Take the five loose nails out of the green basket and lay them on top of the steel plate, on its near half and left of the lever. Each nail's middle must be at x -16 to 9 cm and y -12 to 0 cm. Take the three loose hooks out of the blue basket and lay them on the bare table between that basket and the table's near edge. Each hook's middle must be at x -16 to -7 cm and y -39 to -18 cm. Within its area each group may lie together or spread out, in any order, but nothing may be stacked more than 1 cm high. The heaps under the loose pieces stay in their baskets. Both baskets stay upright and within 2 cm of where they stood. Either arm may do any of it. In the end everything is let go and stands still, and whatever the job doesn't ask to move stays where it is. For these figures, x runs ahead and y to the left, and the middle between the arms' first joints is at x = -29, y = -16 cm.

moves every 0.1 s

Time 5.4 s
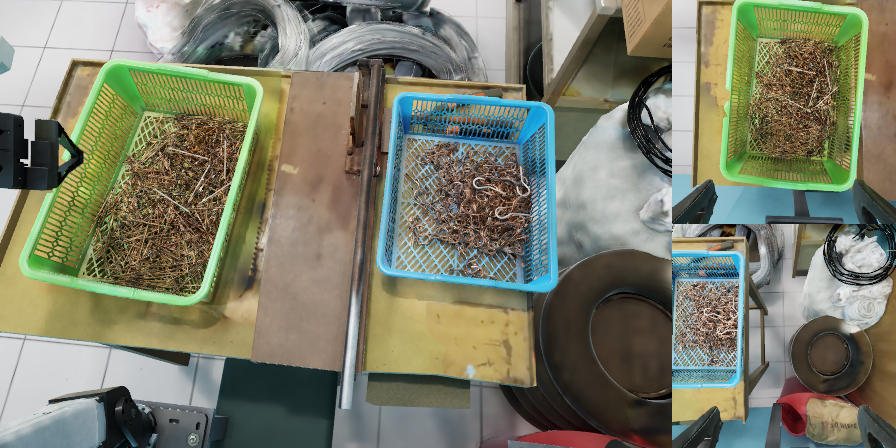C567 R595604298506588548599499489094 L417606314502589545600502492093

R494506505499495499494 L503506504500502500494
R489513510499490499494 L506513508500503500494
R476527521498478498489 L512527516499506501489
R467538529498469497489 L517536524500509501489
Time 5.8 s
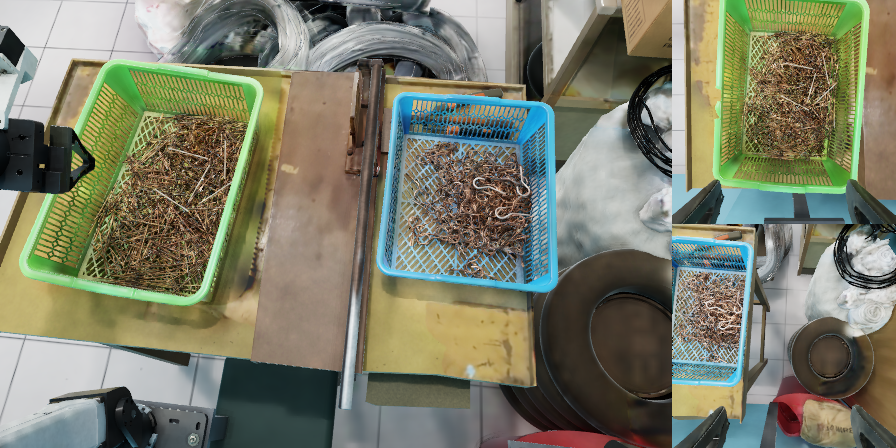C567 R591609300502589545600497500082 L419612316504591542599501488082

R457547539498461496489 L520545532501511502489
R453550544499458496489 L521550538502512502489
R452551547501457496489 L522553542503512502489
R452551547503458497489 L523553544504511502489
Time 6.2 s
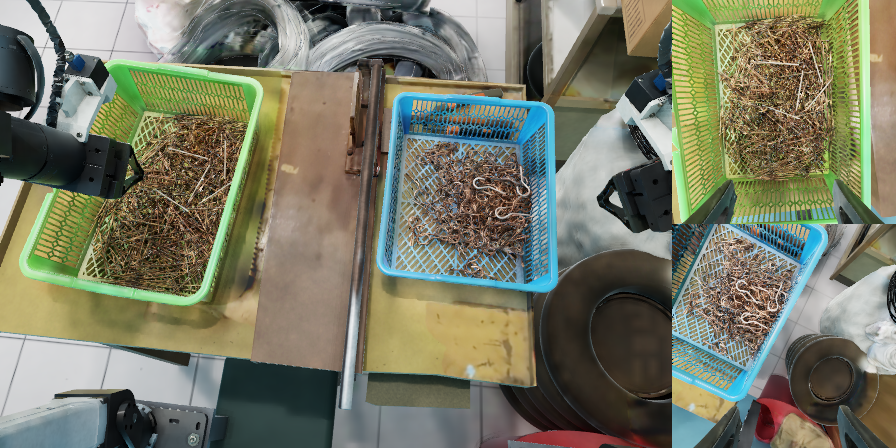C567 R577628312488592537591495540065 L426631323508593536597501476065

R453552546504459498489 L522552544504510502489
R452553545505459499489 L522552543504510502489
R453556543505461500489 L519553540503509502489
R454558541505463500489 L518554537502508502489
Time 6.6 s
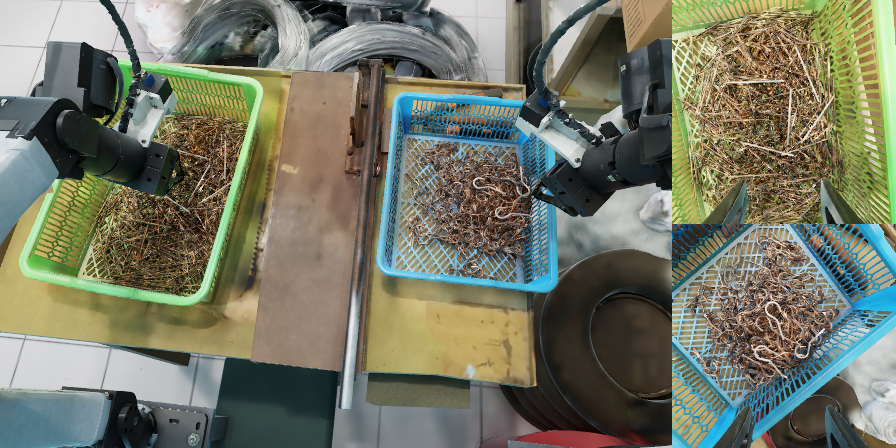C567 R564647325478593530569494572048 L433651333509594532594502467049

R462555533503470501489 L514547529500506502489
R469551525500476502489 L510540523499505501489
R480536514499484502492 L506528514498503501492
R487525508498490502500 L503522508498502501500
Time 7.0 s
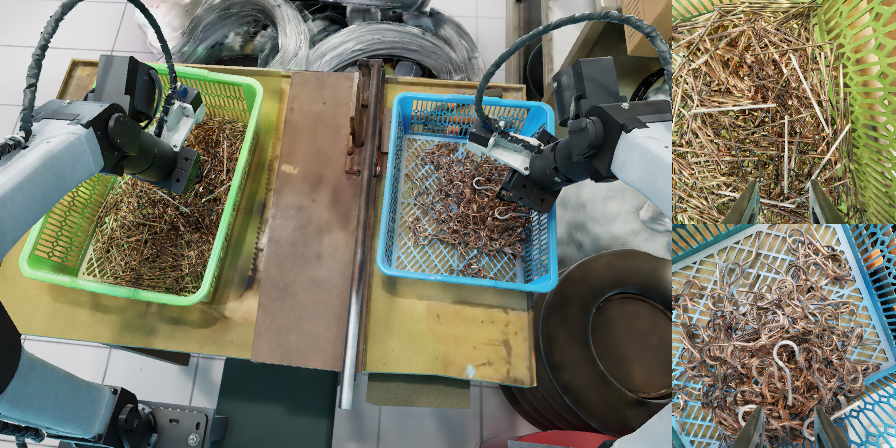C567 R557665331473594522553495585035 L436664339509596528593502463035

R490509505499494503500 L502513504
R491502503500496503500 L502507503
R491499502500497503500 L502504501
R492498501499497503500 L502504500
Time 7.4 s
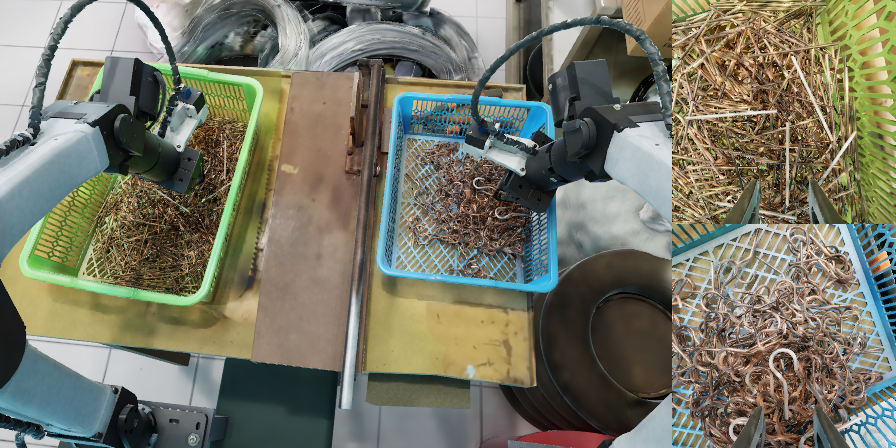C567 R557666332473594522551494586035 L436665340509596528593502463035

R492499499499497503500 L502504500
R492499499498497503500 L502504499
R493500498498498502500 L502504499
R495501498 L501503499
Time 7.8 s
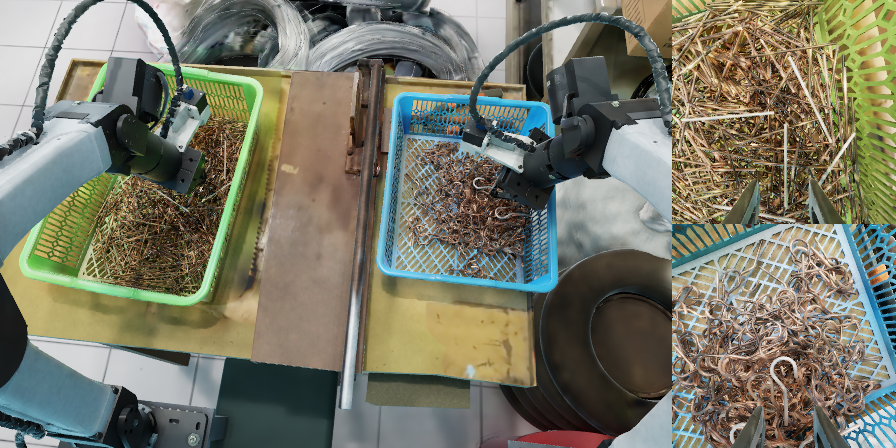C567 R555666333470593522549495587035 L436666340509596528593502462035

R497501496
R500501497
hold
hold
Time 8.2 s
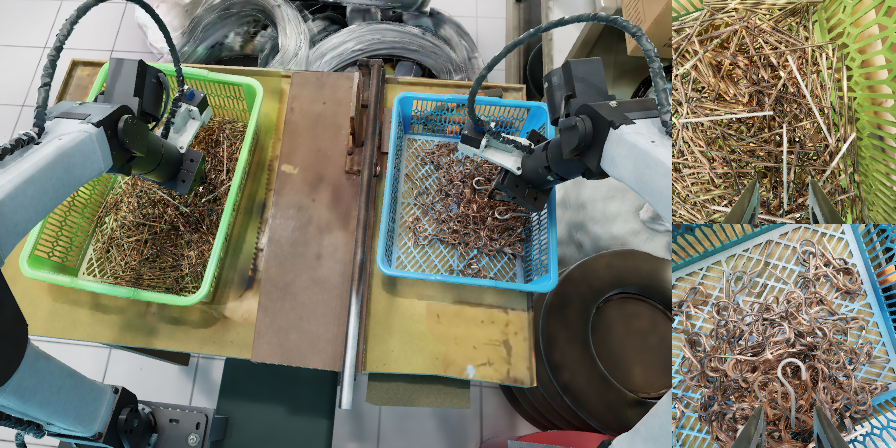C567 R554666332470593520549497587035 L436666339509596527592502462035

hold
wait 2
R502503501498501500494 L500505500498499500494
R502505502497502500494 L500509499497499500494
R503507502496502500495 L500512499496498500495
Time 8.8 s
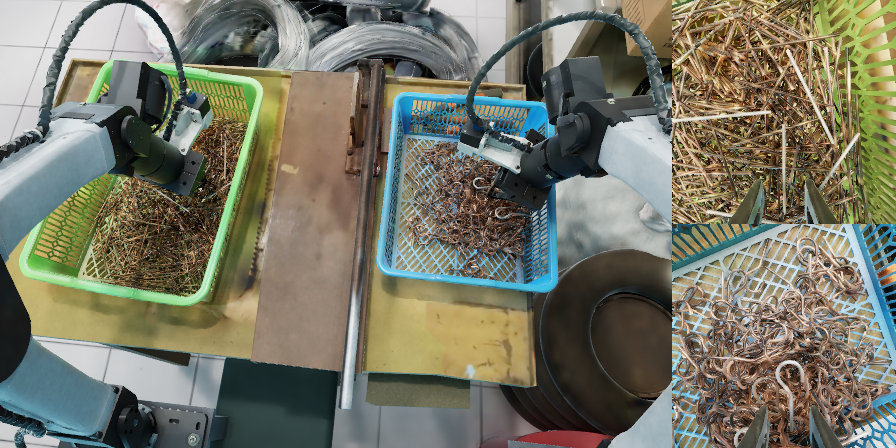C567 R554667333470593519549498587029 L436668339509596525592501462029

R503506500496502499500 L500510500497498500500
R503503499497502500500 L500506500
R503501499 L500504501
R503500499
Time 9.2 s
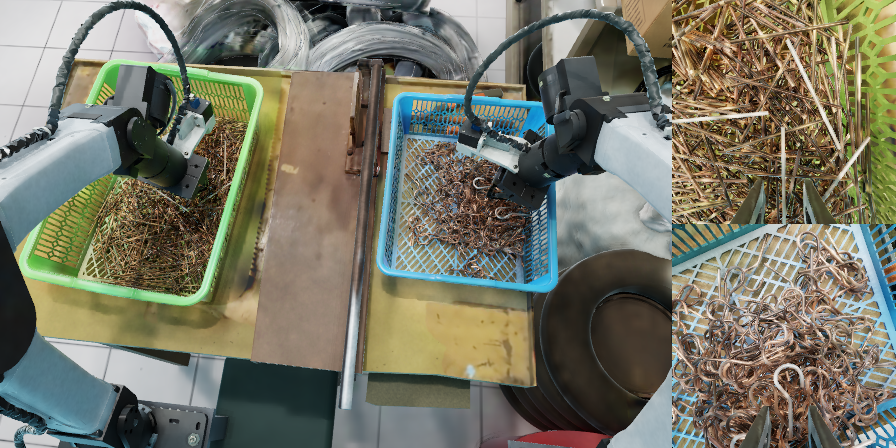C567 R554668333470594517549500587028 L436671339508597523593501462028

R503500500
R502500500
hold
hold
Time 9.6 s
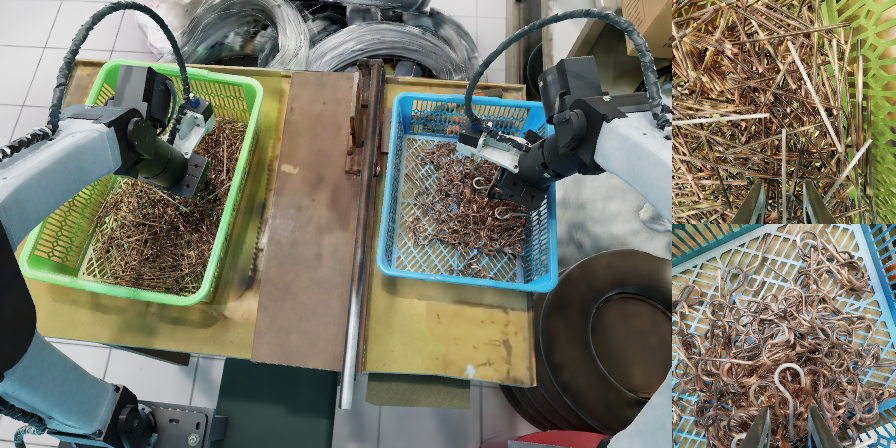C567 R554668333470594517549500587028 L436671339508597523593501463028

hold
R501507500500500500494 L500507499498499500494
R501513500499500499494 L500513499498500500494
R501513500499500499489 L500512499498500500489
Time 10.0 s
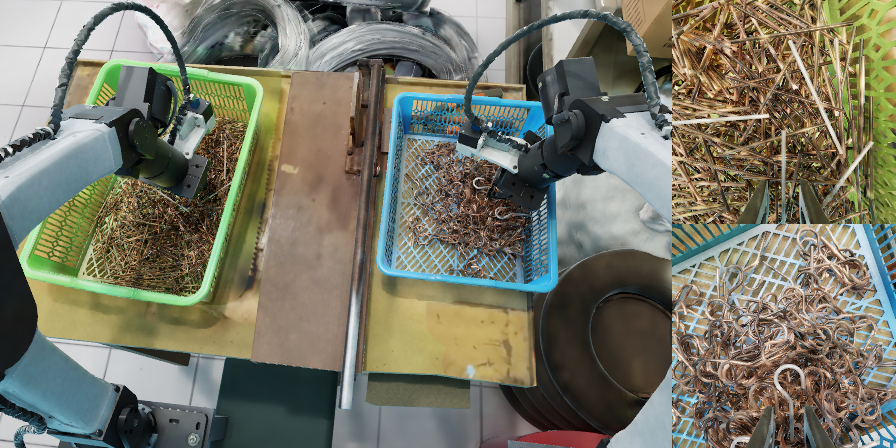C567 R554669333470594517550501587020 L436672339509597523593501463021

R501510499499500499489 L500511499499500500489
R501510498499500499490 L499511498498500501490
R502510497499500499493 L499511497497500501493
R502498497501500499495 L499496496500500500495
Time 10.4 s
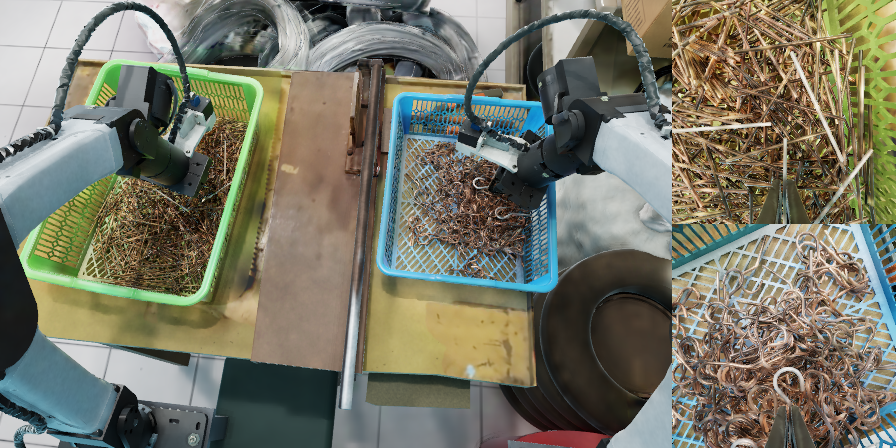C567 R554669333469594517550501587004 L436672340509596525593501464004

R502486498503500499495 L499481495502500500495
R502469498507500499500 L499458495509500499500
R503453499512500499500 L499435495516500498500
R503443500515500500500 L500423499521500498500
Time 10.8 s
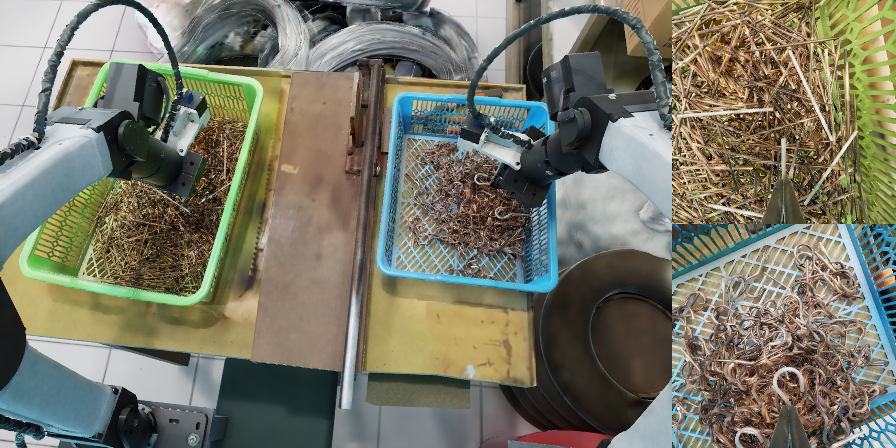C567 R554663333469593521550497587002 L436663339509594532593503464001

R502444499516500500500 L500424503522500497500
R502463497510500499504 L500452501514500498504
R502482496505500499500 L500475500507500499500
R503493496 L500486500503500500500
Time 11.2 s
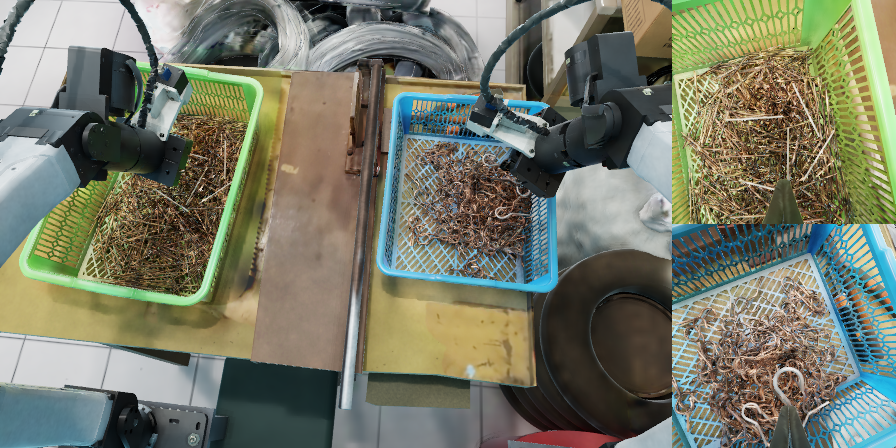C567 R554653334468590530550489586002 L436651340510589544593506465000

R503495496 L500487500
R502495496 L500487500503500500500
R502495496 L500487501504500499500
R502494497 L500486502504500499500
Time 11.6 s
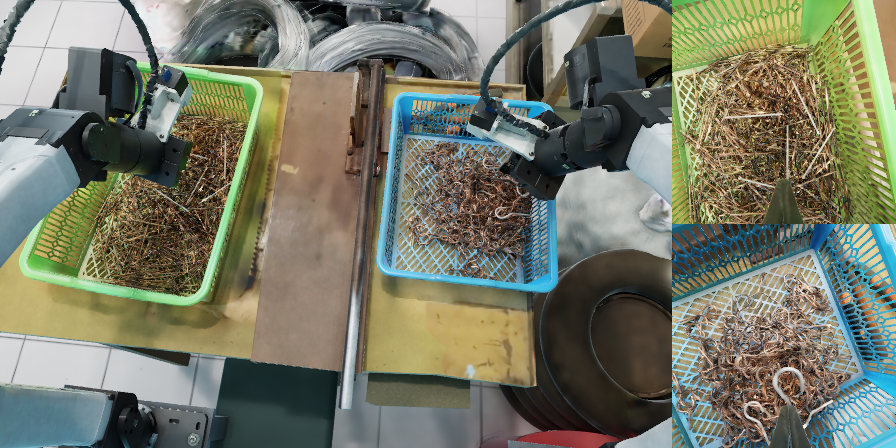C567 R554653333468590530550489586002 L436650339510590543593506465000

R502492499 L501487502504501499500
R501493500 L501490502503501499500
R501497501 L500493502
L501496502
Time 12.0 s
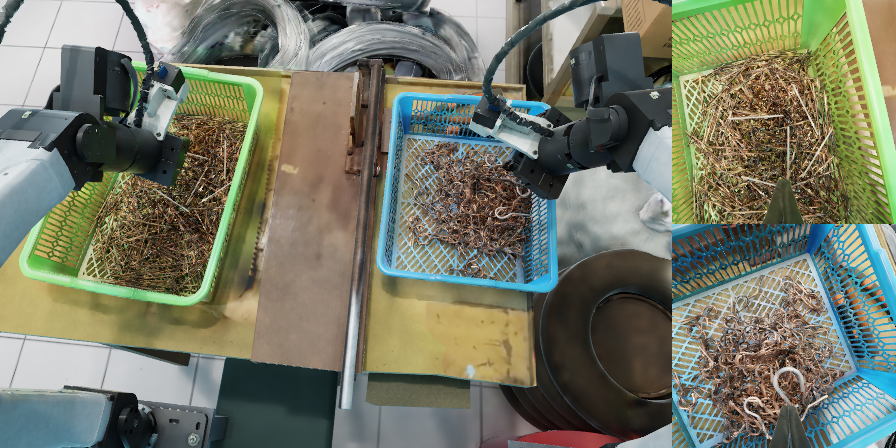C567 R554651333469590532550487586002 L436648339510589545593507465000

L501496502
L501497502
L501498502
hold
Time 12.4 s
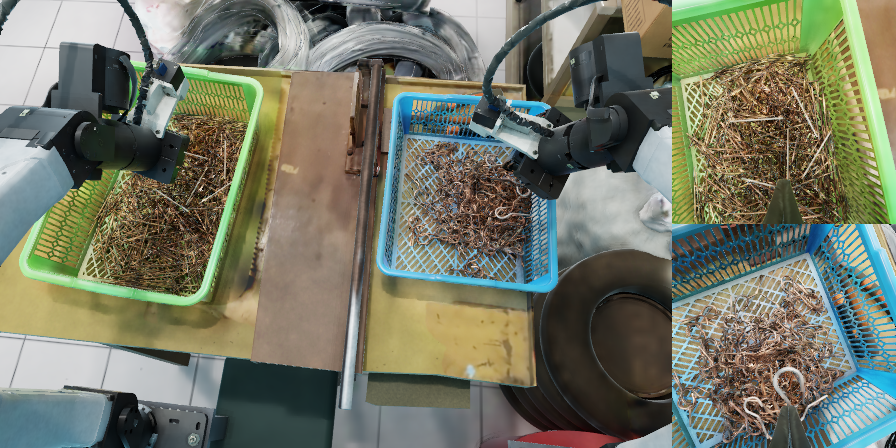C567 R554651333469590532550487586002 L437647340511588546593507464000

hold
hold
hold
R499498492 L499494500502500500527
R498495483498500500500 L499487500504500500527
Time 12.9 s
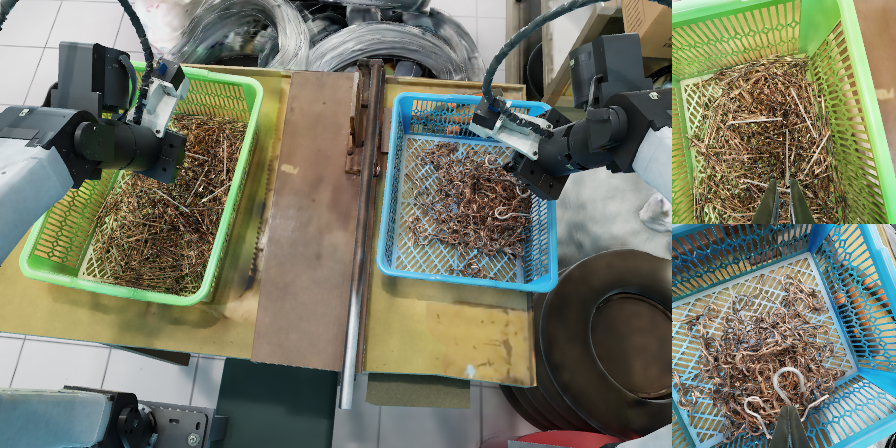C567 R554652332469590531550488586002 L437647340512588546593507464018

R495492460497499500500 L498500498500499500517
R493487442496498500500 L498515497496499501500
R491486425495497500500 L497538497489499502500
R487488419494497500500 L497556496483498502500
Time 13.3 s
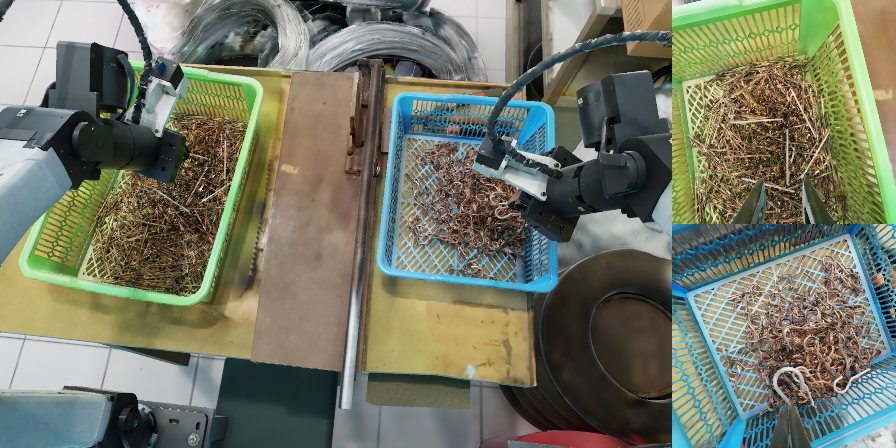C567 R553649314469591527547490588002 L437649340511589545593506464027

R488494415492498499500 L497563495481498503500
R489499414491498499500 L497559494482498502500
R491513417491499499500 L497544495487499502500
R493526420490499499500 L497535496490499502500
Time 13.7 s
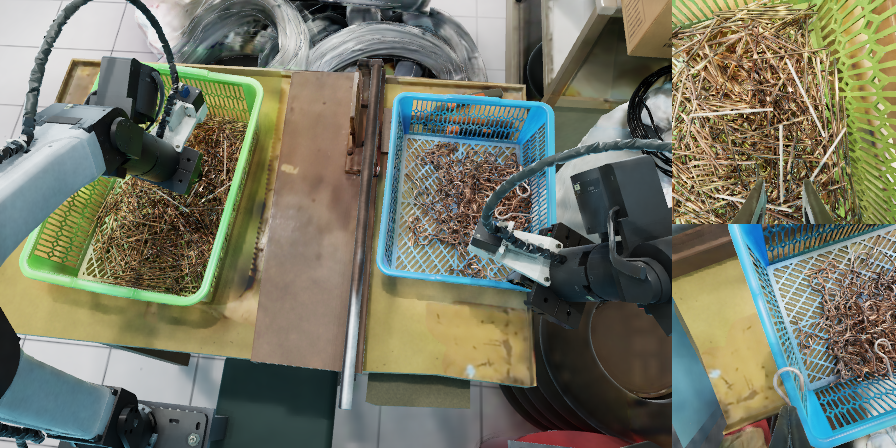C567 R549650287468592520543495590002 L437664339510595529593502463027

R495546441491501498500 L497527497492499502500
R497558462494502499500 L497522498494498501500
R498556487497503499500 L497518499495498501500
R497548502502503501500 L497516499496499501500
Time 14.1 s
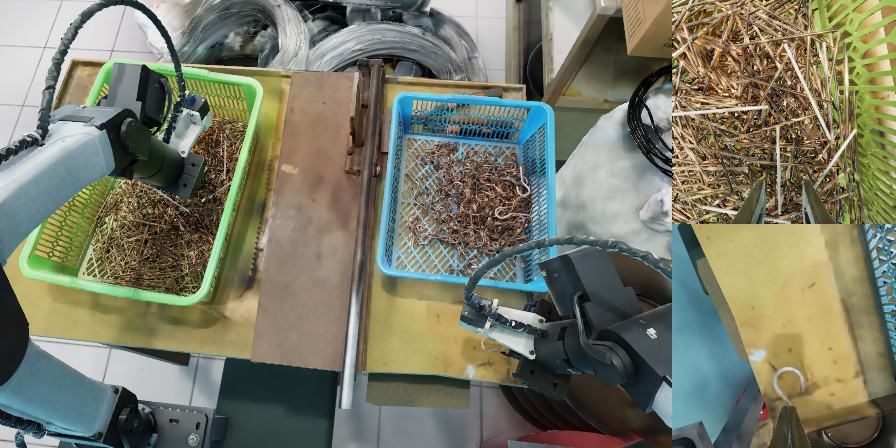C567 R550669270471595509542504591002 L436668338509596525593501463027

R494531514506502502500 L497513500496499501500
R493523514506502502500 L497512499497499501500
R494515513506501502500 L497510499497498501500
R494511510504501502500 L497511498497498501500
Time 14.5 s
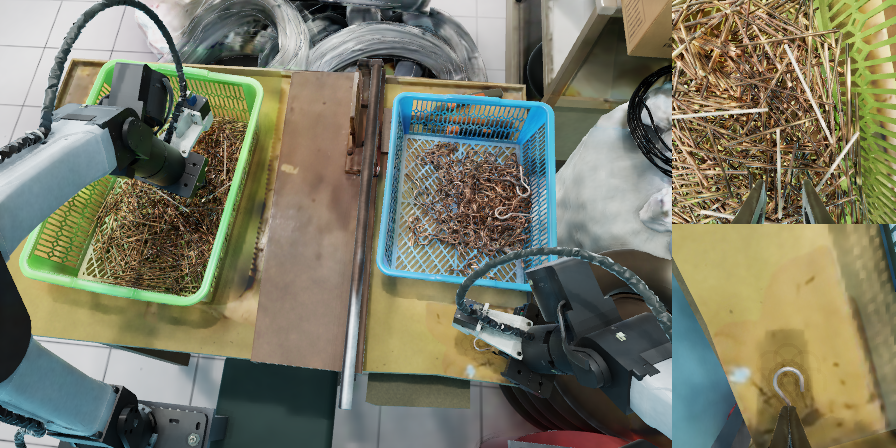C567 R549677272470595512543502590002 L437668338509596525593501463027

R496508507503501502500 L497511498497499501500
R497507505 L497510498497499501500
R497504503 L497509498497499501500
R497503502 L497506499
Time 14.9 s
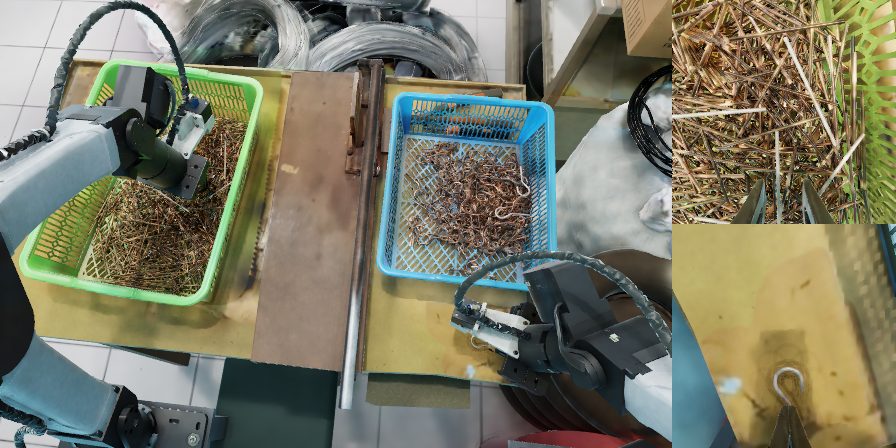C567 R549679273470594514543500590002 L436671338509597523593500463027

R498501502 L497503499
R498502501 L498501500
R499502499
R499502499
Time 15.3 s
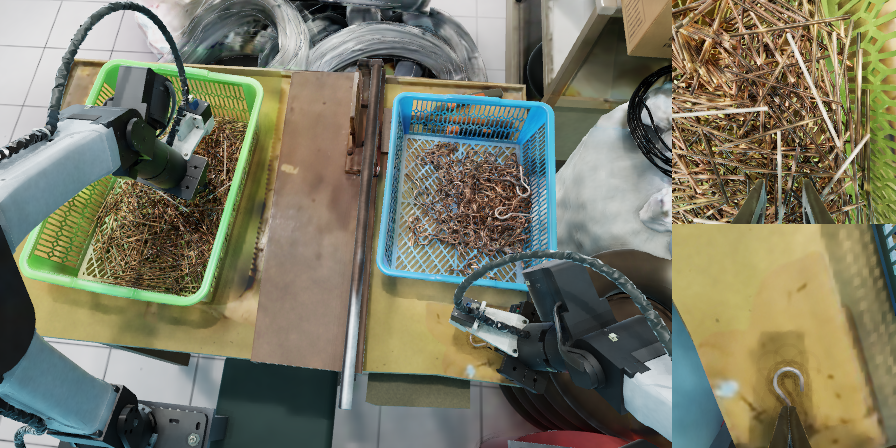C567 R549679274469594515543500590002 L436671338508597522593500464027

hold
hold
hold
hold
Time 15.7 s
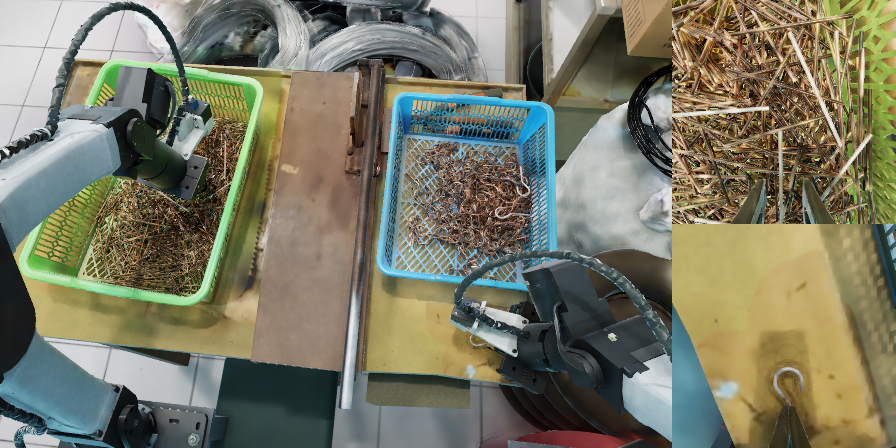C567 R549679274469594515544500590002 L436671338508597522593501464027

hold
R499489500500500500526 L500506500500500500494
R499479500500500500526 L500512500499500500494
R501455508501511501515 L500512500500500500489
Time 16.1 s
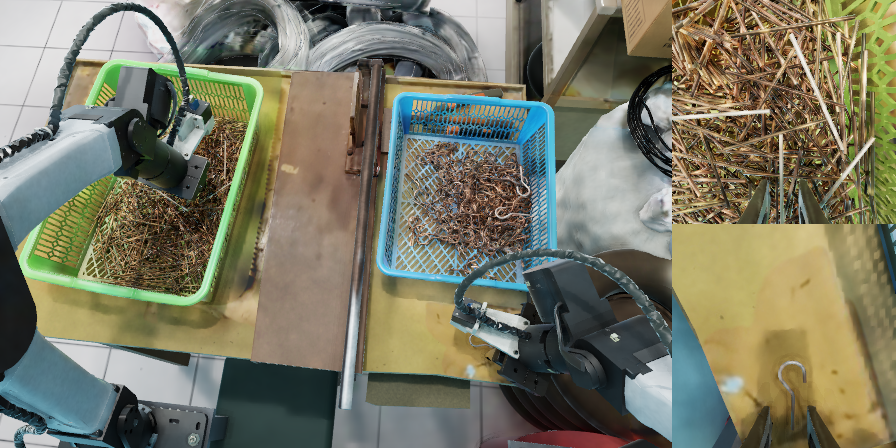C567 R549677273470594514545501589026 L436672338508597522593501464020

R502435517502521501500 L500510498499500500489
R507425526502538501500 L500510497499500500491
R514427527499550501500 L499510495498500500493
R519441526497559501500 L499499494499500500495
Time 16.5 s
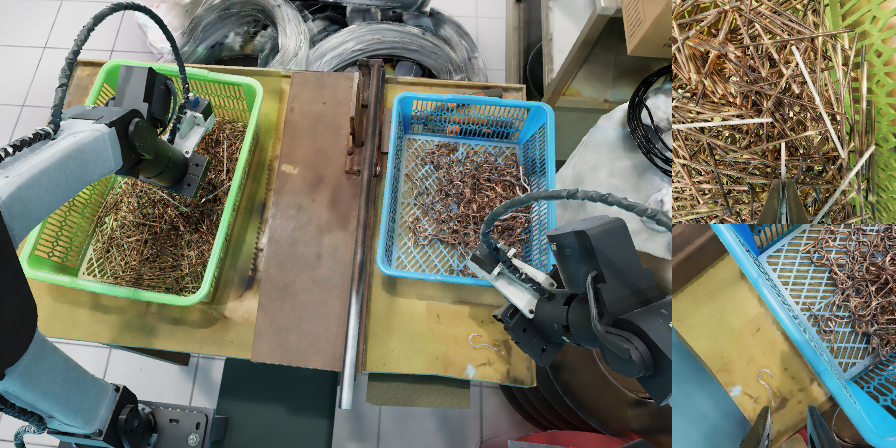C567 R548653284472591530572499569027 L436672340508597524593501464004

R522451527497564501500 L499488493501500500495
R523466530498567500500 L500475493505500499500
R524475533500569499500 L500461493509500499500
R524484535503570498500 L500444495515500498500
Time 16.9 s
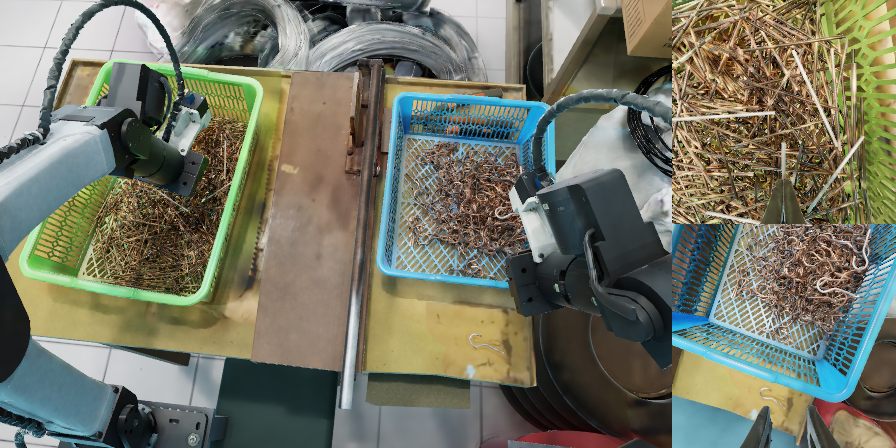C567 R552643294492593537599502515027 L436666339509595529593502464002

R525488537505570498500 L500435496519500498504
R525491538507570497500 L500445495516500498500
R526492538508570496500 L500458494512500499500
R525497537509570494500 L500479494506500499500
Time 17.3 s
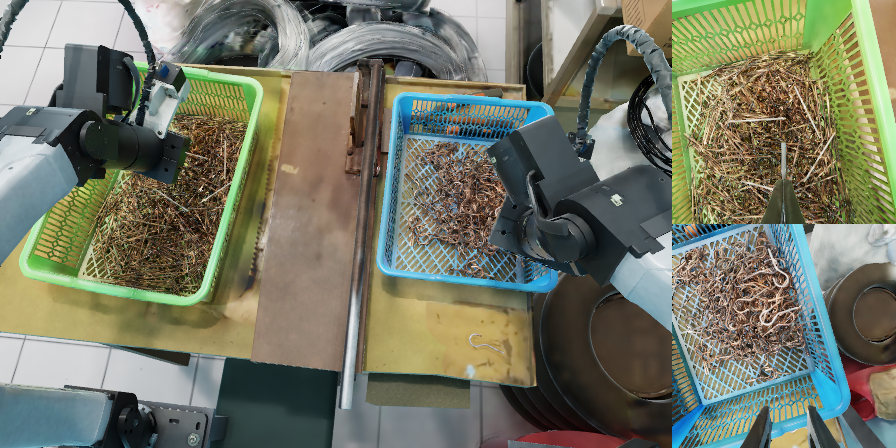C567 R556644306519593533587500451027 L436649340511589545593507465002

R525503535508570493500 L500491494
R526514533507569491500 L500494495
R528522530506569490500 L500495495
R529532524505562490500 L500495495
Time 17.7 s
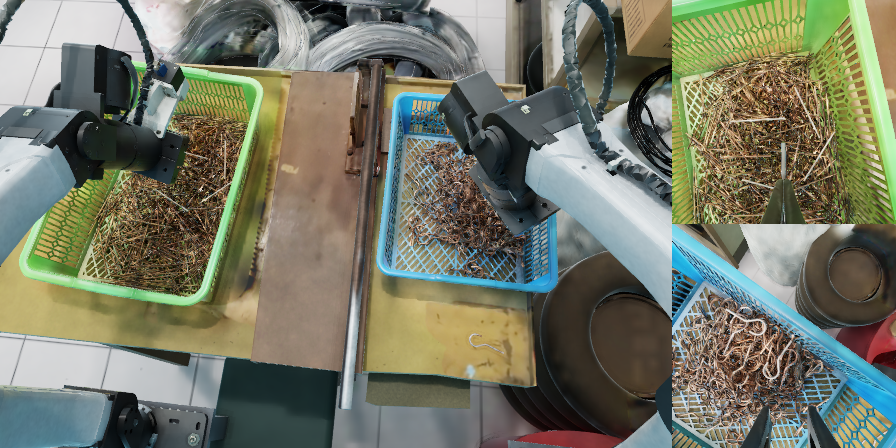C567 R558653319539591515539499408027 L436649340511588545594507465002

R528537518504555490500 L500495495
R523530507503537491500 L500494495
R518522501503523492500 L500495497
R514511497502511493500 L500497499
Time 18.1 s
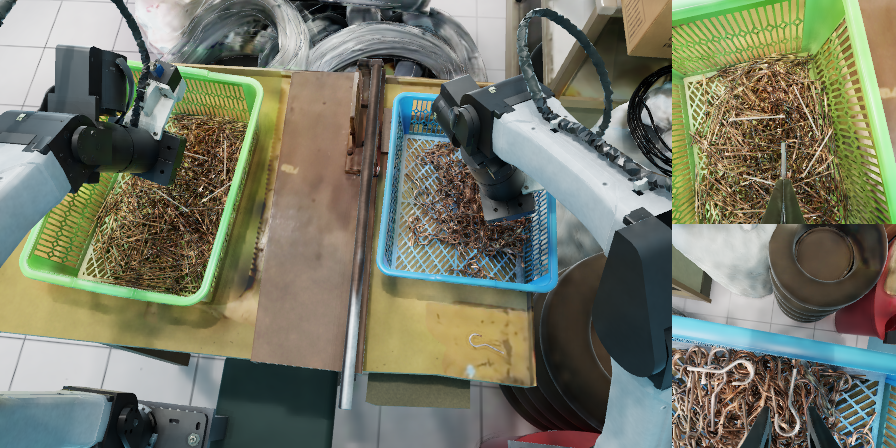C567 R561665322545589501503499400027 L436647339511588547594507465002

R512508498502506494500
R512508499500503494500 L501502499
R512508499499501494500
R512505499499501494500
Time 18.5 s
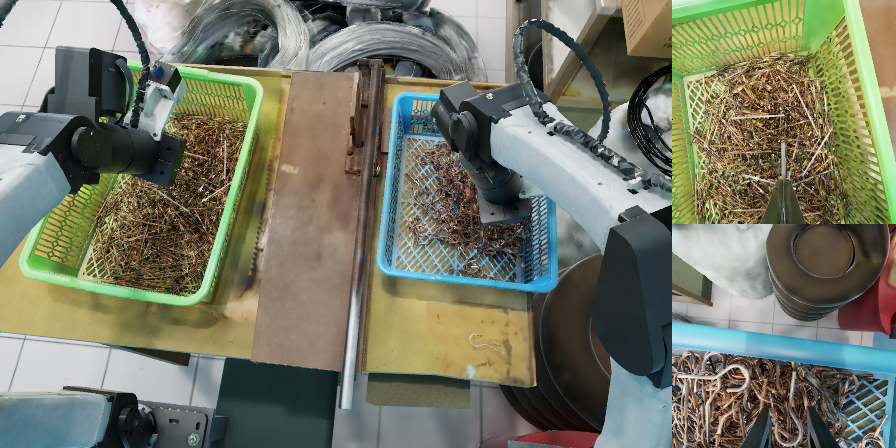C567 R561667322545589501499501400027 L436647339511588547594507465002

R512503498498500494500
R512500499498500494500
R513500498498500493500
R513500498498500493500
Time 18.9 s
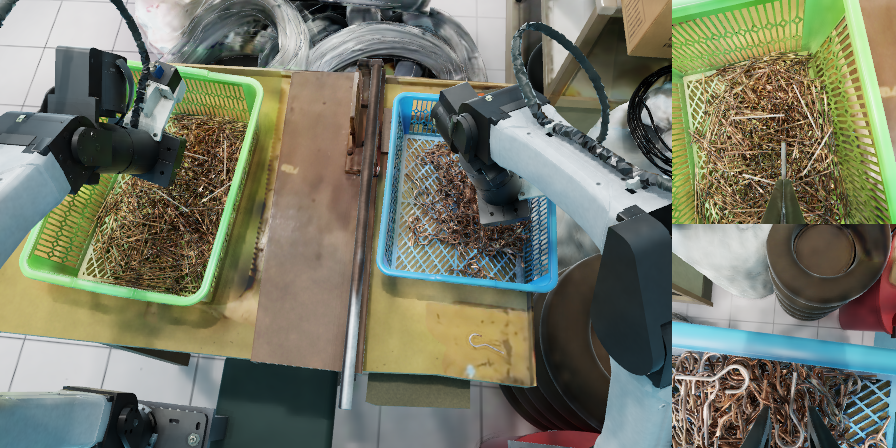C567 R561668322545589501499502400027 L436647339511588547594507465002

R513499498498500493500
R511499498498500494500
R509498497498500496500
R506498497498500497500
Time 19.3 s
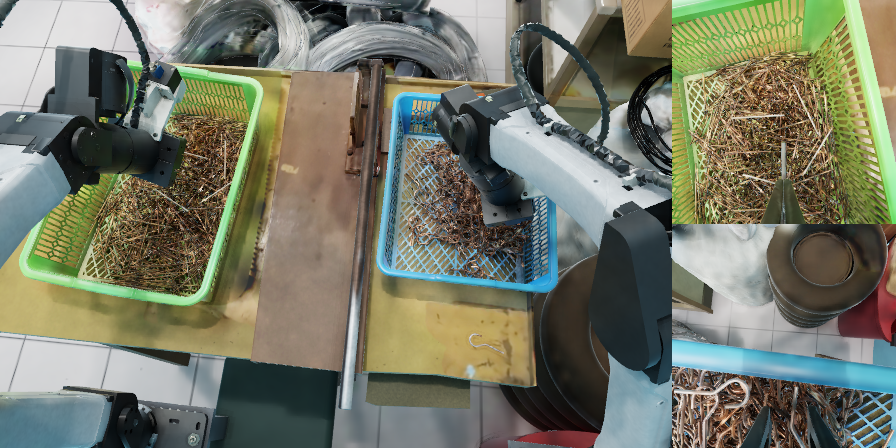C567 R564668322549587500499501400027 L436647339511588547594507465002

R503498498
R501499498
hold
hold
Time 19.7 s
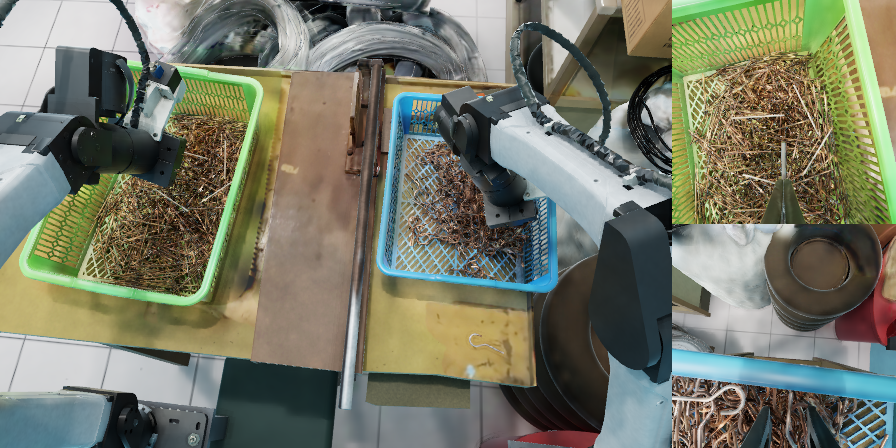C567 R565668322551586499499499400027 L436647339511588547594507465002

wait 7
R499506501500500501494 L506495498501499499500
R499513501500500501494 L513491496502498498500
R499513501500500501489 L533490487501495495500
R499511500500500500489 L550489479500492492500
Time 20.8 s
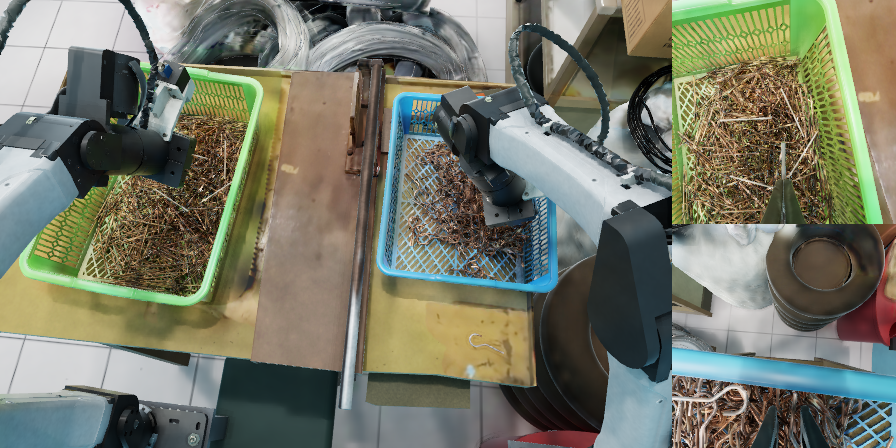C567 R565669322551586500499501400015 L443646337513587547594504466002

R499510498499500501491 L563495471497488490500
R499510497498500501493 L565501468494484490500
R499501496499500501495 L559520470489481494500
R499492495500500502495 L552536473486480498500
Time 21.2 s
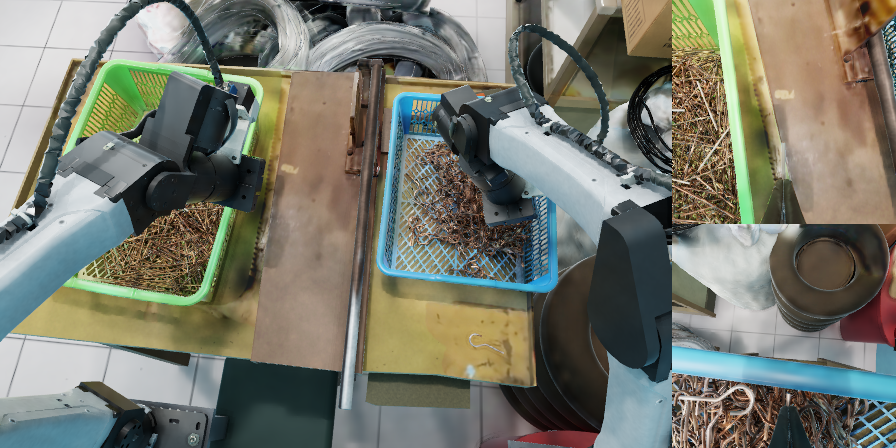C567 R565669323551586502500502400002 L468647326520588542596492472002

R499482495502501503500 L539554481484480504500
R499472495505500504500 L529560488484482509500
R498458496509500505500 L514547497489486509500
R498446498514500507504 L505533503493490508500
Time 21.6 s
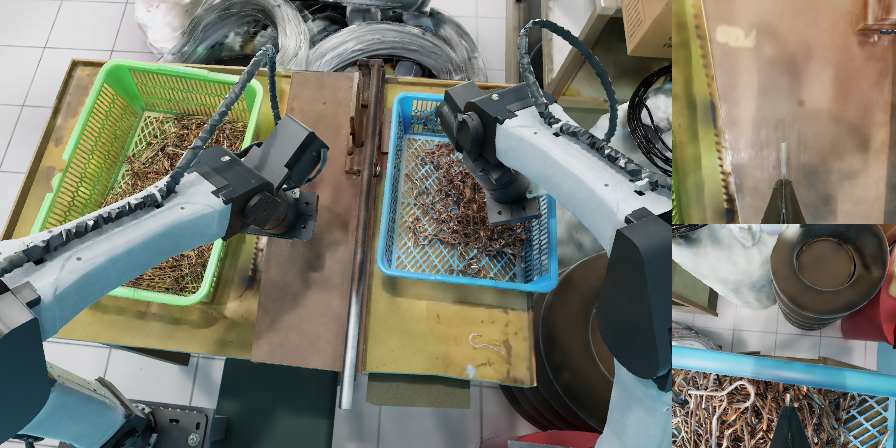C567 R565664323549587504499505400002 L478667319508596526599496485002

R498450499514500506500 L498518506497493506500
R499460498511500505500 L498511507499496506500
R499477497506500503500 L497508507500497505500
R499488496503500502500 L497507506500498505500
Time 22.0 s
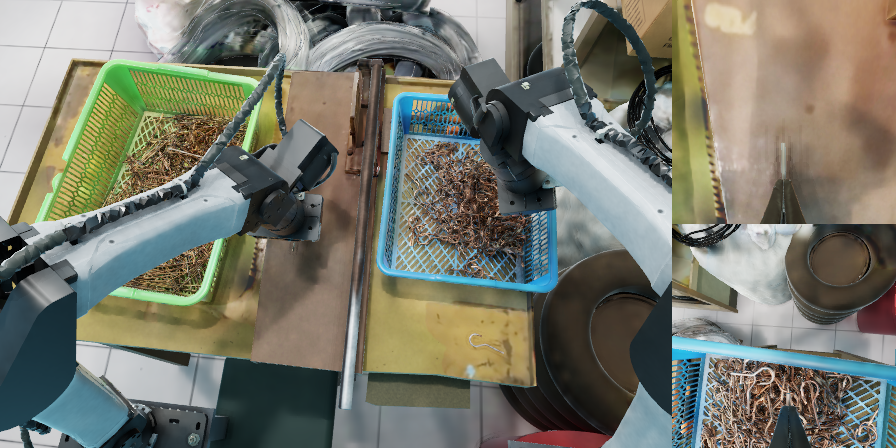C567 R564654323546588513499515401002 L478671319505597523599498489002

R499491497 L496504505500498504500
R499491497502500502500 L497502505501499504500
R499491498503500502500 L497501505501499504500
R499490498503500502500 L497500505501499504500
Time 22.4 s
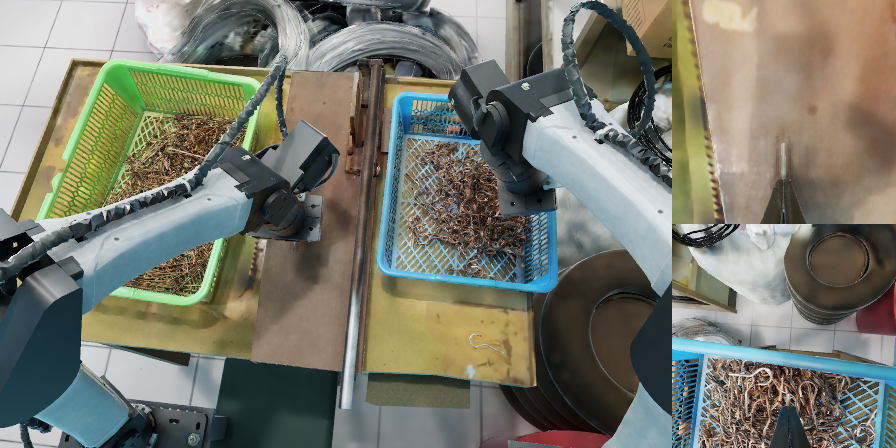C567 R565654322546588513499515401002 L478671320504597523599498489002

R499491499503500502500 L497500505501499504500
R499492500502500502500 L496501505501499504500
R499496501 L496502503501499503500
L496502501
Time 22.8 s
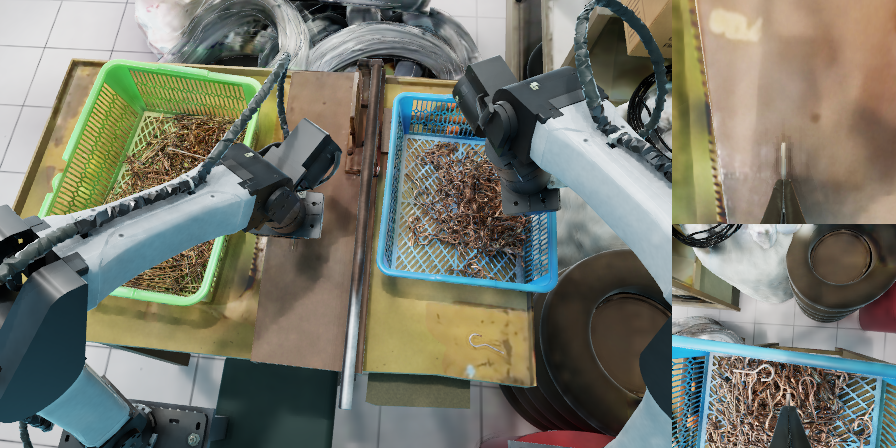C567 R564651322545588514499517401002 L477671321502597524600500490002

L498501500
hold
hold
hold
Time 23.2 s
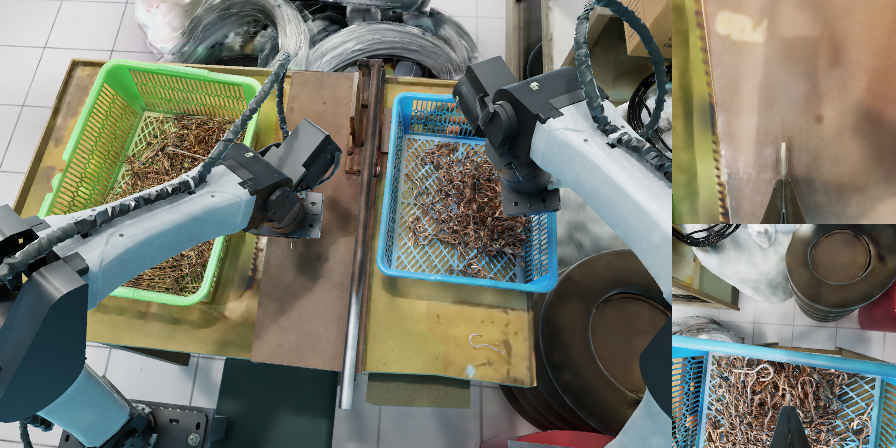C567 R564651322544589514499516401002 L477671321501597524600501490002

hold
R495498494502498500500 L500489499502501498526
R490496485503495501500 L500477500505501496526
R478494465506488502500 L492453506510493491517
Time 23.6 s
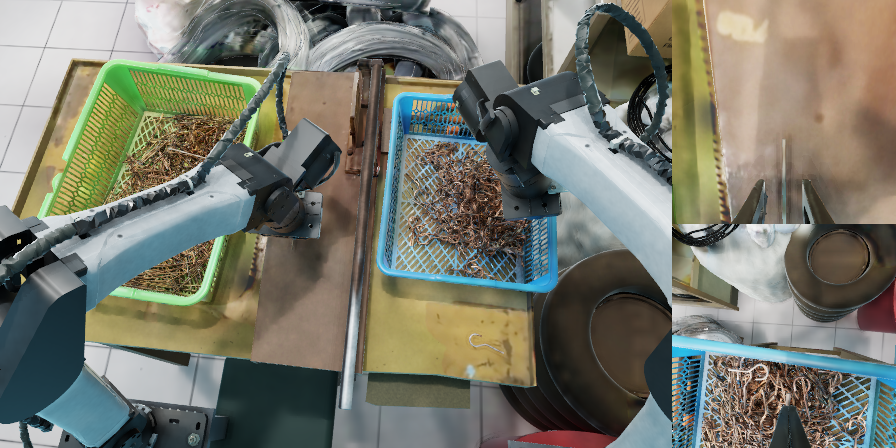C567 R564651319544589515500516401002 L477670321502597525600501491027

R465490451509481504500 L483431513515485486500
R455490441513473506500 L465424526515470484500
R452492441515470509500 L448429536512457485500
R452501441515466510500 L436453544505447488500
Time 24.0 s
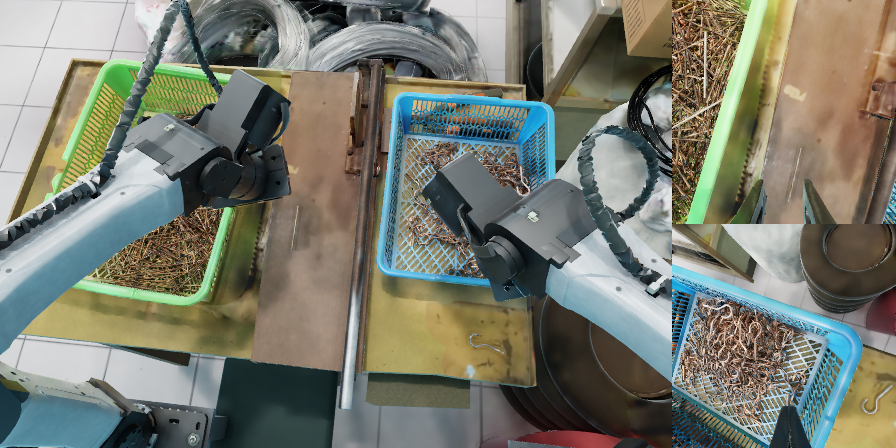C567 R551648297531588535527527408002 L466648331506591540597485520027

R450507442514464511500 L430474544499442490500
R454528449506466504500 L428499542493440492500
R459544455500469497500 L427519540489439494500
R472561472493479486500 L434542533486444497500
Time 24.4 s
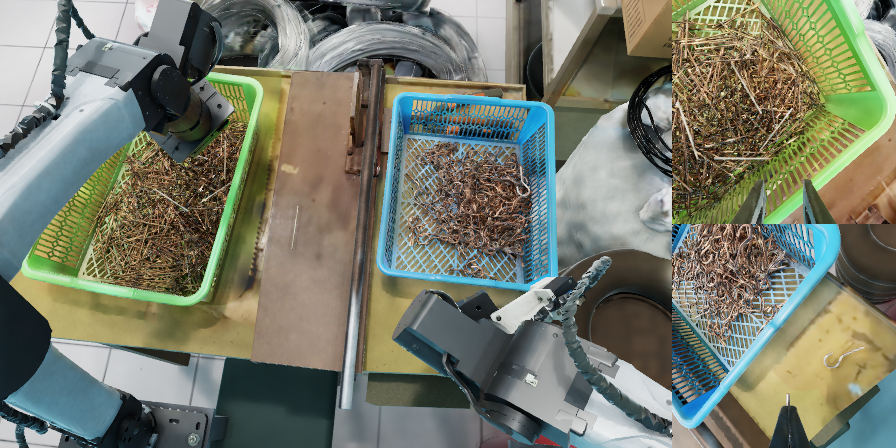C567 R538656278514588546558531425002 L444647348488593534566481573027

R482568484489486478500 L440553527484448500500
R491558496490493479500 L459554515485463502500
R495546500492496482500 L474550506487475502500
R493526502496497490500 L487534497490487502500
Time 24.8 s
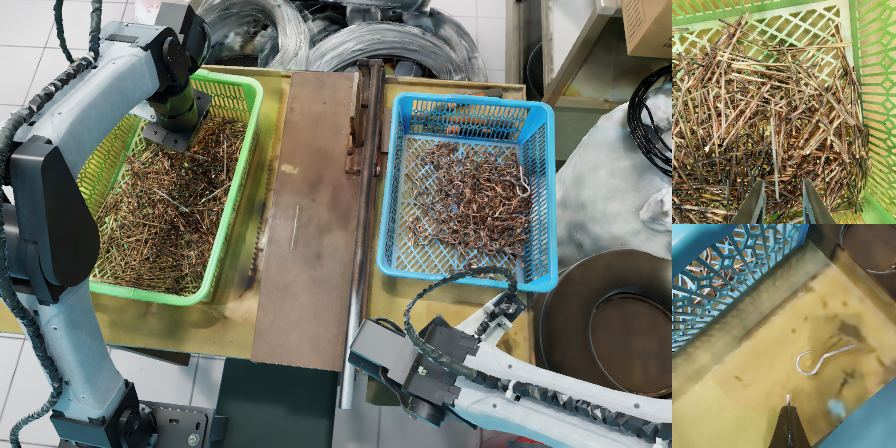C567 R536675274532588535568505427002 L430667354478597512533496594027

R492517503498497494500 L493520497494493502500
R495512502499497496500 L497510498496497501500
R498510501499497496500 L497506498497498501500
R498508500499498497500 L497504498
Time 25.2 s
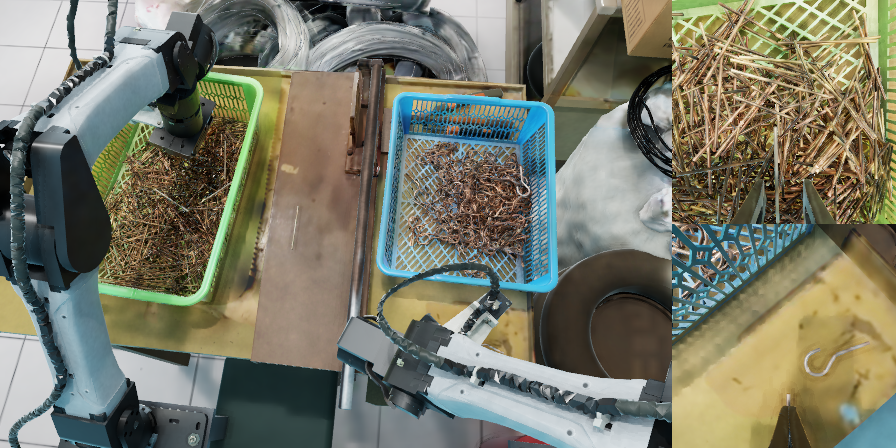C567 R535678275535587534568501427002 L430671354477597508530500595027

R498506500500498498500 L497503497
R499504500 L497501497
R499504500 L497501497
R499504500 L497501497
R499504500 L497501497
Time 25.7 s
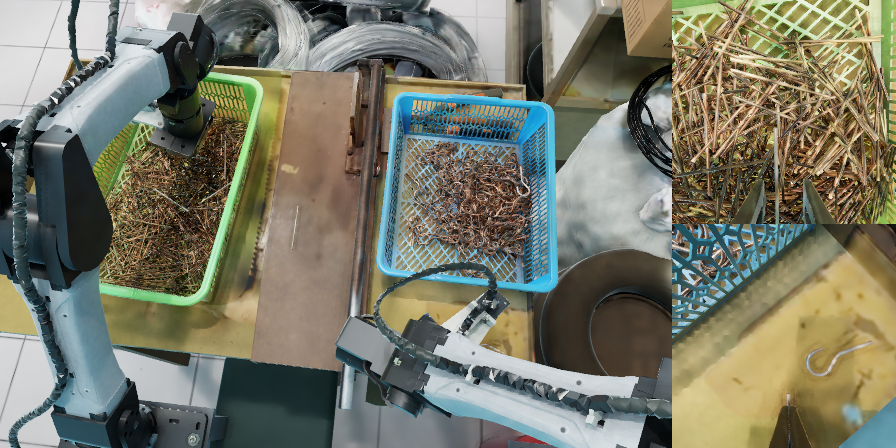C567 R535678275535587534568500427002 L430671354477597507530500595027

R500503500 L497501497
R500502500 L497500498
L497500499
L498500500
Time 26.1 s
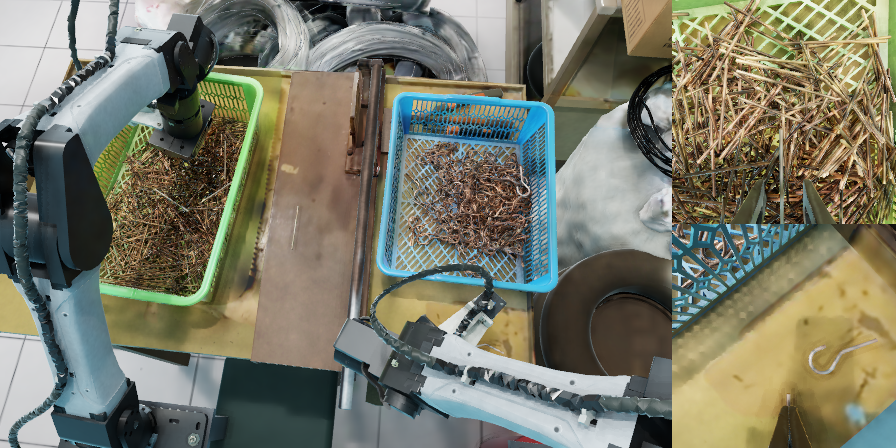C567 R534679275535587534569500428002 L430671354476597506529502596027

R502500500
R502500500
R502500500
R502500500
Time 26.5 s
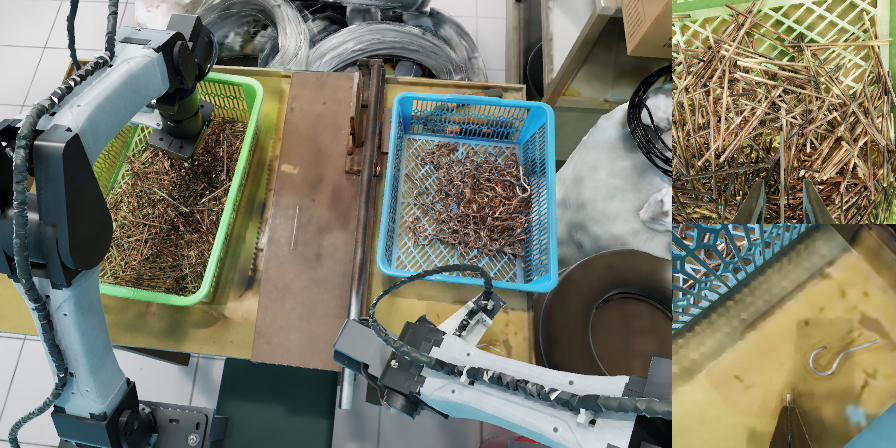C567 R534679275535587535570500428002 L429671354476597506529502596027

hold
hold
hold
R501490499502500504514 L500506500500500500494
R501479500505500509511 L500513500500500500494
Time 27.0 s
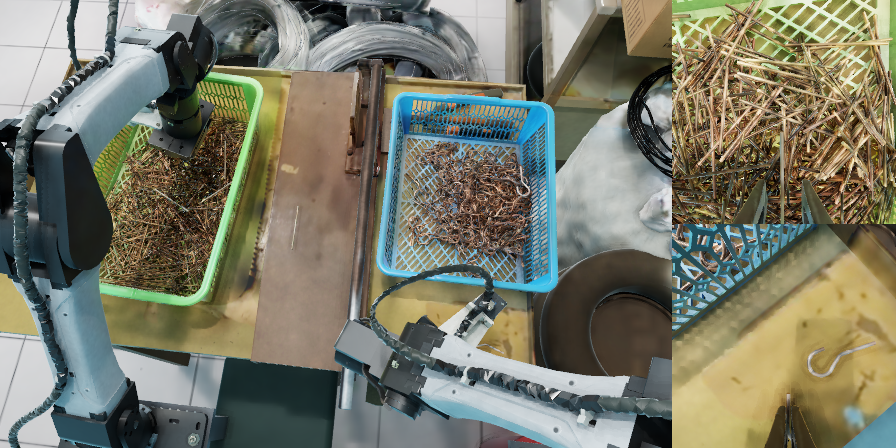C567 R535679275535587535570500428009 L429671354476597506529502596024

R500454504511500521507 L500513500500500500489
R498432510516500531500 L500512499499500500489
R506425528518497530500 L500511497498500500490
R516429544517495524500 L500511496498500500493
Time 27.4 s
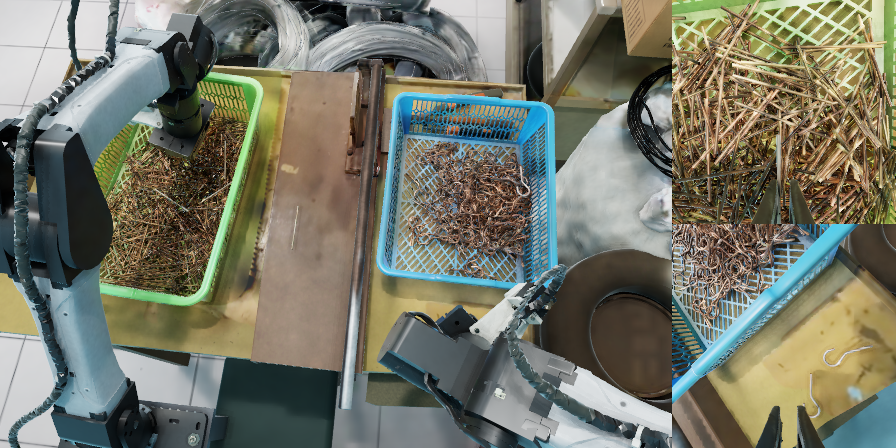C567 R537658279509586550565533431013 L429672354475597507529501596008

R527452560512490507500 L501500497500500500495
R528468567508484495500 L501489497501500499495
R525482575503476486500 L501476497505500499500
R521485582502469482500 L501462498508500498500
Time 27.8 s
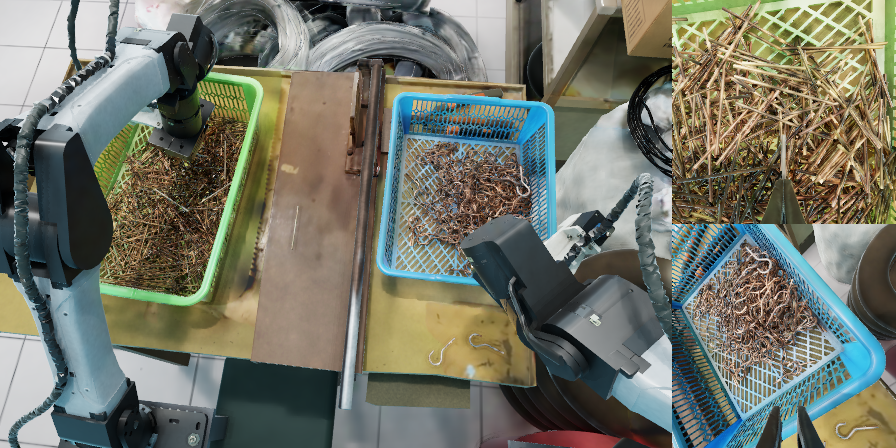C567 R552651299513583553571530436013 L429671354475597507529501596002

R520492587501463480500 L501443498514500497500
R520497588501459479500 L502427499518500496500
R519507587500457479500 L501431499517500496504
R519514586499456480500 L502444499514500497500
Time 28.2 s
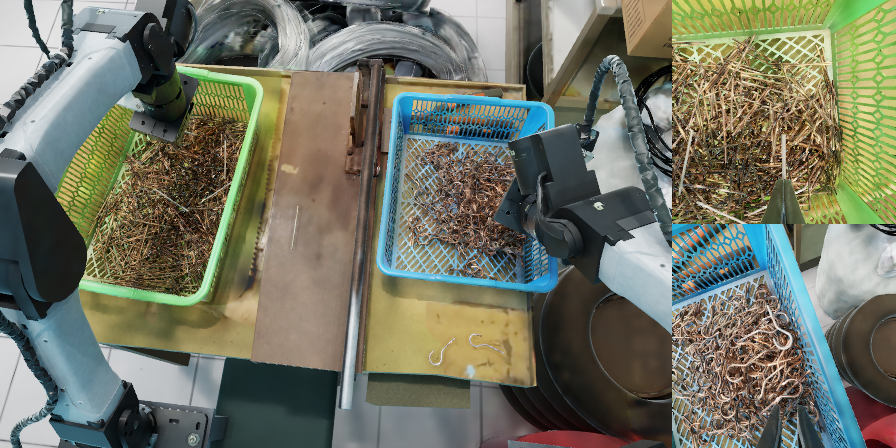C567 R564657322517585549592504460013 L429654355478595521529486595002

R511518571499461485500 L501467497508500498500
R506519558499468489500 L501481498505500499500
R497511539502477495500 L501484498504500499500
R495505528503486499500 L501484498504500499500
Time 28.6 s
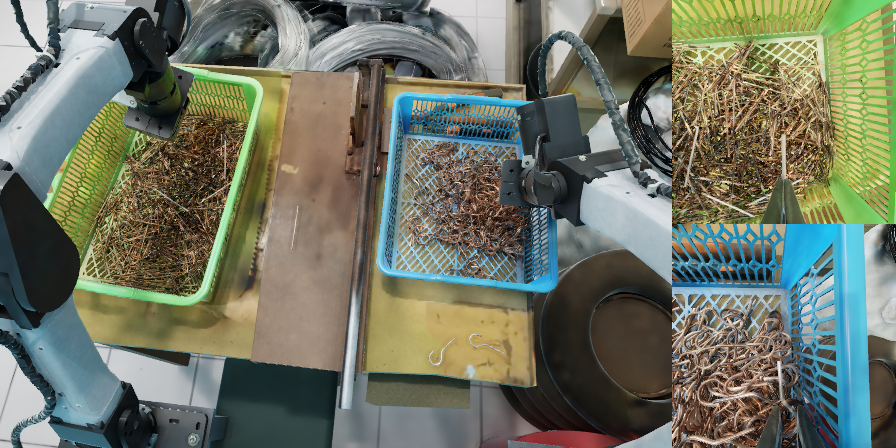C567 R567668335516587546599489487013 L429652355478595523529484594002

R496500520504492502500 L501485498504500499500
R497501515503496503500 L501485498504500499500
R498499514503498504500 L501486498504501499500
R498499512503499504500 L501490498
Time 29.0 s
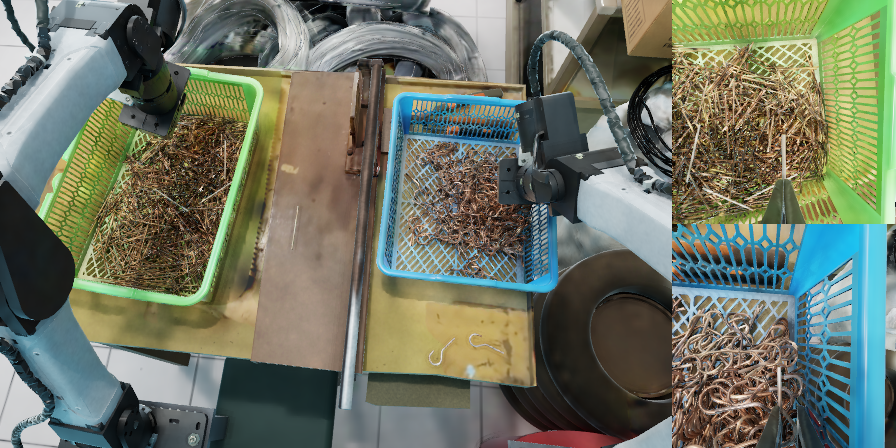C567 R567668336515587547599488492013 L429648355478594526529481594002

R498499512503499504500 L501496499
R498499511503499504500 L502502500
R498499511503499504500 L502505500
R498499511503499504500 L501505500
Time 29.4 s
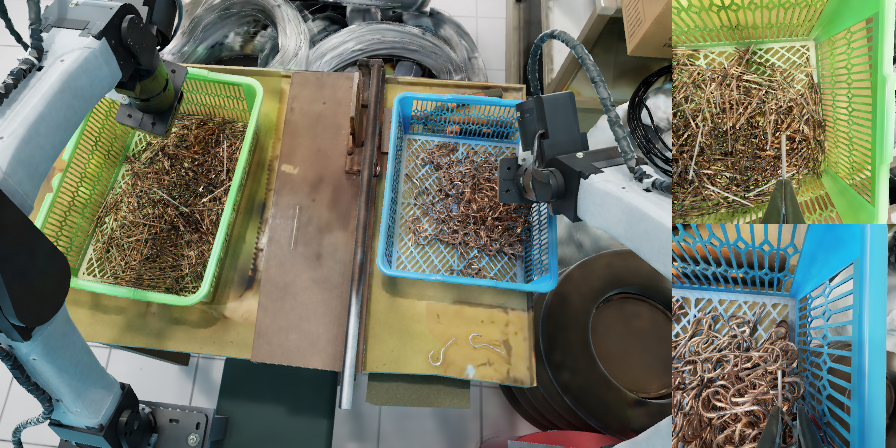C567 R567668337514587547599488492013 L429647354479594526529480594002

R498499510503500504500 L502504501
R498499507502500503500 L502502502
R499498503 L502501502
R500497501 L501502502
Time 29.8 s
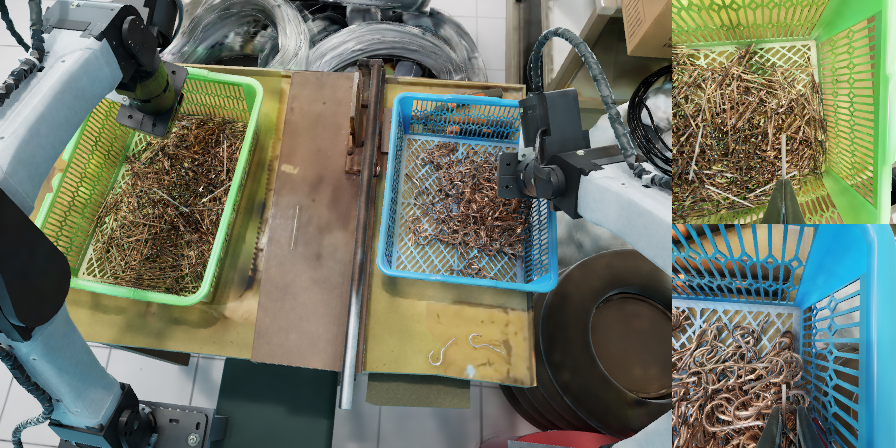C567 R566669339511587549599491492013 L429647354479594526529480594002

R500497500 L501502501
R500497500 L501501501
R500497500
R500497500
R500497500
R500497500
R500497500
R500497500
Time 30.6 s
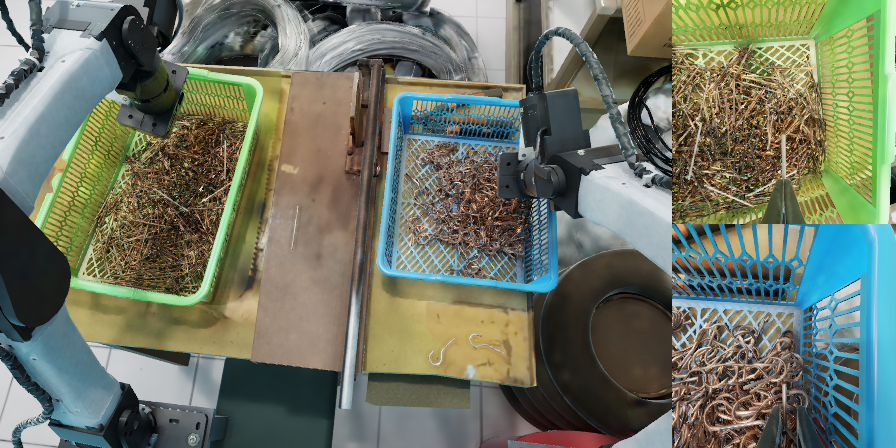C567 R566669339511587549599492492013 L429647354479594527529480594002

R500497500
R499503500500500500495 L507499496499504500508
R498509501500500500495 L515497491500508501500
R498508501500500500495 L534497479500519502500
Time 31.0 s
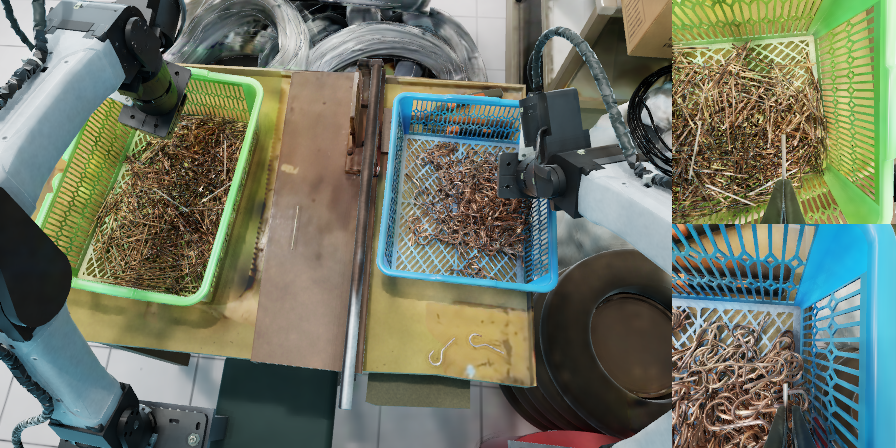C567 R566669339511587548599492492005 L431649353480594526533482593002

R498508501500500500495 L551496467500529502500
R498508501 L565489460503538502500
R498508501 L570483460506542501500
R498500501501500500500 L570489461507544502500
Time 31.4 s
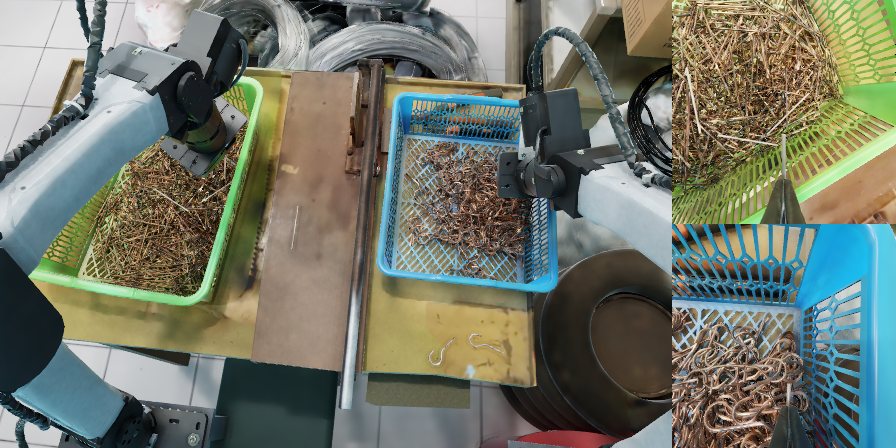C567 R566669339511586549599492492002 L452649339488595530567485573002

R498491500502500500500 L569499461505545503500
R499481499504500500508 L566513462502545504500
R500472499506500501500 L565521464500544505500
R500457500510501501500 L558530468498539506500
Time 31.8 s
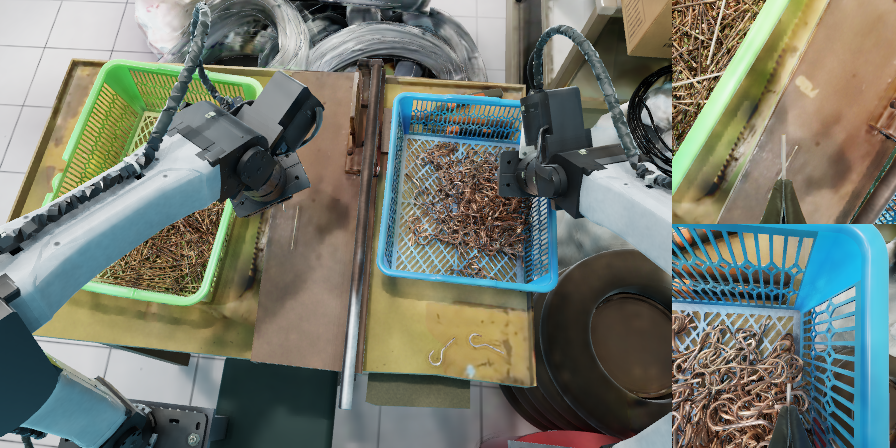C567 R566666340511586551599492492002 L474654326499595532593490534002

R500447500513501502500 L553539472497536507500
R500452499512501502500 L534543482495524508500
R501463498509500501500 L517542489494514508500
R501480497505500500500 L506527497496506505500
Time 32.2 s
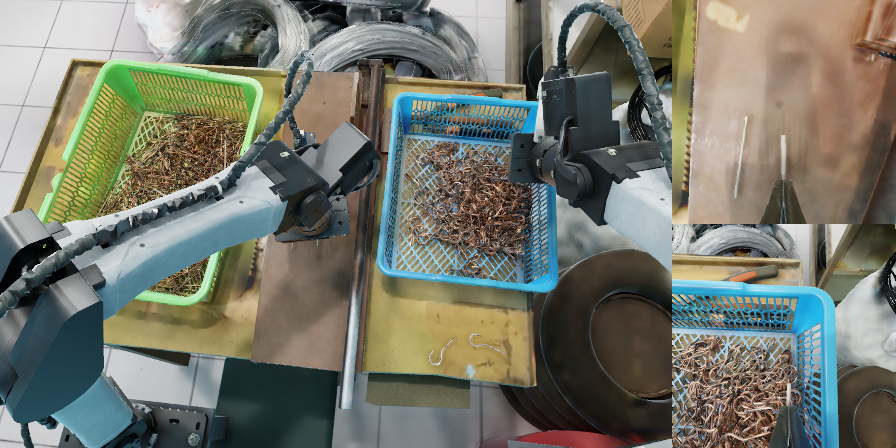C567 R566653341509579560600495491002 L486668319498597525600500509002

R501490496 L501517501498502503500
R501493496 L501509501
R501493496 L501507502500501500500
R501493496 L501504501
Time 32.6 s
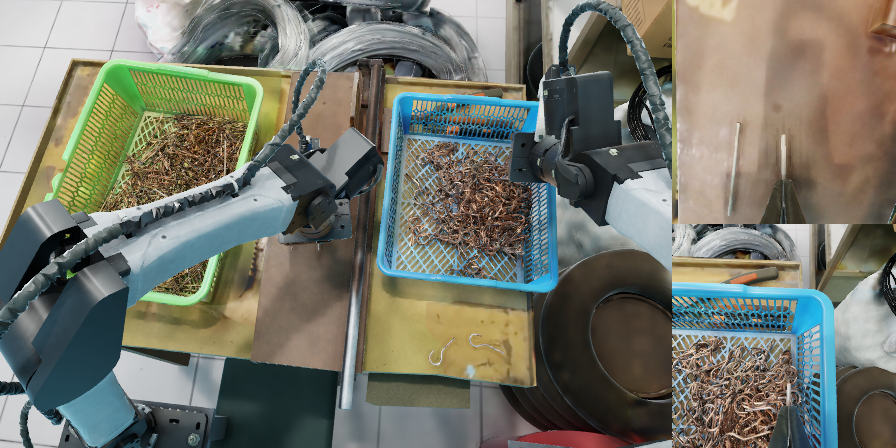C567 R566653341509579561600495491002 L486671319496597524600502507002

R501493496 L500503501
R501493497 L500502500
R500495498 L499502499
R500498499 L499502499
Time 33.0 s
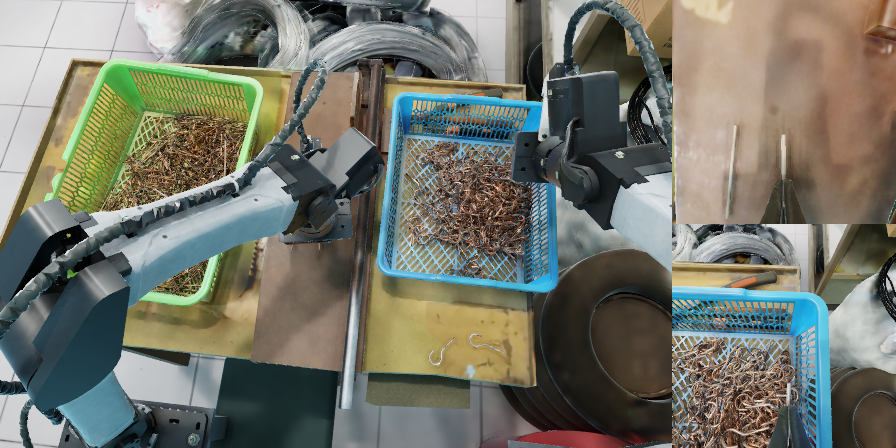C567 R566651340509578562599495491002 L486671319497597524600502507002

L499502499
R499502499 L499502499
L498502499
L498502499
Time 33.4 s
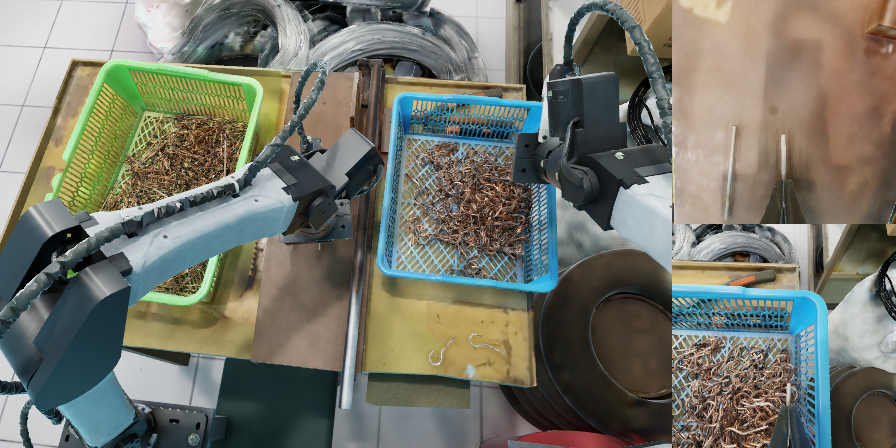C567 R566651340510578561599495491002 L486672319497597524600502507002

hold
hold
hold
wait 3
R495494494502501502504 L500491500501499499526
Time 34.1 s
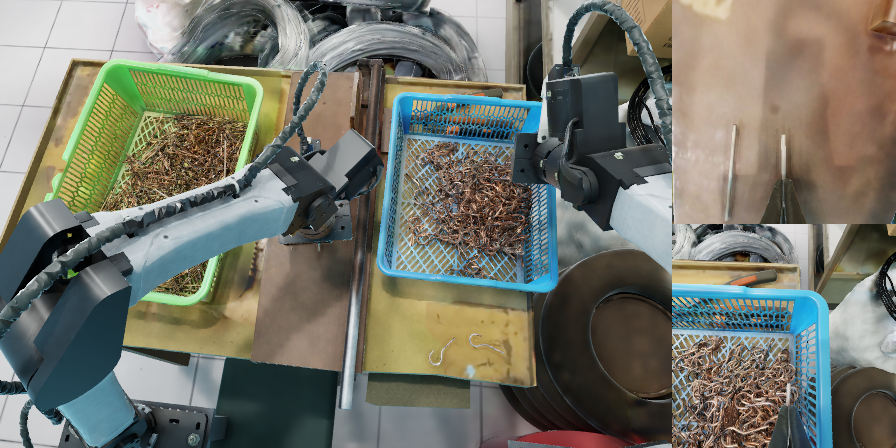C567 R566651339510578561599495491002 L486672319497597524600502507007

R490488488504502503500 L499483501503499497526
R475482469508505506500 L491466503506496493515
R464477456511508510500 L482449505510493490500
R455477444514509514500 L468435510514486487500
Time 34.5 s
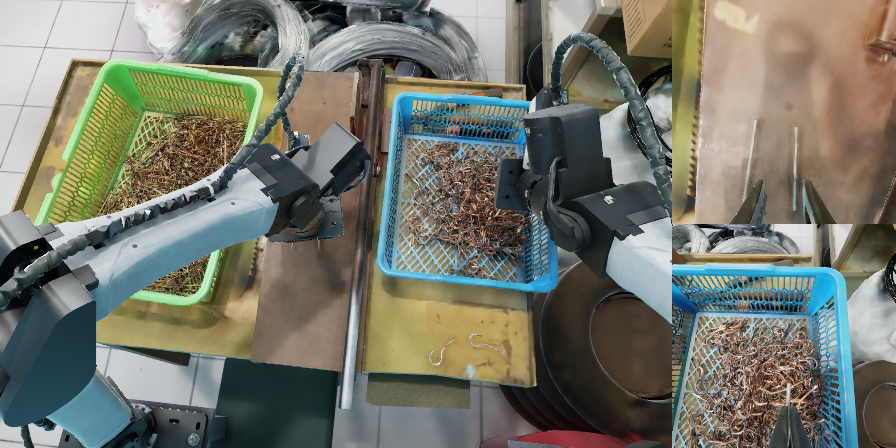C567 R556647327506575566600500491002 L482665319501596528599496510027

R454477442515510518500 L459431513515482485500
R455482441515509522500 L447442513513477487500
R455484442514508524500 L439454513511473489500
R455488442512506527500 L433472512507470492500
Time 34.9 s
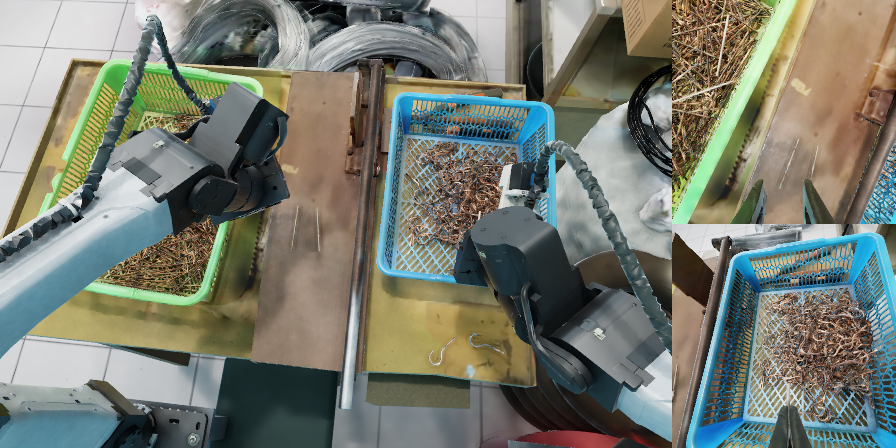C567 R538642304491565575598521494002 L465647325505590543593479532027

R454490443510504528500 L430483513505468494500
R459502449505503524500 L429497513501466497500
R464513455501503518500 L429506513498466499500
R481537476496506502500 L435521511493468501500
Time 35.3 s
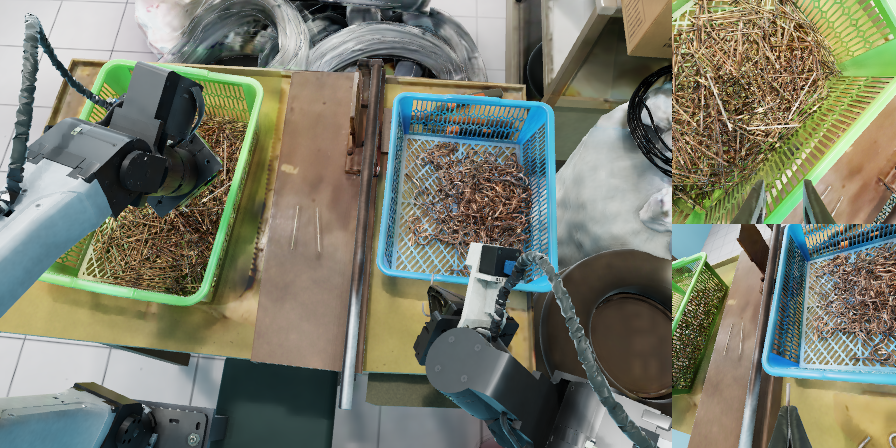C567 R523644284473559576592540501002 L442647330494590542575476562027

R495556493492508488500 L440535509489470503500
R504569504490508478500 L453548506485476504500
R507571505489506474500 L464549504484481504500
R505556504492504479500 L479538503488489504500
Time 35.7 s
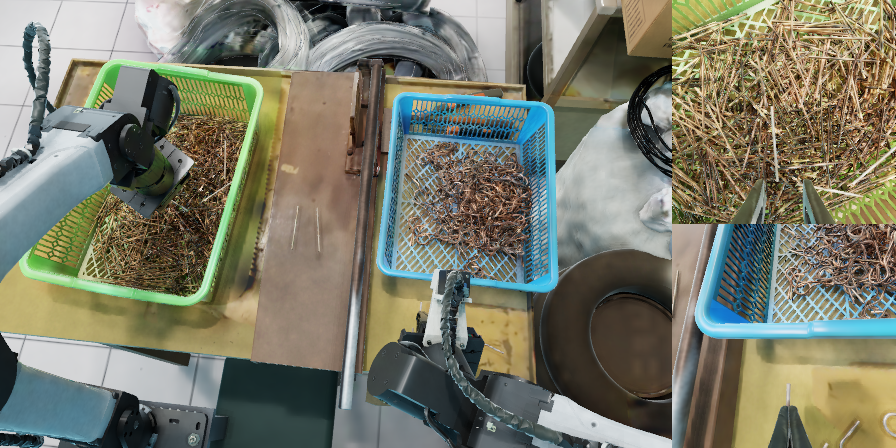C567 R523668282493574567599514494002 L427664331483596521558493581027

R501541505494503483500 L489526504491493504500
R497522507498503491500 L496511506496497503500
R496513509500503494500 L497504508499497503500
R499509507500503496500 L497500507500498503500
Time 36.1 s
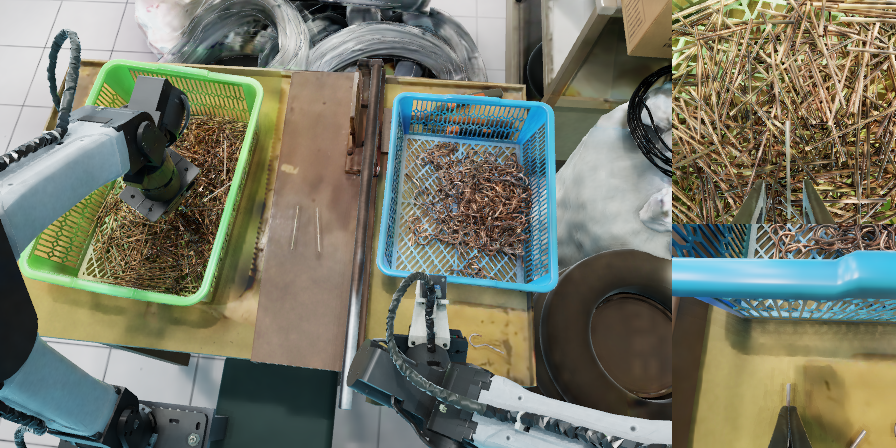C567 R523677282503577563600502493002 L426671330481597512556501583027

R500507507500503496500 L497500507500498503500
R500504506501503497500 L497497507501498503500
R500502506501502498500 L497497506501498502500
R501501505501502498500 L497497505501498502500
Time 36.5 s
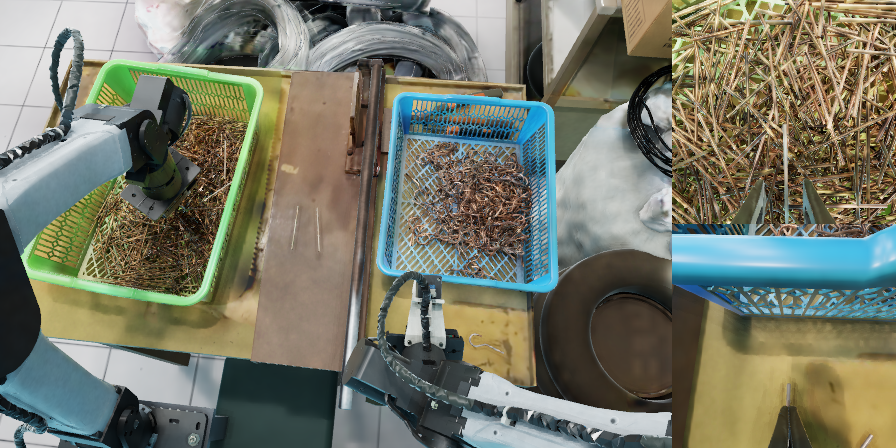C567 R523679282504578563600501493002 L426672331481597512556501583027

R502500505502502498500 L497497505501498502500
R502500505501502498500 L497497505501498502500
R502500505501502498500 L497497505501498502500
R502501504 L497497503
R502500503 L497497502
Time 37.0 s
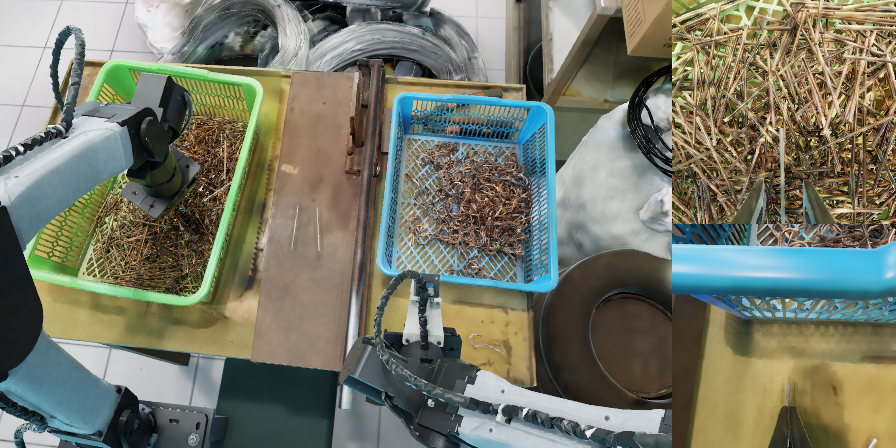C567 R522679283505577563600500492002 L426672331480597512555501583027

R503501502 L498497501
R502500501 L499497502
L500498501
hold
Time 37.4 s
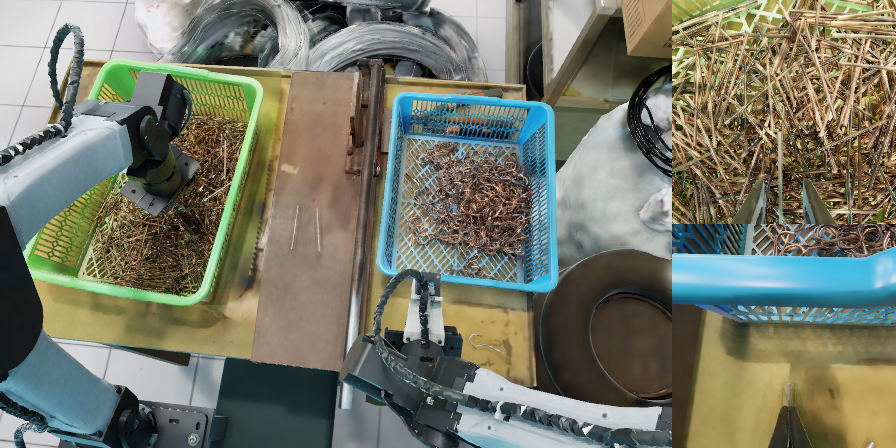C567 R523679283506577564600499491002 L426671332479597513555501584027

hold
hold
hold
R500493500501500503525 L500506499500500500494
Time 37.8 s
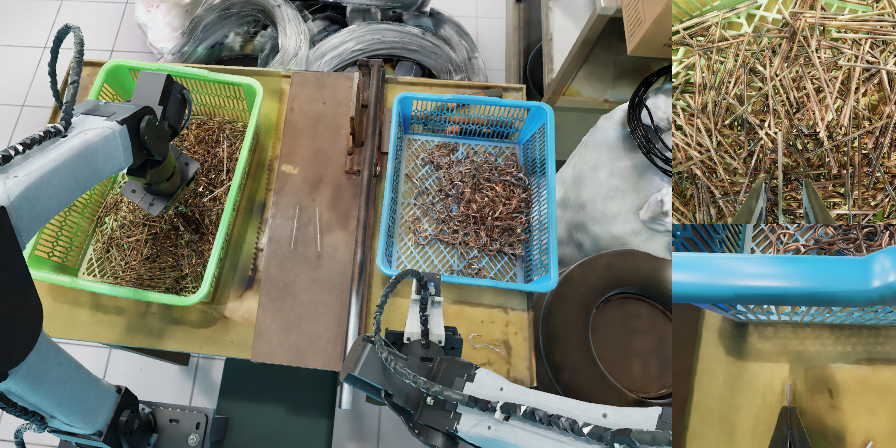C567 R523679283506577563600499491007 L426671332479597513555501584026

R499486500503500506525 L500513499499500500494
R499469500505500510515 L500513499499500500489
R500454500507500514500 L500512497498500500489
R502441499508500516500 L499510495498500500490
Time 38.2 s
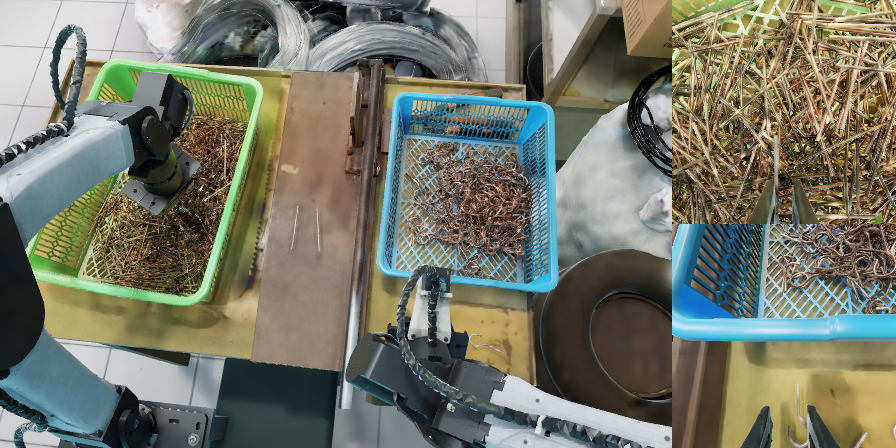C567 R521668284498574568599511491026 L425672333478597513555501584012

R504437498507499515500 L500510495498500500493
R505441497505499511500 L500495495501500500495
R503444498504499508500 L501481496504500499495
R502462498501499502500 L501457497512500497500
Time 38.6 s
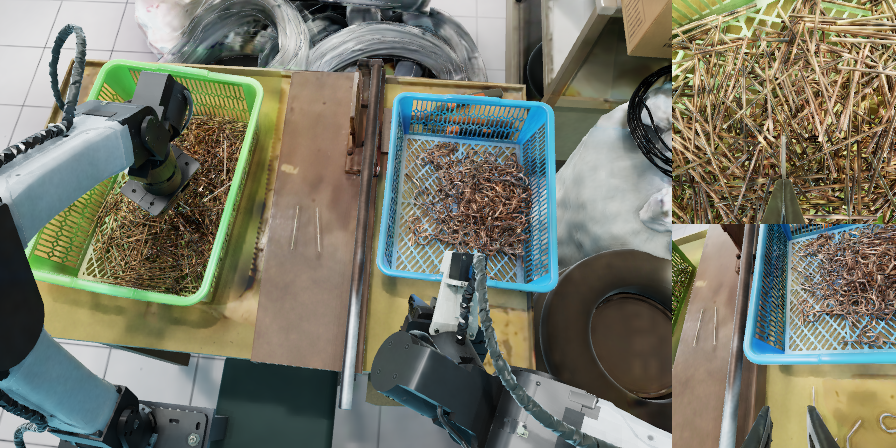C567 R521648284487567573596527492026 L425670333478596514555500584002

R504479498499499497500 L502435498520501496500
R505495497498499495500 L502429498523501496500
R504500497498499496500 L502437497521501496500
R502501498 L501467496511501497504
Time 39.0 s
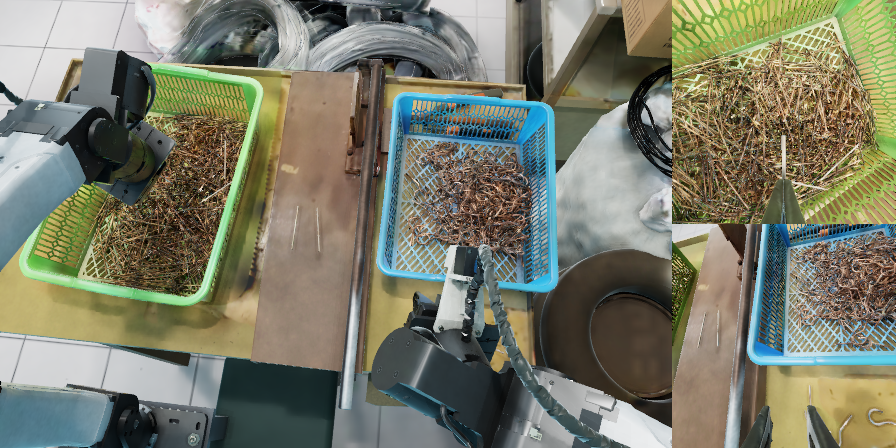C567 R523646284490569572597523492026 L425649334482591537554478581002

L501489495504501499500
R498497500 L501500496
R497496500 L501501496
R497497500 L501500497
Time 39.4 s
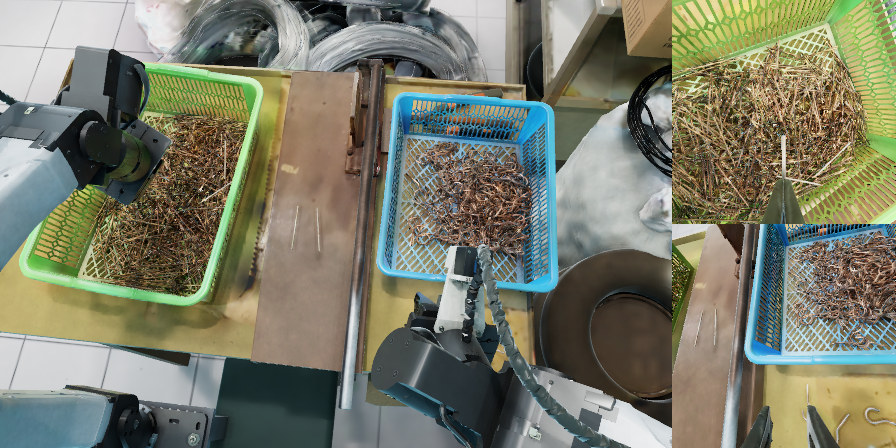C567 R523646284490569571597522492026 L425647334482590538554476581002

R498498500 L501500497
L502499498
L502497499
L502496500
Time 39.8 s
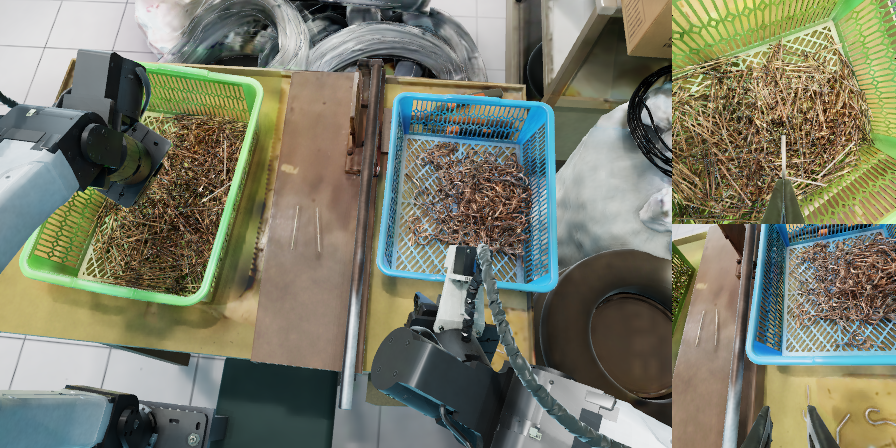C567 R523645284490569572597522492026 L425648333482591538554477581002

L502496500
L502498500
hold
hold
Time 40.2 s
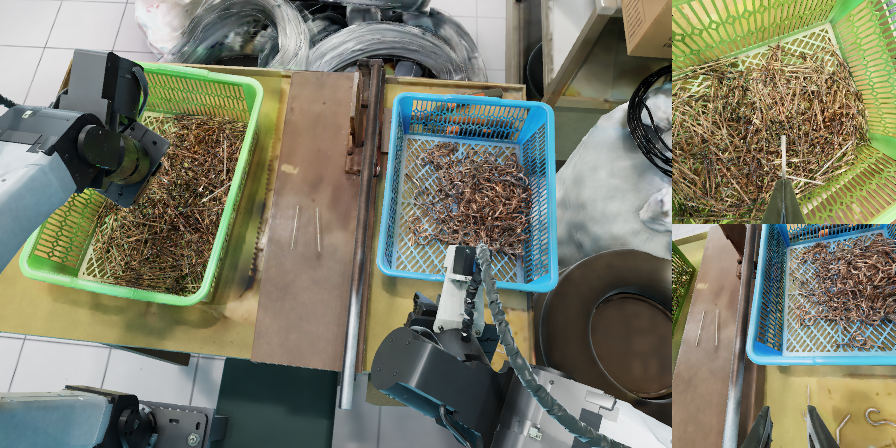C567 R523645284490569572597522492026 L425647333482590539554476581002

hold
hold
hold
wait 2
L507498496501503500500
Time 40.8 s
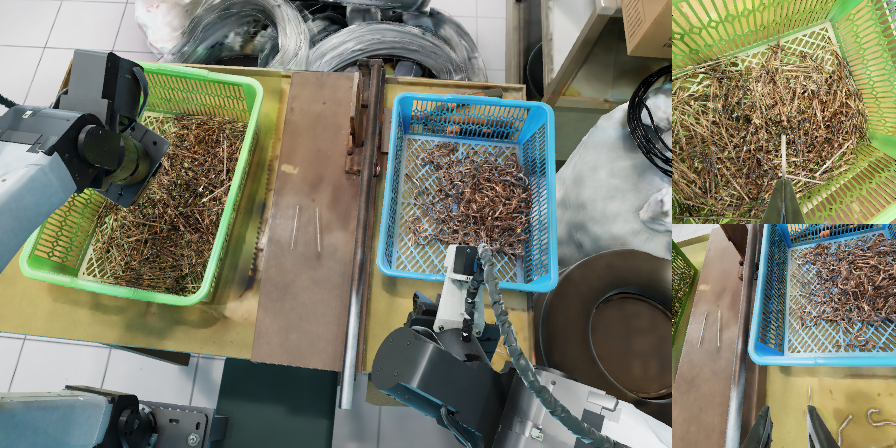C567 R522645284489569572597523493026 L425647333482590539554476581002

L515496492501507500500
L535496481502517500500
L552495473503526501500
L565499464503534502500
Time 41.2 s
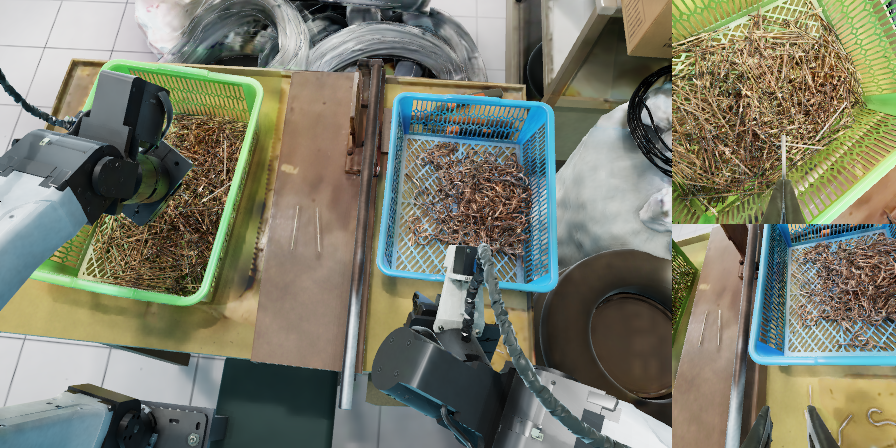C567 R522645284489569572597523493026 L437647325490590543568475569002

L570499463503538502500
L571507463501540504500
L570513464499540505500
L569523464496539508500
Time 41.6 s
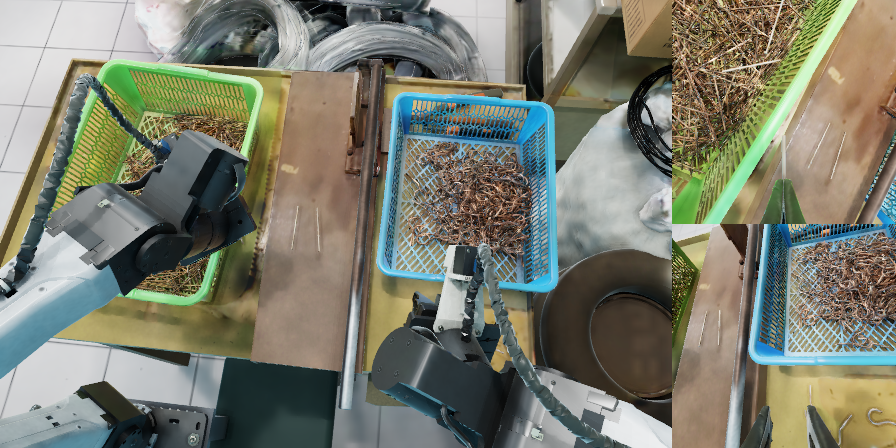C567 R522645284489569572597523493026 L461648312507589544591477533002

L567528465494538510500
L562539468492535513500
L556546470490532515500
L540540482492522513500
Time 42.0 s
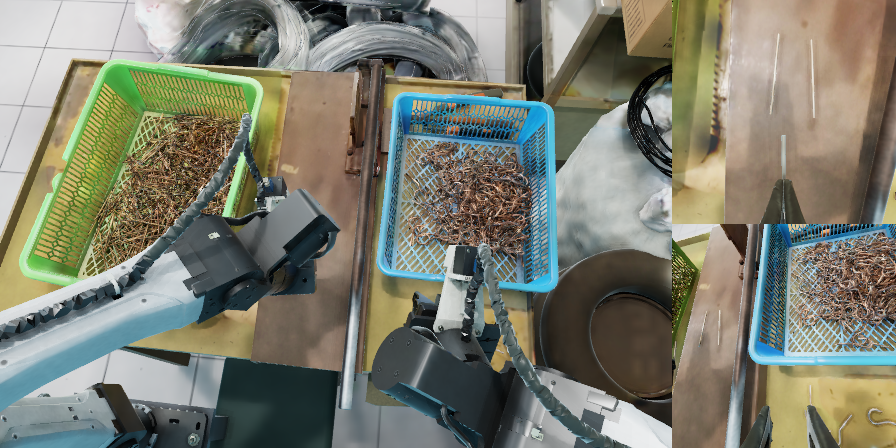C567 R522645284489569572597523493026 L479662299507595530600493498002

L527532493494513510500
L515520502497506506500
L509513505498503504500
L507508505498502503500
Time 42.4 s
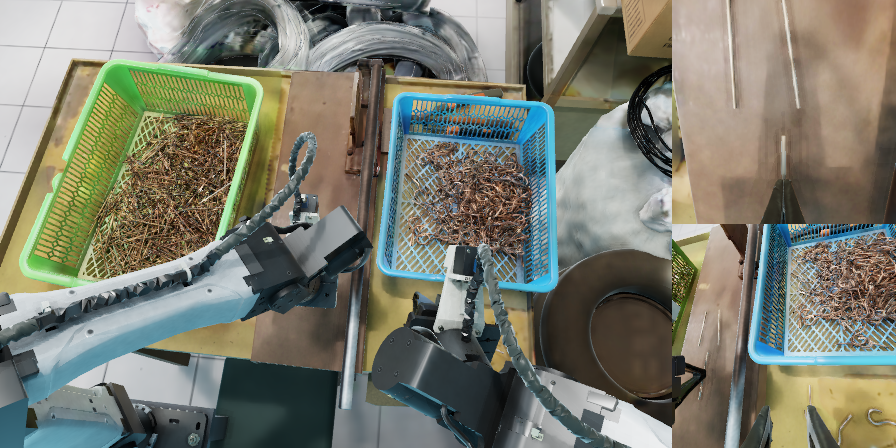C567 R522645284489569572597523493026 L483670297502597525600500491002

L506506504499501502500
L505504504
L504503503
L504502503
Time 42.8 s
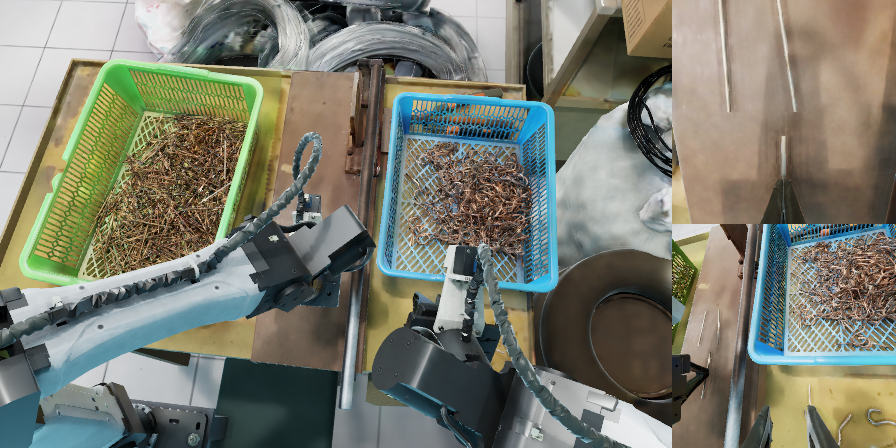C567 R522645284489569572597523493026 L483671297502597525600501491002

L504502503
L503502503
L503502503
L503502502
L502500501
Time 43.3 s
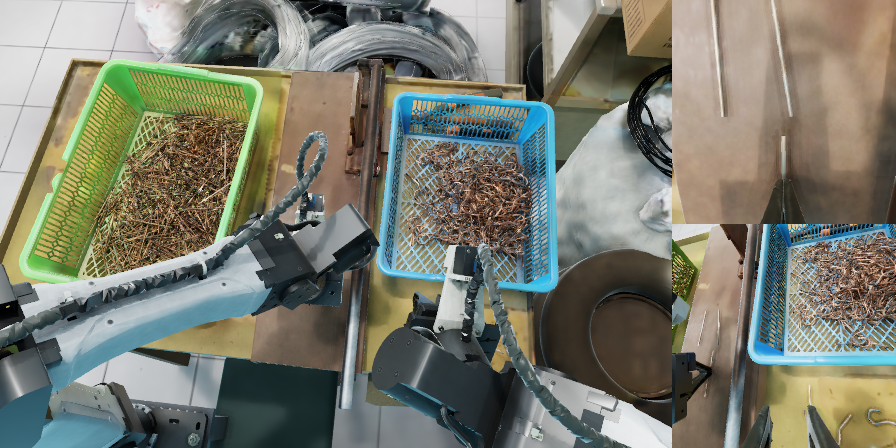C567 R522645284489569572597523493026 L484672298501597524600501491002

hold
hold
hold
hold
hold
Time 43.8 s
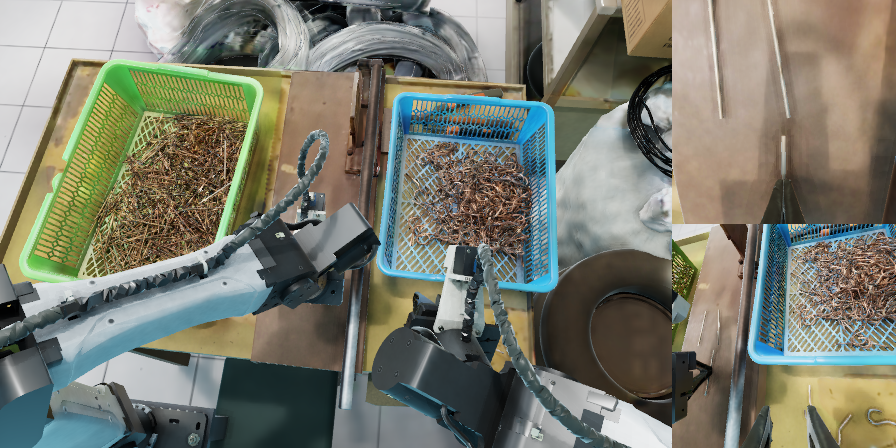C567 R522645284489569572597523493026 L485671298501597524600501491002

L498489502502501498526
L497478503504502494526
L483461517508510490517
L469446530511517485500
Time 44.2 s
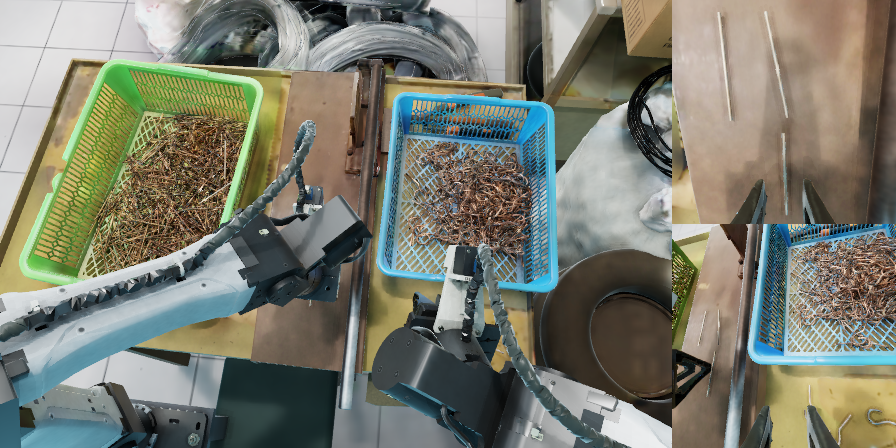C567 R522645284489569572597523493026 L482665301508596528599496486027

L452443543516525488500
L449448547520532492500
L451457547524539500500
L453461548527543505500
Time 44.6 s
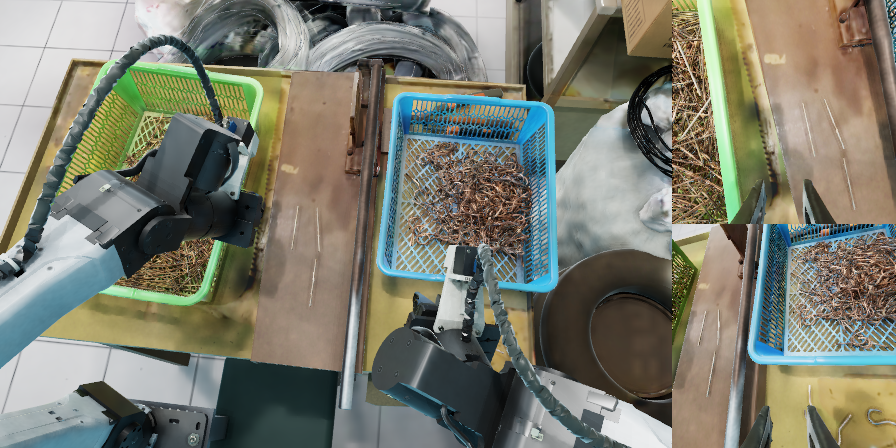C567 R522645284489569572597523493026 L462648318522588542594493466027

L453463550531547511500
L454461554535550515500
L469482546526545513500
L485508537515538510500
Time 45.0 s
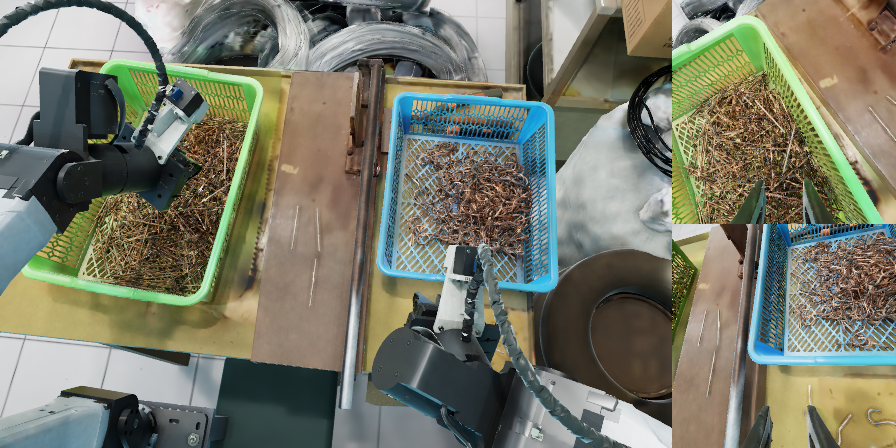C567 R522645284489569572597523493026 L444642333527582551575515436027

L501543519499527506500
L507560508489518502500
L507555504488510499500
L505548503488505498500
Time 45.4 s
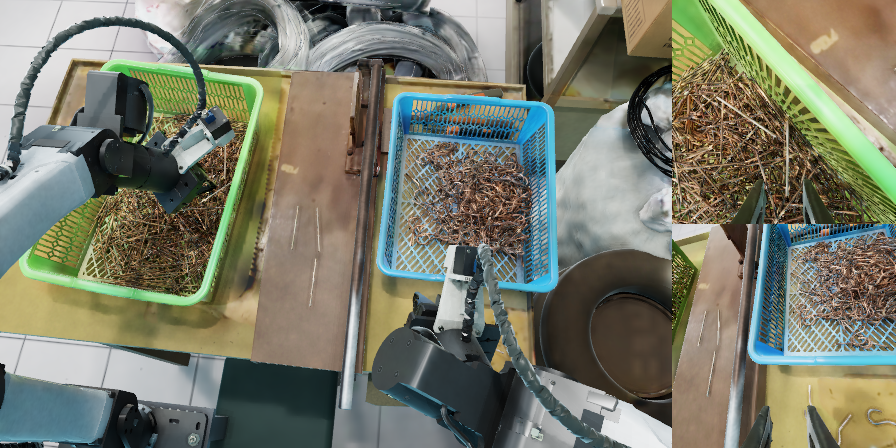C567 R522645284489569572597523493026 L444662334530590531562507422027

L504532504492503497500
L504520505496502497500
L504508508500501496500
L504503508501500496500
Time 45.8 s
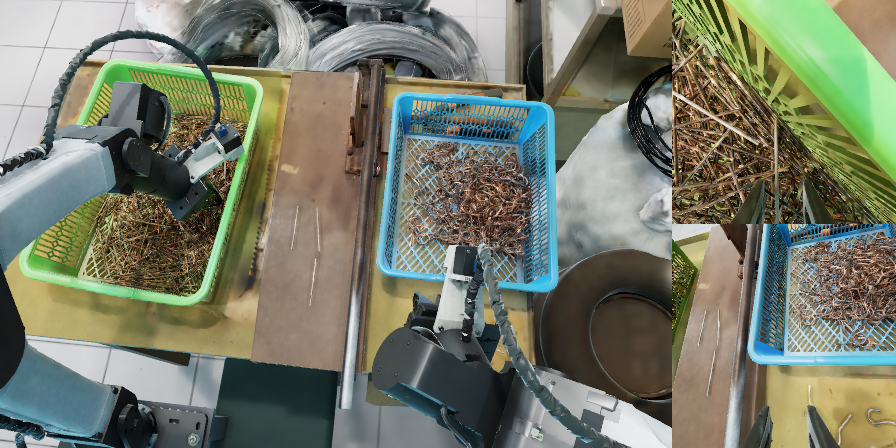C567 R522645284489569572597523493026 L444671333529593522560500420027

L504499508502500496500
L504498507502500496500
L504498505502500496500
L504498505502500496500
L503498504502500496500
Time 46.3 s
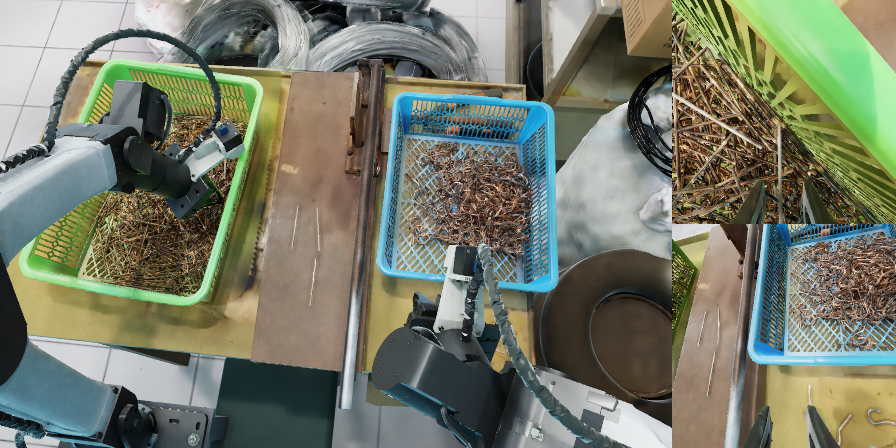C567 R522645284489569572597523493026 L444671334529593523560500420027

L503498504502500496500
L503498504502500496500
L502499502501500497500
hold
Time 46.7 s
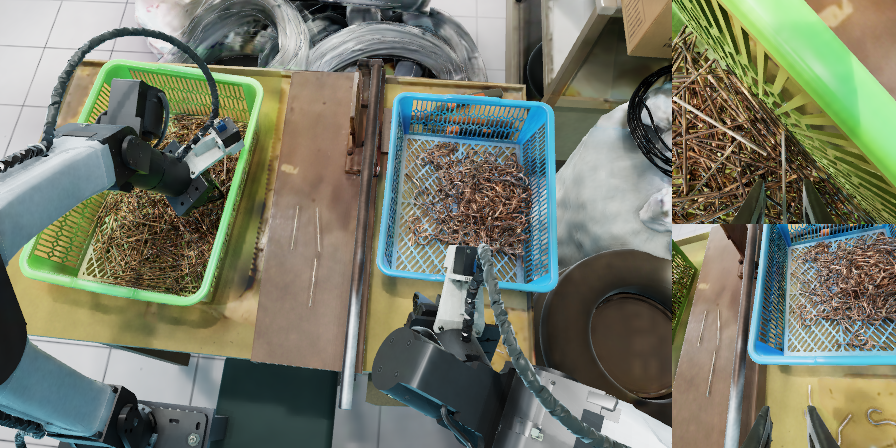C567 R522645284489569572597523493026 L445671335532592524560500420027

hold
hold
L500502498
L499502498
L499502498
L499501499
L500501499
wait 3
L500507499499500500494
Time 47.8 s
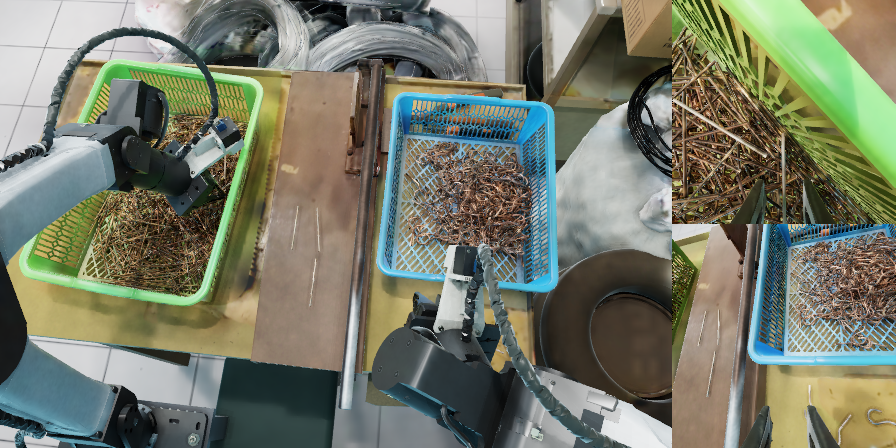C567 R522645284489569572597523493026 L445671336533591524560500420026

L500514499499500501494
L500513499499500501489
L500511498499500501489
L499511495498500501490
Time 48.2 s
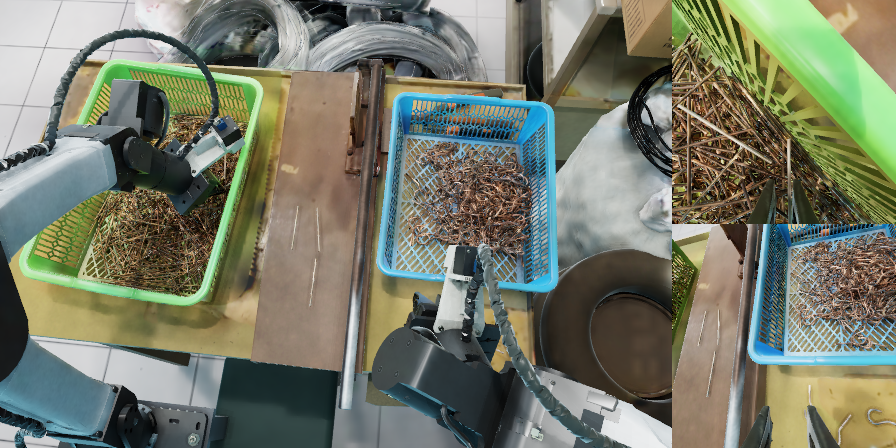C567 R522645284489569572597523493026 L445671337533591526560501420012

L499511494497500501493
L499496493499500501495
L498481492502500501495
L499458492509500500500
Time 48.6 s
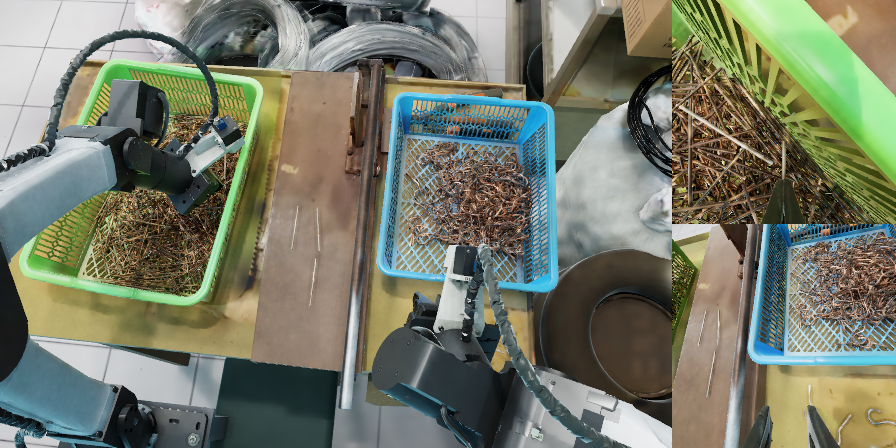C567 R522645284489569572597523493026 L445671336534590526560501420002

L499435494517500500500
L499426500522500499500
L499429503522500499500
L500458501513500500504
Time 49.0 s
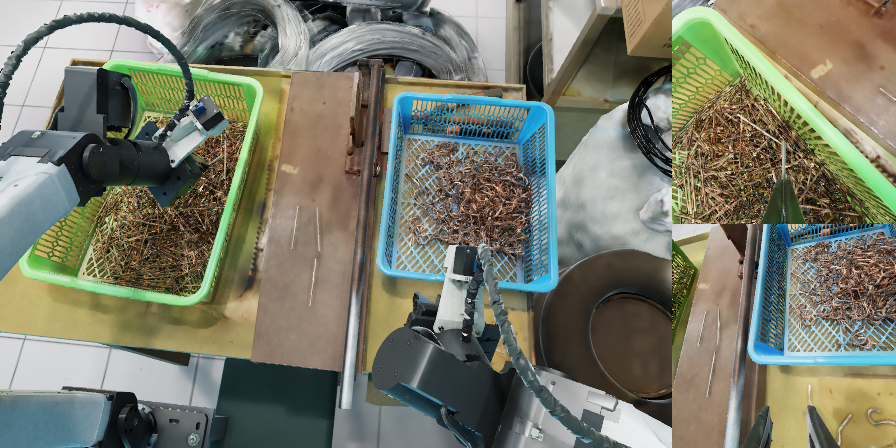C567 R522645284489569572597523493026 L445651336535583543560515422002

L499479500507500500500
L499489501504500501500
L499489501504500501500
L500489501504500501500
L500489501504500501500
L499490501503500501500
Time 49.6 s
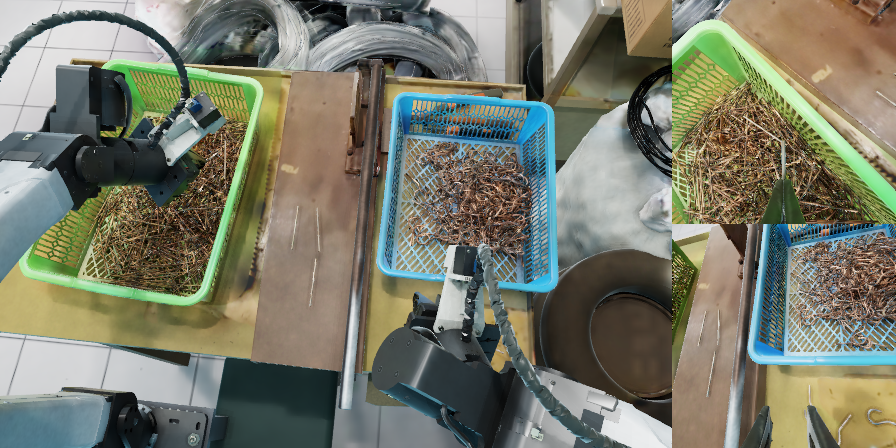C567 R522645284489569572597523493026 L445649336535582545560517422002

L499491501503500500500
L499494501
L500496502
L500498502
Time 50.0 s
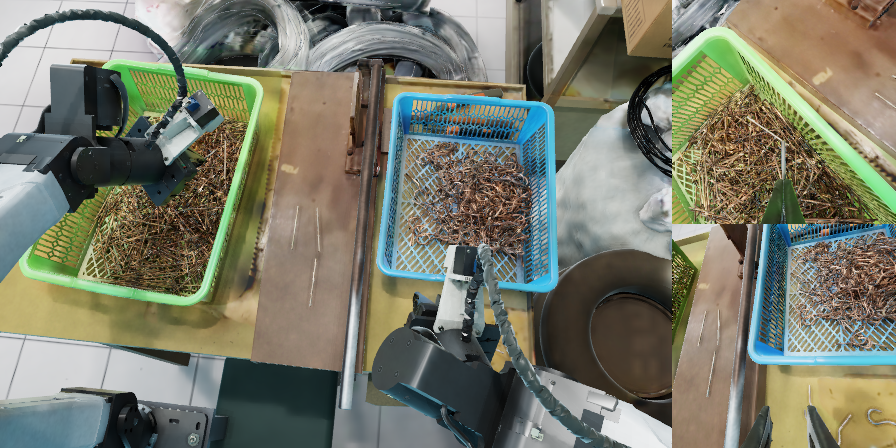C567 R522645284489569572597523493026 L445648336535581546560518422002

L500498502
L500498502
L500498502
L500498502
L500498502
L500498502
L500498502
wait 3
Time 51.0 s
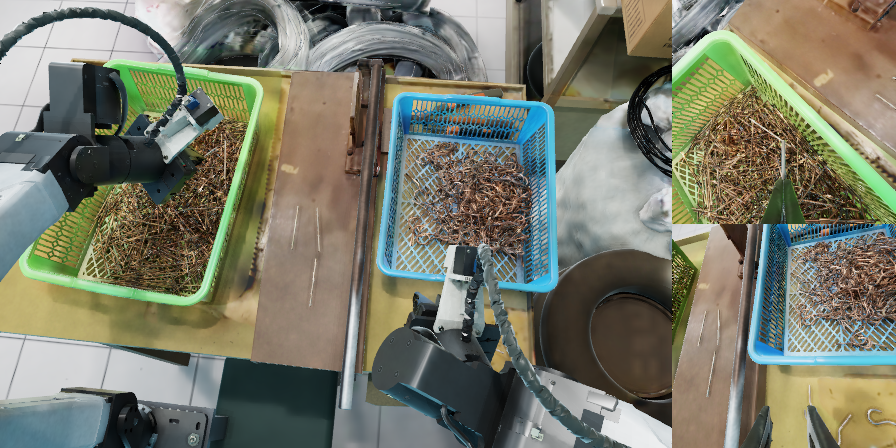C567 R522645284489569572597523493026 L445647336535581547560519422002

hold
L506499493498494499500
L512498486497489497500
L526497469494477493500
L538500453491468489500
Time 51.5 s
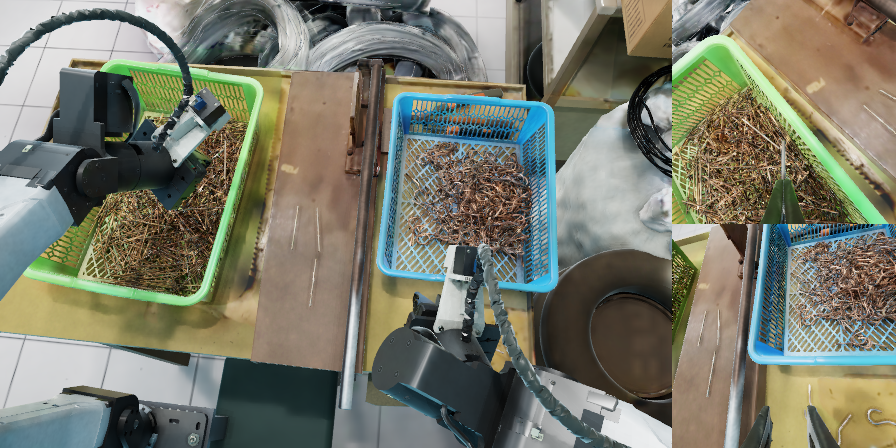C567 R522645284489569572597523493026 L451645331533581549568516428002

L545505443489460483500
L543508442488453479500
L538524445486450482500
L534537450484450485500
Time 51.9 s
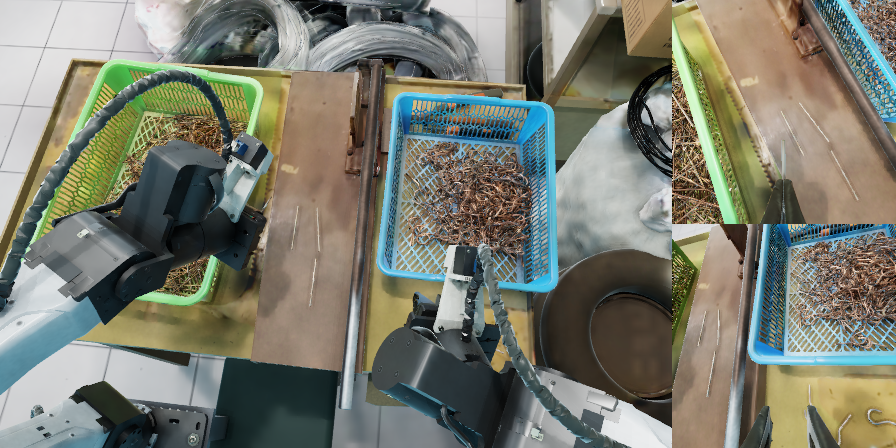C567 R522645284489569572597523493026 L471645310532581549587496451002

L522555462484455495500
L512566471485460503500
L500561485489469509500
L493549494493478511500
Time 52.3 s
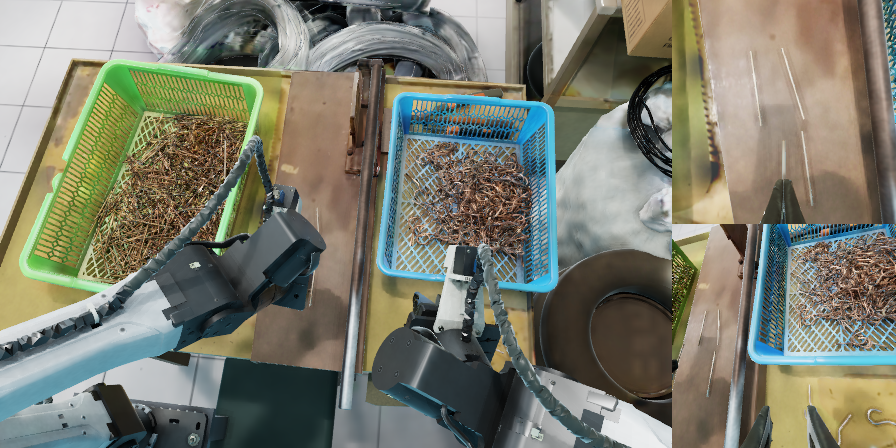C567 R522645284489569572597523493026 L478663300515590542598494480002

L490532500497485509500
L491522502499491507500
L494514502501494505500
L495511502501496505500
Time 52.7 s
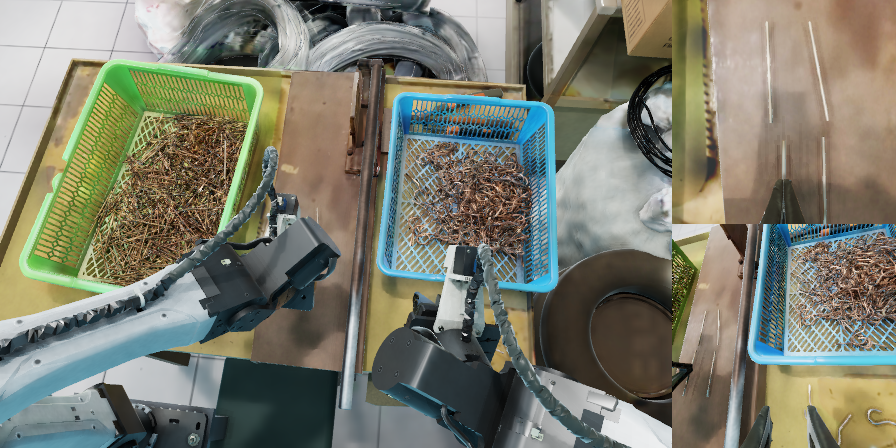C567 R522645284489569572597523493026 L477669300507592539599498488002

L495508501501497504500
L495507501501498504500
L496504501502498504500
L496504501502498504500
L495504501502498504500
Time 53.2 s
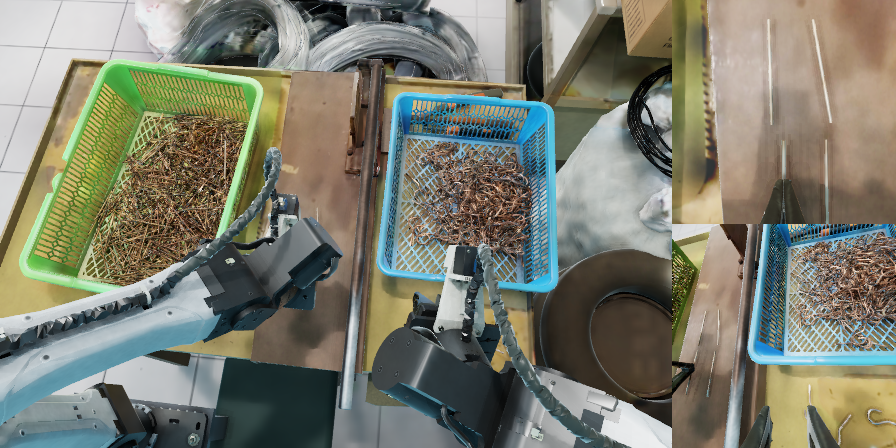C567 R522645284489569572597523493026 L477670300505592539599499489002

L495504500502498504500
L496504500501499503500
L496503499
L497503499
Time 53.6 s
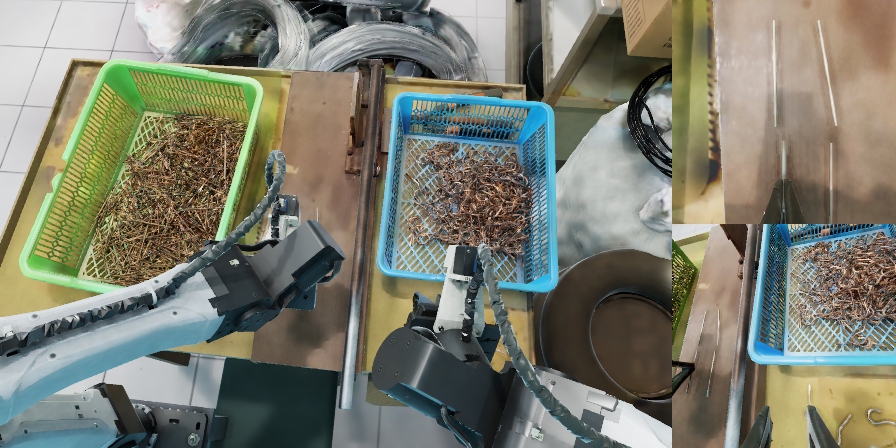C567 R522645284489569572597523493026 L476670301503591540599501490002

L498502499
L498502498
L498502498
L498502498
L498502498
L498502498
L498502498
L499502498
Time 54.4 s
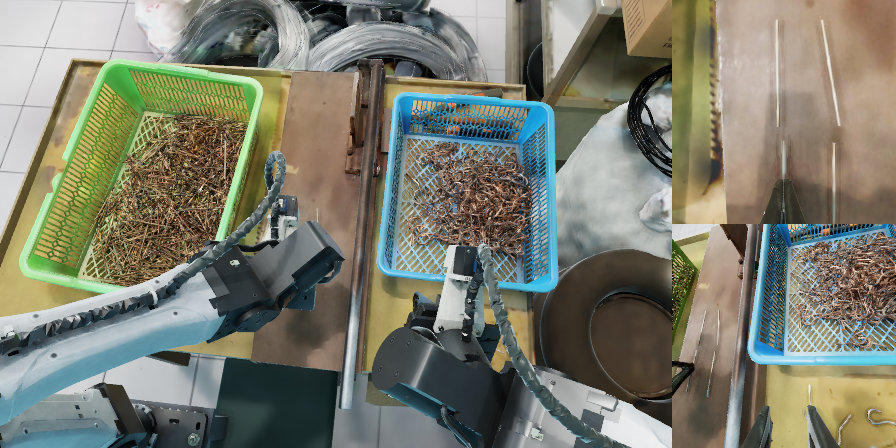C567 R522645284489569572597523493026 L476671301502591541599502490002

hold
hold
hold
L499490501502500497526
L499480503504499494526
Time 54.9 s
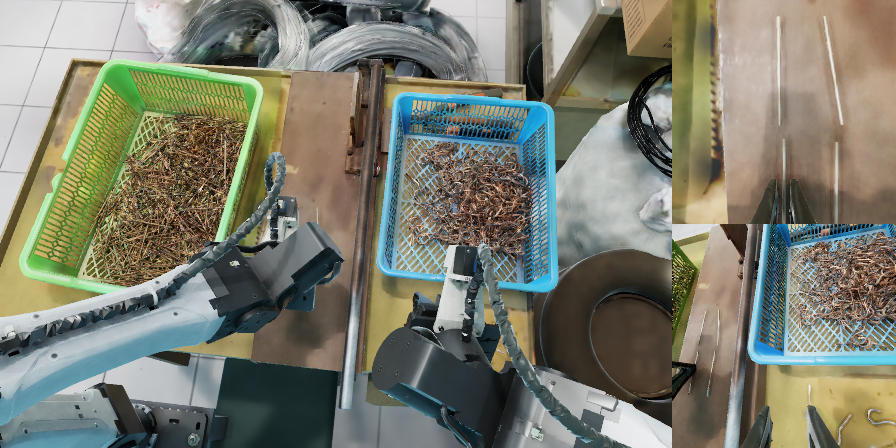C567 R522645284489569572597523493026 L475671300503591541599502490018

L491462517505496491517
L484447531505494489500
L474442547502492491500
L472440556499493492500
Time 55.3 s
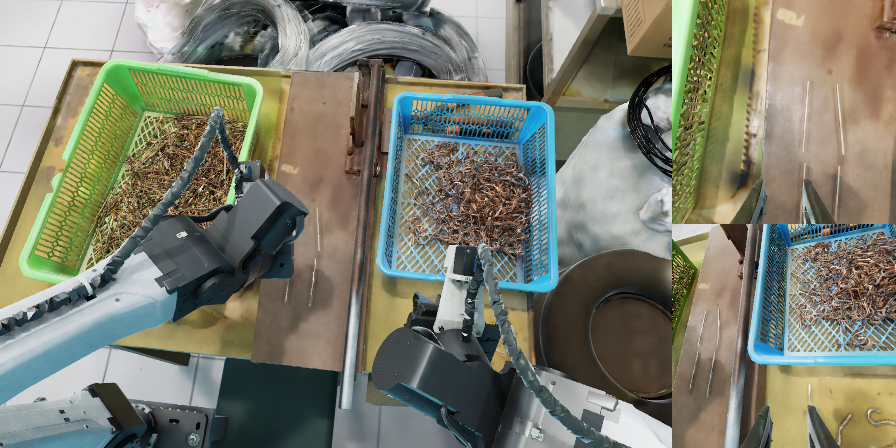C567 R522645284489569572597523493026 L469657311506589545600493501027

L469448559494496495500
L466460558490499498500
L464479558484503499500
L463492558481505498500
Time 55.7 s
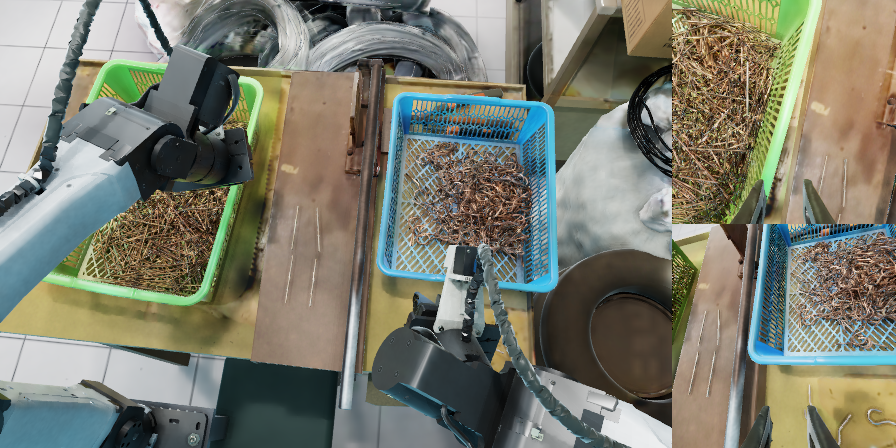C567 R522645284489569572597523493026 L456644335505592539599490512027

L465509554479507496500
L469522549478509494500
L483542525478509496500
L496555505478508497500
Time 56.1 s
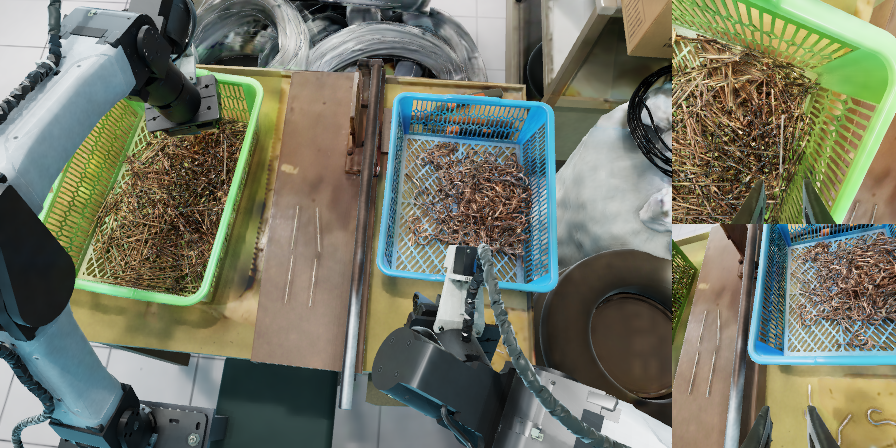C567 R522645284489569572597523493026 L444655352506598519599492513027

L503552491481506498500
L506541493485505498500
L506525499491503498500
L505515502495502497500
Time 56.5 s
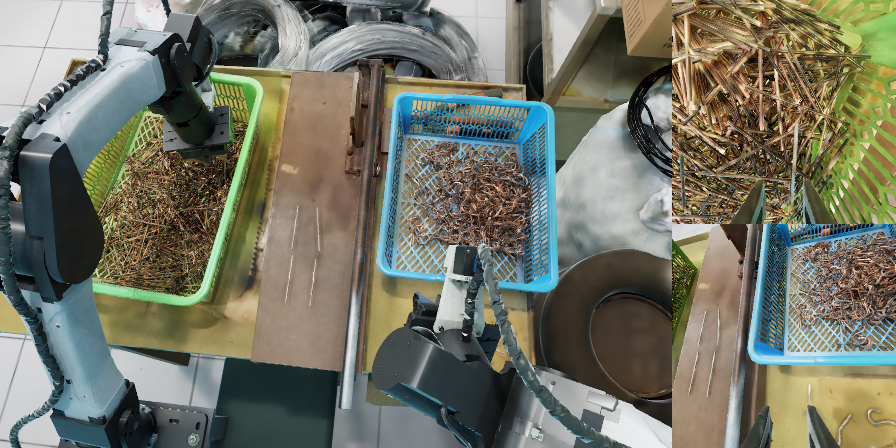C567 R522645284489569572597523493026 L444670349505600501599495511027

L505507504498502497500
L505504504499502497500
L505502505499502497500
L505500505499501497500
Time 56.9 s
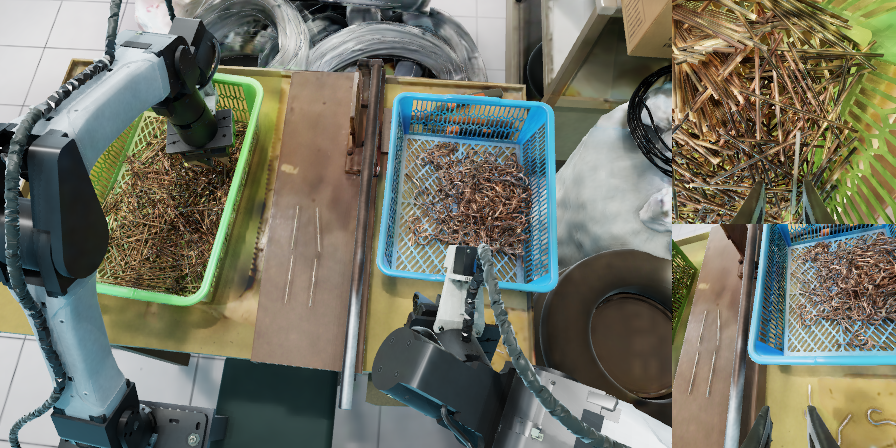C567 R522645284489569572597523493026 L444672349505600500599495511027

L505499505500501497500
L504499503500501497500
L504499502500501497500
L504499502500501497500
L504499502
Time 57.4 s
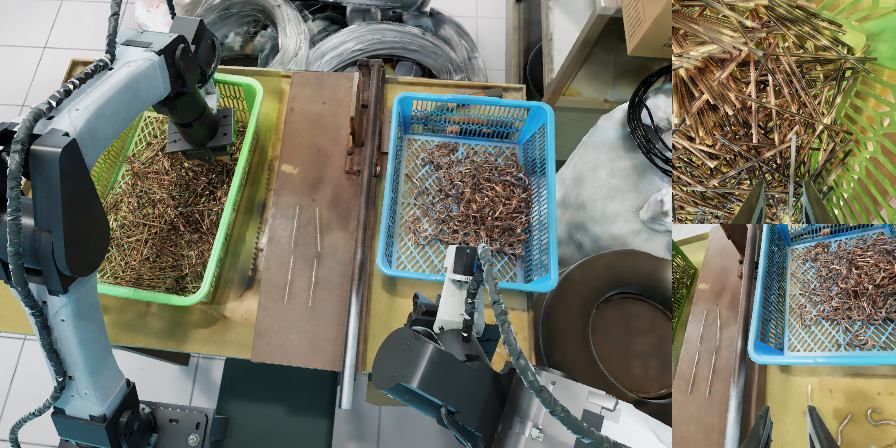C567 R522645284489569572597523493026 L445672349506600500599494510027

L503499502
L501499502
hold
hold
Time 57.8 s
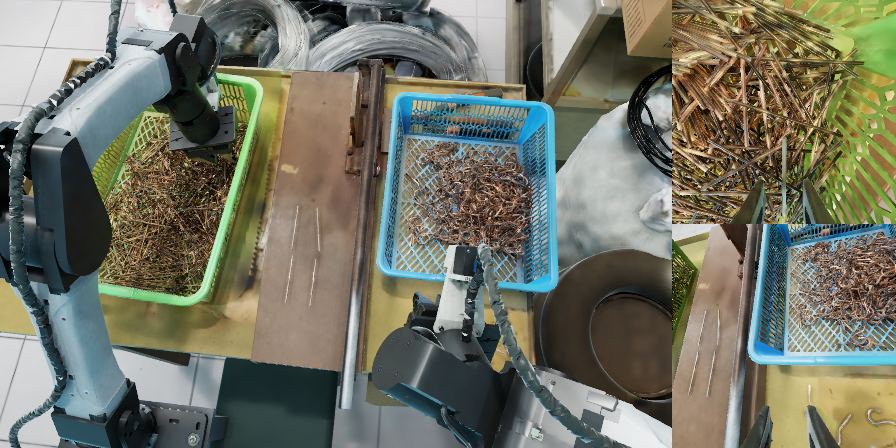C567 R522645284489569572597523493026 L446672350508600500599492509027

hold
hold
L499507499499500501494
L500513499499500501494
L499512500499500501489
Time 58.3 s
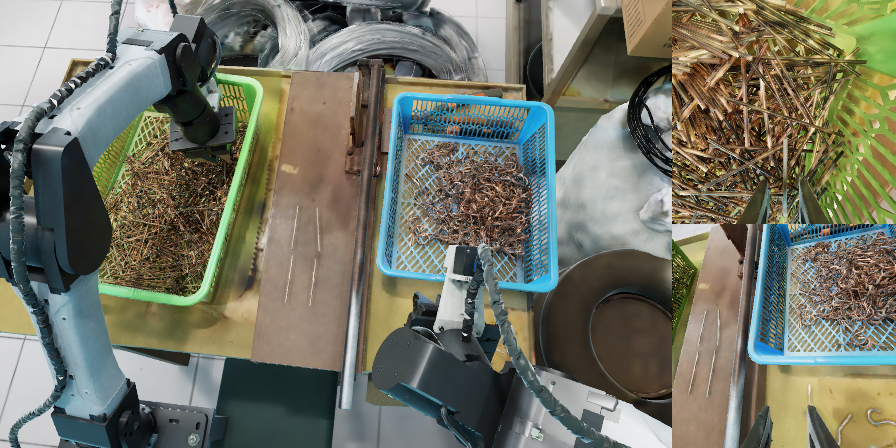C567 R522645284489569572597523493026 L446672350507600500599493509020

L499512499498500500489
L499512499498500500490
L500511498498500500493
L501496498501500499495
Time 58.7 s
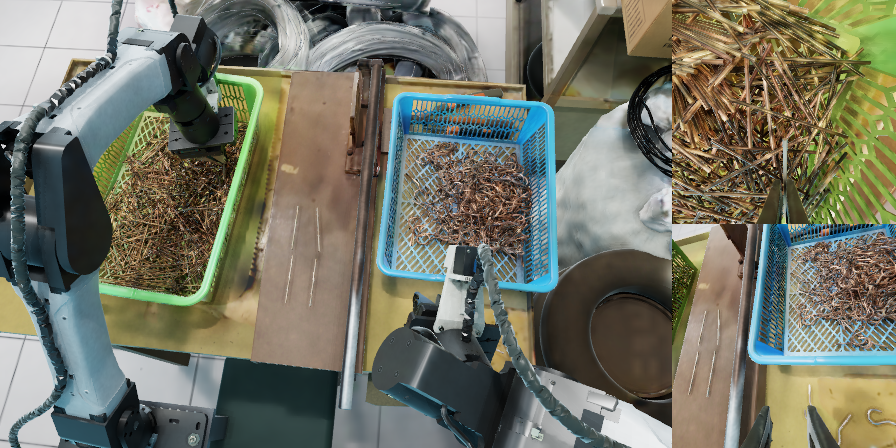C567 R522645284489569572597523493026 L445672350507600499599493509004

L502481499503500499495
L501458499509500497500
L501435500516500497500
L500421502520500496500
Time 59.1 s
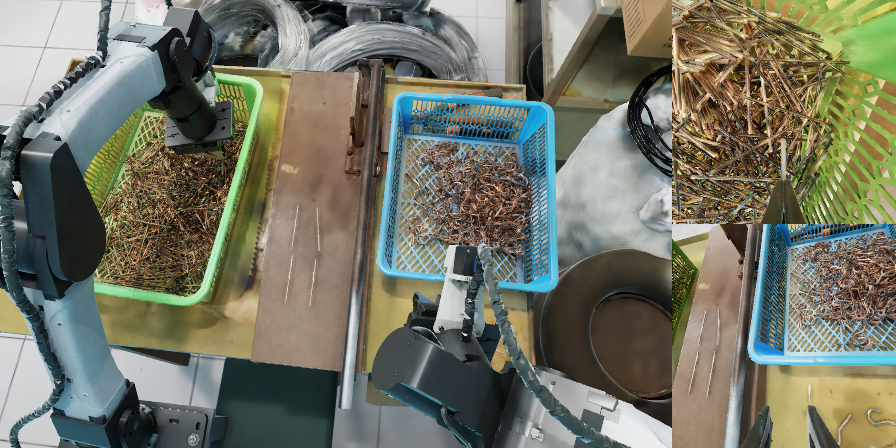C567 R522645284489569572597523493026 L446665350509599506599491509002

L500420501521500496500
L499447498514500498504
L499473497507500499500
L499489497
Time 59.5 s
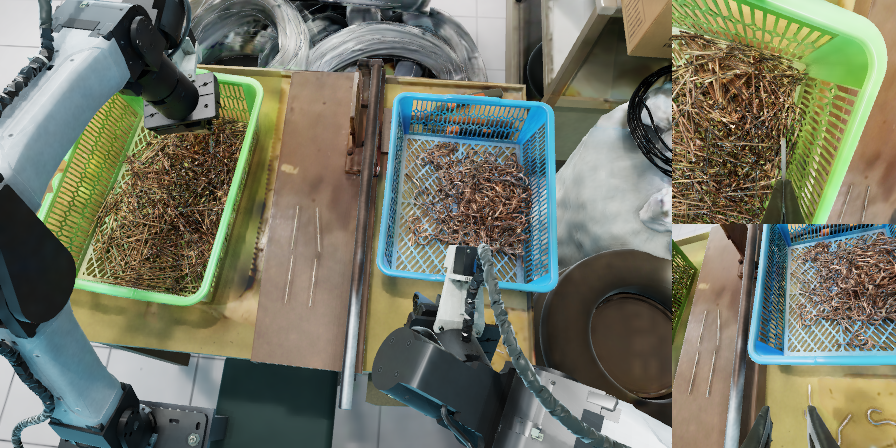C567 R522645284489569572597523493026 L446650351512598519599487507002

L498492497
L499492497
L499492497
L499492497
L499491498
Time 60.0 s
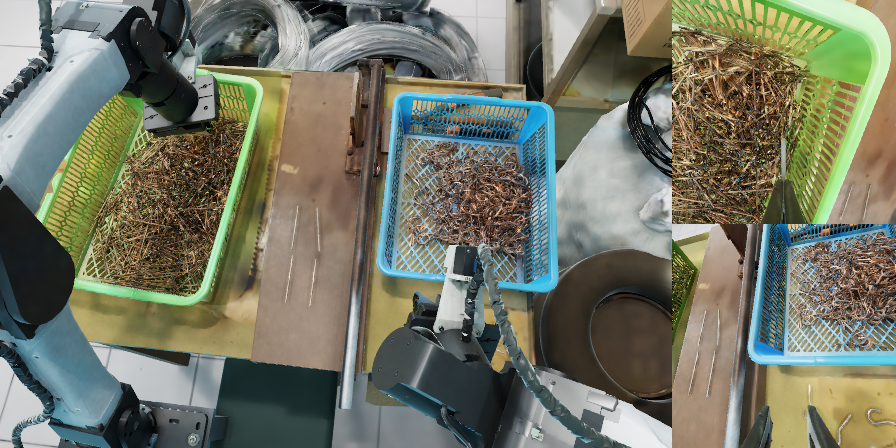C567 R522645284489569572597523493026 L446650350511598518599487507002

L499491500
L499494500
L500499501
hold
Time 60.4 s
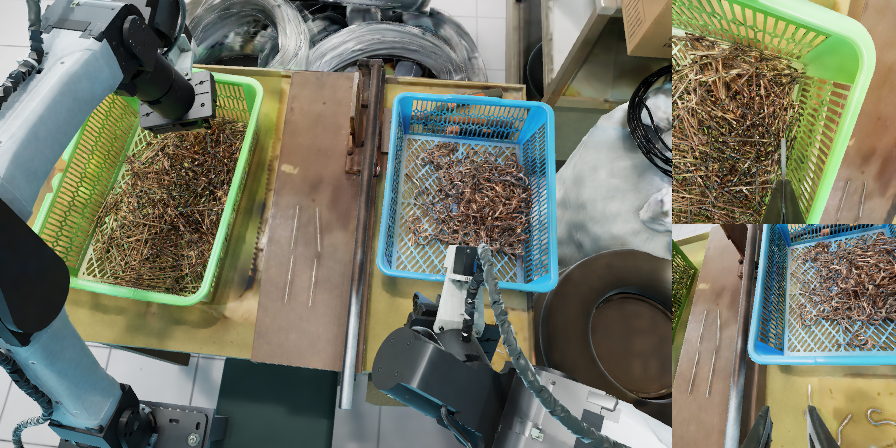C567 R522645284489569572597523493026 L446647350512597520599486507002

L500502501
L499502501
L499502501
L500502501
L500502501
L500502501
L500502501
L500502500
L504500492
L508498482499498500500
L519496459499497499500
L529490442500496498500
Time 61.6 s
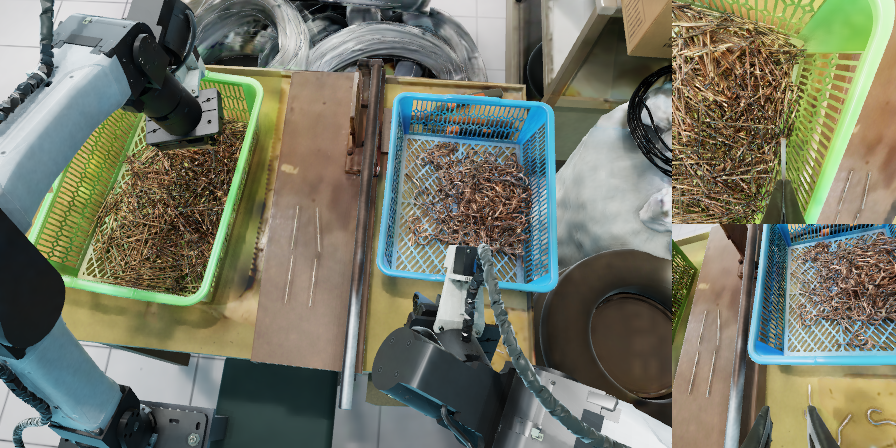C567 R522645284489569572597523493026 L449650341512598516599487507002

L536487428502497497500
L538487427504496496500
L536497426503497496500
L535506428501498496500
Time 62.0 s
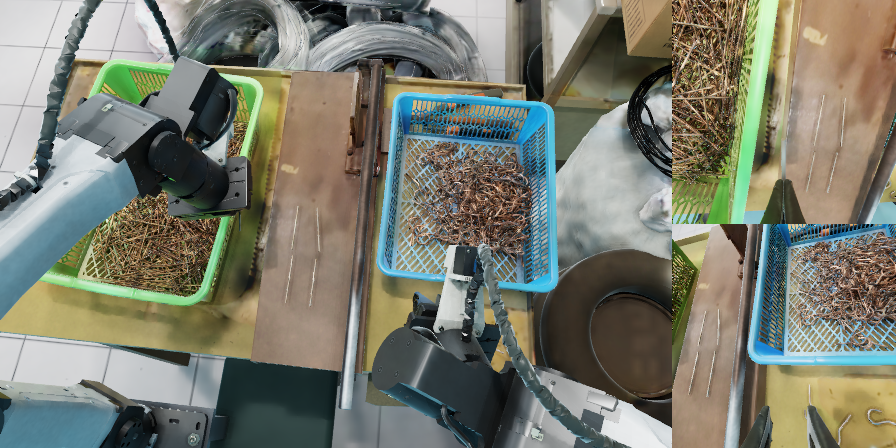C567 R522645284489569572597523493026 L462648314515598516599484502002

L534516429499501498500
L534522431497502499500
L532530434495504503500
L530536437494505506500
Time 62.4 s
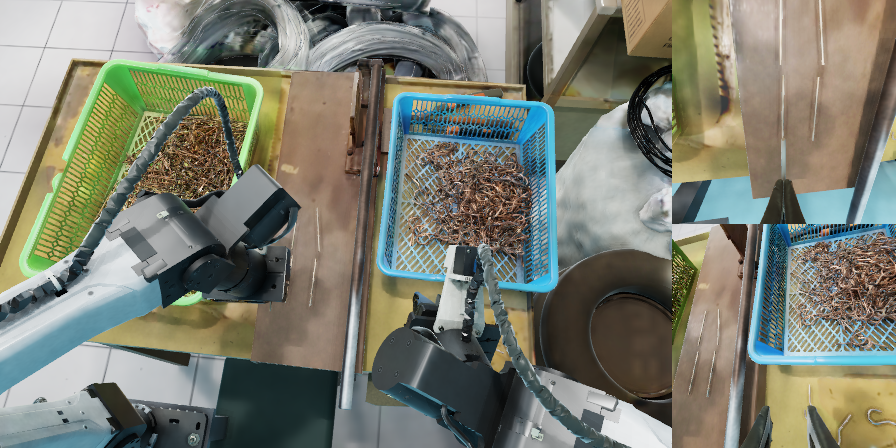C567 R522645284489569572597523493026 L474656288515598509599486491002

L521538456493502510500
L512540473493499513500
L504533492494496512500
L499525499496495510500
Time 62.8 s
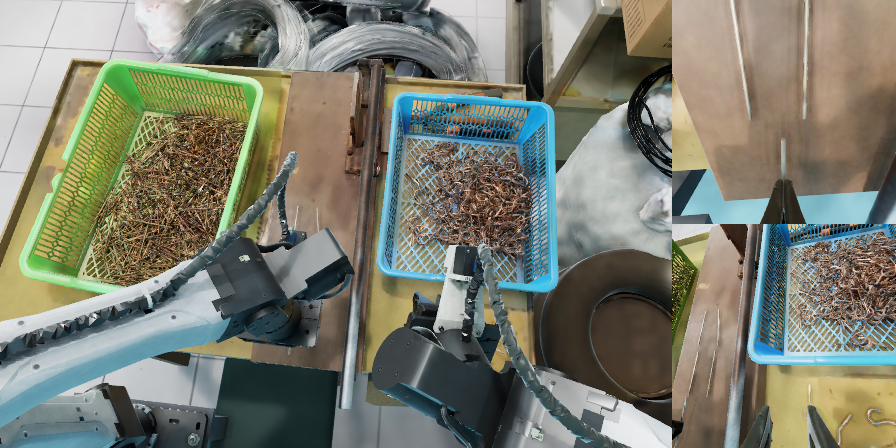C567 R522645284489569572597523493026 L478668279504600500599496487002

L498514501498496507500
L498510501499497506500
L499505501500498504500
L499502501500498503500
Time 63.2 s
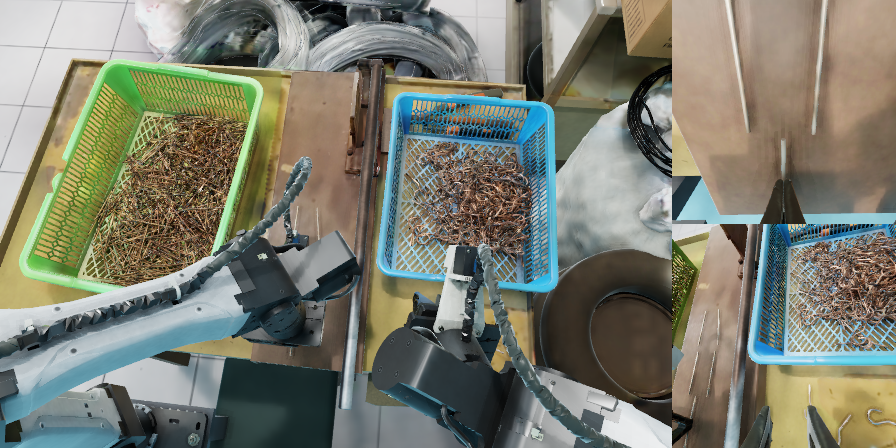C567 R522645284489569572597523493026 L478672279500600498599500489002

hold
hold
L500487501503499498526
L500475501506499493526
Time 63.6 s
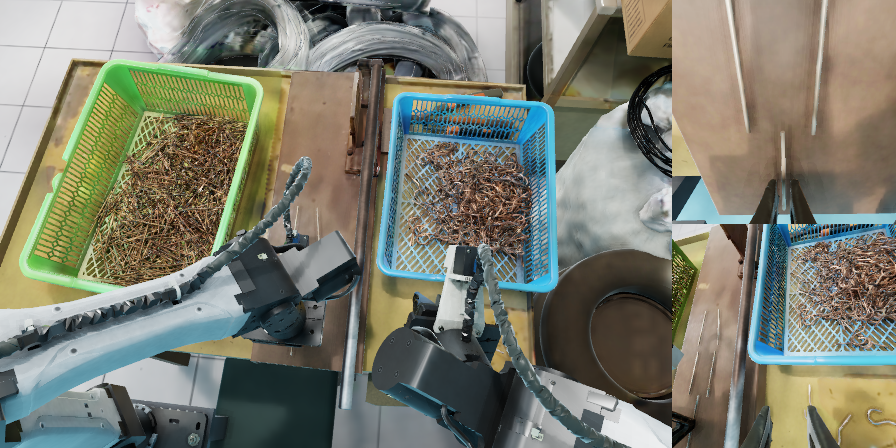C567 R522645284489569572597523493026 L478671279501600499599499489019

L500449502509499488516
L500427501512499484500
L498433500508499490500
L497447499504500496500
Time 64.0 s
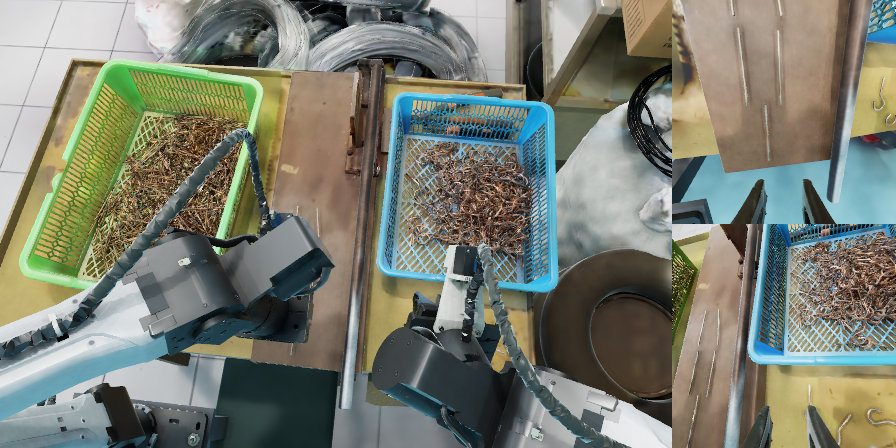C567 R522645284489569572597523493026 L480651280518598510598483488027

L494475497
L491492495498500505500
L492499496498500504500
L495499498
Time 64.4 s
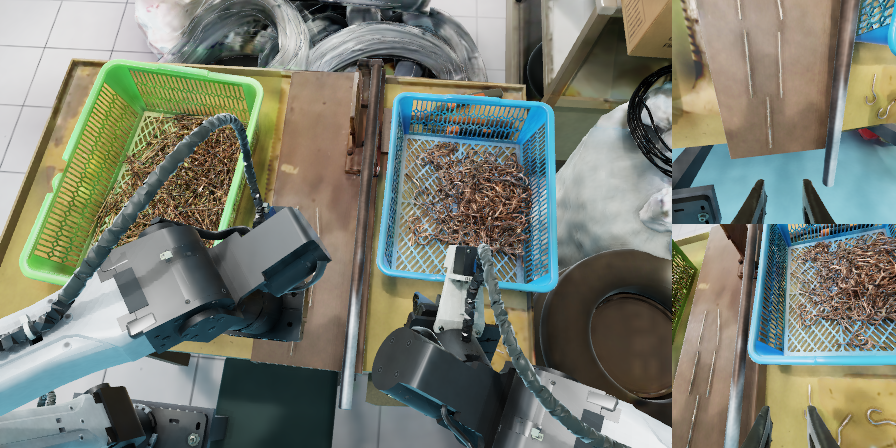C567 R522645284489569572597523493026 L479647279517598509598484488027

L498498500
L498498500
L499498500
L500498501
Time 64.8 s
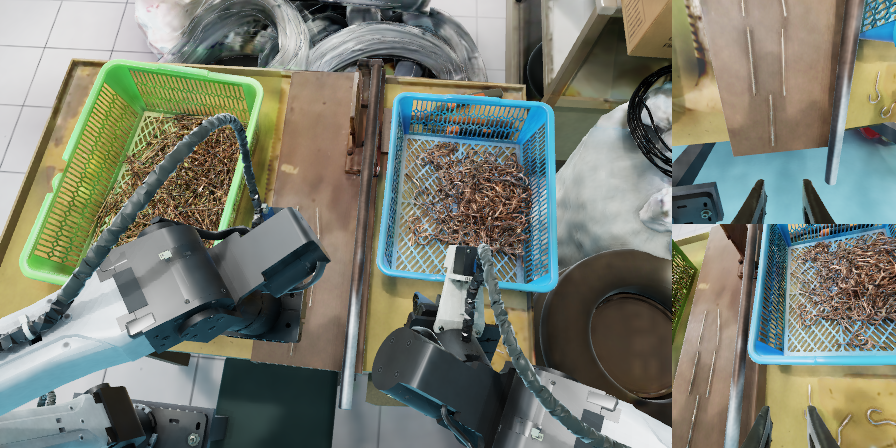C567 R522645284489569572597523493026 L478647279516598509598485488027

L500498501
hold
hold
hold
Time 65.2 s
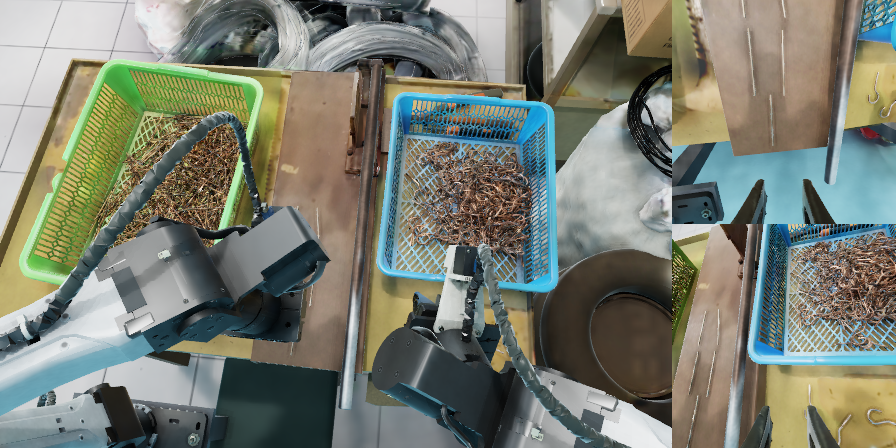C567 R522645284489569572597523493026 L478646279516598509598485488027

hold
hold
hold
hold
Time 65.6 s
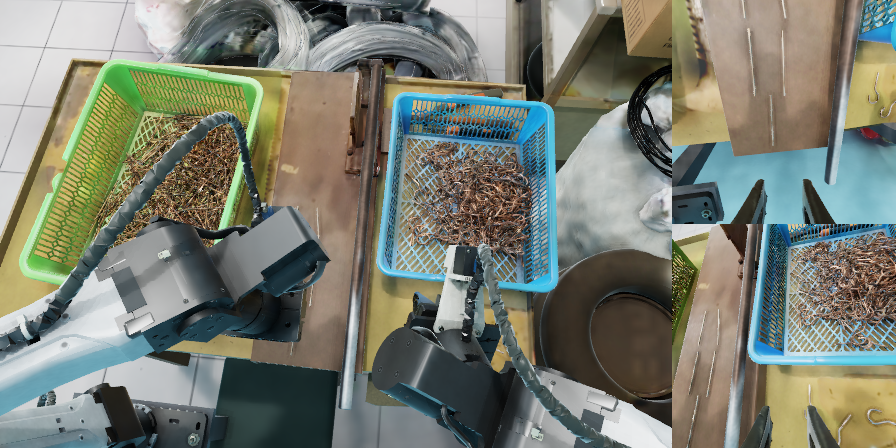C567 R522645284489569572597523493026 L478646279516598509598486488027

hold
hold
hold
hold
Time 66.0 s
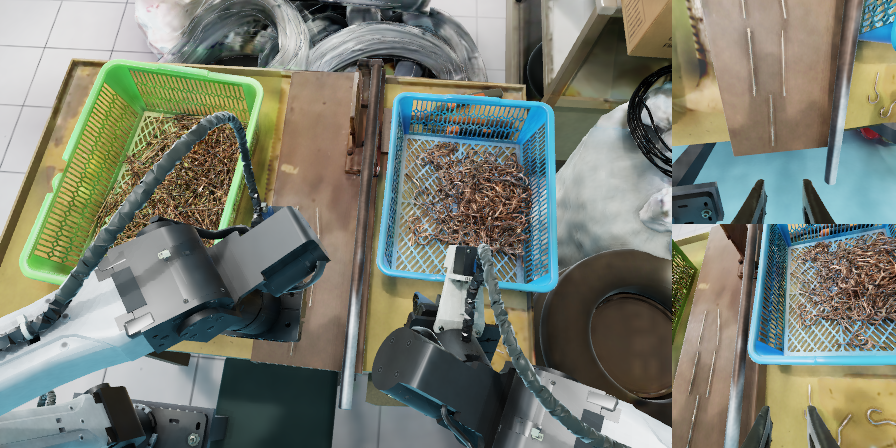C567 R522645284489569572597523493026 L478646279516598509598486488027

hold
hold
hold
hold
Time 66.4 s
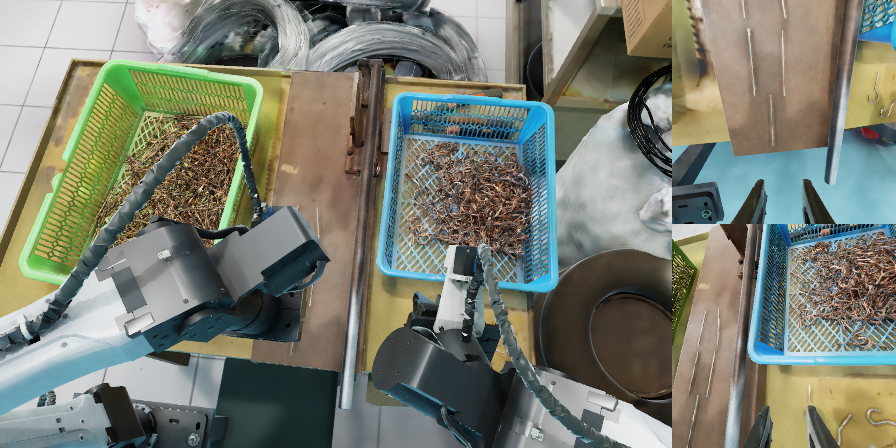C567 R522645284489569572597523493026 L478646279516598509598486488027

done
